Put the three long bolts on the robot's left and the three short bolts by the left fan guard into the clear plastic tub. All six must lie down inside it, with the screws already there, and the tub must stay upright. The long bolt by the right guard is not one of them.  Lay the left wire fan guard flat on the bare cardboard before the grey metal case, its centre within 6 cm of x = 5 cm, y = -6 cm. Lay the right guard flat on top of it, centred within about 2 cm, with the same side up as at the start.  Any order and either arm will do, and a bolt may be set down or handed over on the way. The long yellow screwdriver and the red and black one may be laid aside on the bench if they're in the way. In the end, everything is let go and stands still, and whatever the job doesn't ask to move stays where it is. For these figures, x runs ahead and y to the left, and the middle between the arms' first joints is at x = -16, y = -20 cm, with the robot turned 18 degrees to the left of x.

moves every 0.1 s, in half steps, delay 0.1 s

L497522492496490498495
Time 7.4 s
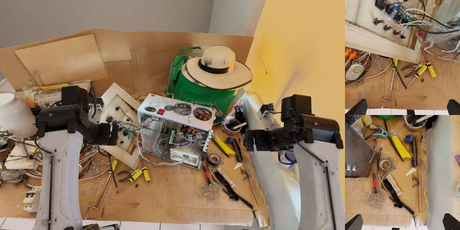C546 R578628335499588547600501500094 L442629340500588547600501498094

L493544484492480495495
L490564475487470493495
L488564471489462493495
L488560471491458493495
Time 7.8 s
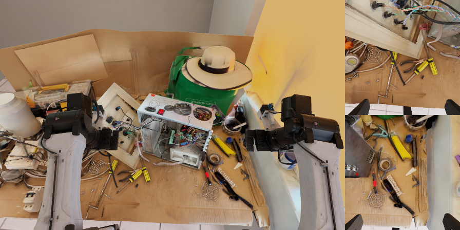C546 R578628335499588547600501500094 L441641335499592538599497510086

L486560473491456493495
L484560475489454493495
L484564475489454493495
L484564473489454493495
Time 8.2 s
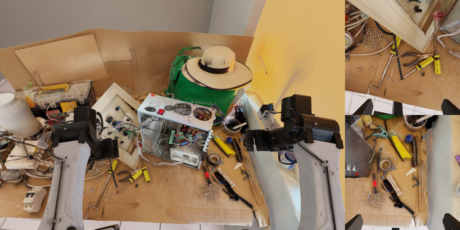C546 R578628335499588547600501500094 L439652331496595531596495528080

L484564471489454493495
L484564471489454493495
L484564473487452493495
L484566471487454493495
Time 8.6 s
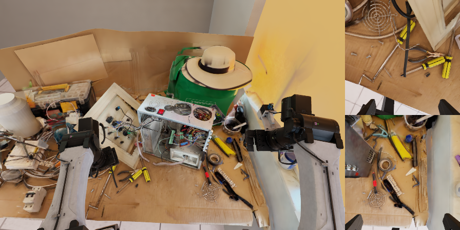C546 R578628335499588547600501500094 L437664325495598521588494548073

L484566471488454495495
L486570471485454493495
L486572471483454493495
L486574473483456493495
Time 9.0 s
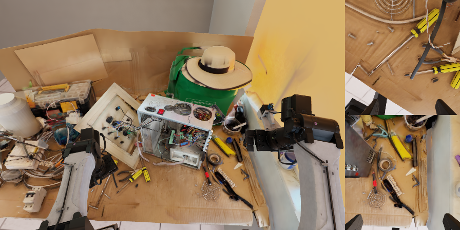C546 R578628335499588547600501500094 L435678319495599512573495568065

L486572473483458493495
L490550479488468497495
L491542483490472497495
L493538484492476499495
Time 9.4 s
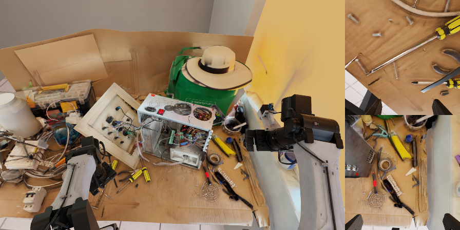C546 R578628335499588547600501500094 L434685317497600506563497578059

L495540480490478497495
L497538480490480497495
L497530484492486499495
L499524486492490499495
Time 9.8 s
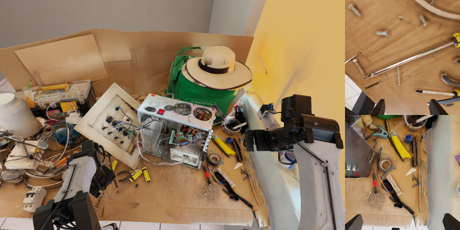C546 R578628335499588547600501500094 L433691315498600503555499583051

L499522486492492499495
L499522486492492499495
L501522484492492499495
L501522484492494499495
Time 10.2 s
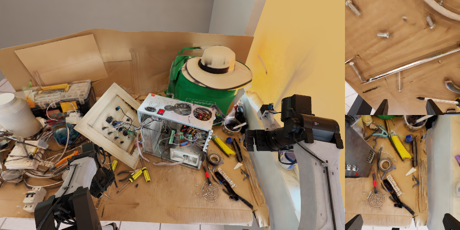C546 R578628335499588547600501500094 L433694314498600502553499585044

L501516486494494498495
L501510486494496498495
L501504486494496498495
L503504486494498498495
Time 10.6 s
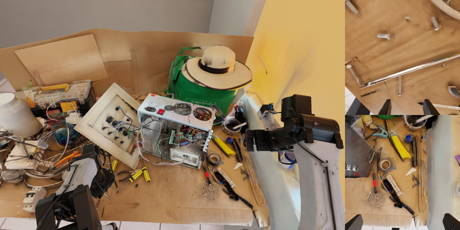C546 R578628335499588547600501500094 L432696314498600502552499585037

L503504484492498499495
L505504484492498499495
L505502484492498499495
L503502486494498498495
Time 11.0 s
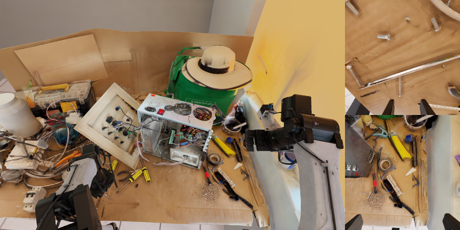C546 R578628335499588547600501500094 L433696314498600502551500586029

L503502488494498498500
L501502490
L500500494
hold
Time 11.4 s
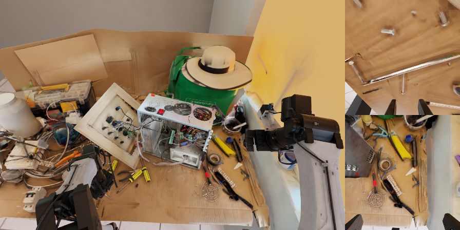C546 R578628335499588547600501500094 L433696312499600499551501586027

hold
hold
hold
L498514500
L498524498
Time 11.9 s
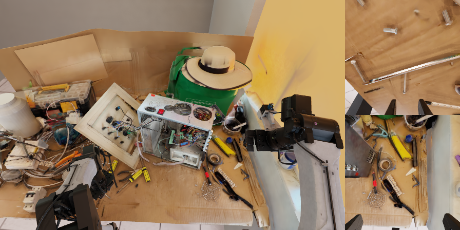C546 R578628335499588547600501500094 L433697311499600498550502586027

L496526498
L494524506
L493520513506502504500
L495518514506504504500
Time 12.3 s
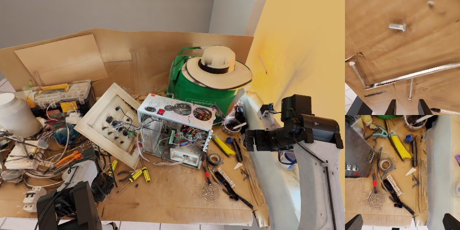C546 R578628335499588547600501500094 L433701310499600497550503587027

L495518512506504502500
L495516514506502502500
L497516512506504502500
L497516512506504502500
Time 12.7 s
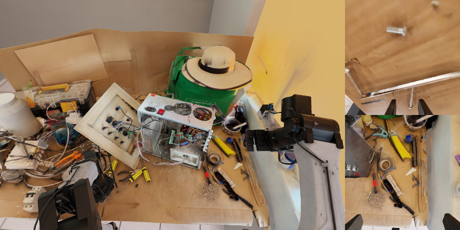C546 R578628335499588547600501500094 L433703310499600497550503587027

L497512512506504502500
L497506514504504502500
L497504514504504502495
L497504512504504502495
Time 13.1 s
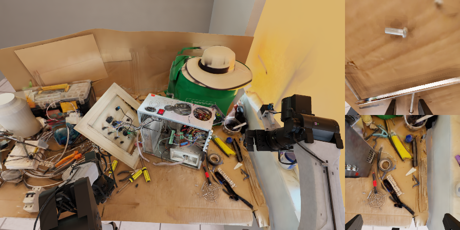C546 R578628335499588547600501500094 L433704310499600497550503587025

L495504510504502502495
L495504508504502502495
L495502508502502502495
L497502508502504502495
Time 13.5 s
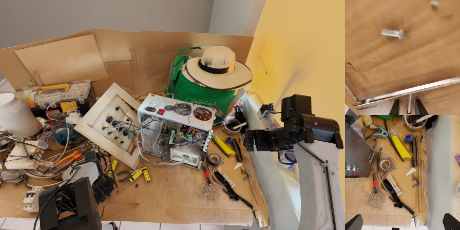C546 R578628335499588547600501500094 L433704311499600498550502587018

L497502508502504502495
L498502506502502502495
L498502506502502502495
L498502506502502500495
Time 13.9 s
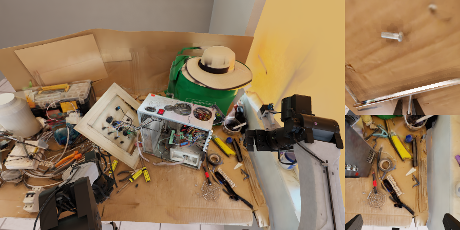C546 R578628335499588547600501500094 L432704311498600498550502587010

L498502504502502500495
L500502504502502500495
L502502506502502500495
L502502506
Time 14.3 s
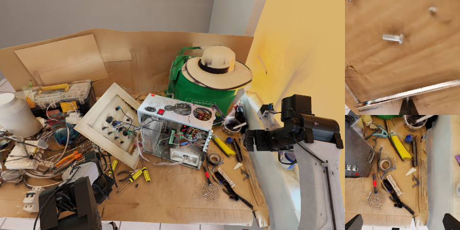C546 R578628335499588547600501500094 L432704311498600498550503586002

L500502506
L500502504
L500498506
L500494506502500498508
L508482501
L516468497
L516452497
L512438501
L506446506
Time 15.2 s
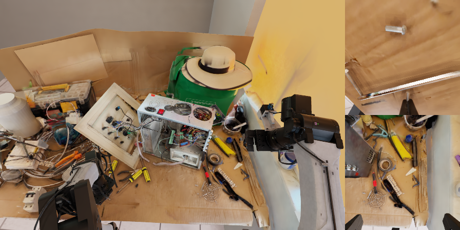C546 R578628335499588547600501500094 L433701310498600498551503586003

L506462504
L510478497
L508480499
L506480504
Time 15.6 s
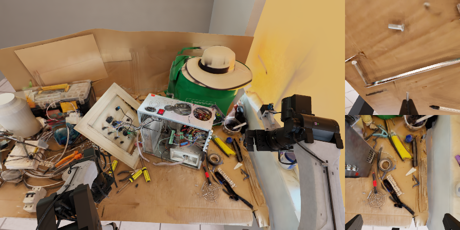C546 R578628335499588547600501500094 L433699310498600497551503586003

L505482508
L505488508
L504496504
hold
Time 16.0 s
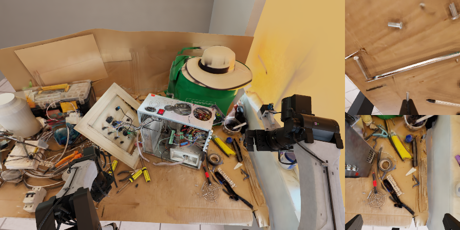C546 R578628335499588547600501500094 L434696310499600498550502586003

hold
hold
hold
L520494495502504502500
L541486485502508502500
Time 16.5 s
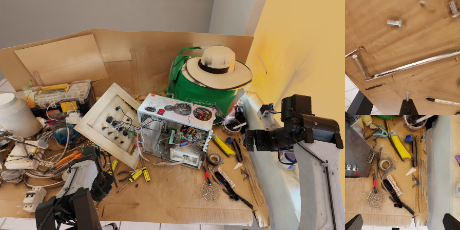C546 R578628335499588547600501500094 L435696311499600499551501586003

L565486479500512500500
L578494466496512498500
L583506462490510499500
L584510464490506499500
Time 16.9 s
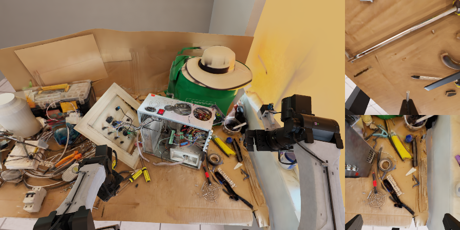C546 R578628335499588547600501500094 L448692310498600503562498579003

L580510472490504501500
L578512476492502501500
L577512478492502501500
L575512482492500503500
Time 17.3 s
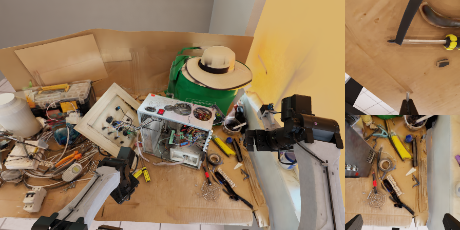C546 R578628335499588547600501500094 L463692308499600502569499573003

L575512486494500502500
L578508494496502502500
L580504502500502502500
L583504506500502500500
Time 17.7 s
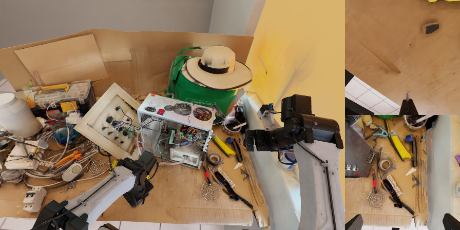C546 R578628335499588547600501500094 L475693306498600500573502568003

L583506508500502500500
L583508506500504502500
L583508506500506502500
L583508504502506502500
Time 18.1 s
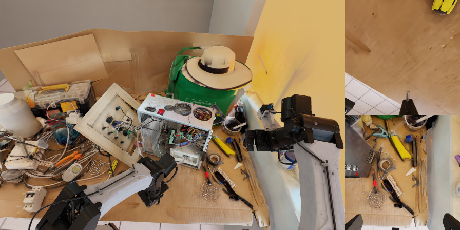C546 R578628335499588547600501500094 L489693306498600499578502563003

L583508506502506500500
L583508504502506502500
L583510504500508502500
L583510504500508502500
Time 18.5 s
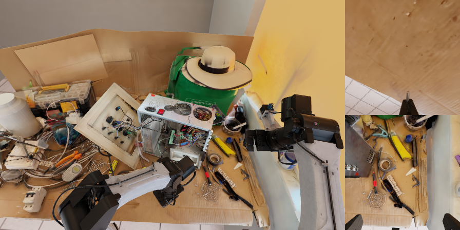C546 R578628335499588547600501500094 L503692306499600500582501558003

L581514504500510502500
L578516502500510504500
L550516500498506504500
L542524501498506504500
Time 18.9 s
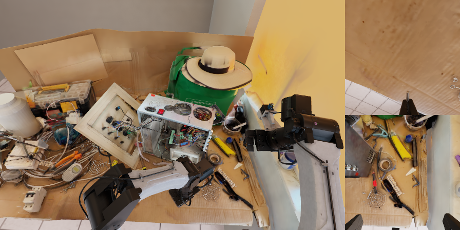C546 R578628335499588547600501500094 L517693307500600501585500552003

L534530499498504506500
L540534499498506506500
L528530500498504504500
L512532503
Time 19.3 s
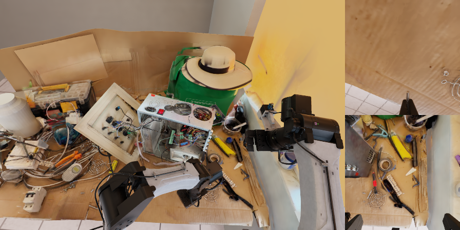C546 R578628335499588547600501500094 L523695306499600500587501549003

L500536504
L498540504
L494546500
L490548499498500506500
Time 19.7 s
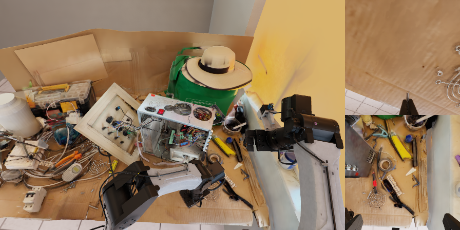C546 R578628335499588547600501500094 L525697307501600502587499549003

L486542497499500508500
L488540497499500508500
L488542497499500508500
L486544497497500508500
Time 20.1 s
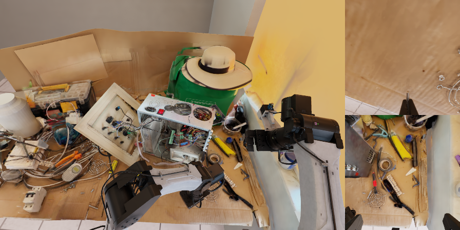C546 R578628335499588547600501500094 L525699308501600502587498549003

L484540495497500508500
L484534495499500508500
L484530495499500508500
L484528495499500508500
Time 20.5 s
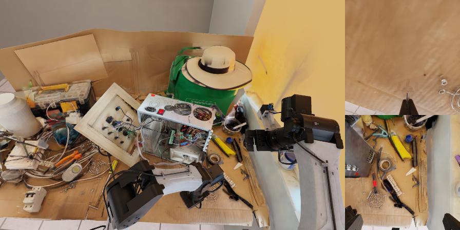C546 R578628335499588547600501500094 L525701307501600502587499549003

L484528495499500508500
L484528495497500508500
L486524497499500508500
L490514501
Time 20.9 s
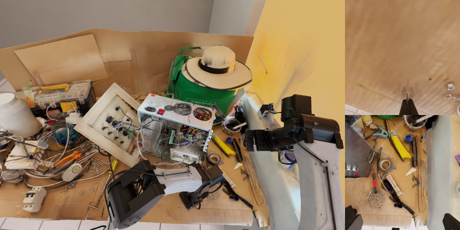C546 R578628335499588547600501500094 L524703307498600500587502549003

L494504502
hold
hold
hold
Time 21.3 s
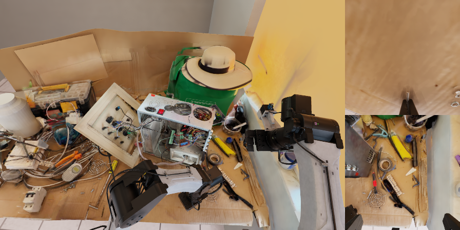C546 R578628335499588547600501500094 L523704307497600501587502549003

hold
R487520491496496498495 L500498500500500500523
R474542480492492499495 L500498500500500500523
R462560471488490497495 L500498500500500500514
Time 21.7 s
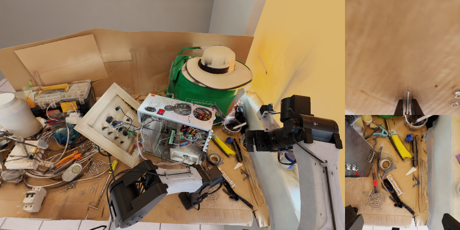C546 R576631334498590544600501502090 L523704307497600501587502549025

R459562467488488495495
R462558471490490495495 L500474500
R464560471490492495495 L500452500
R464562473490492495495 L476436502500494498500
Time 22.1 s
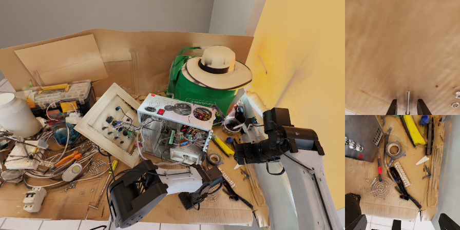C546 R568642328495593536599501510083 L522704306495600500587504549025

R464564473488492495495 L458424507502488496500
R464562473490492495495 L434432509502480496500
R462562473490492495495 L414454506500476498500
R460562473490492495495 L402476501496474502500
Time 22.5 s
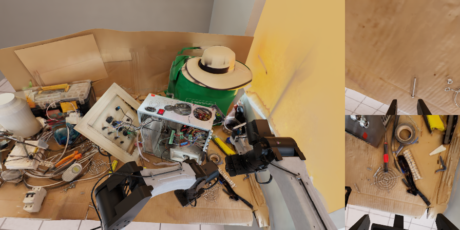C546 R561654322494596527598501518076 L515694308499600502583500555025

R458562473490492495495 L404484501496474502500
R458560475489492493495 L410482503498474500500
R456560475489492493495 L414482504500476498500
R452558476489492493495 L414484502500476498500
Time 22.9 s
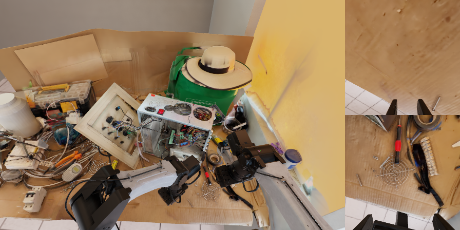C546 R552665316494598518596500527069 L500693308497600500574502567025

R450560478489492493495 L414486502500476498500
R446560480487490493495 L412486503500478498500
R446560480487490493495 L412486503500480498500
R443556482489490493495 L414486502500480500500
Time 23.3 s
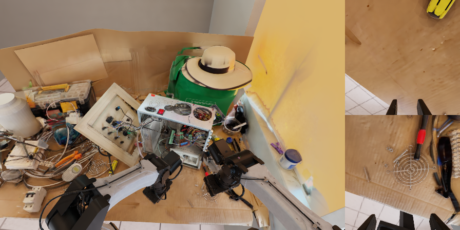C546 R541675311495599510593501537061 L483692310497600500561501580025

R439554483489488493495 L414488500498482500500
R439554485489488493495 L414490498498482500500
R439556485489488491495 L412490499498484500500
R443562482489490493495 L414490498498484500500
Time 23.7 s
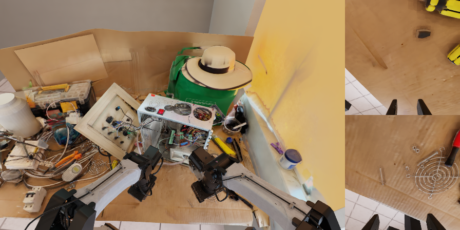C546 R532683308498600504589500546054 L471691310497600500549501587025

R445564482489490493495 L414490498500486498500
R465566489494494494495 L414490498498486498500
R481568493496498496495 L415490496500486498500
R496548496500502498495 L420490498500488498500
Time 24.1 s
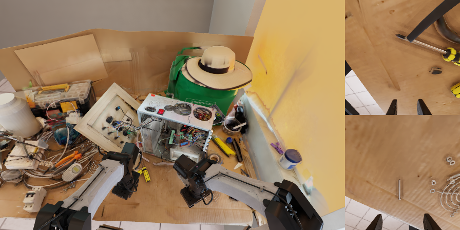C546 R524693306500600501586499551047 L456690311497600499535502594025

R500526498500502498495 L420490500500488498500
R498508500500502500495 L420488502500488498500
R500504498498502498495 L420488506502488498500
R504504494498500496495 L419486512502488498500
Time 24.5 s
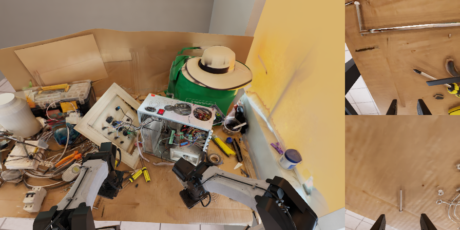C546 R524696307499600502587500550040 L442690309498600497522503597025

R505504492496500496495 L417484518504488500500
R505504492496500496495 L415482520504488500500
R506504494498500496495 L415482520506486500500
R506502494498500496495 L413484523506486502500
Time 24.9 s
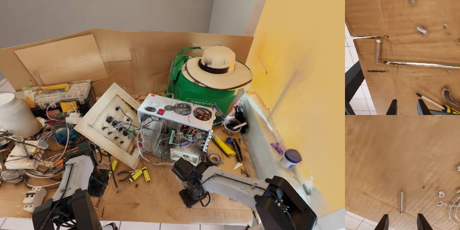C546 R524696307500600501587500550032 L427689310499600496508504600025

R506502496498500498495 L411486523506486502500
R506500496498500498495 L411490523506486502500
R504500498498500498495 L411492523506486502500
L435494521508492503500
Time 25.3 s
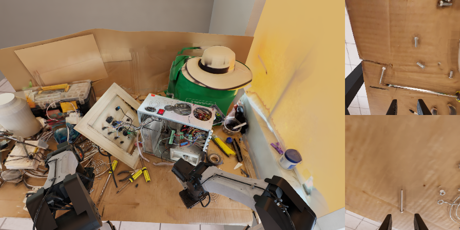C546 R524696306501600500587499550025 L414690311500600495496505600025

L448504522508494503500
L457514519508496503500
L455518519506496504500
L459514521508496503500
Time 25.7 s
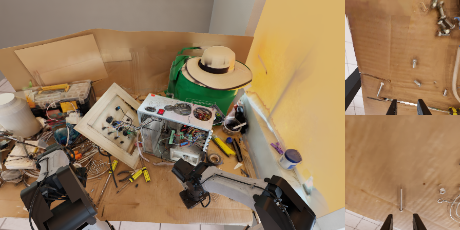C546 R524696306501600500587499550025 L410693311501600495493505600025

L469510520508498505500
L478510522508500505500
L481510519508502505500
L487514513506502504500
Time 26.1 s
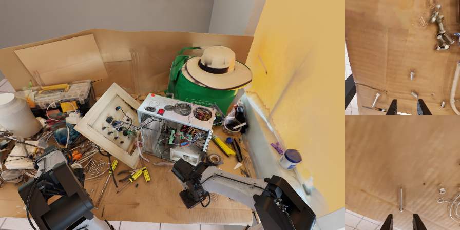C546 R524696306501600500587499550025 L408695312500600496491504600025

L491518509
L494520506
L494520506
L492512507
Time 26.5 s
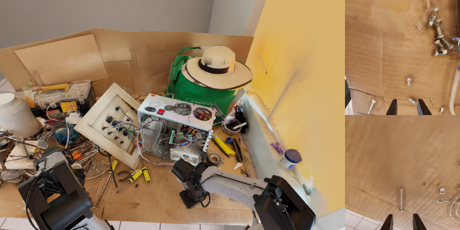C546 R524696306501600500587499550025 L407698312499600497491503600025

L492506507
L494504506
L496502504
L496502504
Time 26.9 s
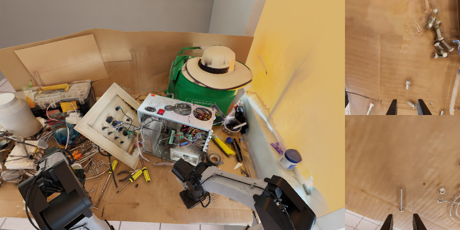C546 R524696306501600500587499550025 L407698313499600498492502600025

L496502502
hold
hold
hold
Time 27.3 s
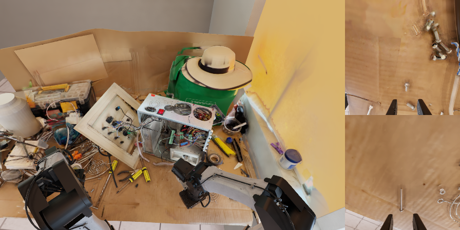C546 R524696306501600500587499550025 L406698313498600498492502600025

hold
hold
R496510502 L498510500
R492518505 L496518498
R492518507 L496520498
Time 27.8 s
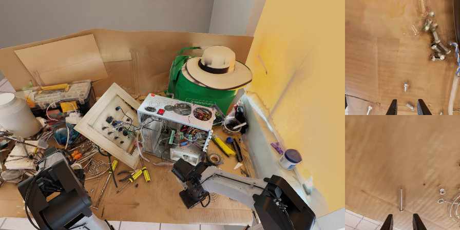C546 R524697306502600499587499550025 L406699313499600498492502600025

R492518507 L498518500
R494516506 L496516504
R496516504 L498514502
R500520500 L498514502
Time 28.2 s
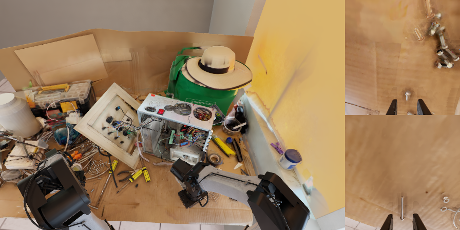C546 R523699307501600500587499550025 L406702313499600498492502600025

R502520498 L498512502
R504522496 L498514502
R504522496 L500514500
R506520494 L500510500
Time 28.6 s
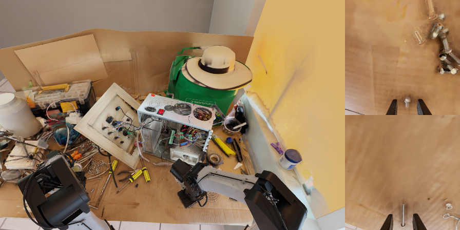C546 R523701307501600500587499550025 L406704313499600498492502600025

R506516494 L500504502
R506512494500500500495 L498504502500500500495
R506510494500500500495 L500504502500500500495
R506510494500500500495 L498504502502500500495
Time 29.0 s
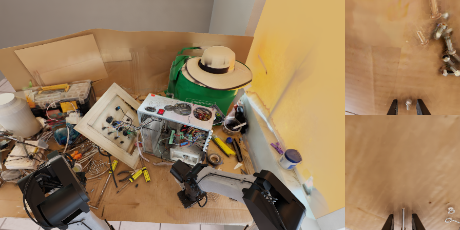C546 R523702307500600501587499550020 L406705313499600498492502600021

R506506494500500500495 L498504502502500500495
R504504496500500500495 L500504502502500500495
R506504496500500498495 L498504504500500500495
R506504494500500498495 L498504504500500500495
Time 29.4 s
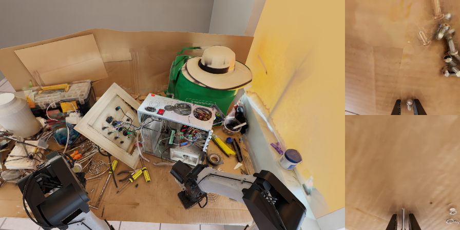C546 R523702307500600500587500550014 L406705312499600498492502600015

R506504494498500498495 L498504504502500500495
R504504496498500498495 L498504502502500500495
R504504496498500498495 L498504504502500500495
R504504496498500498495 L498504504500500500495
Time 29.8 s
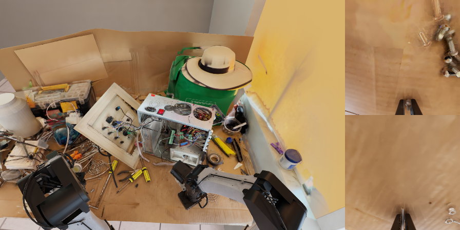C546 R523702307500600501587499550003 L406705312499600498492502600007

R502504496 L500504502500500500495
R502504496 L500502502500500500495
R502504496 L498504502500500500495
R502486496 L498484502500500500495
R504466496498500498508 L498466502500500500508
R504452496 L496450504
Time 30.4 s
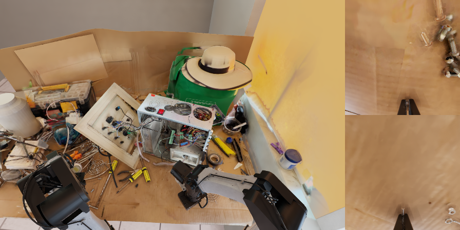C546 R523702307501600500587499550002 L406704312500600498492502600006

R500438500 L496436504
R492444507 L498444500
R492458507 L502454498
R496474502 L504466496
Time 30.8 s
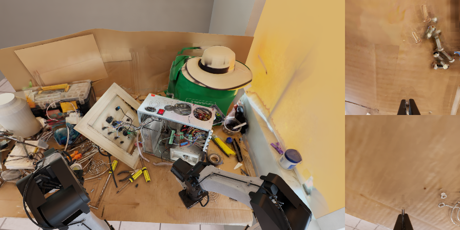C546 R524697306502600499587499550002 L405700313500600498492502600006

R496478504 L502470498
R492478507 L498470500
R491478509504500506500 L498470502
R491480509504500506500 L496474502
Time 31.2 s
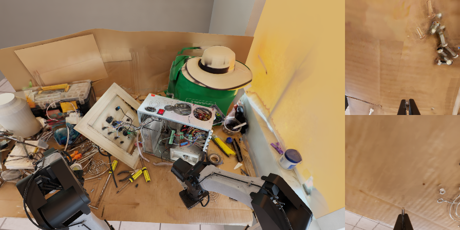C546 R524696306503600499587498550002 L406699313501600497492503600006

R492486507 L498482502
R496494502 L500494498
hold
hold
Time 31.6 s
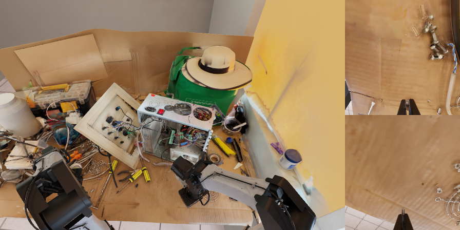C546 R523694307501600500587499550002 L406696313500600498492502600006

hold
hold
R525498506502510500500 L522500496500506502500
R547494511504518502500 L548498492500512502500
R573490515506524502500 L573496486500520500500
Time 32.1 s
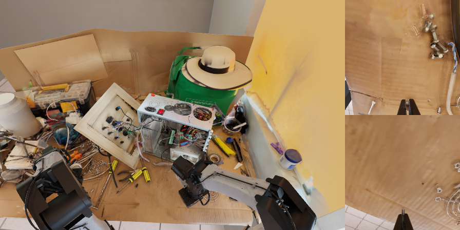C546 R526693308499600502589500545002 L409695313499600499496501600006

R589492511506528500500 L587500479500522500500
R591496511504526498500 L591502477498522498500
R593498509504526496500 L592506473496522498500
R591500513504524496500 L592504475496522496500
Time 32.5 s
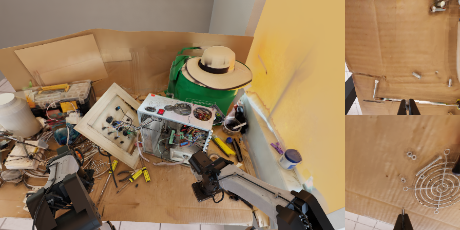C546 R540690312497600506596501528002 L422694312498600501512499599006

R591500515504522496500 L592506473494520496500
R586500526506520498500 L590506471494518496500
R582500530506520498500 L592508471494516496500
R577500538506518498500 L590508471494516498500
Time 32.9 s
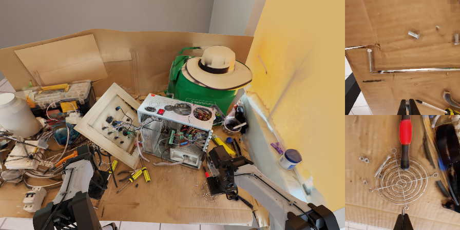C546 R554688317498600510599501511002 L437692310498600502527498596006

R570500547506516500500 L590508471492514499500
R561498562508514501500 L588510473492512499500
R556496576510512501500 L586512473492512499500
R548498583512512501500 L584514474492510501500
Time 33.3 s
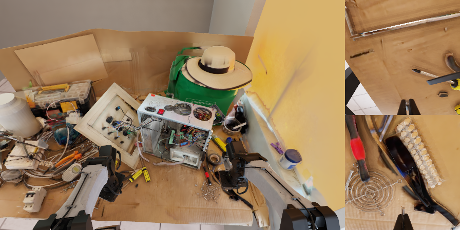C546 R565687326500599512600501500002 L452692309499600503541498591006

R544498585512510503500 L582512476492510501500
R541498589512510503500 L581512478492510501500
R539500591512510503500 L579512480492510503500
R537500591514512503500 L579512486494510502500
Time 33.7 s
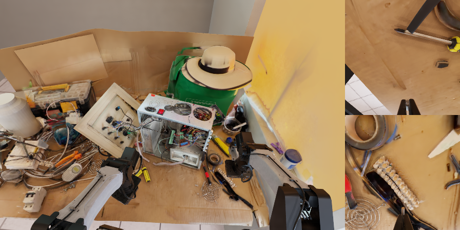C546 R572686339500599517600502492002 L466692307499600501553500585006

R537502591514512503500 L580510492496510502500
R539502591512512503500 L582506502498510502500
R539502593512514503500 L585504506500510502500
R539502593512514503500 L587506506500510502500
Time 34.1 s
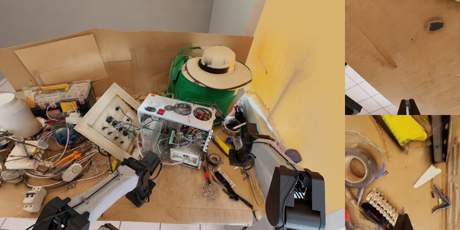C546 R579685352500597522599503486002 L479692306498600499563502577006

R537502591512514503500 L587506504502512500500
R535502592512514503500 L587508504502512500500
R533504594512514503500 L587508504502514502500
R529506594510514503500 L587508504500514502500
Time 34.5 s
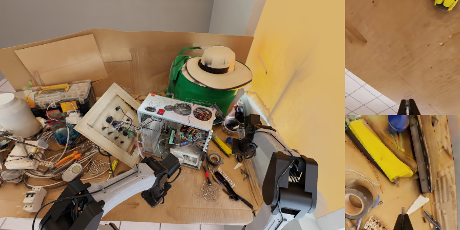C546 R583684364500596527598505481002 L492692306498600500571501571006

R527506594510514503500 L587510504500516502500
R523506595510512503500 L587510504500516502500
R521508591508512503500 L586512502500518502500
R517510589508510501500 L586514500500518502500
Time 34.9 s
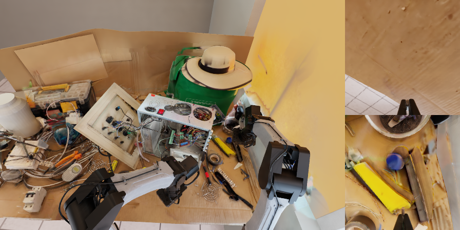C546 R587681382502594534597507476002 L508692307499600500580501560006

R515512587506510502500 L584516498500518502500
R508514586504508502500 L580528496500518504500
R506514586504508500500 L576536496500518504500
R504516586502506500500 L548554496498512504500
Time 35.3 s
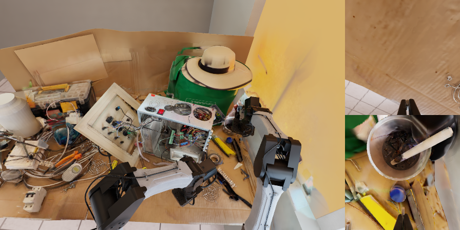C546 R590680395502592539596509473002 L520694307499600501585500552006

R500518584502506498500 L524566500500506504500
R500528580 L506562502
R501540568498504498500 L500556498
R503544544496504498500 L494546496
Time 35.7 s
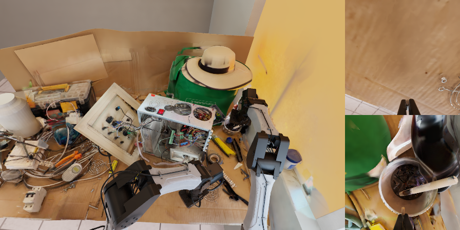C546 R590678410503590544596510473002 L524699308500600501586500551006

R504558524494504498500 L494536496
R503562516494504498500 L492530495498502506500
R506560522 L489528493499502508500
R506554524 L487530493499502508500
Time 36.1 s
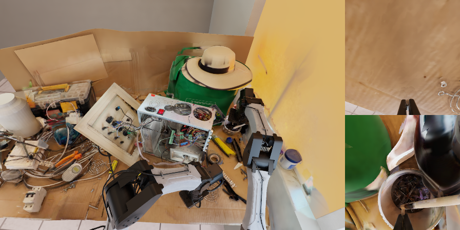C546 R590683412503591542595510472002 L525700308501600502586498551006

R506552522 L487530493497502508500
R505546518 L489526493499502508500
R505542518 L494514494
R505544520 L498504498
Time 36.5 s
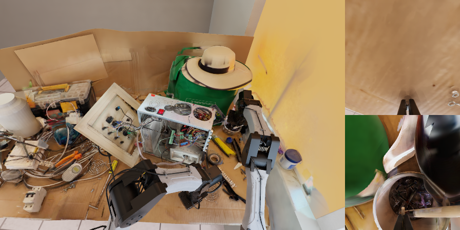C546 R590687413503591541595510471002 L523704307497600501587502550006

R505546520
R505550520
R505546518
R505540516
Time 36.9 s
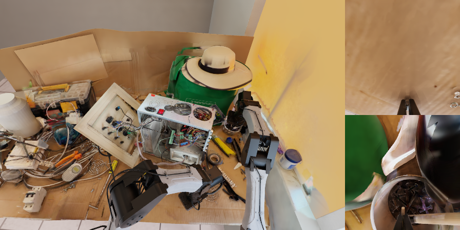C546 R590689414503591541595510471002 L523704307497600501587502549006

R505534514
R505532514
R505532514
R505532514
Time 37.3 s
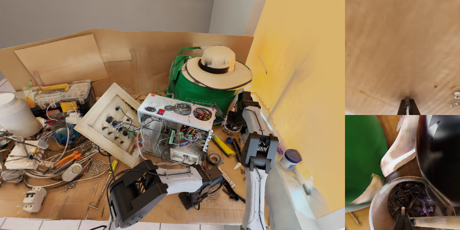C546 R590690415503591541595510471002 L523704307497600501587502549006

R505528510
R503514508
R500498506
R498496504
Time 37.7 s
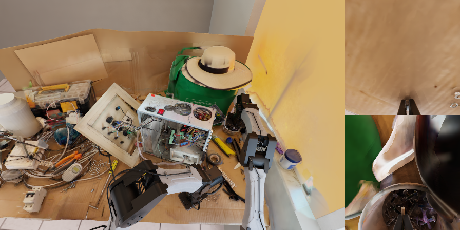C546 R591694416504591541595509470002 L523704307497600501587502549006

hold
hold
hold
hold
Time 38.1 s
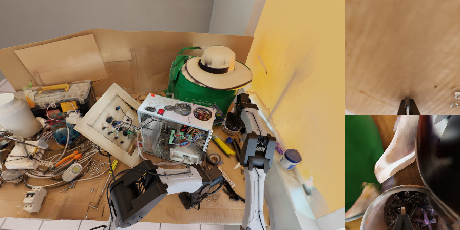C546 R591694416504591541595509470002 L523704307497600501587502549006

hold
R500498498500500500514 L500498500500500498520
R500498498500500500512 L500498500498500500520
R500498498500500500507 L500498500500500498512
L504496502
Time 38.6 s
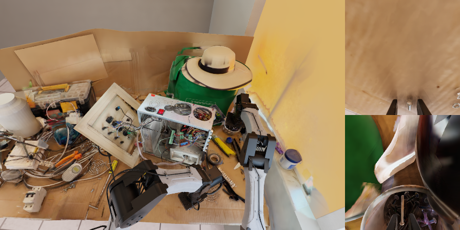C546 R591694416504591541595509470015 L523704307496600501587503549025

R499476492 L504474502
R497454484 L504452500
R493436466 L482440499500496498500
R492418450498500500500 L462430501500492496500
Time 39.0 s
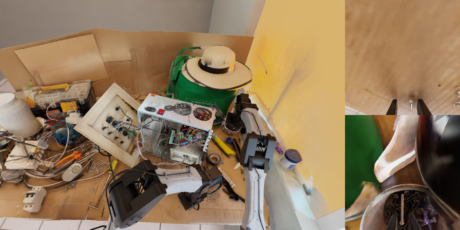C546 R591694414504592540595509470015 L522702306496600501587503549025

R491414434498498500500 L438442499500486498500
R495422428 L415464494498484500500
R496452416498498500500 L405484487496484504500
R500472420500496502500 L407492487496484504500
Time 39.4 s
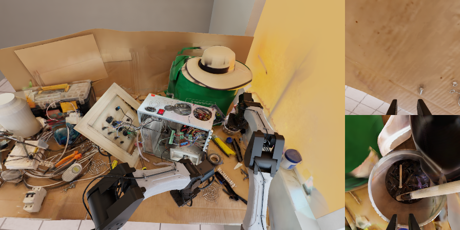C546 R588686400503594534595508470015 L509695307498600501582501557025

R501478428502496502510 L415492490498484502500
R503480428502494502510 L417492492498486500500
R503476428504494502505 L415494492498486500500
R501472430504492502500 L415494492498486500500
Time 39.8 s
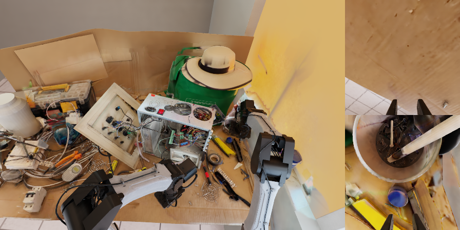C546 R588688385502595530595507471024 L495694306498600501575501566025

R495472428504490502500 L415496492498488500500
R491476429502490500500 L417496490498488500500
R484480425500488500500 L417496490498490500500
R480484425500488500500 L417496488498490500500
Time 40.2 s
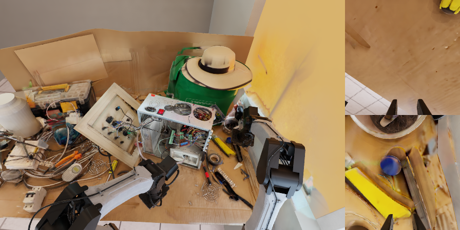C546 R586687374502596528596506473024 L483694305498600502569500573025

R476484426500486500500 L417496488496490500500
R474486424498486500500 L417498488496492500500
R470486426498484500500 L417498486496492500500
R464488424496482500500 L417498486496494500500
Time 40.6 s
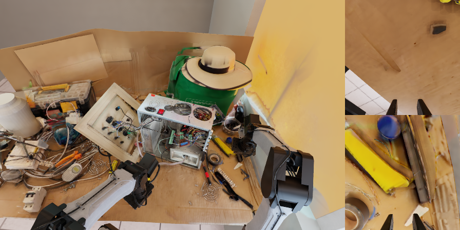C546 R583687361501597525597505477024 L468694305498600502560500580025

R460490425496480500500 L419498484496496500500
R458492423494480498500 L421498486496496500500
R458494419494480498500 L423500486496498500500
R458496417492482499500 L423500488496498498500
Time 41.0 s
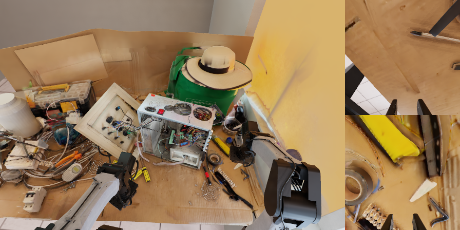C546 R577687350499597523599504486024 L454693304497600501551500586025

R459498413490482499500 L423500488496498498500
R461498413488482497500 L423498490498498498500
R461500411488482497500 L425498492498500498500
R459500411488482497500 L425498496498500498500
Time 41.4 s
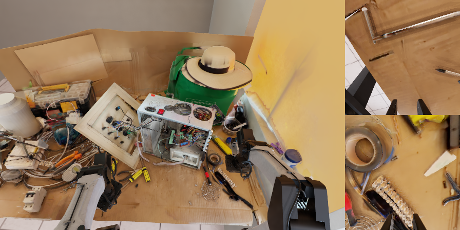C546 R569687336498598519600503496024 L439694300498600499541502591025

R457502411488480497500 L424498502500500498500
R453502413486480495500 L419494512504500500500
R450502418486480495500 L413494519508498501500
R446502420486480495500 L409496521508498501500
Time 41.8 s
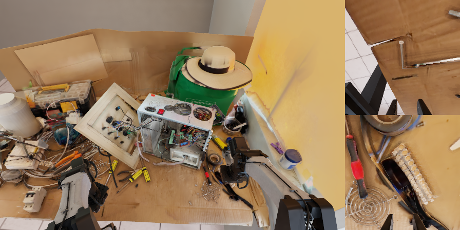C546 R561688326498599515600501507024 L428695298500600496535504594025

R444504424486480495500 L429512521508500503500
R442504428484480495500 L448526524508504503500
R439502436484480495500 L472520524508508503500
R438502443486480495500 L481512519506506504500
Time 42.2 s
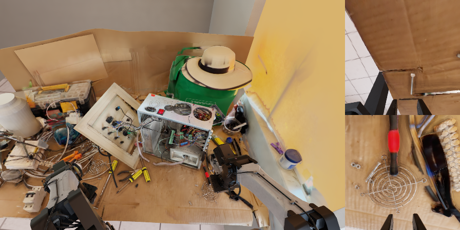C546 R549688317498599510598500522024 L420698299499600497533503594025

R434500451486480495500 L491506513506504502500
R433500461488480495500 L495504508
R431500469487478493500 L498504506
R432498475490480495500 L498502506
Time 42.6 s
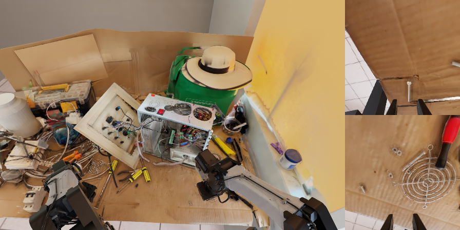C546 R536689310498600505593500537024 L419698300498600498534502594025

R454498481492486495500 L500502506
R465502485492490497500 L500502504
R471506484494490496500
R467508484494490496500
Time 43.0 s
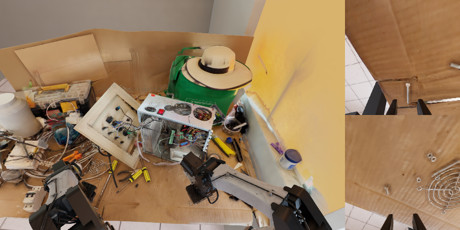C546 R528690308499600503589499545024 L418699300498600499535502594025

R469506486494490498500
R479510494496496498500
R490512497
R494514498
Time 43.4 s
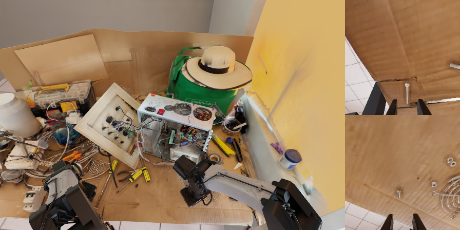C546 R524692307500600502587499549024 L418699301498600499535501594025

R498516496
R501518492
R505522490494498498500
R507520487494498498500
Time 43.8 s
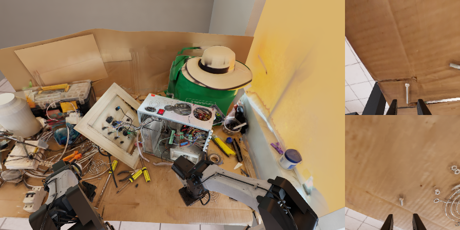C546 R523694308499600503587499549024 L418699301498600499535501594025

R507514487494498496500
R507508487494498496500
R507506487494498496500
R507504487494498498500
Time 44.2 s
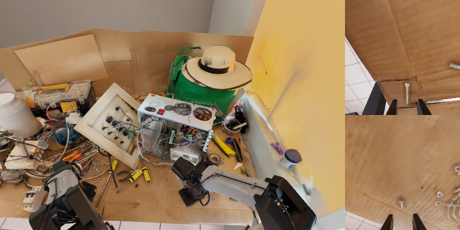C546 R523696307500600502587499549024 L418699301498600499535501594025

R507504487494498498500
R507504487494498498500
R505504492
R506502494
R506502494
R506502496
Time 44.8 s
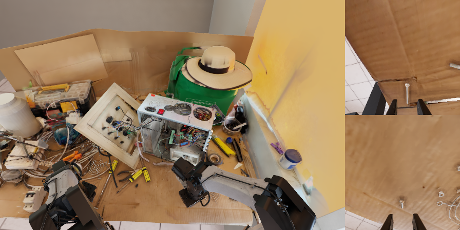C546 R524696306500600501587500550024 L418699301498600499535501594025

R504500498
hold
hold
hold
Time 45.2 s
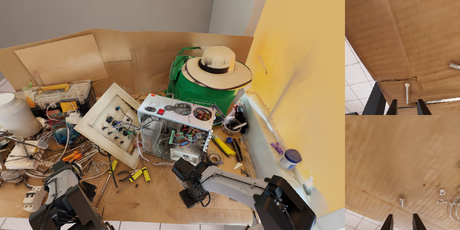C546 R524696306500600500586500550024 L418699301498600499535501594025

hold
R498510498502498500500 L502510500
R496520496502496500500 L506522500
R496526498 L506528500
R494528502 L506532500
R492522507 L500526502
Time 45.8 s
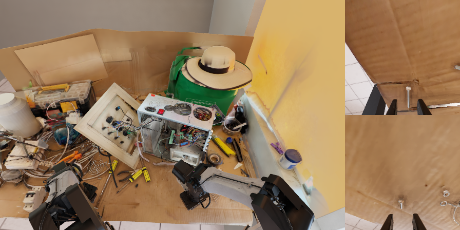C546 R525700305502600498586499551024 L419702300499600498535502594025

R490518507 L498522504
R490514507 L500518504
R490514507 L500518502
R492510507 L502514502
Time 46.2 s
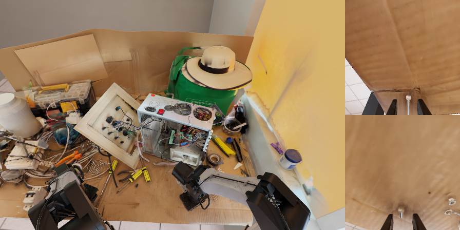C546 R525702305501600499586499551024 L419704300499600499535501594025

R492506505 L502510500
R494504504504498502495 L502508500500498500495
R494504504502498500495 L502508500500500500495
R496504502502498500495 L504508500500500500495
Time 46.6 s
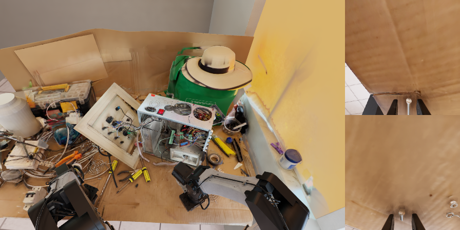C546 R525702305501600499586500551020 L419704300498600499535502594021

R496504502502498500495 L504508500500500500495
R494504504502498502495 L504508500500500500495
R494504504502498502495 L504508500500500500495
R498504502502500500495 L504508500500500500495
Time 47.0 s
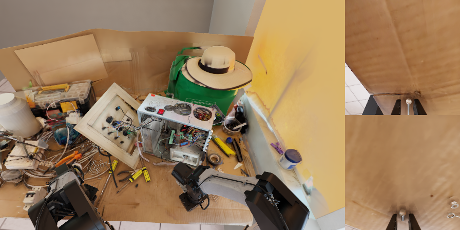C546 R524702305501600499586500551013 L418704300498600499535502594014

R498504502502500500495 L506508500500500500495
R500506500502500500495 L506508498500500500495
R502506502502500500495 L506508498500500498495
R504506502502502498495 L506508498500500498495
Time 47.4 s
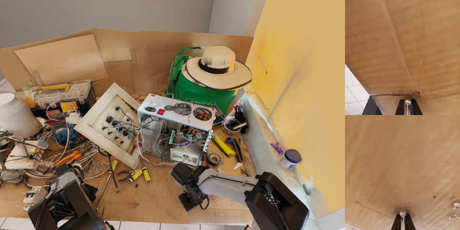C546 R524702305500600499585500552005 L418704301497600499535501594006

R504506502502502498495 L506510498498500498495
R504486502 L508500497498500498495
R504468502 L508492497
R504468502502500498508 L506492498
R500452506 L505484486500500498508
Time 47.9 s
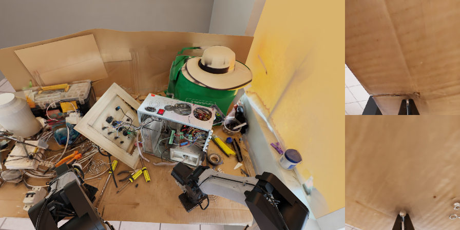C546 R524702305501600499585500552004 L418704301497600499535502594004

R498436506 L504474474
R496440506 L504466474
R498454504 L502464480
R504470500 L505468488
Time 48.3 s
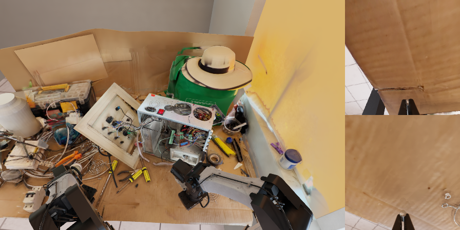C546 R523697305500600500585500552005 L418702298498600500533500594005

R504476500 L504468494
R500476502 L498464500
R500476504 L494460504
R498478506 L492464505
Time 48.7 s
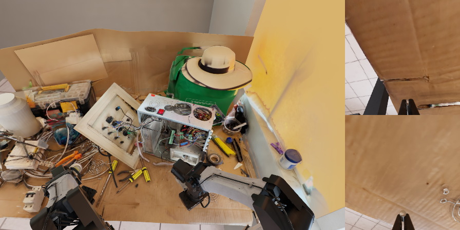C546 R524696305502600499585499552005 L419700297500600499533501594005

R496484506 L494470502
R498492502 L494476502
L494478502
L492478505
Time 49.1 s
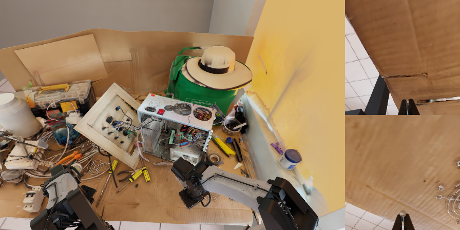C546 R524694305501600500585499552005 L420699297500600498533502594005

L492478505
L492480505
L496488500
L500496498
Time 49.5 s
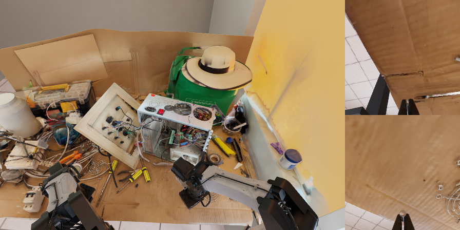C546 R524694305501600500585499552005 L419696298498600500535501594005

hold
hold
hold
hold
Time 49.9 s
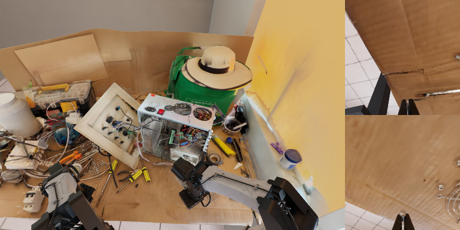C546 R524694305501600500585499552005 L419696298499600500535501594005

R523498508502510502500 L526500504500504500500
R547494513504518502500 L553498506500510500500
R571490517504526502500 L579500506500514500500
R589494515504530500500 L592506495496512496500
R593498511502530500500 L595512489492508495500
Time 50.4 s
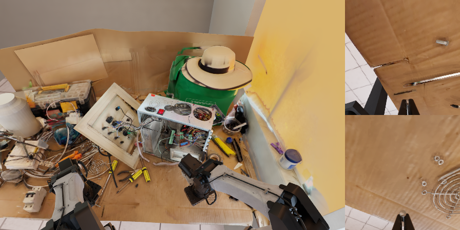C546 R531691310498600505591500540005 L427694301496600503545499589005

R595500507502528498500 L593512487492504495500
R593500509502526498500 L593512487492504497500
R589500513502524498500 L591512487492502499500
R586502522500524498500 L587510487492500499500
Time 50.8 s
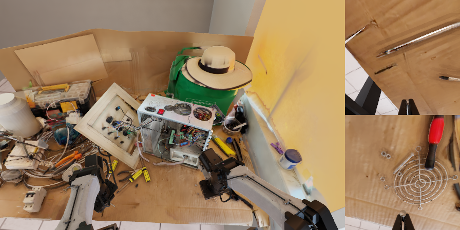C546 R548688315498599510598500520005 L444694303498600503557499582005

R582502526500522500500 L583512486492498499500
R575502534502518500500 L581512486492498501500
R568500545504516502500 L581510488494498500500
R557498558506514504500 L579510490494498500500
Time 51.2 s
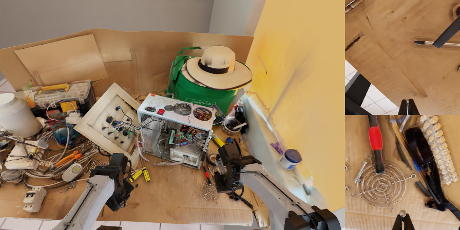C546 R559688320500599511600499507005 L457694303499600502564499577005

R551498570508514505500 L578508496494498502500
R546500577510512505500 L581504506498500502500
R542500581510512505500 L583502514500500502500
R538500583511510507500 L583502514502500500500
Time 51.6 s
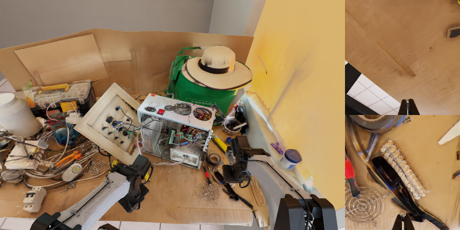C546 R569686331502599515600499496005 L471694302498600499570502572005

R537500586511510507500 L583502514502502500500
R535502588511510507500 L583502512502504500500
R535502586511512507500 L585504512502504500500
R535504586511512507500 L585504512500506502500
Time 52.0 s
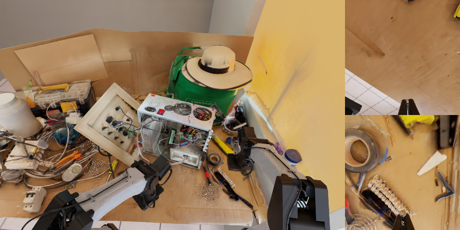C546 R575685344501598520599501489005 L484693304498600500575501566005

R537504586511514507500 L585506510500506502500
R535504588511514507500 L585506510500506502500
R533504588511514507500 L583506508500508502500
R529506588511514507500 L583506508500508502500
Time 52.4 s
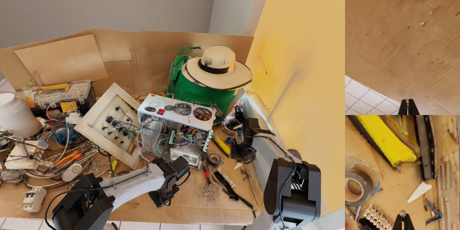C546 R581684358502597525599502483005 L499693306498600500580501560005

R529506588511514507500 L583508508500510502500
R525508588511512507500 L583512504500510502500
R523508591511512507500 L581514504498510504500
R519508591509512507500 L574526502498510504500
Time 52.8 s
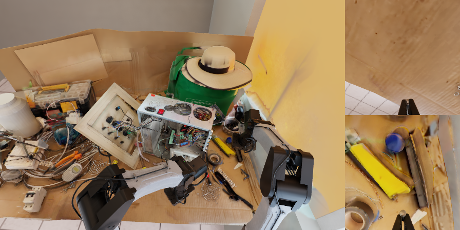C546 R585682374503595531597505477005 L515693309500600501585499553005

R517508591509510507500 L570536501498510506500
R513510587506510506500 L540554497498506506500
R508514582504508506500 L520564497
R502516582502506504500 L504558498
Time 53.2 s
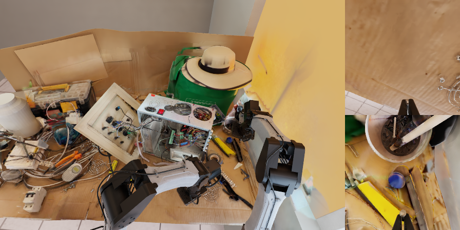C546 R588680388504593537596507474005 L523697310499600501587500549005

R500518580502506504500 L496554496
R496520581502504502500 L491544493498498506500
R494522579500504502500 L491536493498498506500
R496532577500504502500 L489530493498498506500
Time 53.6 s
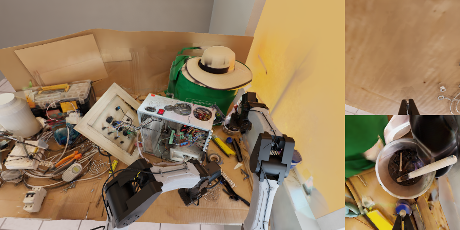C546 R588678403504591542596508473005 L524700310501600502587499549005

R499542568 L489528491497498508500
R501546538494504502500 L485528489497498508500
R504560522492504501500 L485528489497498508500
R503566510490504501500 L487524491496498506500
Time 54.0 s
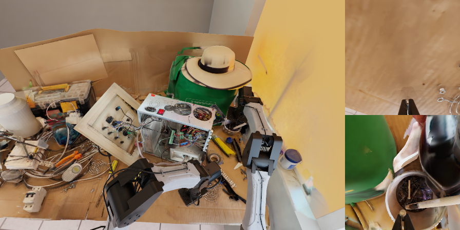C546 R588680412504590543595509472005 L523702310499600501587500549005

R505562518494502500500 L494514494
R503558518 L500504498
R503556512
R503550510
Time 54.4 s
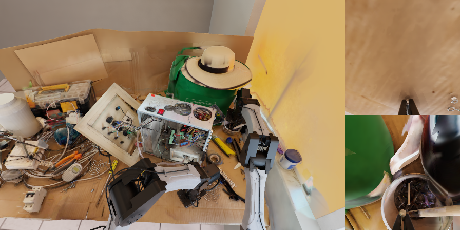C546 R588685414505591542595508471005 L522704309498600500587502550005

R505546512
R505546514
R505548516
R505548516
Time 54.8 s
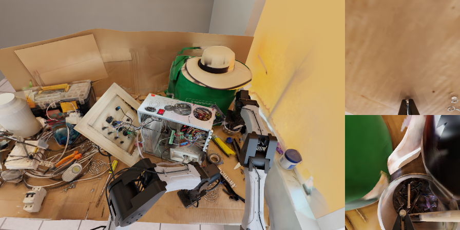C546 R588688414504591540595508471004 L522704309498600500587502550005

R505542516
R505536514
R505532512
R505530510
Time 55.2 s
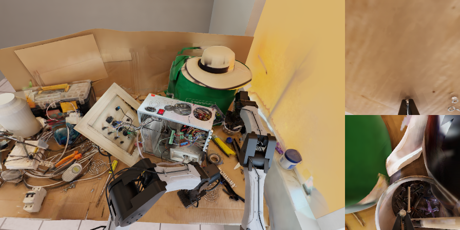C546 R588690415505591541595508471004 L522704309498600500587502550005

R505532510
R505532510
R504530506
R504520504
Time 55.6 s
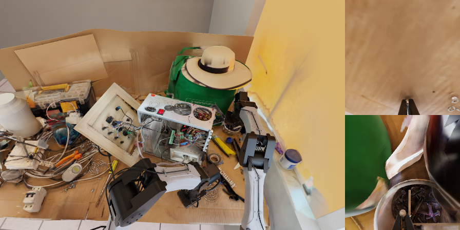C546 R588693416505591541595508471004 L522704309498600500587502550005

R504506502
hold
hold
hold
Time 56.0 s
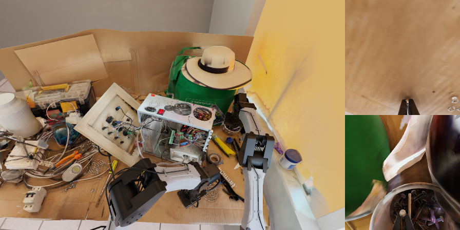C546 R588694416505591541595508471004 L522704309498600500587502550005

hold
hold
R500498498500500500514 L498500500500500502521
R498498498500500500510 L498500500500500502521
R498498498500500500505 L498500500500500502512
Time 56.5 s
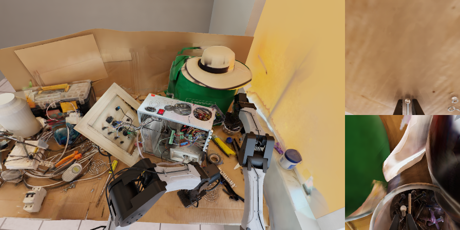C546 R588694416505591541595508471016 L522704309498600500587502550025

hold
R499476490 L498476500
R495450484 L500452500
R493430466 L478440502502488498500
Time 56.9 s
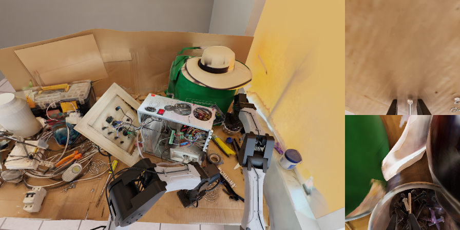C546 R588695415504592540595508471015 L521703308495600499587505550025

R492408450500500500500 L460432505504476496500
R497408432502500500500 L432442505504464496500
R499418428504498502500 L414460502502456498500
R500450416500498502500 L404482501500450500500
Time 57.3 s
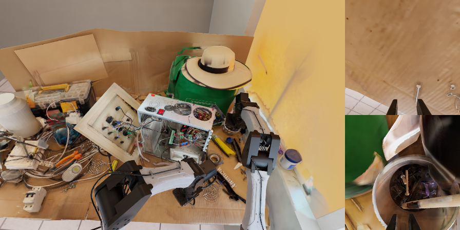C546 R587687402504594535595507470015 L511695308497600500578503563025

R504468421502496502500 L408488501500450500500
R506478423502496502509 L414490502502448498500
R504478425504494502509 L416490504504448498500
R499472430504492502506 L416490504504448498500
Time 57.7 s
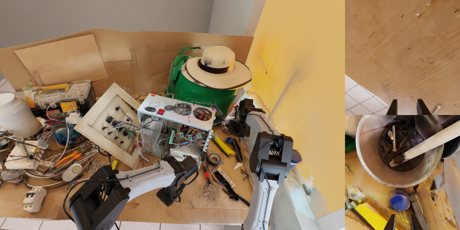C546 R588688389503595530595507470023 L498695307496600499562504579025

R495468430506490500500 L416492504504448496500
R489470431504488500500 L416492504502448498500
R484476425502488500500 L416494500502448498500
R480478425500486500500 L418494500502450498500
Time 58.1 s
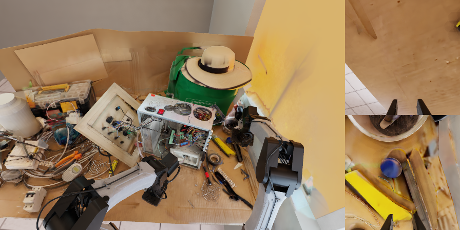C546 R586688375502596528596506473024 L484694307497600499538502593025

R478482423500486500500 L414494498502450498500
R474482424500484500500 L414494498502450498500
R470484422498484500500 L414496498500452498500
R464484424498482498500 L415496496500454500500
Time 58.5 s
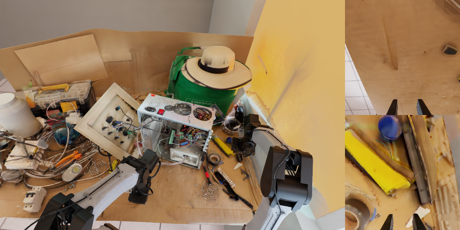C546 R583688359501597524597505478024 L468694307498600499506501600025

R460486425496482498500 L417498494500456500500
R454490423496480498500 L417496496500458498500
R454490421494480498500 L416498498500460498500
R456492417492480497500 L416498502500462498500
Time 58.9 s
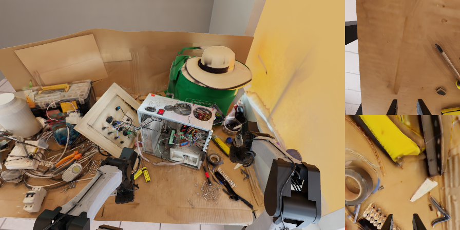C546 R577688349499598522599504485024 L456693306498600498481502598025

R457494415492480497500 L418498504502464498500
R457496411490480497500 L421498510502464498500
R459498409488480495500 L421498518502464500500
R455498411488480495500 L420494530504464500500
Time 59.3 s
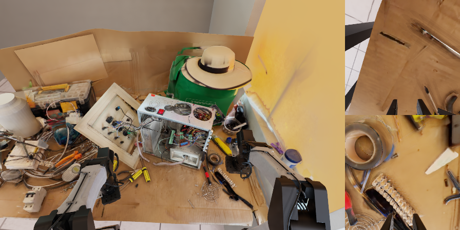C546 R570688337498598519600503494024 L443694304499600494457505590025

R451498411488478495500 L415490543508462501500
R447500414486478495500 L413490549510462503500
R446500418486478495500 L412492551510460503500
R442500422486478495500 L412496551510458503500
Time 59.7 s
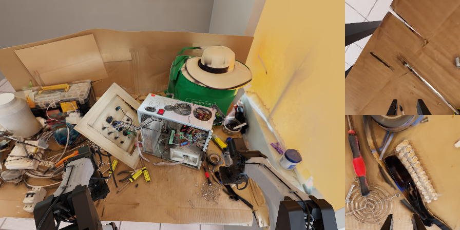C546 R560688325498599514600501508024 L431694308501600494438506579025

R440500424486478495500 L410498551508454503500
R435498433486478495500 L429514541508464503500
R433500441485478493500 L448528534508474503500
R430500449487478493500 L470522524508484503500
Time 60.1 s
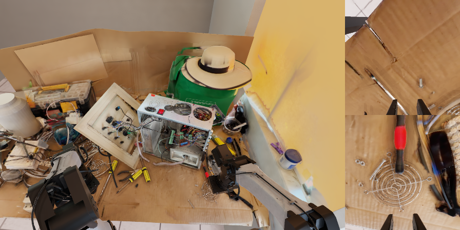C546 R546688315497600509597501526024 L420698313502600494424505564025

R429498459487478493500 L482510521508492503500
R427498467487478493500 L487502517508494503500
R428496477490478495500 L491500513506496504500
R451494484494486494500 L493500511506496502500
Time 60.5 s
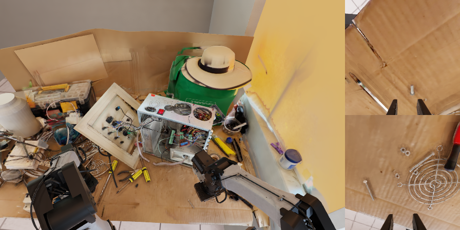C546 R533690310498600504591500541024 L419699314501600496422503563025

R459498483494488496500 L493500509504496502500
R465502485494490496500 L494500506
R463504485494488496500 L498500504
R465504489496488496500
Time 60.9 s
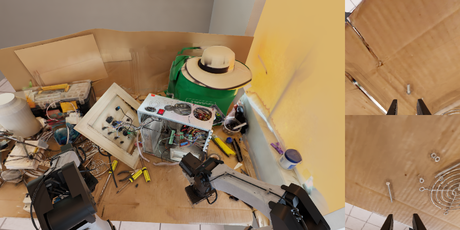C546 R527691307500600501589499546024 L418699315500600497422502562025

R475506494498494498500
R486508497
R494512498
R496514498498498500500
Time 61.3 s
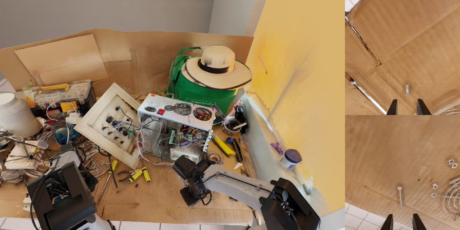C546 R524693307500600502587499548024 L418699315500600497422501562025

R500518494
R503522490496498496500
R503518488496498496500
R503512488496498496500
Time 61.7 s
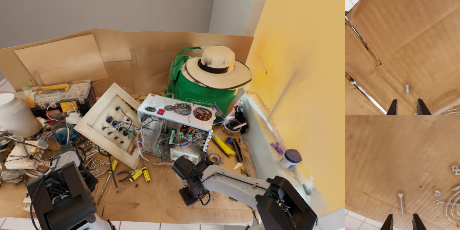C546 R524695307500600502587499549024 L418699315500600497422501562025

R503506490
R505504490
R505504490496498496500
R507504487494498496500
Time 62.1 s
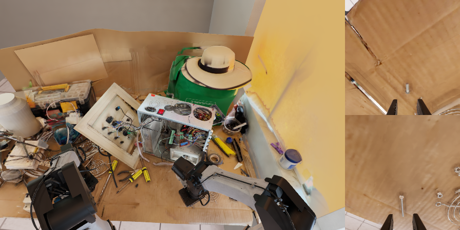C546 R523696308499600502587500549024 L418699315500600497422502562025

R507504489496498496500
R505502492
R503502492
R504500494
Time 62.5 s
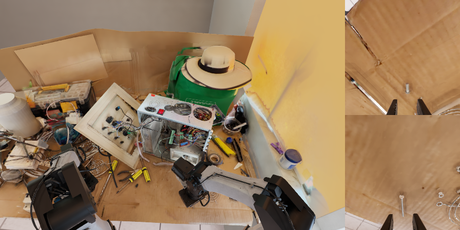C546 R524696307500600501587499549024 L418699315500600497422502562025

R504500496
hold
hold
hold
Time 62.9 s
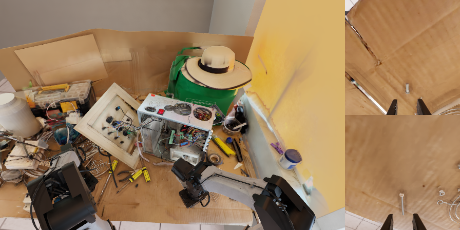C546 R524696306501600500587499549024 L418699315500600497422502562025

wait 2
R500510498 L500510502
R502520494 L500520506
R500526496 L500528506
R494526500 L498530506
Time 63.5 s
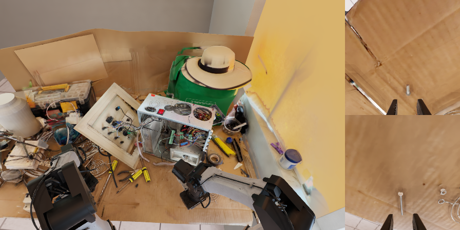C546 R526699305502600499587498550024 L418700315501600497422503562025

R488522507 L496524506
R487518509 L497520508
R489516509 L496518506
R488514507 L496516506
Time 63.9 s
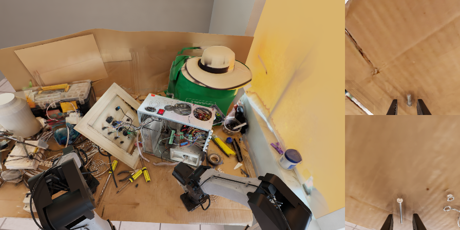C546 R525702305502600499587499550024 L418704315501600497422502562025

R490510507 L496512506
R490506507 L496508506
R492506505500500502495 L498506504502500500495
R492508505500500502495 L500506504502500500495
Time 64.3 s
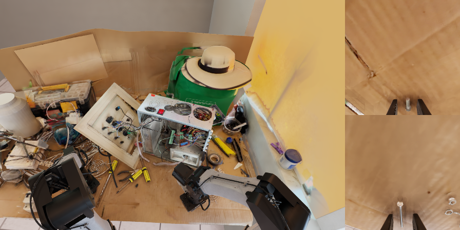C546 R525702305502600499587499550023 L418704315500600497422502562023

R494508504502500502495 L500506502500500500495
R496508504502502502495 L500506502500500500495
R496508504502502502495 L500506502500500500495
R496508504502500500495 L498506502500500500495
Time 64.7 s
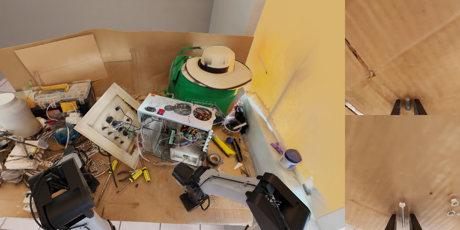C546 R525702305501600499587500550016 L418704316500600497422502562016

R496508504502500500495 L498506502500500500495
R498508502502500500495 L498506502500500500495
R498508502500500500495 L498506502500500500495
R498508502500500500495 L498506502500500500495
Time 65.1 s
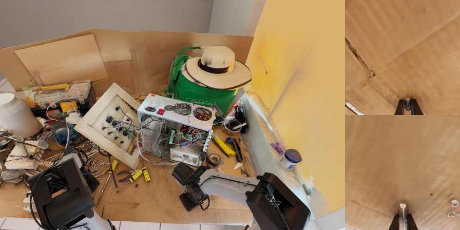C546 R524702305500600499587500550005 L418704316501600497422502562007

R500508502500500500495 L498506502500500500495
R502508502 L498506502500500500495
R502488502 L498488502500500500495
R502468502 L498468502500500500495
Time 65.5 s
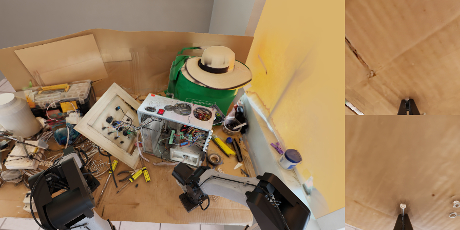C546 R524702305500600499587501550002 L418705316501600497422502562006

R500452504 L498452502500500500508
R498436506504502500508 L498436502
R495444510 L496442502
R499460508 L500454500
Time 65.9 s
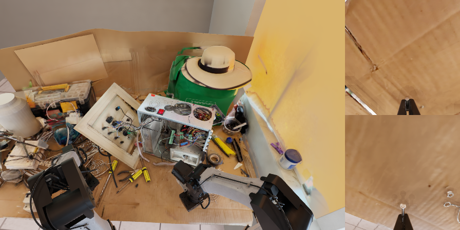C546 R524697305500600499587501550002 L418700316501600497422503562006

R502478504 L502470498
R500482504 L500474500
R497482508 L498474502
R497484510 L496474504
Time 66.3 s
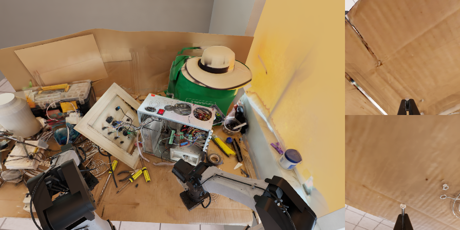C546 R525696304501600498587500550002 L419699315502600496422504562006

R495484510506500502500 L496478504
R495488508 L498486504
R496494504 L500494500
hold
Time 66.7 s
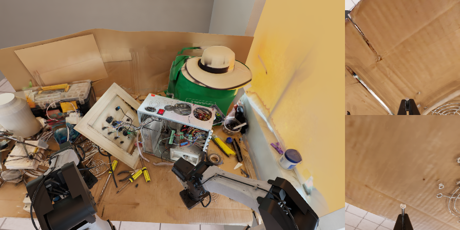C546 R524694305501600500587499550002 L418696316501600497422502562006

hold
hold
hold
R523496506502508502500 L520498495502512502500
R547494513502516502500 L541496487502522502500
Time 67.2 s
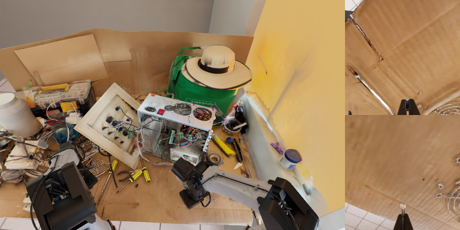C546 R524694305501600500587499550002 L418696316501600497422502562006

R573490517504524502500 L566496475500536500500
R589494515504528500500 L582502466498544498500
R593498511502526500500 L587506459494548498500
R591500511502526500500 L587506457494548498500
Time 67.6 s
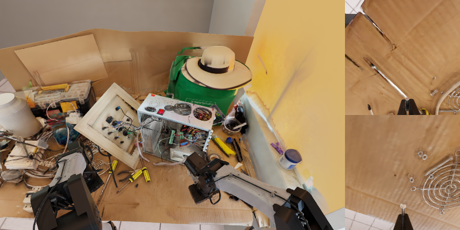C546 R536690310498600505594500534002 L428694313499600501435499576006

R589500515502524500500 L587506457494548498500
R586500518502522500500 L585506457492548499500
R582500526504520500500 L587508461492546499500
R576502530504518500500 L586510463490546499500
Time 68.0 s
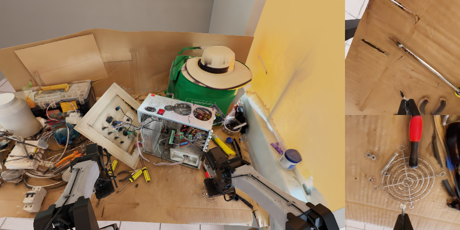C546 R550688316498600510599500516002 L442692310498600502457498590006

R571502539504516502500 L586512465490544499500
R564500549506514502500 L584514468492542501500
R557498566508512503500 L582514470492540501500
R550498578510512505500 L580514474492538503500
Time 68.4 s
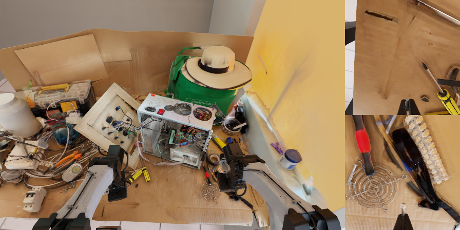C546 R562688322500599511600499503002 L456692308499600501484498599006

R544498585512510505500 L579514478492536503500
R541498587513510507500 L579514482494536502500
R537500589513510507500 L577514486494536502500
R535500592513510507500 L578510494496538502500
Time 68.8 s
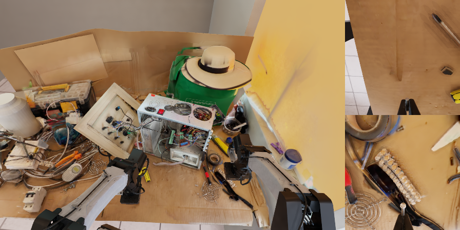C546 R571686334501599515600500494002 L469693305499600499509501600006

R535502592513510507500 L583506504500538502500
R535502592513510507500 L585506508502540502500
R535502592513512507500 L587508506502540502500
R535502592513512507500 L585508506502540502500
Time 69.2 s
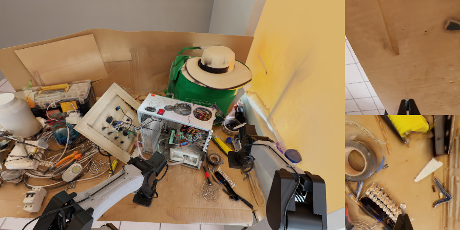C546 R578685349501598521599502486002 L484692305498600498535502593006

R533502592513512507500 L585510506502542500500
R533504592513512507500 L585510508502544500500
R531504592513512507500 L587510506502546502500
R527506594513512507500 L589510503502548502500
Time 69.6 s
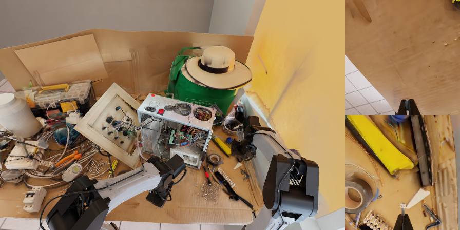C546 R582684361502597525598503481002 L495692305498600499553502585006

R525506594513512507500 L589510503502548502500
R521506597513512507500 L585512504502548502500
R519508597511512507500 L584516502500548502500
R517508595510510505500 L582518500500548502500
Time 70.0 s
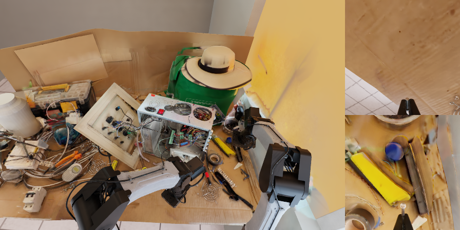C546 R586682376503595531597505476002 L510692306499600500571501570006

R513510591508508505500 L580530498500546504500
R509512588506508506500 L574540496500544504500
R503514588504506504500 L548556498500532504500
R500516586504506504500 L524566500500520504500
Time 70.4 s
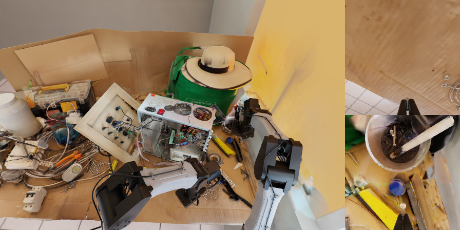C546 R589680391504593537596507472002 L522695307498600500584502554006

R494520585502504502500 L508560503500512502500
R492522583502502502500 L502556500500508502500
R496532579500504500500 L496546498500506504500
R499540570500504500500 L496538496
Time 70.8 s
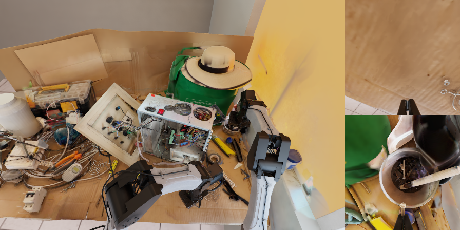C546 R588678407504591542596509472002 L524700307499600501586500551006

R501544544 L494532496
R504558526494502502500 L492530495498504504500
R505562518494502502500 L490530495498504506500
R506562522 L490530495498504506500
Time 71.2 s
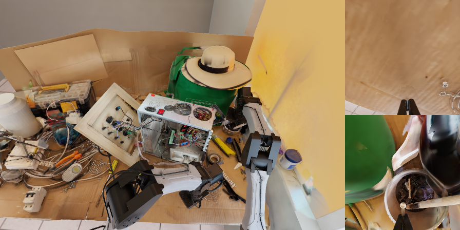C546 R588683413505591542595509471002 L524702308499600501586500550006

R506558522 L492524495498502506500
R505554518 L496514498
R505548514 L500504500
R505546514
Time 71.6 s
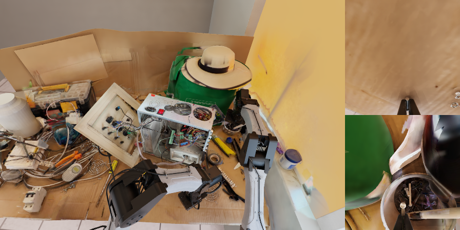C546 R588686414504591541595509470002 L523704307497600500587502550006

R507546516
R507552517
R507556517
R507552516
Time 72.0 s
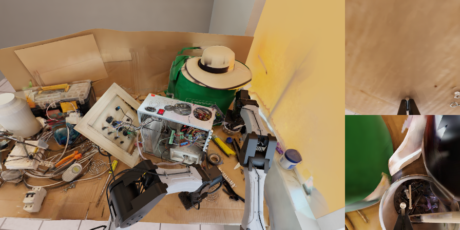C546 R588689415504591541595509470002 L523704307497600501587502550006

R507542516
R507532514
R507530514
R507530514
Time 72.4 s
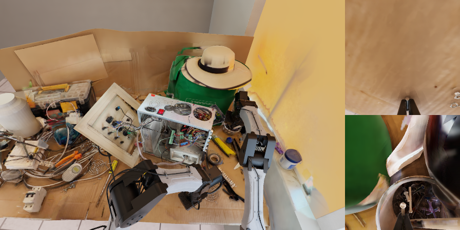C546 R588690415504591541595509470002 L523704307497600501587502550006

R507530512
R505528510
R502520506
R500510504
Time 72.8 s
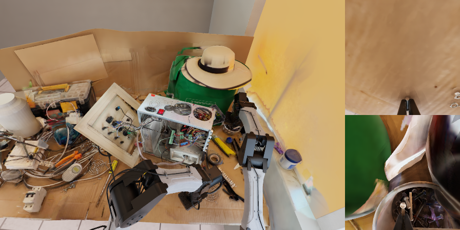C546 R588694416504591541595509470002 L523704307497600501587502550006

hold
hold
hold
hold
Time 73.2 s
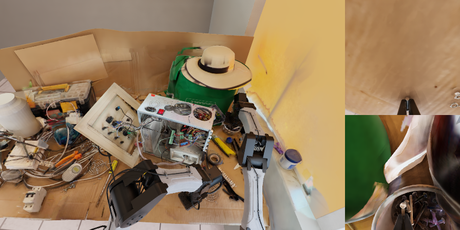C546 R588694417504591541595509470002 L523704307497600501587502550006

R500500498498500500514 L500500500500500500520
R500500498498500500512 L500500500500500500520
R500500498498500500507 L500498500500500500512
R500498496
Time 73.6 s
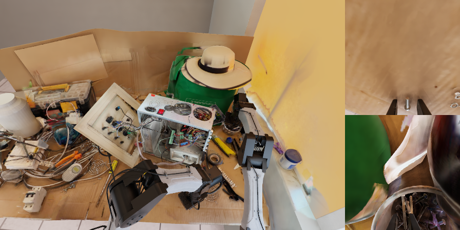C546 R588694417504591541595509470015 L523704307497600501587502550025

R497474490 L500476500
R495452484 L500452500
R494434468 L476438502504494502500
R493414456 L452432504506488504500
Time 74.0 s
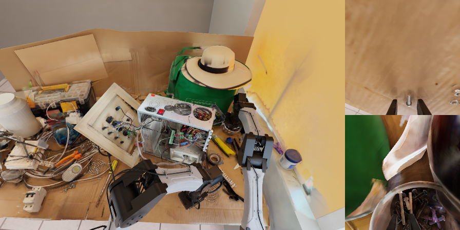C546 R588695415504592538595508470015 L522701307495600500587504550025

R495412436502498500500 L424438502509482507500
R497410430506498500500 L406454503511476511500
R503430428506496500500 L392474502509474515500
R505452427506496500500 L390484504509472517500
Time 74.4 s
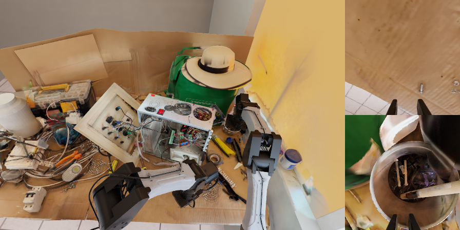C546 R587688402503594533595507470015 L512694307491600504582505556025

R505466429506494500510 L394484504511472515500
R503472430506494500510 L396484506513472515500
R499468430508492499505 L398484506513472515500
R497464432508492499500 L398484506513472515500
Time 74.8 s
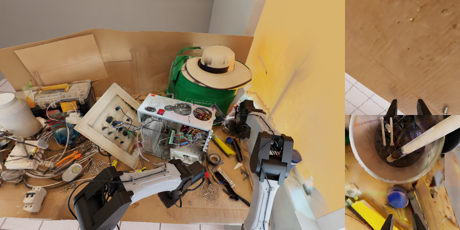C546 R587689387502596528595507470024 L496692307483598506574509567025

R493464430508490499500 L396486504513472515500
R489466431506490500500 L394486502513474515500
R484472427504488500500 L394486502513474515500
R480476425504488500500 L396486502513474517500
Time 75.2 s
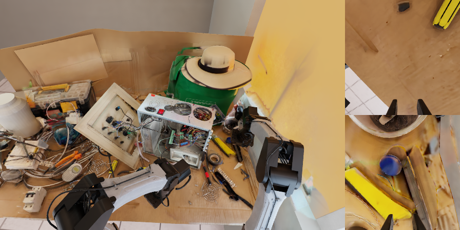C546 R586688374501597526596507473024 L482690307475597509564509576025

R478478423502486498500 L396486500513474517500
R474478424502486498500 L396488500513474517500
R470480426502484498500 L394488498511476517500
R466482424500484498500 L396488500511476517500
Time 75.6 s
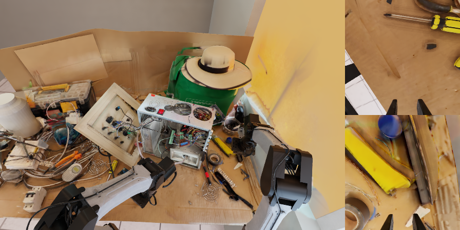C546 R583688361500597523597506478024 L467688308467594510551508586025

R460484425500482496500 L396490500511478519500
R456486423498480496500 L398490502509480519500
R456490419496480496500 L398490508509482519500
R458492417496482496500 L401490513509484519500
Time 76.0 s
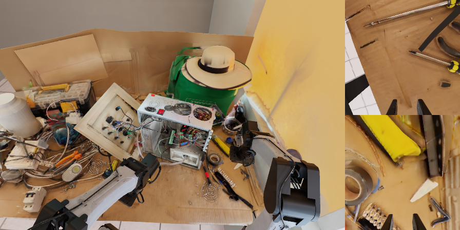C546 R577688350498598521599505486024 L451687308459591508536508593025

R459494415494482496500 L406492525511484519500
R457494413492482495500 L408494535513486519500
R459494413492482495500 L415496548515486519500
R459498411492482495500 L420498558513486519500
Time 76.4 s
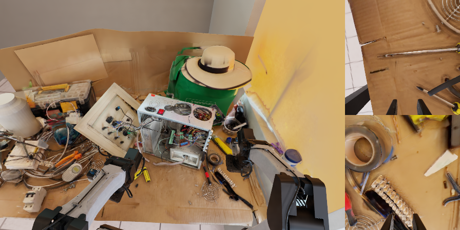C546 R570688338497598517600504494024 L437685311451587506523507597025

R455500409490480495500 L427506568511488519500
R453500411489480493500 L432508581515488517500
R448500418489480493500 L442516589519492515500
R448502420490480495500 L451528590519496511500
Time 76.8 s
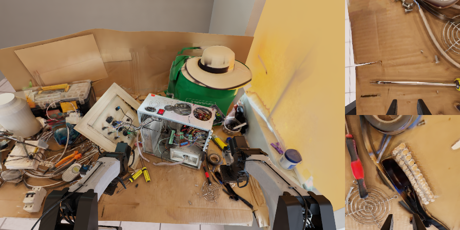C546 R561688326497599513600502507024 L427689318445583501514509599025

R444502424490480495500 L462534583517500509500
R440502428490480495500 L468534581517502507500
R437502437489478493500 L477516562517502507500
R436502443489480493500 L481498546516502505500
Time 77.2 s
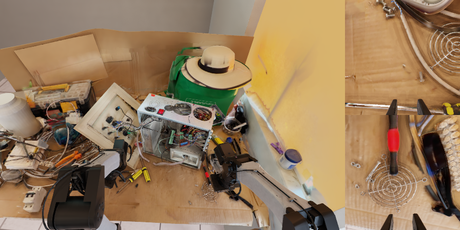C546 R549688317497600509598501522024 L424697326444583501514508599025

R436500453489480493500 L486486531514500505500
R435500461489480493500 L488484525510500505500
R432500471492478495500 L490486521510500505500
R432498475496478496500 L489488517508500505500
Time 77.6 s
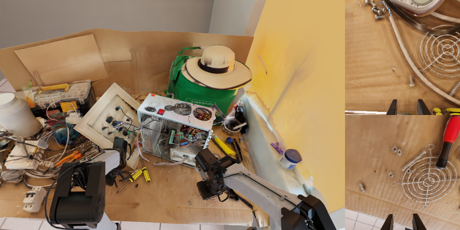C546 R535689310498600503592500539024 L423697329443582505515504599025

R454498481498486496500 L491490511506500504500
R463502483498490496500 L492492507
R467506486498490496500 L496494504
R465508489498490498500 L498494504
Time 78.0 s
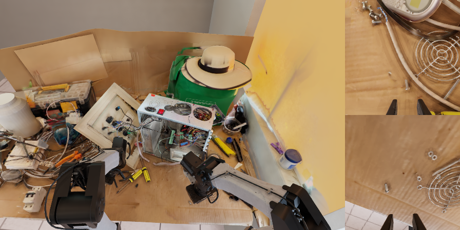C546 R528690308500600501589500545024 L422696330442581506514503599025

R469506490498490498500 L500496504
R480508496 L500496502
R488510497 L500496502
R496512496
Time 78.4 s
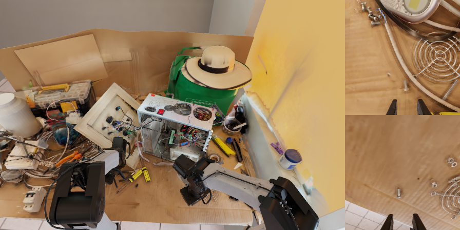C546 R524693307501600499587499549024 L422696330442581506515503599025

R498514494
R501518492
R503522488
R505520486
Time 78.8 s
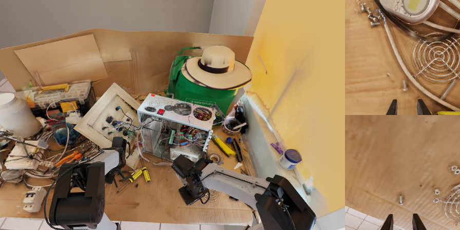C546 R523694308500600500587500549024 L422696330442581507515502599025

R505512488
R507508487
R507506487
R509506485
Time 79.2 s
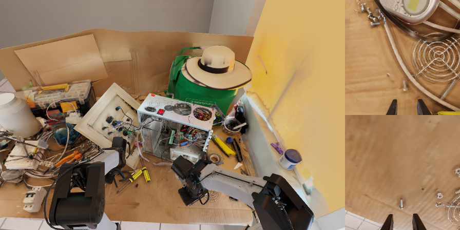C546 R523695308500600501587500549024 L422696330442581507515502599025

R509504485
R509504485
R507502487
R505500492
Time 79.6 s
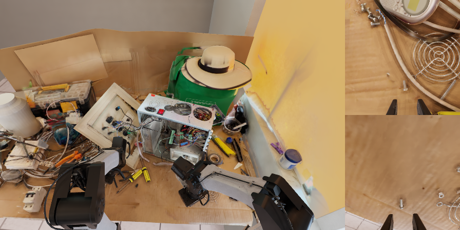C546 R524696307500600500587500549024 L422696330442581507515502599025

R504498494
R502496498
R502496498
R500496500
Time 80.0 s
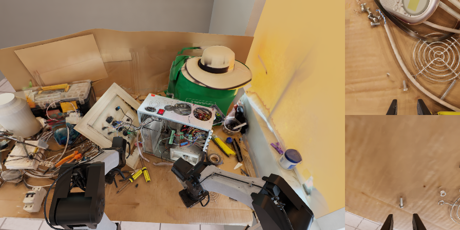C546 R524697306501600499587499549024 L422696330442581507515502599025

R500496500
hold
hold
hold
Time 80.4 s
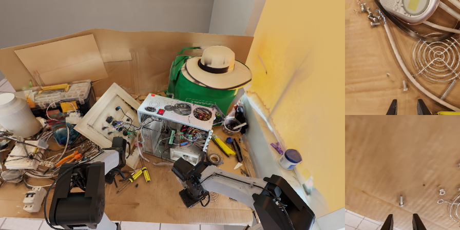C546 R524696306501600500587500549024 L422696330442581507515502599025

R498510500 L492510499
R496520498500498502500 L486520499
R496526498 L482526499
R494530502 L484534499
R492526507 L492540495
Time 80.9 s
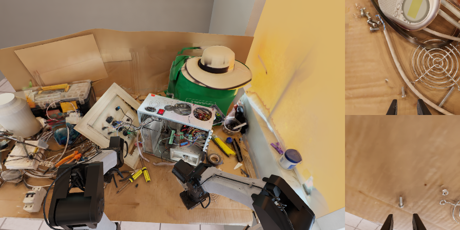C546 R525699305501600500587500549024 L418696331441580508513500599025

R492526507 L495542492494502498500
R492524507 L499542492494502498500
R494524504 L501540492494502498500
R494518504 L503534488494502498500
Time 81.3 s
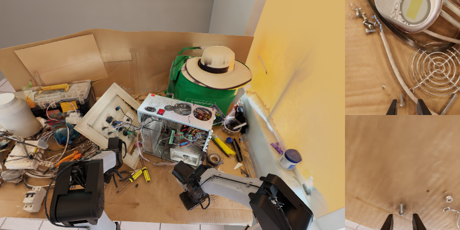C546 R524701306500600500587500549024 L418699332441580508513500599025

R496516504 L503530488494502498500
R496512504500498500495 L503526488494502498495
R496512502500498498495 L503526488494502498495
R498512502500500498495 L503526486492502497495
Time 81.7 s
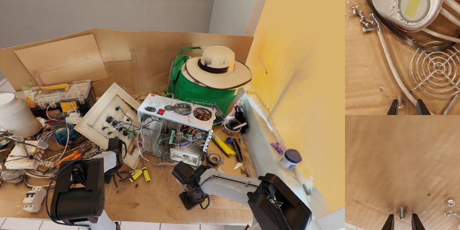C546 R524701306500600501587500549020 L418699332441580509514499599021

R498512502498500498495 L505526484492500497495
R498510502498500498495 L503522486494500496495
R498506502500500500495 L503514492496500498495
R500504502500500500495 L504508498500500498495
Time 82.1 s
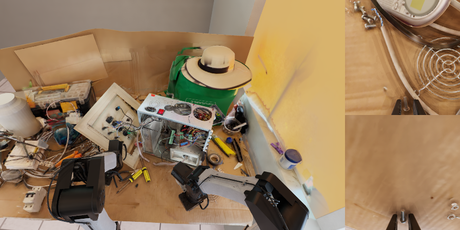C546 R524702306500600500587500550013 L418702330441581506514503599014

R500504500500500500495 L502504502500500498495
R502504500500500498495 L502502502500500498495
R502504500500500498495 L502502502500500498495
R504504500500500498495 L502504502500500498495
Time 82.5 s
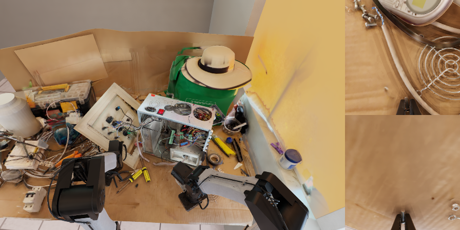C546 R523702306500600500587500550006 L418702330441581506514503599006

R504506500500500498495 L502504502500500498495
R504486500500500498495 L508482501500500498495
R504466500500500498508 L512458501500500498495
R502450500 L526446498500500498508
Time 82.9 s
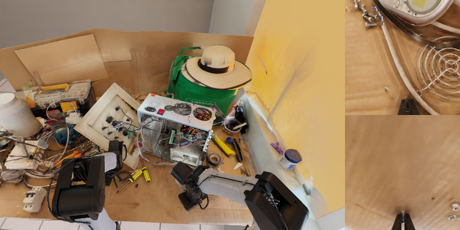C546 R524702305500600499587500550006 L418702330442581505514504599006

R498434504 L536432497
R496442506 L530444500506498502500
R500458504 L516460495504496504500
R504474500 L502474494502494504500
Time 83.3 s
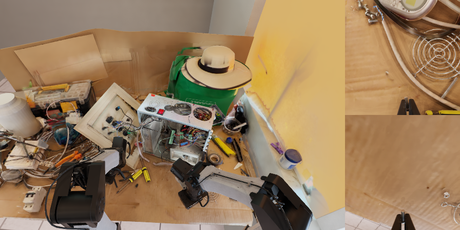C546 R523696306501600499587500550006 L423696330443582506515504599006

R502478500 L498476498502496504500
R500478504 L498476502504498504500
R498478506 L498476506506498504500
R496480506 L498476506506498504500
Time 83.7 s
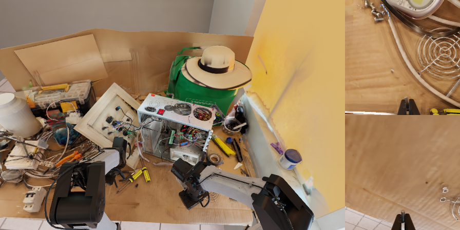C546 R524696305501600498587500550006 L423696329443582504514505599006

R496486506 L498482506504500504500
R498494504 L496490502
L496496498
L496498498
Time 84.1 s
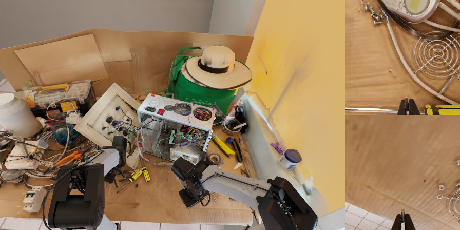C546 R524694306500600500587500550006 L423694330443582506514503599006

hold
hold
hold
hold
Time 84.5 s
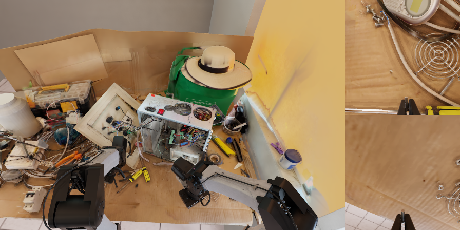C546 R524694306500600500587500550006 L423693329442581506514503599006

R523498506502508502500 L507486483
R547494513504516502500 L514472467
R571492517506524502500 L524464446500504500500
R587492513506526500500 L532470425494506498500
R591496509504526500500 L544496412488514497500
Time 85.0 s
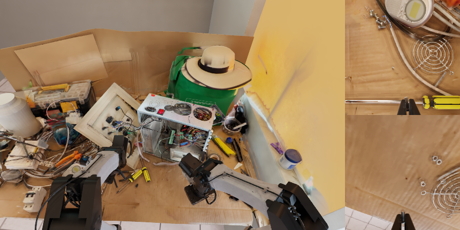C546 R533691311498600505593500536006 L427686325442581512518498598006

R591498507502524498500 L552512412484520497500
R589500509502524500500 L558530415482526495500
R585500514502522500500 L560536423481530493500
R582500520502520500500 L567536435483530493500
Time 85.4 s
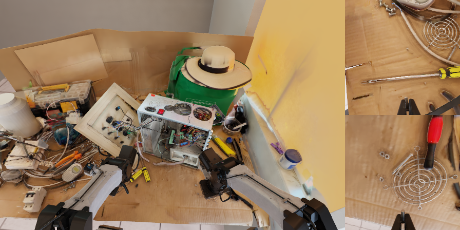C546 R546689315498600509598500521006 L435686316444581517532502595006

R576500526502518500500 L574534442483532491500
R571500535504516502500 L581530452483530491500
R564498545506516504500 L579528454483528491500
R557496560508514503500 L579526460483528491500
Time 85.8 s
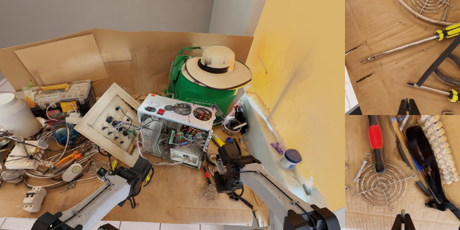C546 R560688320500599510600499507006 L448688312451583527552504585006

R549498570510512505500 L580524464481526491500
R542498579510510505500 L580522470481526493500
R538498581513510507500 L582516476483526493500
R535498586513510507500 L587510481485526491500
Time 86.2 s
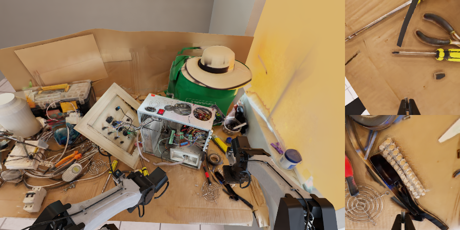C546 R569687330501599514600499497006 L462690310459586531568506573006

R533500588513510507500 L587510483485528491500
R531500590513510507500 L587512483483528493500
R531500590513510507500 L587512483483530493500
R531500588513512507500 L589514485483532493500
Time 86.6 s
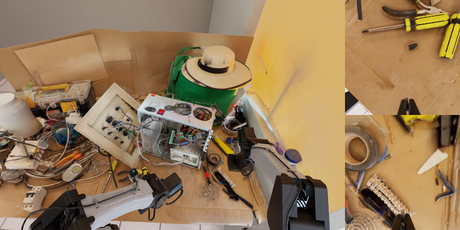C546 R576686345501598519599501489006 L477690310468588535581506558006

R533502588513512509500 L591512487483534493500
R531502588513512509500 L593514487483536493500
R529504590513514509500 L593514487483538493500
R525502590513514507500 L593514487484538495500
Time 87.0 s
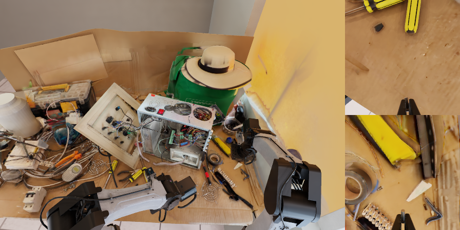C546 R581685357501597524599503483006 L490690310476590536589506545006

R523502593513514507500 L595514487484540495500
R521504593513512507500 L597516487486540495500
R519504593511512507500 L595516487486540495500
R515506593511510507500 L595520487486540495500
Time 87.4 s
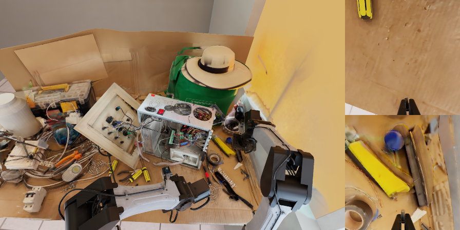C546 R585683371502596529597504478006 L504690310485592536596505527006

R511506591510510505500 L597520487484540495500
R505508588508510505500 L595530485484540495500
R500510586506508506500 L593538485486540495500
R496510587504508504500 L565554487488528497500
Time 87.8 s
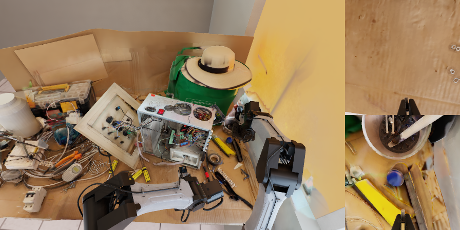C546 R589681389503593536596507473006 L520693310494594535600504507006

R490512585504506504500 L539564491490518497500
R484514583502504502500 L522560494490510497500
R486518581502504502500 L512554497492508499500
R490528577502504500500 L504546494492504501500
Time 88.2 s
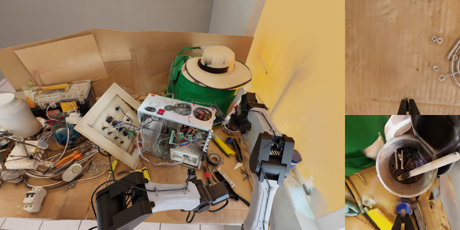C546 R587679402504591541596508473006 L524698310498594534600502502006

R493538567 L499538492492504503500
R495542542 L495532490492502503500
R498552528494504502500 L493530490490502503500
R499560516494502502500 L491530491490502505500
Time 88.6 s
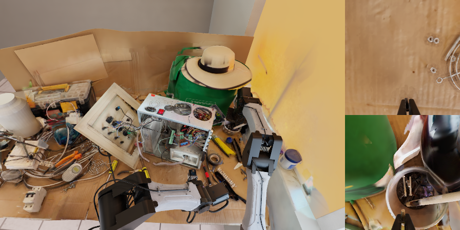C546 R587681412505590542595509472006 L525699310499594534600501501006

R499560518 L491530489490502505500
R499554518 L493526490492502505500
R502548520 L496516494
R502540520 L500506498
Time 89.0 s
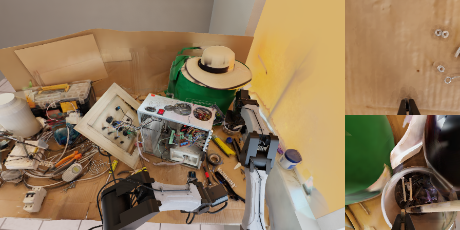C546 R587687412504592539595508471006 L524702309497595531600503500006

R502536522
R502536522
R502538522
R502540522
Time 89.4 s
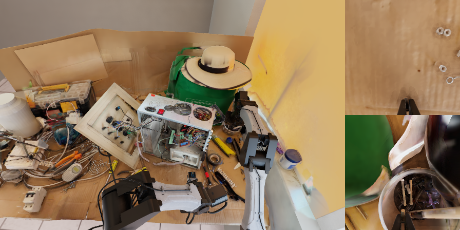C546 R587689413504592540595508471006 L524702309497595531600503500006

R502536520
R501530518
R501524516
R501522516
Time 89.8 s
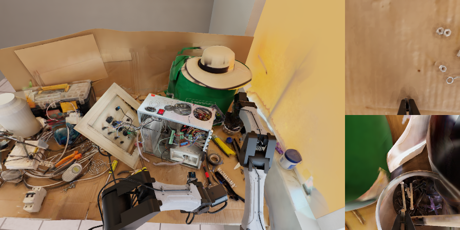C546 R587691413504592539595508471006 L524702309497595531600503500006

R501522514
R501522514
R501522510
R500516506
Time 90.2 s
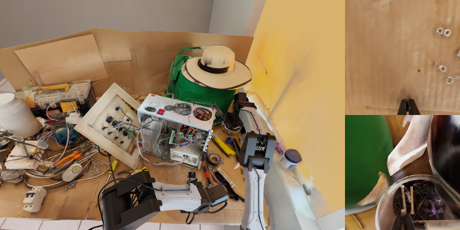C546 R587693415504591541595508471006 L524702309497595531600503500006

R500508504
hold
hold
hold
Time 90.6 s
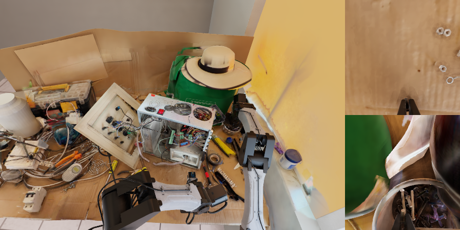C546 R587694415504591541595508471006 L524702309497595531600503500006

hold
R498498498500500500514 L500500500500500500520
R500498498500500500509 L500500500500500500520
L498498500500500500512
L496498500
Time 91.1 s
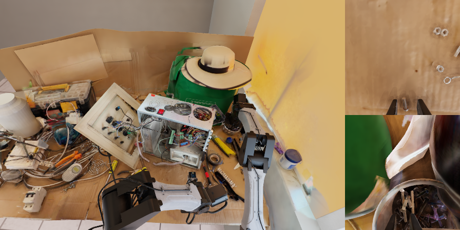C546 R587694415504591541595509471015 L524703309499595530600502500025

R497476492 L494474500
R495452484 L494450500
R493434464 L468438506504496502500
R494416448498500500500 L453426516508492499500
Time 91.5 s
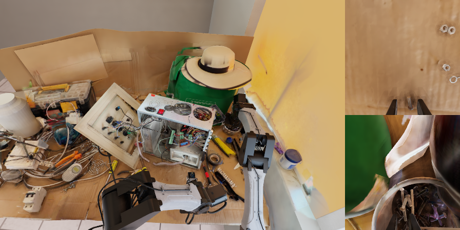C546 R587694414504592539595508470015 L522701308496596529600504500025

R494414426498498500500 L431432521510490497500
R500420420 L411452521510488503500
R501446412500496502500 L399472518511488507500
R506464417500496502500 L403478519513488507500
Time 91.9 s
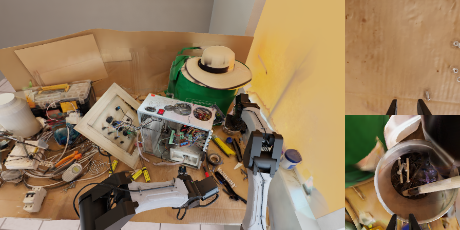C546 R585687400503594534595508470015 L511694311496595531600502508025

R510474423502494502509 L405478521514490505500
R508478419502494500509 L410476525514490505500
R502474418502492500506 L412476527514490505500
R496468422504490500500 L412476527514490505500
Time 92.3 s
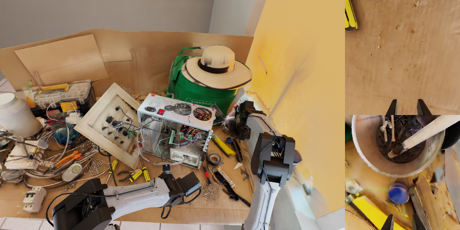C546 R587689384502596529595507471024 L494693314491593535599503517025

R492468422504488500500 L410478525514490505500
R490474421502488500500 L409478523514490505500
R484478419500486498500 L411480523515492507500
R480482417498486498500 L411480523515492507500
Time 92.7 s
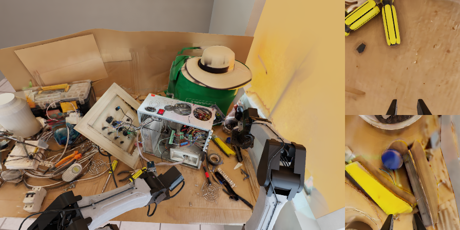C546 R585688370501596527596507475024 L479691317487592538597503525025

R474484416498484498500 L412482525515492507500
R470484416496482498500 L412480525515494507500
R466486416496482498500 L414480527515494507500
R460488417496480498500 L416480526515496507500
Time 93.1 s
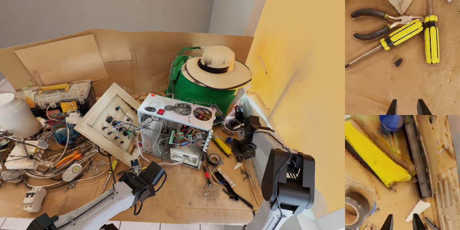C546 R582688359500597524598505479024 L466690318482590539594504533025

R455492413494480496500 L418482528515496507500
R455492411492480497500 L422482528514498505500
R457492411492480497500 L424482528514500505500
R459496407490480497500 L426482530514500503500
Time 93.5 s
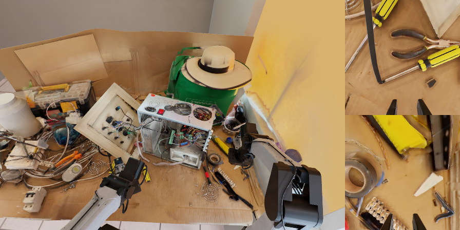C546 R575687347498598522599505488024 L450689320476588541590506542025

R459498403488480495500 L428480531516502503500
R459500403488480495500 L428480535516502503500
R455500405488482495500 L431480537516502503500
R455500405488484495500 L429480541518502505500
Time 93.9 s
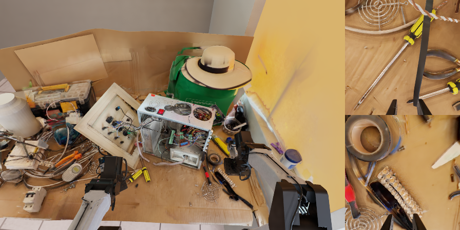C546 R567688334497598518600503497024 L436689322472587541587505549025

R449500410486488495500 L429486545518504505500
R447502410486492495500 L428490550518504505500
R444504416484496495500 L434504557518504505500
R442504418484500495500 L441516567519506507500
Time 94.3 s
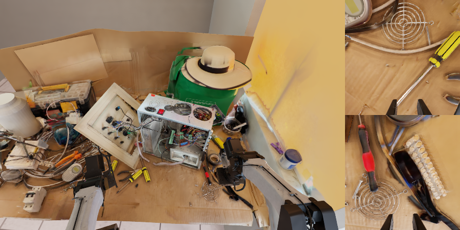C546 R555688322497599512600502507024 L422692325469586540584504555025

R440502428484504495500 L457522569519508507500
R439502434485508493500 L469524571519508507500
R436500443485512493500 L480502558521508508500
R434500453487514493500 L486486547521506508500
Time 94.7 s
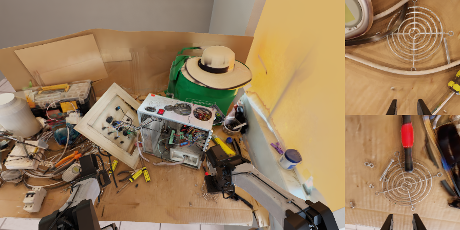C546 R543688315497600508599502510024 L418700330470586541584504553025

R433500463488518495500 L489474537519504507500
R436498471490518495500 L492474529514504505500
R458496479494516494500 L494478523512502505500
R466502480494516494500 L496480522510502505500
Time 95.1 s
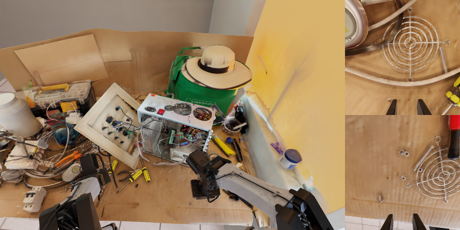C546 R530689310498600503600501506024 L418698332469584545585503552025

R470506480494514496500 L496482520510502503500
R468508480494510496500 L495484514508500503500
R471504484496508496500 L497488510
R481506491498506498500 L496490506
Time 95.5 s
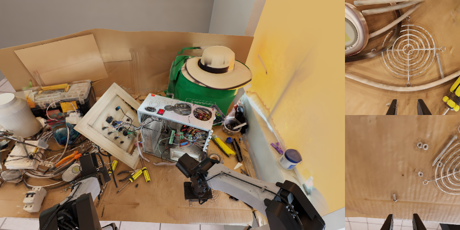C546 R526691308500600501600500502024 L417697334469582547585502552025

R492510495 L498492504
R500514494 L498494502
R503516492
R507520487
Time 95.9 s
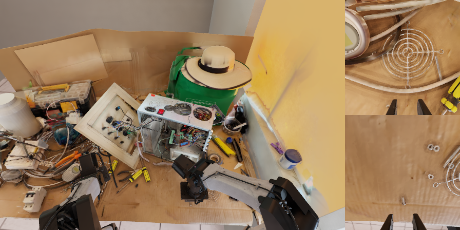C546 R523693310499600502600501500024 L417696334468582548585502552025

R509524483494500496500
R509522483494500496500
R509514483496500496500
R509508485
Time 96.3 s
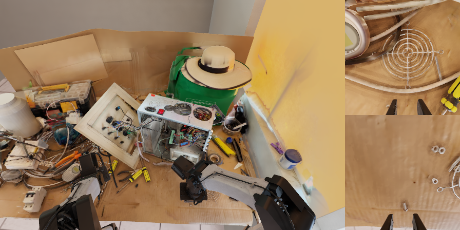C546 R523695309498600501600502499024 L417696334468582548585502552025

R511504485496498496500
R513504485496498494500
R513504483496498494500
R513504485496498494500
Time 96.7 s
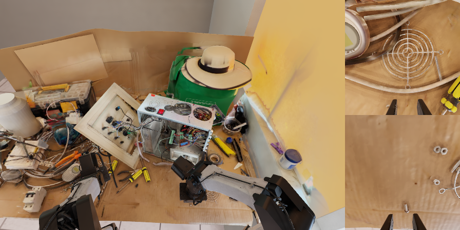C546 R523696309498600502600502499024 L417696334468582548585502552025

R511502487496498496500
R508500493
R506498496
hold
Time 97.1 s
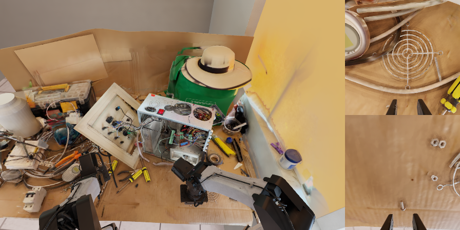C546 R524696308500600500600500500024 L417696334468581548585502552025

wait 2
R498496502
R498496502
R498498502
hold
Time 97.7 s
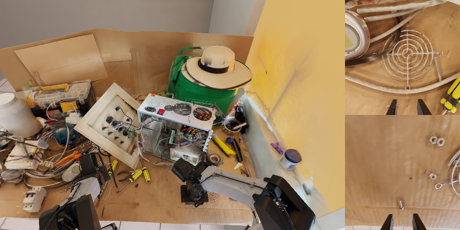C546 R524696307500600499600500500024 L417696335468581548585502552025

hold
hold
R498502498500492500500 L497510508
R498506496500484500500 L495520518498500498500
R498512494500476500500 L492528523
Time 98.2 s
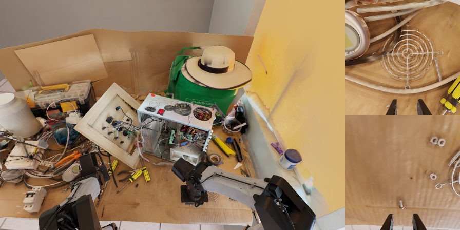C546 R524696307501600499600500502024 L416697335468582548585502552025

R495518492500472500500 L490530523
R494522496502478500500 L493524519
R492526499502484502500 L493518517
R492526503502492502500 L495518512
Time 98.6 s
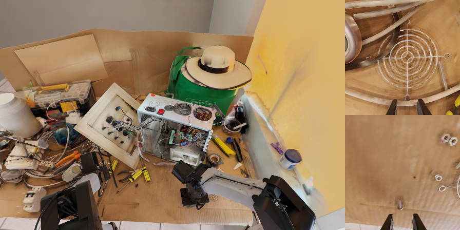C546 R525699305501600499599500513024 L415701337469583547585503552025

R492524505 L495520508
R492522505 L498518504
R494524504 L500516500
R496520502 L502514498500502500495
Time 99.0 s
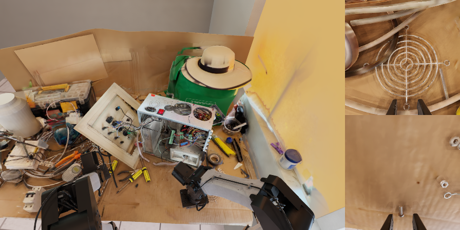C546 R524701306500600500599500515024 L415701339468581548585502552025

R496516500 L504516496498500500495
R496512500500498498495 L506516494498502498495
R498512500498500498495 L503518492498500498495
R498512500498500498495 L503518490496500498495
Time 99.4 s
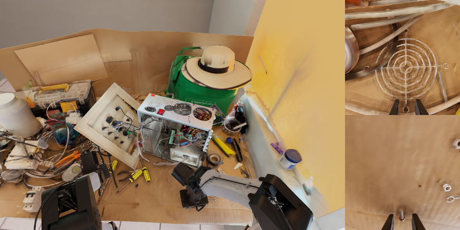C546 R524701306499600500599501515020 L415701339468581549585502552018

R498512500498500498495 L505514492496502498495
R498510500500500498495 L504508494498502498495
R498504500500500500495 L504508494498500498495
R500504500500500498495 L504508494498500498495
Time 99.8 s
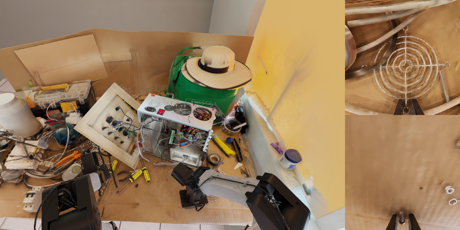C546 R524702306500600500599500515013 L415702339468581549585502552011

R502504500500500498495 L506508494496500498495
R502504500500500498495 L504506494496500498495
R502504500500500498495 L504508494496500498495
R502504500500500498495 L503506492496500498495
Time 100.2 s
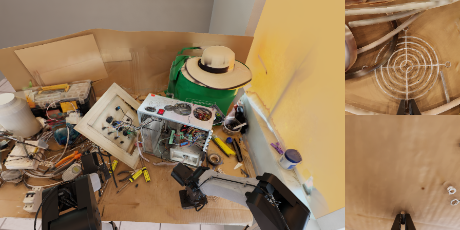C546 R523702306500600500599500515006 L415702339468581549585502552007

R504506500500500498495 L504506494496500498495
R504490500500500498495 L504506494496500498507
R504478498498500498507 L503506492
R504470500 L504506494
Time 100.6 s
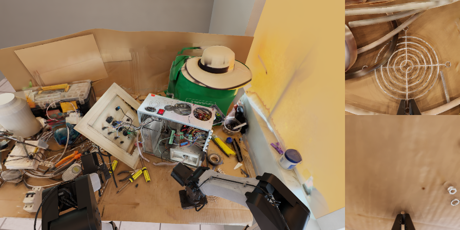C546 R524702305500600499599500515006 L415702339468581549585502552007

R502468502 L502506494
R498464504 L502506494
R498462506 L502504496
R496458506 L502504496
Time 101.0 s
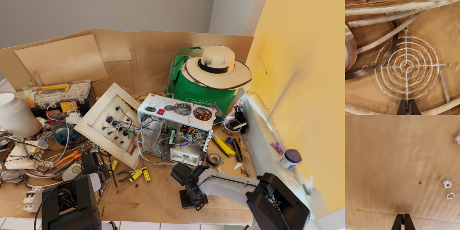C546 R524700305502600498599498515006 L415702339468581549585502552007

R496458506 L502504496
R496458506 L502504496
R496462506 L502504496
R496468506 L502504496
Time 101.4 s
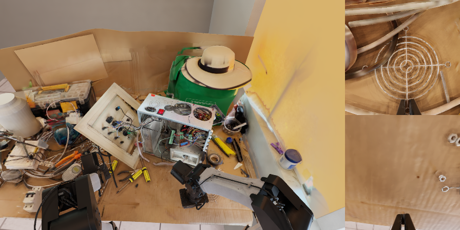C546 R524697305502600498599498515006 L415702339468581549585502552007

R496472506 L502504496
R498476506 L502504496
R496476506504500504500 L502504496
R494476506506500504500 L502504496
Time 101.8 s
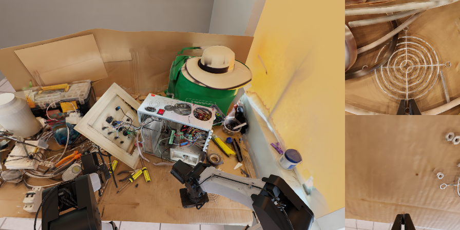C546 R524697305502600497599498515006 L415702339468581549585502552007

R495476508506500504500 L502504496
R495478508504500504500 L502504496
R498488504 L502504496
L502504496
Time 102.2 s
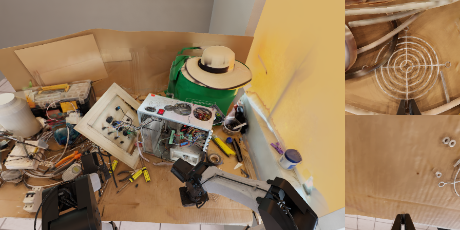C546 R523694306500600499599500515006 L415702339468581549585502552007

R504502500 L502504496
L502504496
L502504496
L502504496
R525498506502502500500 L502496496
R549494512504504500500 L502490496
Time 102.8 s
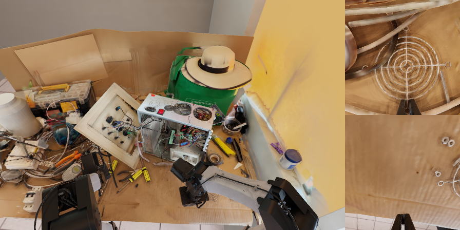C546 R524694306500600499599500516006 L415702339468581549585502552007

R574490519506504500500 L501490484
R588492517508504499500 L500490470
R589494515506500498500 L501490462
R591496513506498498500 L499490460
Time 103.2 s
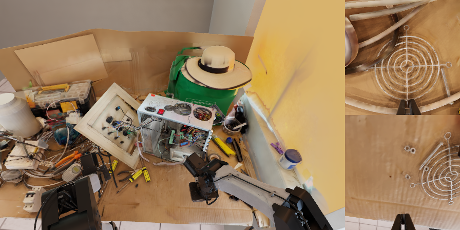C546 R536691310498600505600501509006 L415702336469582548585502552008

R588496517504498498500 L499490462
R586498522504496498500 L497490464
R578498528504496498500 L497490464
R575500534506496498500 L497490464
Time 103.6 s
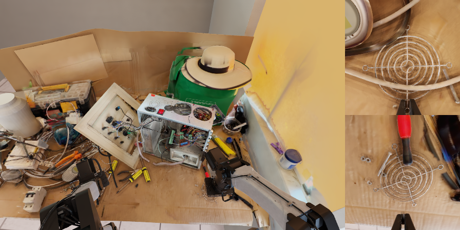C546 R550689315499600509600501505006 L415702329470583547585501553008

R567498543506498500500 L497490464504502504500
R562496555508500501500 L497490464504504504500
R555492568510502503500 L495490464502504504500
R548494581512504505500 L495490466502504504500
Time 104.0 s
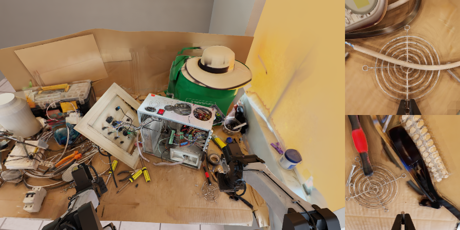C546 R564688323501599511600499500006 L415702321470583547585501553008

R543494587514506505500 L497492466502504506500
R537496589515506507500 L499492466502504506500
R533496594515508507500 L499492466502504506500
R533496596515510507500 L497492466502504504500
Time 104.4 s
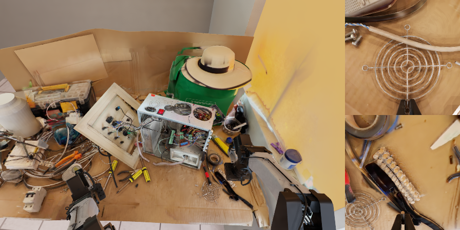C546 R571687333501599515600499494006 L415702316470583547585501553008

R531498598515512507500 L498492478502504504500
R531498596515512509500 L499492492502504504500
R531498596515512509500 L498492502504506506500
R533498596515514509500 L496492504504504506500
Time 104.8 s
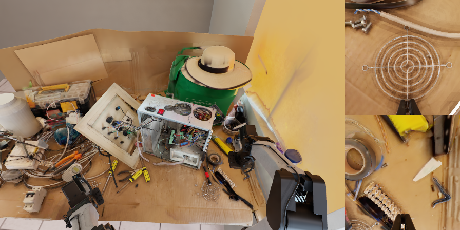C546 R578685349501598520599501487006 L415702312470583546584501554007

R529498598515514507500 L496492506504504506514
R529500598515514507500 L498492506504504506512
R525502598515514507500 L496492504504502506507
R525502598515514509500 L492492503502500506500
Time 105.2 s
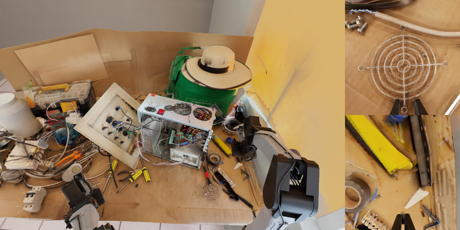C546 R584684362502597526598503481006 L416702313471583548586500551019

R521502599515514507500 L490470505500500504500
R518500601515514507500 L488448507498502502500
R514502601515512507500 L485446515488514499500
R512502601515512507500 L474446530480524500500
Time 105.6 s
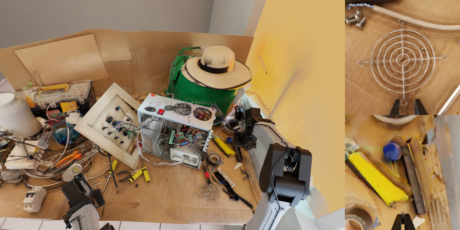C546 R587682377503595532597505477006 L416699313474586544588502548019

R508506600512510505500 L472464534474532498540
R501506598510510505500 L476480532470536496540
R497508596510508503500 L478486530470538496540
R493510593508508503500 L476484534470540498536
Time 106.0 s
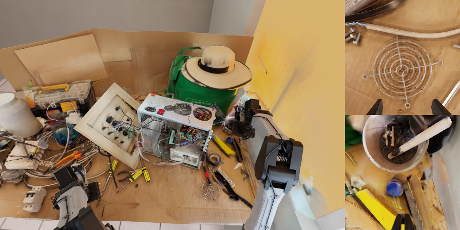C546 R589680393504592539596507473006 L414699316487595530594503533077

R489512591506506504500 L477486536470542498526
R491514591506506502500 L478490532470542498509
R494524587506506502500 L478490530470542496500
R496532577504506502500 L480492528470540496500
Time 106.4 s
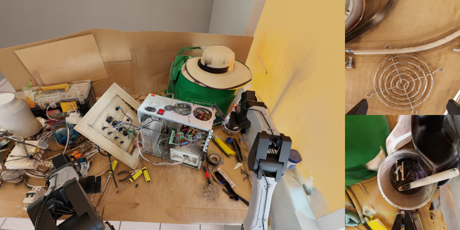C546 R589679407505590544596508473006 L412699320495598517599503515093

R496536552 L484490521478530500500
R497550536 L487490517482524499500
R496556522 L489490513484520499500
R498558524 L487492517486518501500
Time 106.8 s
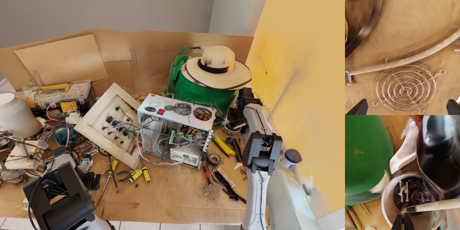C546 R589682413506589544595508471006 L411700321500600504600500501093

R498552524 L487492519490514501500
R498548522 L491490515496510502500
R497542518 L489490515
R497540516 L491490515
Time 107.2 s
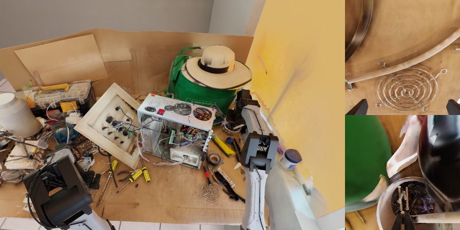C546 R589687415505590543595508471006 L411700321501600499600499495093

R497540518 L489490517
R498544520 L489490519
R498548522 L491490517
R498546520 L495494512
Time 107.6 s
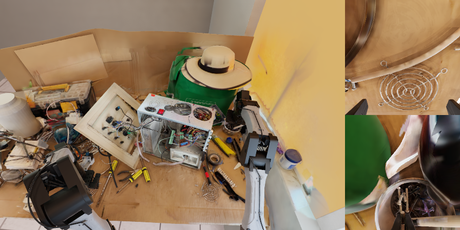C546 R589689415505590543595508471006 L410699323500600500600500494093

R497538518 L498498504
R497528518506502500500
R497522518506502500500
R497524516
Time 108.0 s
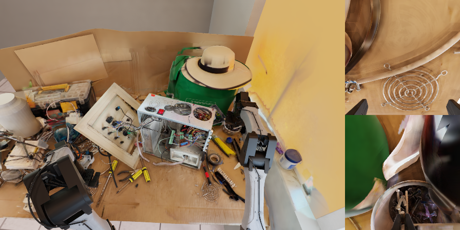C546 R590691416506590542595508471006 L410699323499600501600501494093

R497516516
R495518512
R497520508
R496518502
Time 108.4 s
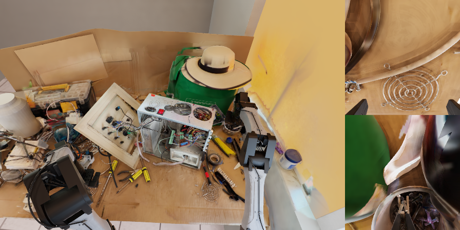C546 R589692418506589545595508471006 L410699323499600501600501494093

R500514498
R500508496
hold
hold
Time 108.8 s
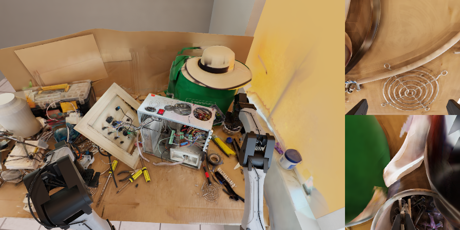C546 R589694418506589544595508470006 L410699323499600501600501494093

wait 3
R502498498500500500514 L504508494
R502498500500500500509 L509514487
R502496500 L509522487
R502494502 L511530487
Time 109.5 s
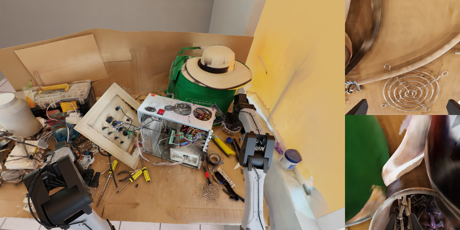C546 R589694417506590544595508470015 L410700323500600500600500494093

R500470494 L505528492
R497448488 L504526496
R494430468 L504526496
R492410452500500502500 L506526494
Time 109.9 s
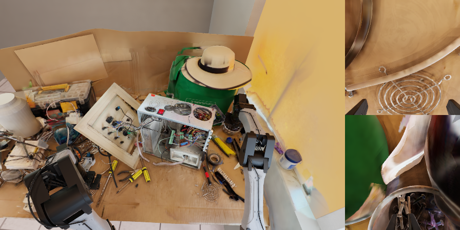C546 R589695416505591541595508470015 L410702323499600501600501494093

R495408432500498502500 L506522494
R499410428504498502500 L505516492
R500434420502496502500 L505514492498498498495
R502454422502496502500 L507512489498498498495
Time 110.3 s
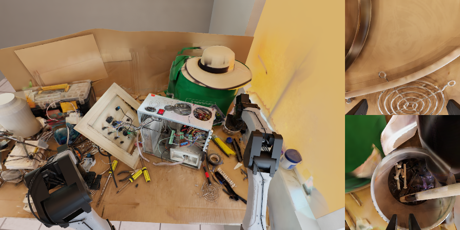C546 R587688402505593536595507470015 L410704323499600502600502494092

R506466425502494502540 L507512489498498498495
R506470425502494502540 L507512489498498498495
R501466428504492502540 L505510492498498498495
R497462428504492502540 L504506496500498500495
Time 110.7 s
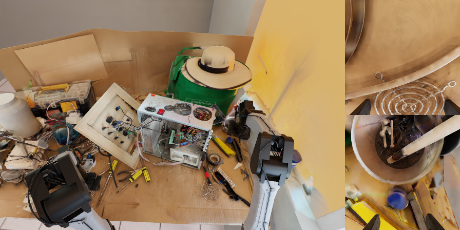C546 R588689387503595530595506470064 L410705322499600501600501494085

R493462428504490502530 L504506496500500498495
R491464429504490502510 L504506496500500498495
R486470425502488502500 L504506496498500498495
R482474423502488502500 L504506496498500498495
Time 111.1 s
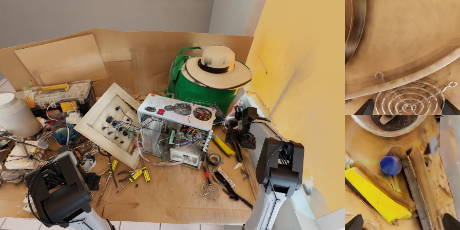C546 R586688372502596526596506474093 L410705322499600501600501494077

R476476424500486502500 L504506496498500498495
R474476424500484500500 L504506496498500498495
R468478426500484500500 L504498496498500498495
R464480422500482500500 L504490496498500498495
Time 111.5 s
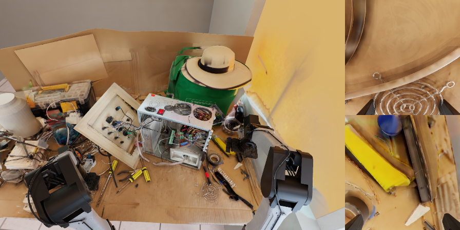C546 R583688360501597523597505478093 L410705322499600501600501494075

R458482425498482498500 L509490483498500498495
R456484425498480498500 L512490471498500498507
R456486423496480498500 L515478465
R458488417494480498500 L515464465
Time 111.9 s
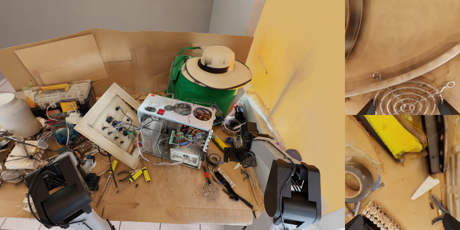C546 R576688348499598521599504486093 L412704320499600501600501494074

R457490415492480499500 L510452475
R457492413492480497500 L503442488
R459494411490480497500 L502454494
R459494411490478495500 L496462500
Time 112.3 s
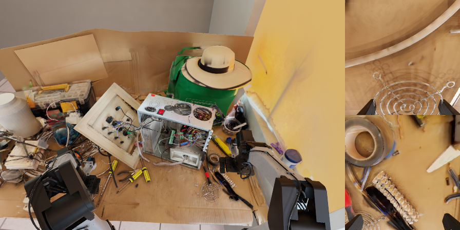C546 R569688335498598517600503496093 L414700317501600499600499495074

R457494413490470495500 L494472502
R453496413490464495500 L492474505504502504500
R456496421492456497500 L490474507506502506500
R459498431492452497500 L490474507506502506500
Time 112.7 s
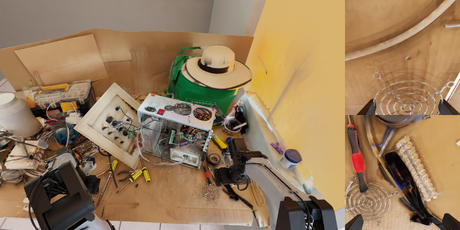C546 R561688323497599513599501513093 L414700316501600498600499495074

R464496451494448496500 L490476507506502504500
R467496464494446498500 L492484507
R472496476496444498500 L498494502
R475496484498442500500
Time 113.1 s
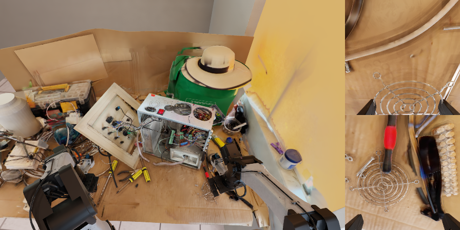C546 R556688318496599511593499537093 L413696318499600501600501494074

R473498488498440500500
R471498492498440502500
R468506496498440502500
R466510501498442504500
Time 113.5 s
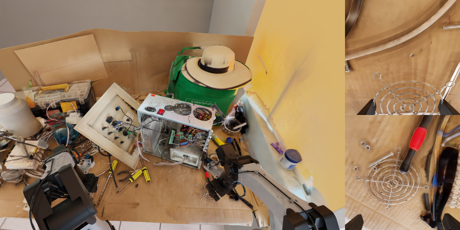C546 R552690317495599509579498561093 L413696317499600500600501494074

R472506502500456506500
R480506503500470506500
R484508501502482506500
R486512499500488504500
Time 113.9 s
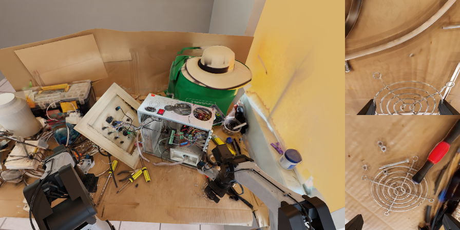C546 R550692318494599509568498573093 L413696317499600500600501494074

R488516495498492504500
R489518493496492504500
R491518493496494504500
R491514491498494504500
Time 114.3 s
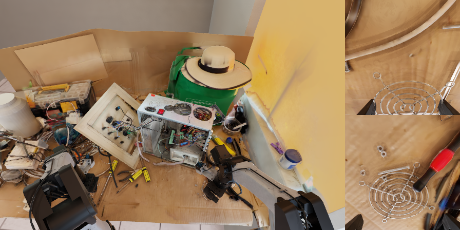C546 R549694318494599509566498575093 L413696317500600501600500494074

R491508491498494504500
R491504491498496504500
R493500490496496504500
R493500488496496504500
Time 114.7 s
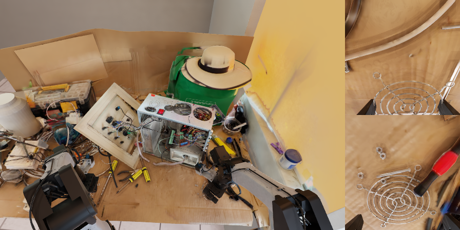C546 R549695319493599510566497575093 L413696317500600501600500494074

R493500488496496504500
R493500488496496504500
R495500488496496504500
R497500490
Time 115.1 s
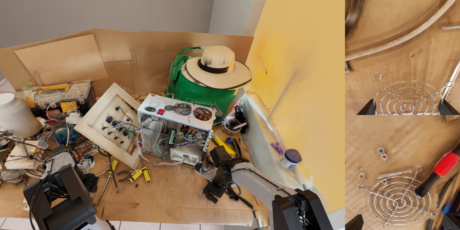C546 R549696318492599509565498576093 L413696317500600501600500494074

R497498492
R500498496
hold
hold
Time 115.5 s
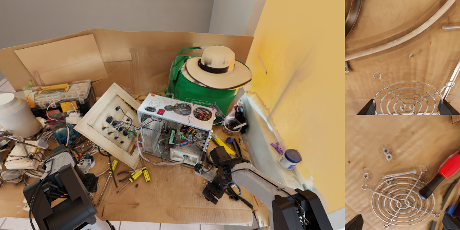C546 R548696318491599508564500576093 L413696317500600501600500494074

hold
R500502500500492500500 L500478500
R500508502500482498500 L502454498
R498518502500480498500 L525444488500496500500
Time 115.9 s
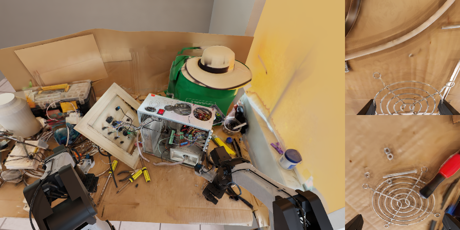C546 R548696317490599508562499578093 L413695317500600500600500494074

R498526502500480498500 L547440480500492502500
R498532502498486500500 L570458467498486500500
R496530506500492500500 L585480457494484496500
R495526510 L590498449491480493500
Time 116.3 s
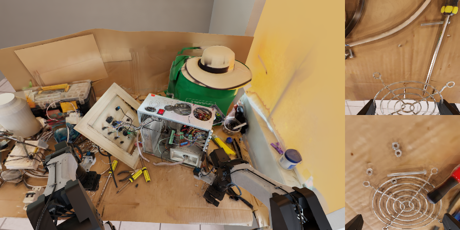C546 R548699316491599506556500583093 L421687315497600505600503497075

R497522510 L589504453492478495500
R497516510 L589504463494476496500
R497512508 L588504471494474496500
R497508508500500500495 L587506481494472496500
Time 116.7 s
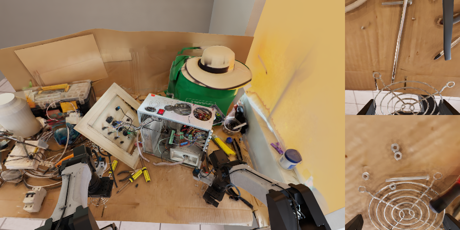C546 R548701317490599507555500583093 L436687310498600504600502502075

R498508506500500500495 L585506488494470498500
R498508504498500500495 L586508496494470498500
R498508504500500500495 L584508502494468500500
R498506504500500500495 L581510510494466500500
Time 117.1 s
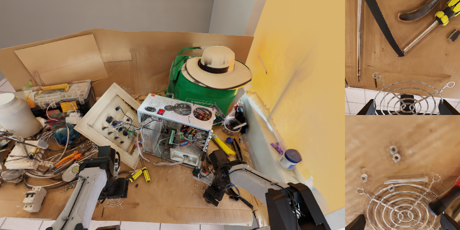C546 R548702317490599507555500583085 L452688309499600503600501509075

R498504504500500500495 L577512516494464500500
R500502502500500500495 L576514524496464502500
R500502500500500500495 L579508534500466502500
R500502500500500500495 L582502544504468502500
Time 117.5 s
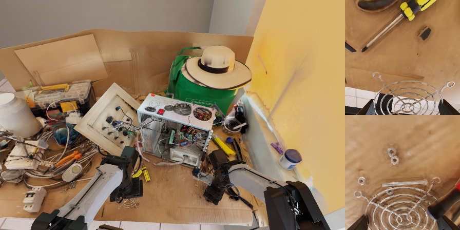C546 R548702317490599507555500583079 L463691309498600498598502517075

R500502498500500500495 L582502548506468502500
R500502498500500500495 L584504548506470502500
R502502498498500498495 L586506544504470502500
R502496498498500498495 L586506544504472502500
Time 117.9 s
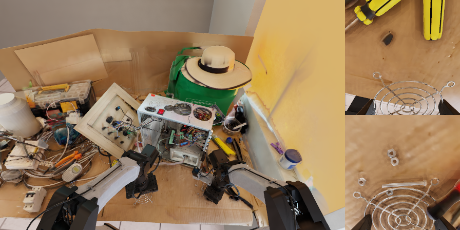C546 R548702317490599507555500583073 L479692315499600498596502528075

R502488498498500498495 L586508544504472502500
R505488484500500498495 L581518540504474502500
R506488473500500500507 L573526535504476502500
R506488469 L552524528504480502500
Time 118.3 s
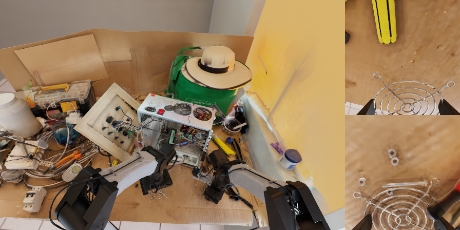C546 R548702316490599507555500583072 L490695318499600499593502536075

R508482467 L532528522504486502500
R506478469 L517532519504490502500
R506478469 L509536515502494504500
R504482476 L505532508
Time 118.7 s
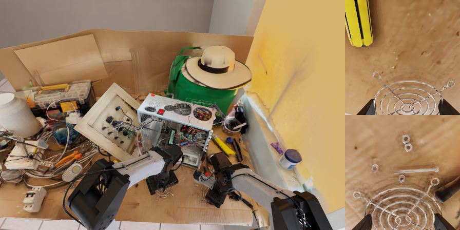C546 R549699312490599508555499584072 L494699321500600501591500541075

R505480482 L500528502498498506500
R505480486 L498522498
R505474490 L496522498
R504470496 L494522496498500506500
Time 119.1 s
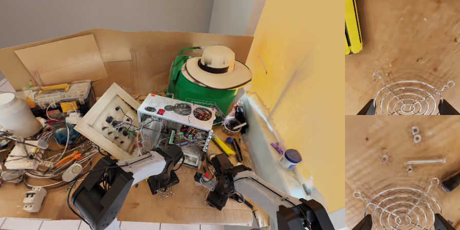C546 R549698310490599506555500584072 L494701322501600501591499542075

R504468500 L494524494498500506500
R502466504 L494522496496500506500
R502468504 L496520496496500506500
R500474504 L496516498498500506500
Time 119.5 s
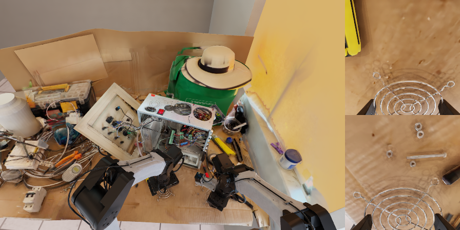C546 R549696309490599505555501584072 L494702321501600501591499542075

R500480504 L496514498498500506500
R500482506 L494514496497500508500
R501482508 L494514496497500508500
R501482508 L494512496498500506500
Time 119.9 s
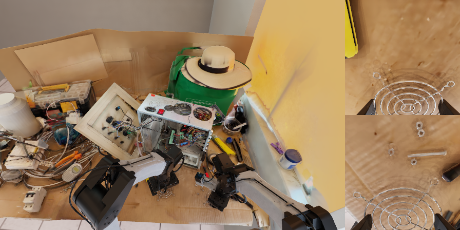C546 R549695309490599505555501584072 L494704321500600500591500541075

R501484508 L496504498
R500490504 L496500502
hold
hold
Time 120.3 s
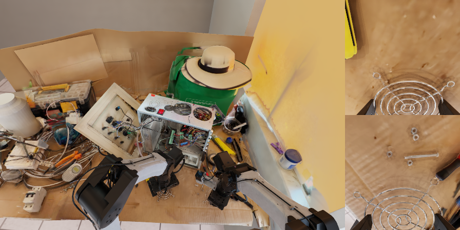C546 R549693309490599507555500584072 L494704321498600500591501541075

hold
hold
hold
hold
L500500498498500500517
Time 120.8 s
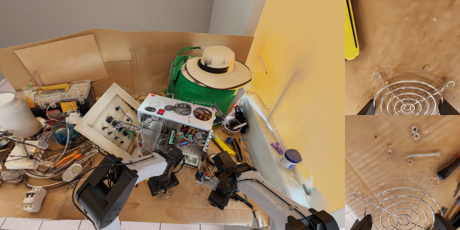C546 R549693309490599507555500584072 L494704321498600501591502542075

L500500498498500500517
L500500498500500500511
L500498498
L500476498
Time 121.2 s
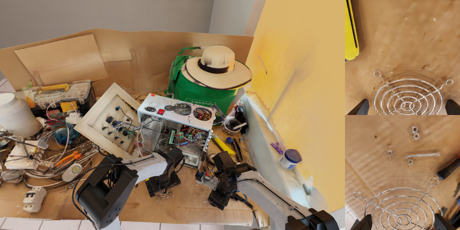C546 R549693309490599507555500584072 L493704321498600500591502542091

L498452498
R476500506 L476438496502490504500
R451498510 L458426499508480505500
R427498514 L434436497513470509500
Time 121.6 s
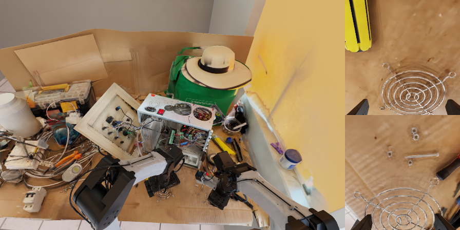C546 R547692310489599507554500584072 L491699320496600500590503544091

R421502512 L415452492513462513500
R421504516500508496500 L403470485511460517500
R423504518500510496500 L398480480509458519500
R423504520502510496500 L400482483511458519500
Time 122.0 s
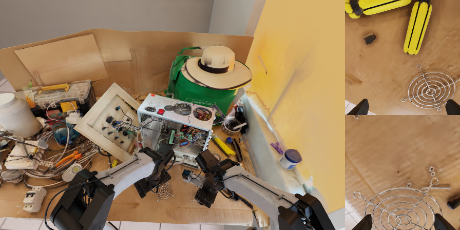C546 R533692311489599506551501586072 L478693318490599505580505560091

R423506520502510496500 L403482487513458519500
R423506518502508496500 L401482487513458519495
R421506518502508496500 L401482485513458519495
R421506518502508496500 L400484483513458519495
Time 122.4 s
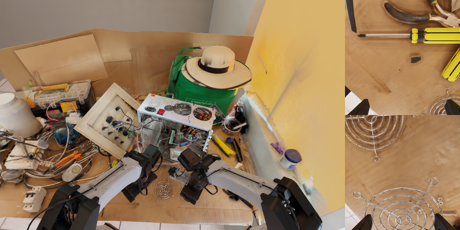C546 R519691314489599506552501585072 L464691316480598508563507577087

R421506516502508496500 L402484483513460519495
R423508516502508496500 L403484485513460519495
R425510514500506496500 L403484487513460519495
R427516512500506494500 L403488493511462519495
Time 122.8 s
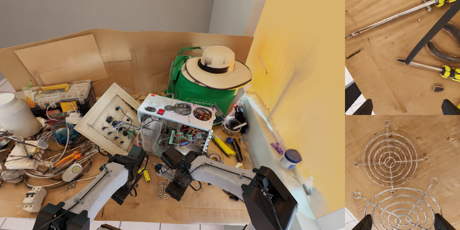C546 R503690317487599506553501585072 L447689312470595508541506591080

R429524511499506492500 L404490501511466519495
R452542506499506492500 L409500519511472517495
R476560504499504492500 L414504537513476517495
R496560502499504492500 L430514559511488513495
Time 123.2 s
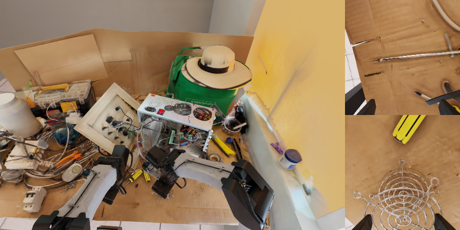C546 R494694318488599506554502584072 L434690313462593504522505597072

R500552502502504494500 L441522573507494512495
R504542498502502494500 L463510565509502507495
R506532498502502494500 L469502573513504507495
R506528496502500494500 L473496572514504505495
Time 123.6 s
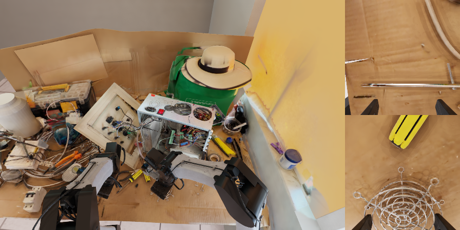C546 R494696319487599506555502584072 L429694318461592501519507598066

R508528495499500492500 L473500570510504505495
R510528493499500492500 L476500560510504505495
R510528493499500492500 L480496552510504505495
R510524493499500492500 L482494548508504505495
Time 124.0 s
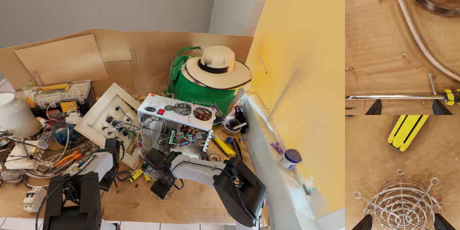C546 R494698319489599506555501584072 L427697324460592503520505598059

R506514496 L481494544508502503495
R502504500 L483494541508502503495
L483492537506502504495
L485494537506504504495
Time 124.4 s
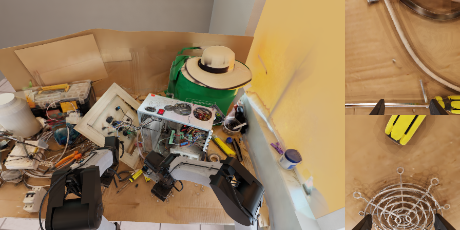C546 R495700318491599506555500584072 L425698327460592503520505598052

L485494537506504504495
L486492531506502504495
L488490527506502504495
L490488523506502504495
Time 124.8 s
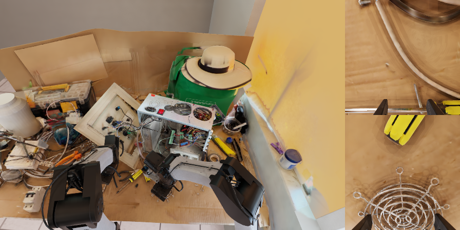C546 R495700318491599507555499584072 L425698330460592504520505598045

L490488521506502504495
L489488519506502504495
L489488519506502504495
L491488517504502504495
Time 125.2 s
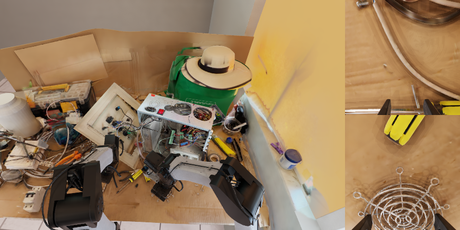C546 R495700318491599507555500584072 L424698331460591505520504598038

L493492513504502502495
L496496506502500502495
L498500500500500502495
L500500498500500500495
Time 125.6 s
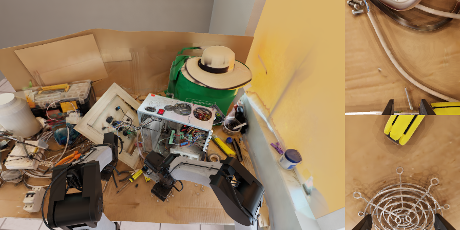C546 R495700318491599507555500584072 L423697332459591507521502598031

L500500498500500500495
hold
hold
hold
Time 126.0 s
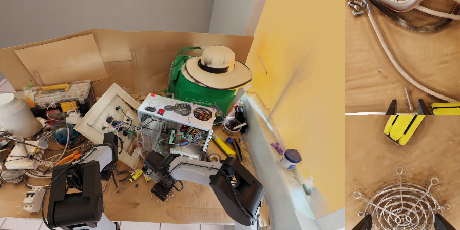C546 R495700318491599507555499584072 L423697332459591507521502598026

hold
R500500500500500500519 L504510498500492500500
R500500500500500500519 L506518500500484500500
R500500500500500500512 L500526498498484500500
R500498500 L496530500500488500500
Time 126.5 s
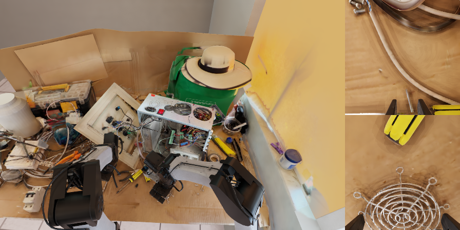C546 R495700318491599507555499584091 L423699332458591504517504598026

R500476500 L496524504502492500500
R500452500 L496520504504494500500
R516432497500508502500 L498522498
R528414498502516504500 L500524494
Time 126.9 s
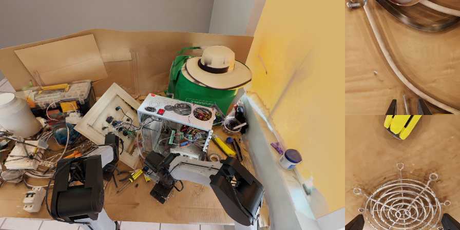C546 R496698318493600505555500583091 L423701334458591505516502599026

R552422492502528504500 L499522490
R571442489500536502500 L501518488
R591470483496542498500 L501514488496496498495
R597488479494544494500 L501512488496496498495
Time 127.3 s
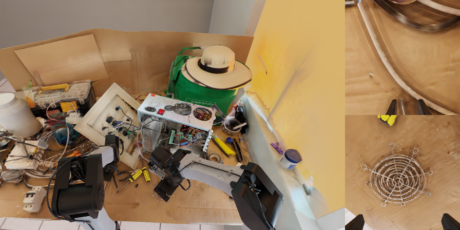C546 R505688316492599506566501575091 L423702334458591506516501599024

R591492481494546496495 L501512486496496498495
R587490483496546498495 L501512488496496498495
R587488483498546498495 L501512488496498498495
R587488483498546498495 L503510490496498498495
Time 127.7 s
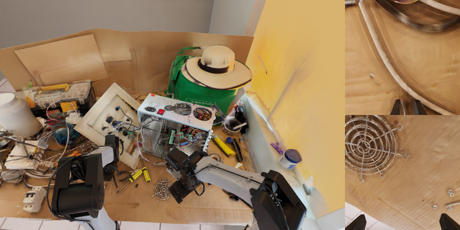C546 R521689312496600503583501555085 L422703333458591505515501599016

R587490481498546498495 L503508490496500498495
R587492483498546498495 L505508492498500498495
R589492485498544498495 L506508494498500498495
R589492489500542498495 L506508494498500498495
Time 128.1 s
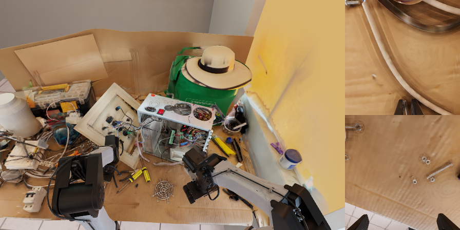C546 R534688310498600502593501537078 L422703333457590504514503599009

R590494495500540500495 L504508496500500498495
R588494497500538500495 L504508498500500498495
R587496508502536500495 L506500500
R585496514504532502495 L506492500
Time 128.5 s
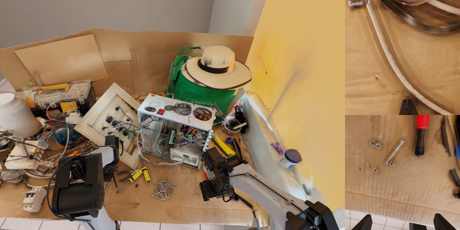C546 R551688312499600502599501510070 L422703332457590503514503599003

R582496526506526504495 L493492488
R579496534508522503495 L480492477
R570494547510516505495 L472488470502502496507
R562494557513512507495 L468482468
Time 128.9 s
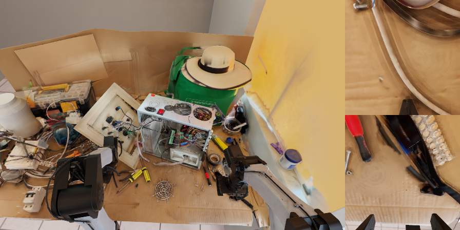C546 R565688315499600503600501492063 L418703328457590501511504599003

R540492551513504507495 L481482483502506496500
R532490556517502507495 L502470498504508498500
R530488554516502505495 L515462507504510498500
R532488556514504505495 L523456508504508500500
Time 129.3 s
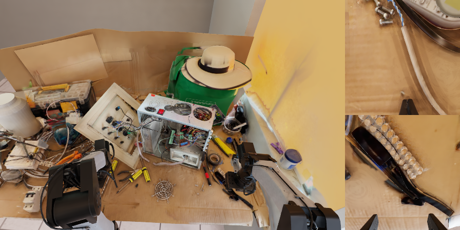C546 R570689319497600506599504488057 L416701325458591500510504599003

R530488550514504505495 L521458510504508500500
R523488544514502505495 L513466513506506500500
R519488539512502503495 L505468516508502499500
R517488539512502503495 L501472518508502499500
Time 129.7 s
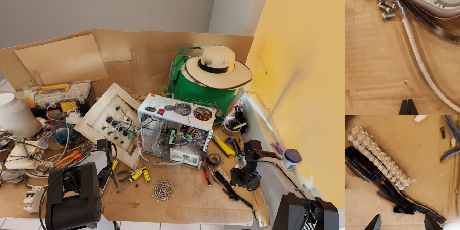C546 R575689324496600508599505484050 L419700324458591499513507599003

R515488537510502503495 L502472520508502499500
R517488535510502503495 L502472522510502499500
R517488535510502503495 L502472522510502501500
R517488533510502501495 L502478520510502501500
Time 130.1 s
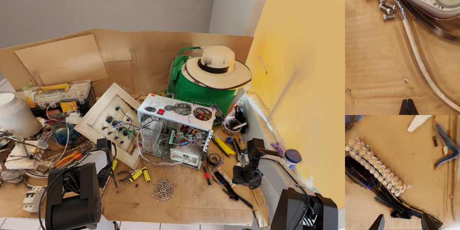C546 R577689326495599510598506482042 L419698325458591501513505599003

R512488529510500501495 L503486512
R508488525510498501495 L502496506
R506490524510498501495
R504490522508498501495
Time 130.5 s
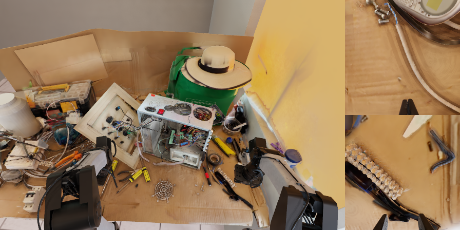C546 R578688327495599511598507482035 L419696326458591503514503599003

R504490522508498501495
R503490520508498501495
R503490518506500502495
R503494512504500502495
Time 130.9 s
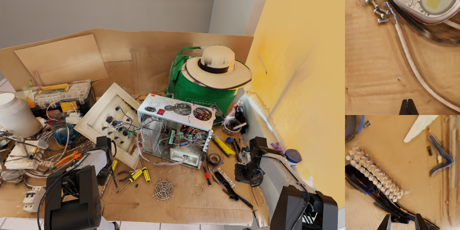C546 R578687329495599514598508482027 L419696326458591503514503599003

R500496506
hold
hold
hold
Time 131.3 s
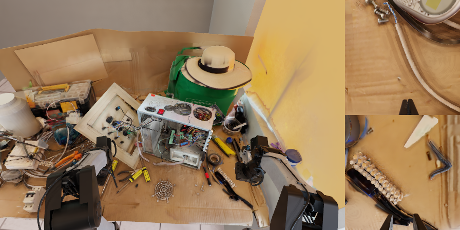C546 R578687330494599514598508482025 L419696326458591503514503599003

L507486481500500500508
L515474463
L524462440
L532464417494500498500
L547478408486506497500
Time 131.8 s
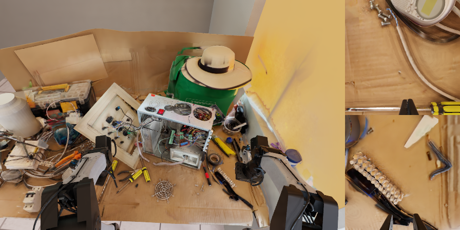C546 R578687330494599514598508482025 L421689324457590510515496599003

L560488411482510495500
L573500424479518494500
L577508432479522494500
L582516444479526494500
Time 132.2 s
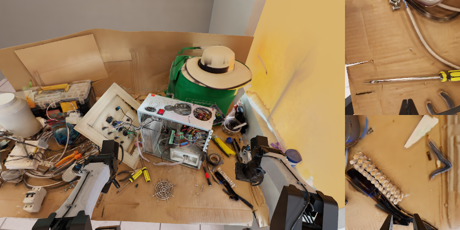C546 R578687330494599514598508482025 L432684317460591513527498596003

L583520452479526494500
L581524460480528496500
L580524466482528495500
L578524470482528495500
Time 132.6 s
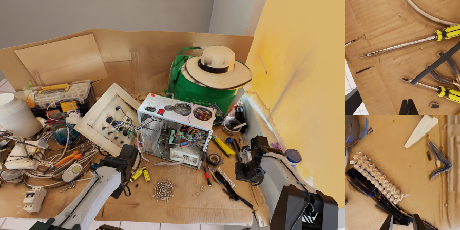C546 R578687330494599514598508482025 L449685314467593517549502587003

L578524472482528497500
L578522476482530497500
L579516482484530497500
L579512488486530495500
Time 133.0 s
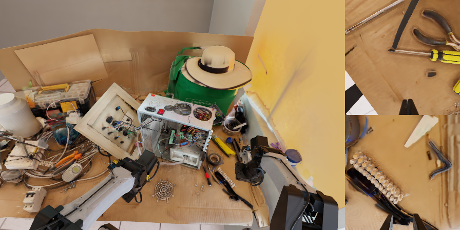C546 R578687330494599514598509482025 L462687313472594517564505577003

L579512488486532495500
L581512488488532495500
L583514490488534497500
L586514492488536495500
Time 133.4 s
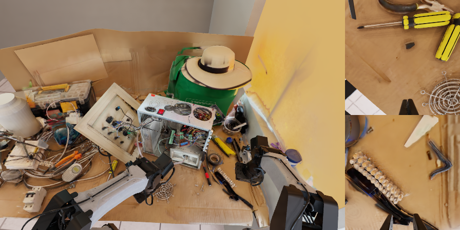C546 R578687330494599514598509482025 L476688313478596518578506563003

L584514494488536495500
L584514496488538495500
L586516496490540497500
L588516495490540497500
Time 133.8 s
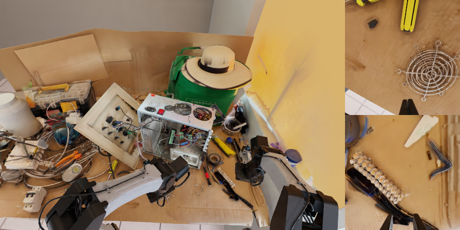C546 R578687330494599514598509482025 L491689313485597517589506546003

L586516494490542497500
L586516496488540497500
L584518496488540497500
L584522494488540497500
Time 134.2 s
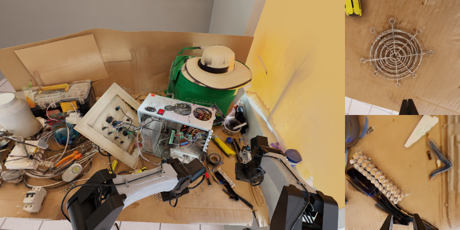C546 R578687330494599514598509482025 L506690313491598516596504527003

L584524492490542497500
L556520492492530499500
L550526494492526499500
L542530497492524501500
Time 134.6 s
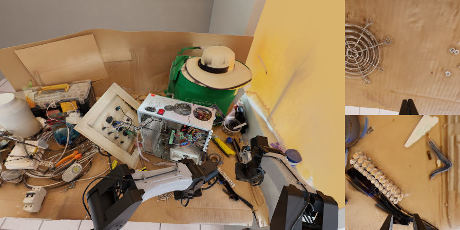C546 R578687330494599514598509482025 L517691313497599515599502511003

L546534497492524501500
L534530495494518500500
L516534497494512502500
L506536498496506502500
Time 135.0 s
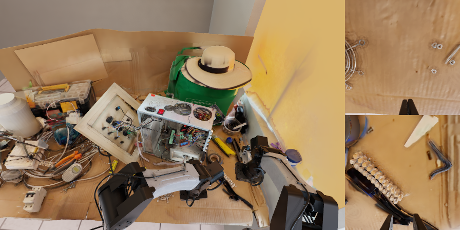C546 R578687330494599514598509482025 L524694313499599513600501502003

L502542500496504502500
L498542498496504504500
L492544495496504506500
L487542493494504506500
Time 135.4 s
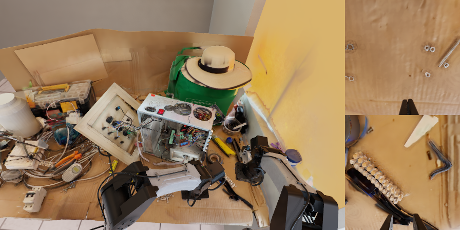C546 R578687330494599514598509482025 L526696314501599514600499501003

L485544491495502508500
L485544493495502508500
L483546493495502508500
L481542491495502508500
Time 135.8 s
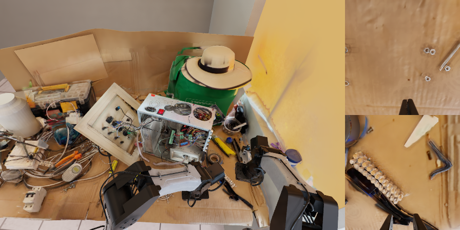C546 R578687330494599514598509482025 L526698314501599514600499501003

L481536491495502508500
L483530493494502506500
L483530491495502508500
L481530491495502508500
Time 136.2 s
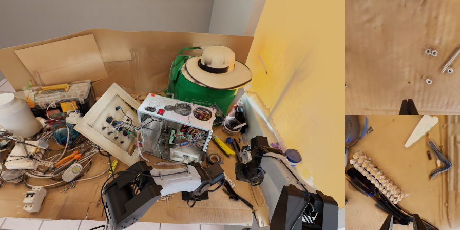C546 R578687330494599514598509482025 L526699314502599514600498501003

L481530491495502508500
L483526491495502508500
L490514497
L496504500
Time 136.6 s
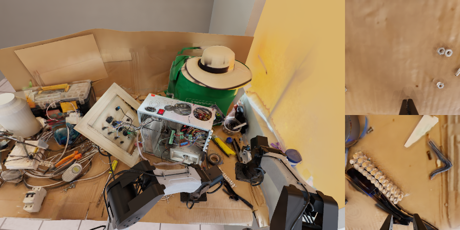C546 R578687330494599514598509482025 L524703313498599512600502500003

hold
hold
L500500500500500500523
L500498500500500500523
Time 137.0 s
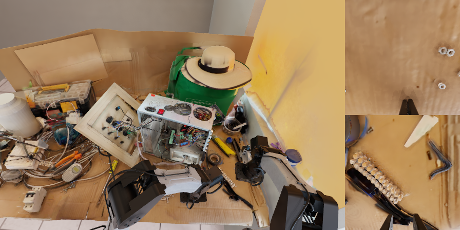C546 R578687330494599514598509482025 L524703313498599511600502499019

L500498500500500500513
hold
L500476500
L498456500
R483502487500492496500 L488434499500498500500
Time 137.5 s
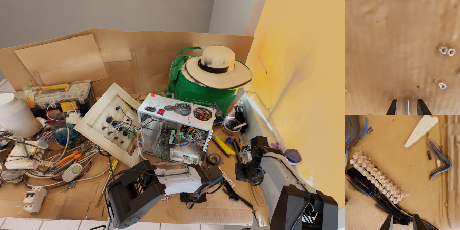C546 R578687330494599514598509482025 L523703312496599510600504499025

R466502474498484494500 L480414502502496496500
R447504458497478492500 L460412501502492494500
R438506445495474490500 L440422501500488494500
R435508441493478490500 L425446496498486496500
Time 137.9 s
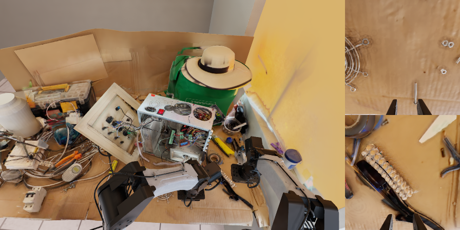C546 R571687326495599514600506494025 L519692313499599511600501503025

R438510443491482491500 L413466487496486500500
R438510449491488491500 L410476483494488502500
R438510451491494491500 L415476486496488500500
R436510455489500493500 L417474490498488498500
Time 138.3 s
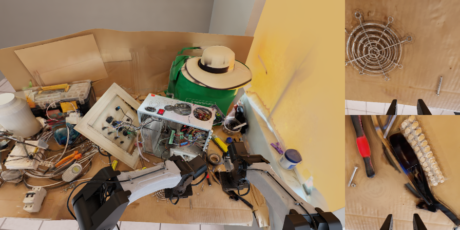C546 R558687319497599511600502507025 L505689312497600508599502511025

R437510457489504493500 L417476490498488498500
R437510461490510495500 L417476488496490498500
R435508465490512495500 L417478488496490498500
R435508469490516495500 L417478486496490498500
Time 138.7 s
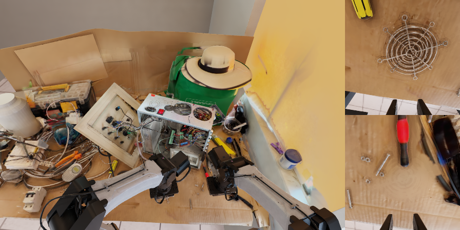C546 R544688312498600506599502510025 L489686311497600507598501521025

R432504477492518495500 L419480484496490498500
R430504481494518494500 L419480484496492500500
R431506483494518494500 L418482482496492500500
R435516483494518494500 L418482482494492500500
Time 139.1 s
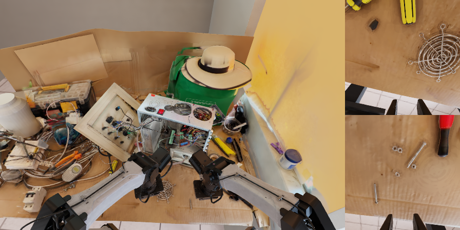C546 R531689309499600502600501507025 L476684310498600505595501530025

R437524483494518496500 L416482482494494500500
R459538487496516498500 L418482482494494498500
R476548496498512500500 L420484480496496498500
R490538501500510500500 L448488482
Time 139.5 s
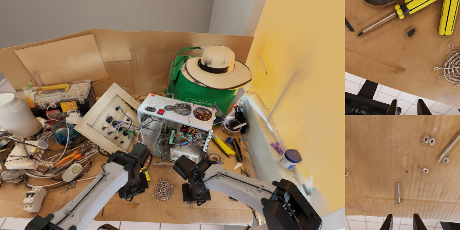C546 R524693308500600500600500503025 L464682309498600503593501538025

R500528498500506498500 L457488483496504500500
R502518496 L461488485496504500500
R504512494 L457488487498500498500
R505512492 L467488490
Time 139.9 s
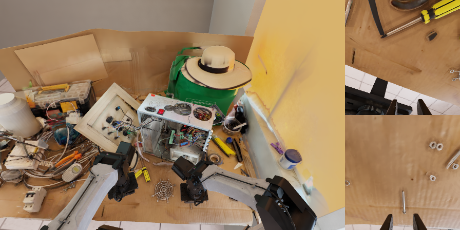C546 R524695309499600501600501500025 L456682307498600500592502540025

R507512489 L475488492500502498500
R507512491 L479488494
R506508496 L480488496
R504504498 L482486497502500500500
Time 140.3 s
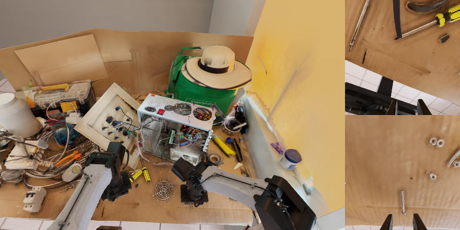C546 R524696307501600500600499500025 L452681306498600499591502541025

L484486499
L484486499
L484484501504500500500
L488484503
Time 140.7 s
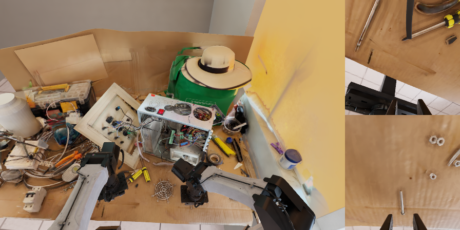C546 R524696307501600500600499500025 L449681306498600498591502542025

L494484504
L498484506
L498484506
L498484506
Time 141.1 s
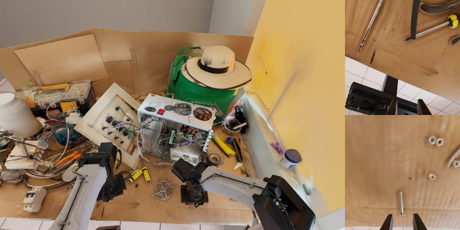C546 R524696307501600500600499500025 L448681305499600498591502541025

L500486506
L500490504
L500496502
hold
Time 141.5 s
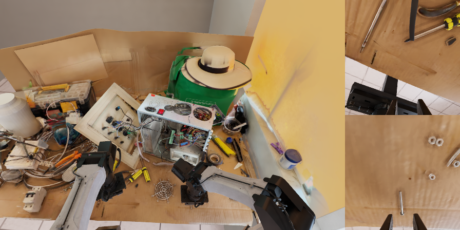C546 R525697307501600500600499500025 L448679306498600500591502541025

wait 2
R498510500
R496522498
R496528498
R496530500
R494524504
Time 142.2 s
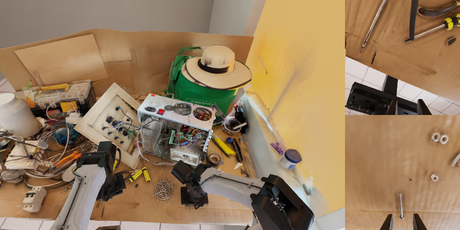C546 R525700306502600499600498500025 L448679306498600500591502541025

R494520506
R494518506
R496518504
R496514504
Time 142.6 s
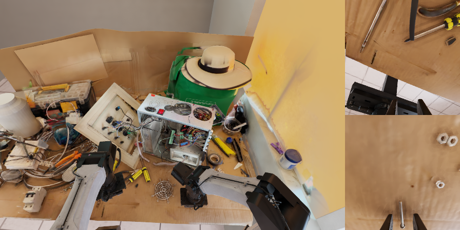C546 R524702307501600500600499500025 L448679306498600500591502541025

R498508504
R498508502498500500495
R500508502498500500495
R500508502498500500495
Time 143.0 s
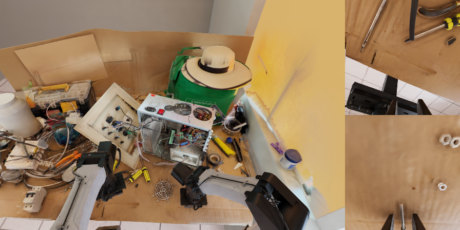C546 R524702307501600500600499500021 L448679306498600500591502541025

R500508502498500500495
R502508500498500498495
R504508498498500498495
R504508498498500498495
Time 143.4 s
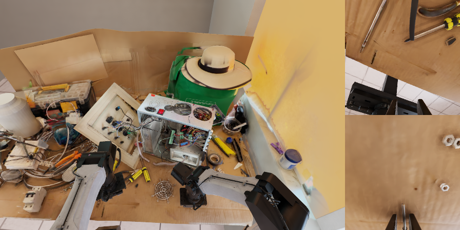C546 R524702307500600500600500500014 L448679306498600500591502541025

R504510498498500498495
R506510498498500498495
R506510498498500498495
R506510496498500498495
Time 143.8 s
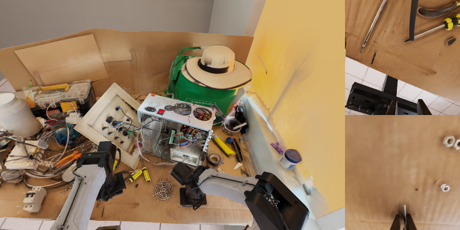C546 R523702307500600500600500500004 L448679306498600500591501541025

R506510496498500498495
R506490496
R506470496
R506452496
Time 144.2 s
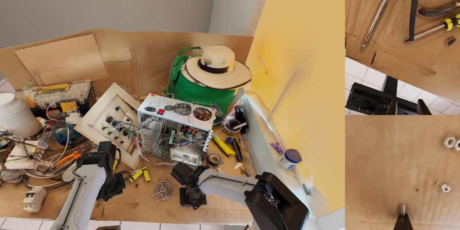C546 R524702307500600500600500500002 L448679306498600500591501541025

R502436500498500498508
R498442504
R498456504
R502474498
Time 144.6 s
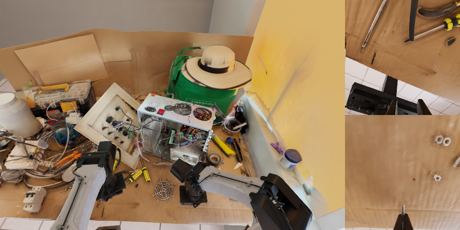C546 R524697307501600499600499500002 L448679306498600500591501541025

R502478500
R498478504
R496478506
R494480506504500504500
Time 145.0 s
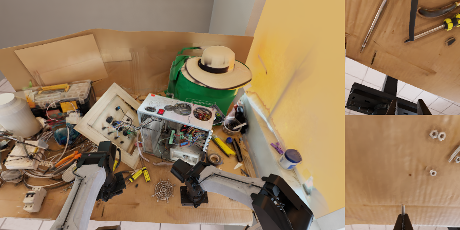C546 R524696306502600498600498500002 L448679306498600500591501541025

R496486504
R498494502
hold
hold
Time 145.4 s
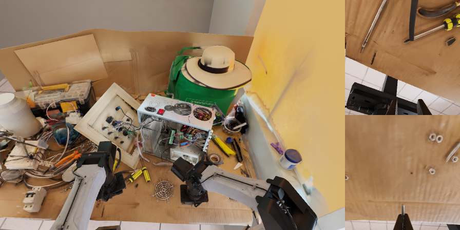C546 R524694307501600499600499500002 L448679306498600500591501541025

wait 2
R523498508502498502500
R547494514504498502500
R571490517506494502500
R585494512506490500500
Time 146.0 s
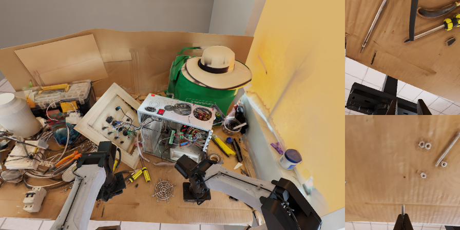C546 R529692310499600502600501498002 L448679306498600500591501541025

R589496507504486498500
R591498507504484496500
R587500511504484496500
R585500514504484496500
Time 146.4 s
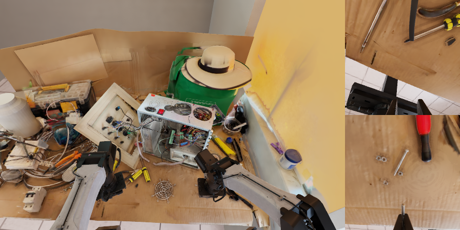C546 R544689314499600507600501499002 L448679306498600500591501541025

R580500522504486498500
R574502529504486498500
R567502539506488500500
R560500550506490502500
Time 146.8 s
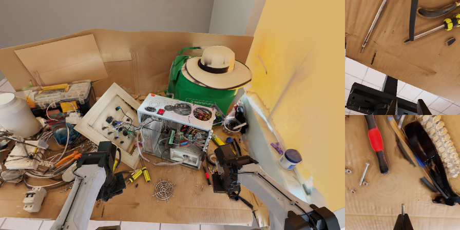C546 R558688318501600510600499498002 L448679306498600500591501541025

R551496564508494503500
R544496577510496505500
R538498581512498505500
R535500586513502507500
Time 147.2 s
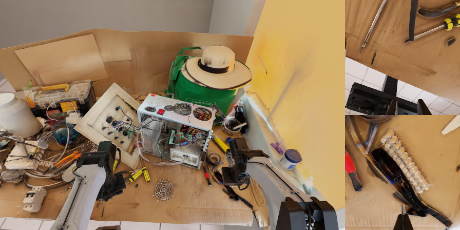C546 R568687328502599513600498496002 L448679306498600500591501541025

R531500588515504509500
R529500592515506509500
R527500592515508509500
R525500594515510509500
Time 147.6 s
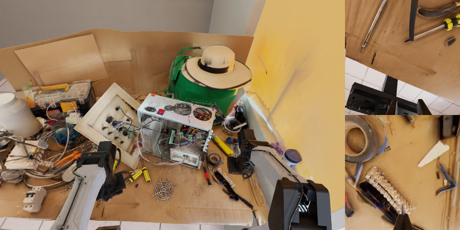C546 R576686342502598518599500490002 L448679306498600500591501541025

R527502594515510509500
R527502592513512509500
R527502592513512509500
R525502594513514509500
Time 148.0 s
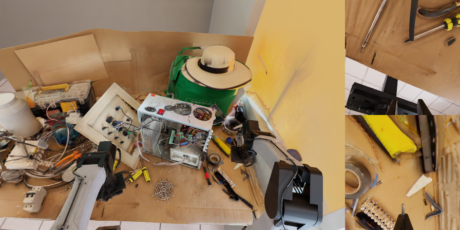C546 R582685356502597523599502483002 L448679306498600500591501541025

R523504595515512509500
R521504595515512509500
R517504595513512509500
R515504597513512507500
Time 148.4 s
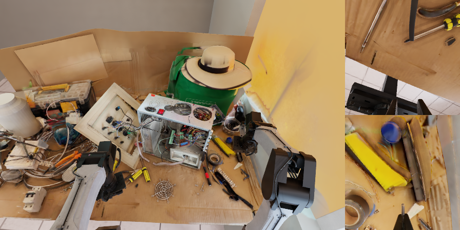C546 R586683368503596528598503478002 L448679306498600500591501541025

R511506597513510507500
R509508594511510507500
R507510592510508505500
R505510592510506505500
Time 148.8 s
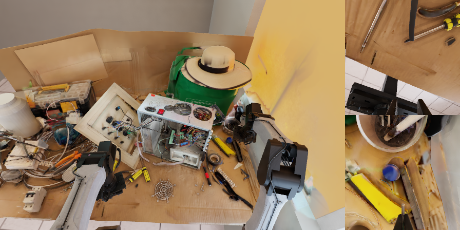C546 R590681386504593536596506474002 L448679306498600500591501541025

R501512588508506505500
R499512590508504503500
R495514589506504504500
R491518589506504504500
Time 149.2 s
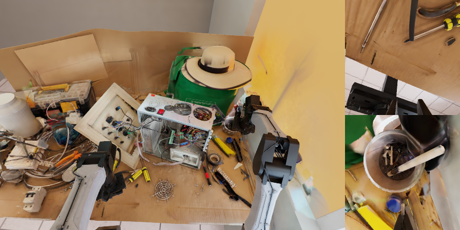C546 R592679399505591541596507472002 L448679306498600500591501541025

R490528585504504504500
R492538575502502502500
R492540549
R492554531
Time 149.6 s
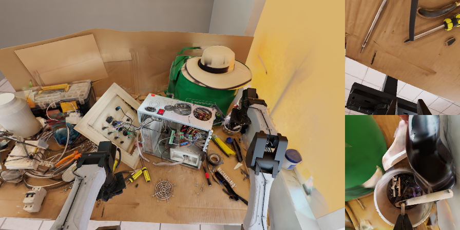C546 R592680412506589545595508471002 L448679306498600500591501541025

R492558523496502504500
R492560525
R492556523
R492550523
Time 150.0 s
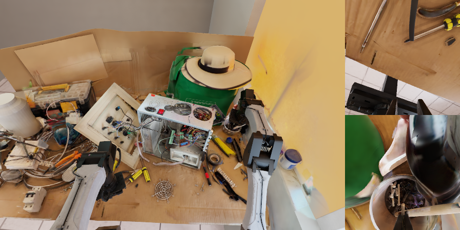C546 R593686413506590542595508470002 L448679306498600500591501541025

R492540525
R494536525
R494538527506500502500
R494540525
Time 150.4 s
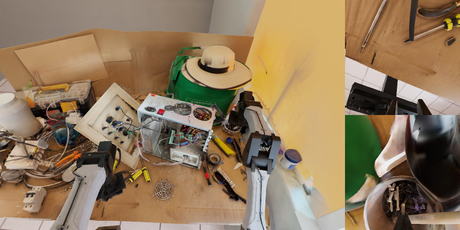C546 R593688414506590542595508470002 L448679306498600500591501541025

R494544525
R494546521
R493544517
R493538515
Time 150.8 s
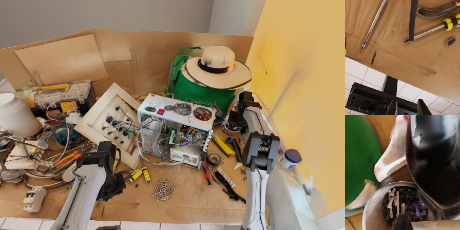C546 R593690415506590543595508470002 L448679306498600500591501541025

R491532515
R493530515
R491528511
R492520507
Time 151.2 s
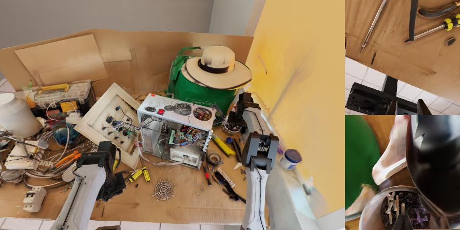C546 R593692417506590544595508470002 L448679306498600500591501541025

R492510503
R494504500
R498502498
R500502496
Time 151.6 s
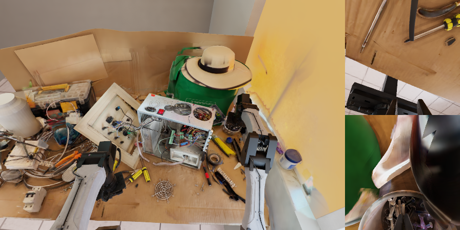C546 R592693417506589545595508470002 L448679306498600500591501541025

R500502496
hold
hold
hold
R500498498500498500514
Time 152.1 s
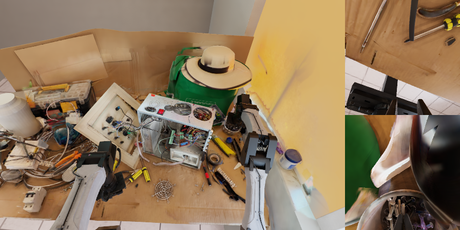C546 R592694417506590544595508470005 L448679306498600500591501541025

R500498498500498500512
R500496498500500500507
R500492502
R500472496
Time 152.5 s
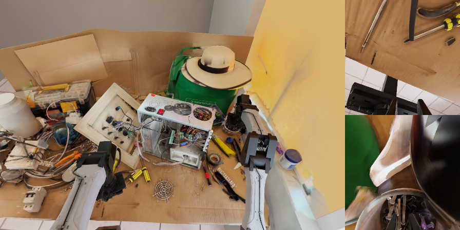C546 R592695417506590543595509470015 L448679306498600500591501541025

R497452490
R497432480
R494408470
R497394456
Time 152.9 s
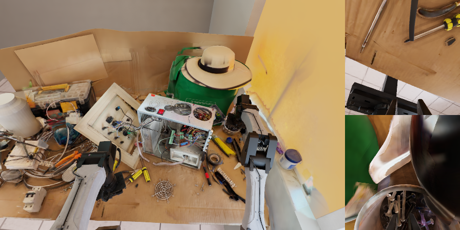C546 R592693414505591541595508470015 L448679306498600500591501541025

R498390448506500498500
R502406446506500498500
R505426454506500498500
R505446462
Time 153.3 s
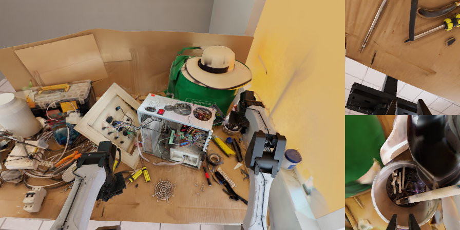C546 R590681406505591541595508470015 L448679306498600500591501541025

R508458473506498498500
R510458479508500497500
R513454485510500497500
R511450487510500497500
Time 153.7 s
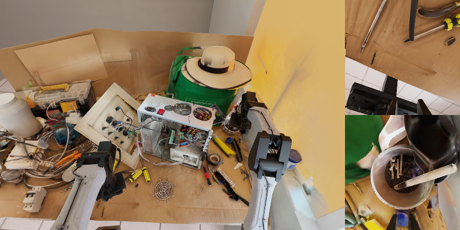C546 R590681401505592540595508470015 L448679306498600500591501541025

R511448491510500497500
R509450489510498497500
R509454487510498497500
R509460489508500497500
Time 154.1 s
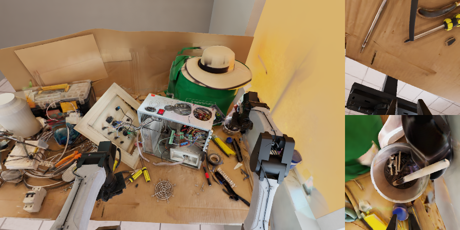C546 R591679399505591540595508470015 L448679306498600500591501541025

R510460497508500497500
R508462501510500497500
R508464501508500497500
R508464501508500497500
R508464501508500497500
R508466501508500497500
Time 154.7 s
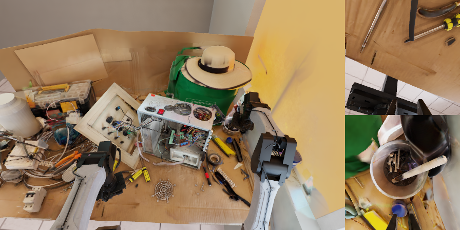C546 R591676398505591542595508470015 L448679306498600500591501541025

R506474502506500500500
R502486502
hold
R498504502
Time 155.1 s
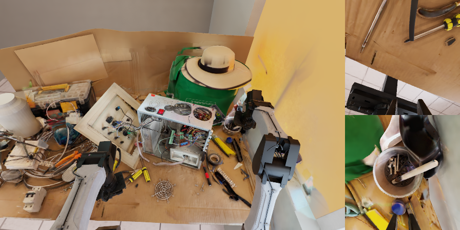C546 R592673398506590544595508470015 L448679306498600500591501541025

R498504502
R498504502
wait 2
R500504500
R500506500
R500508498
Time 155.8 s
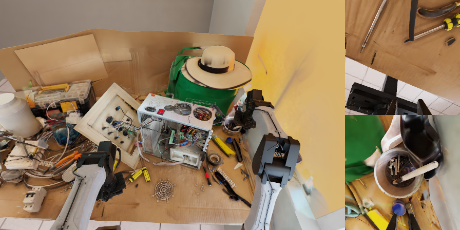C546 R592672399506589545595509470015 L448679306498600500591501541025

R500508498
R500508498
R500508498
R500508498
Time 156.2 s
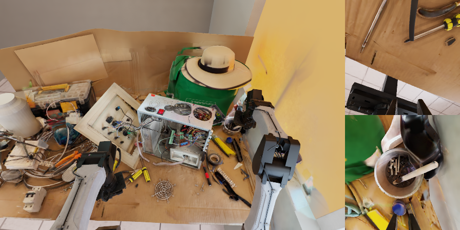C546 R592672399506589545595509470015 L448679306498600500591501541025

R500508498
R500508498
R500508498
R500508498
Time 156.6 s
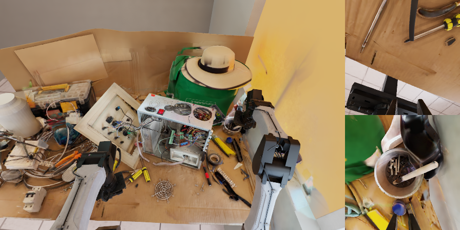C546 R592672399506589545595509470015 L448679306498600500591501541025

R500506498
R500506498
R500506498
R500506498
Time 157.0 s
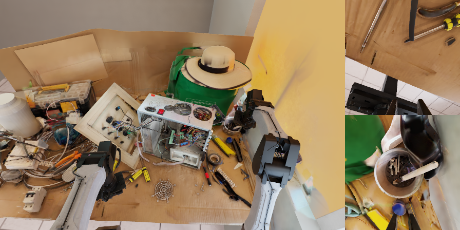C546 R592672399506589545595509470015 L448679306498600500591501541025

R500506498
R500506498
R500504498
done
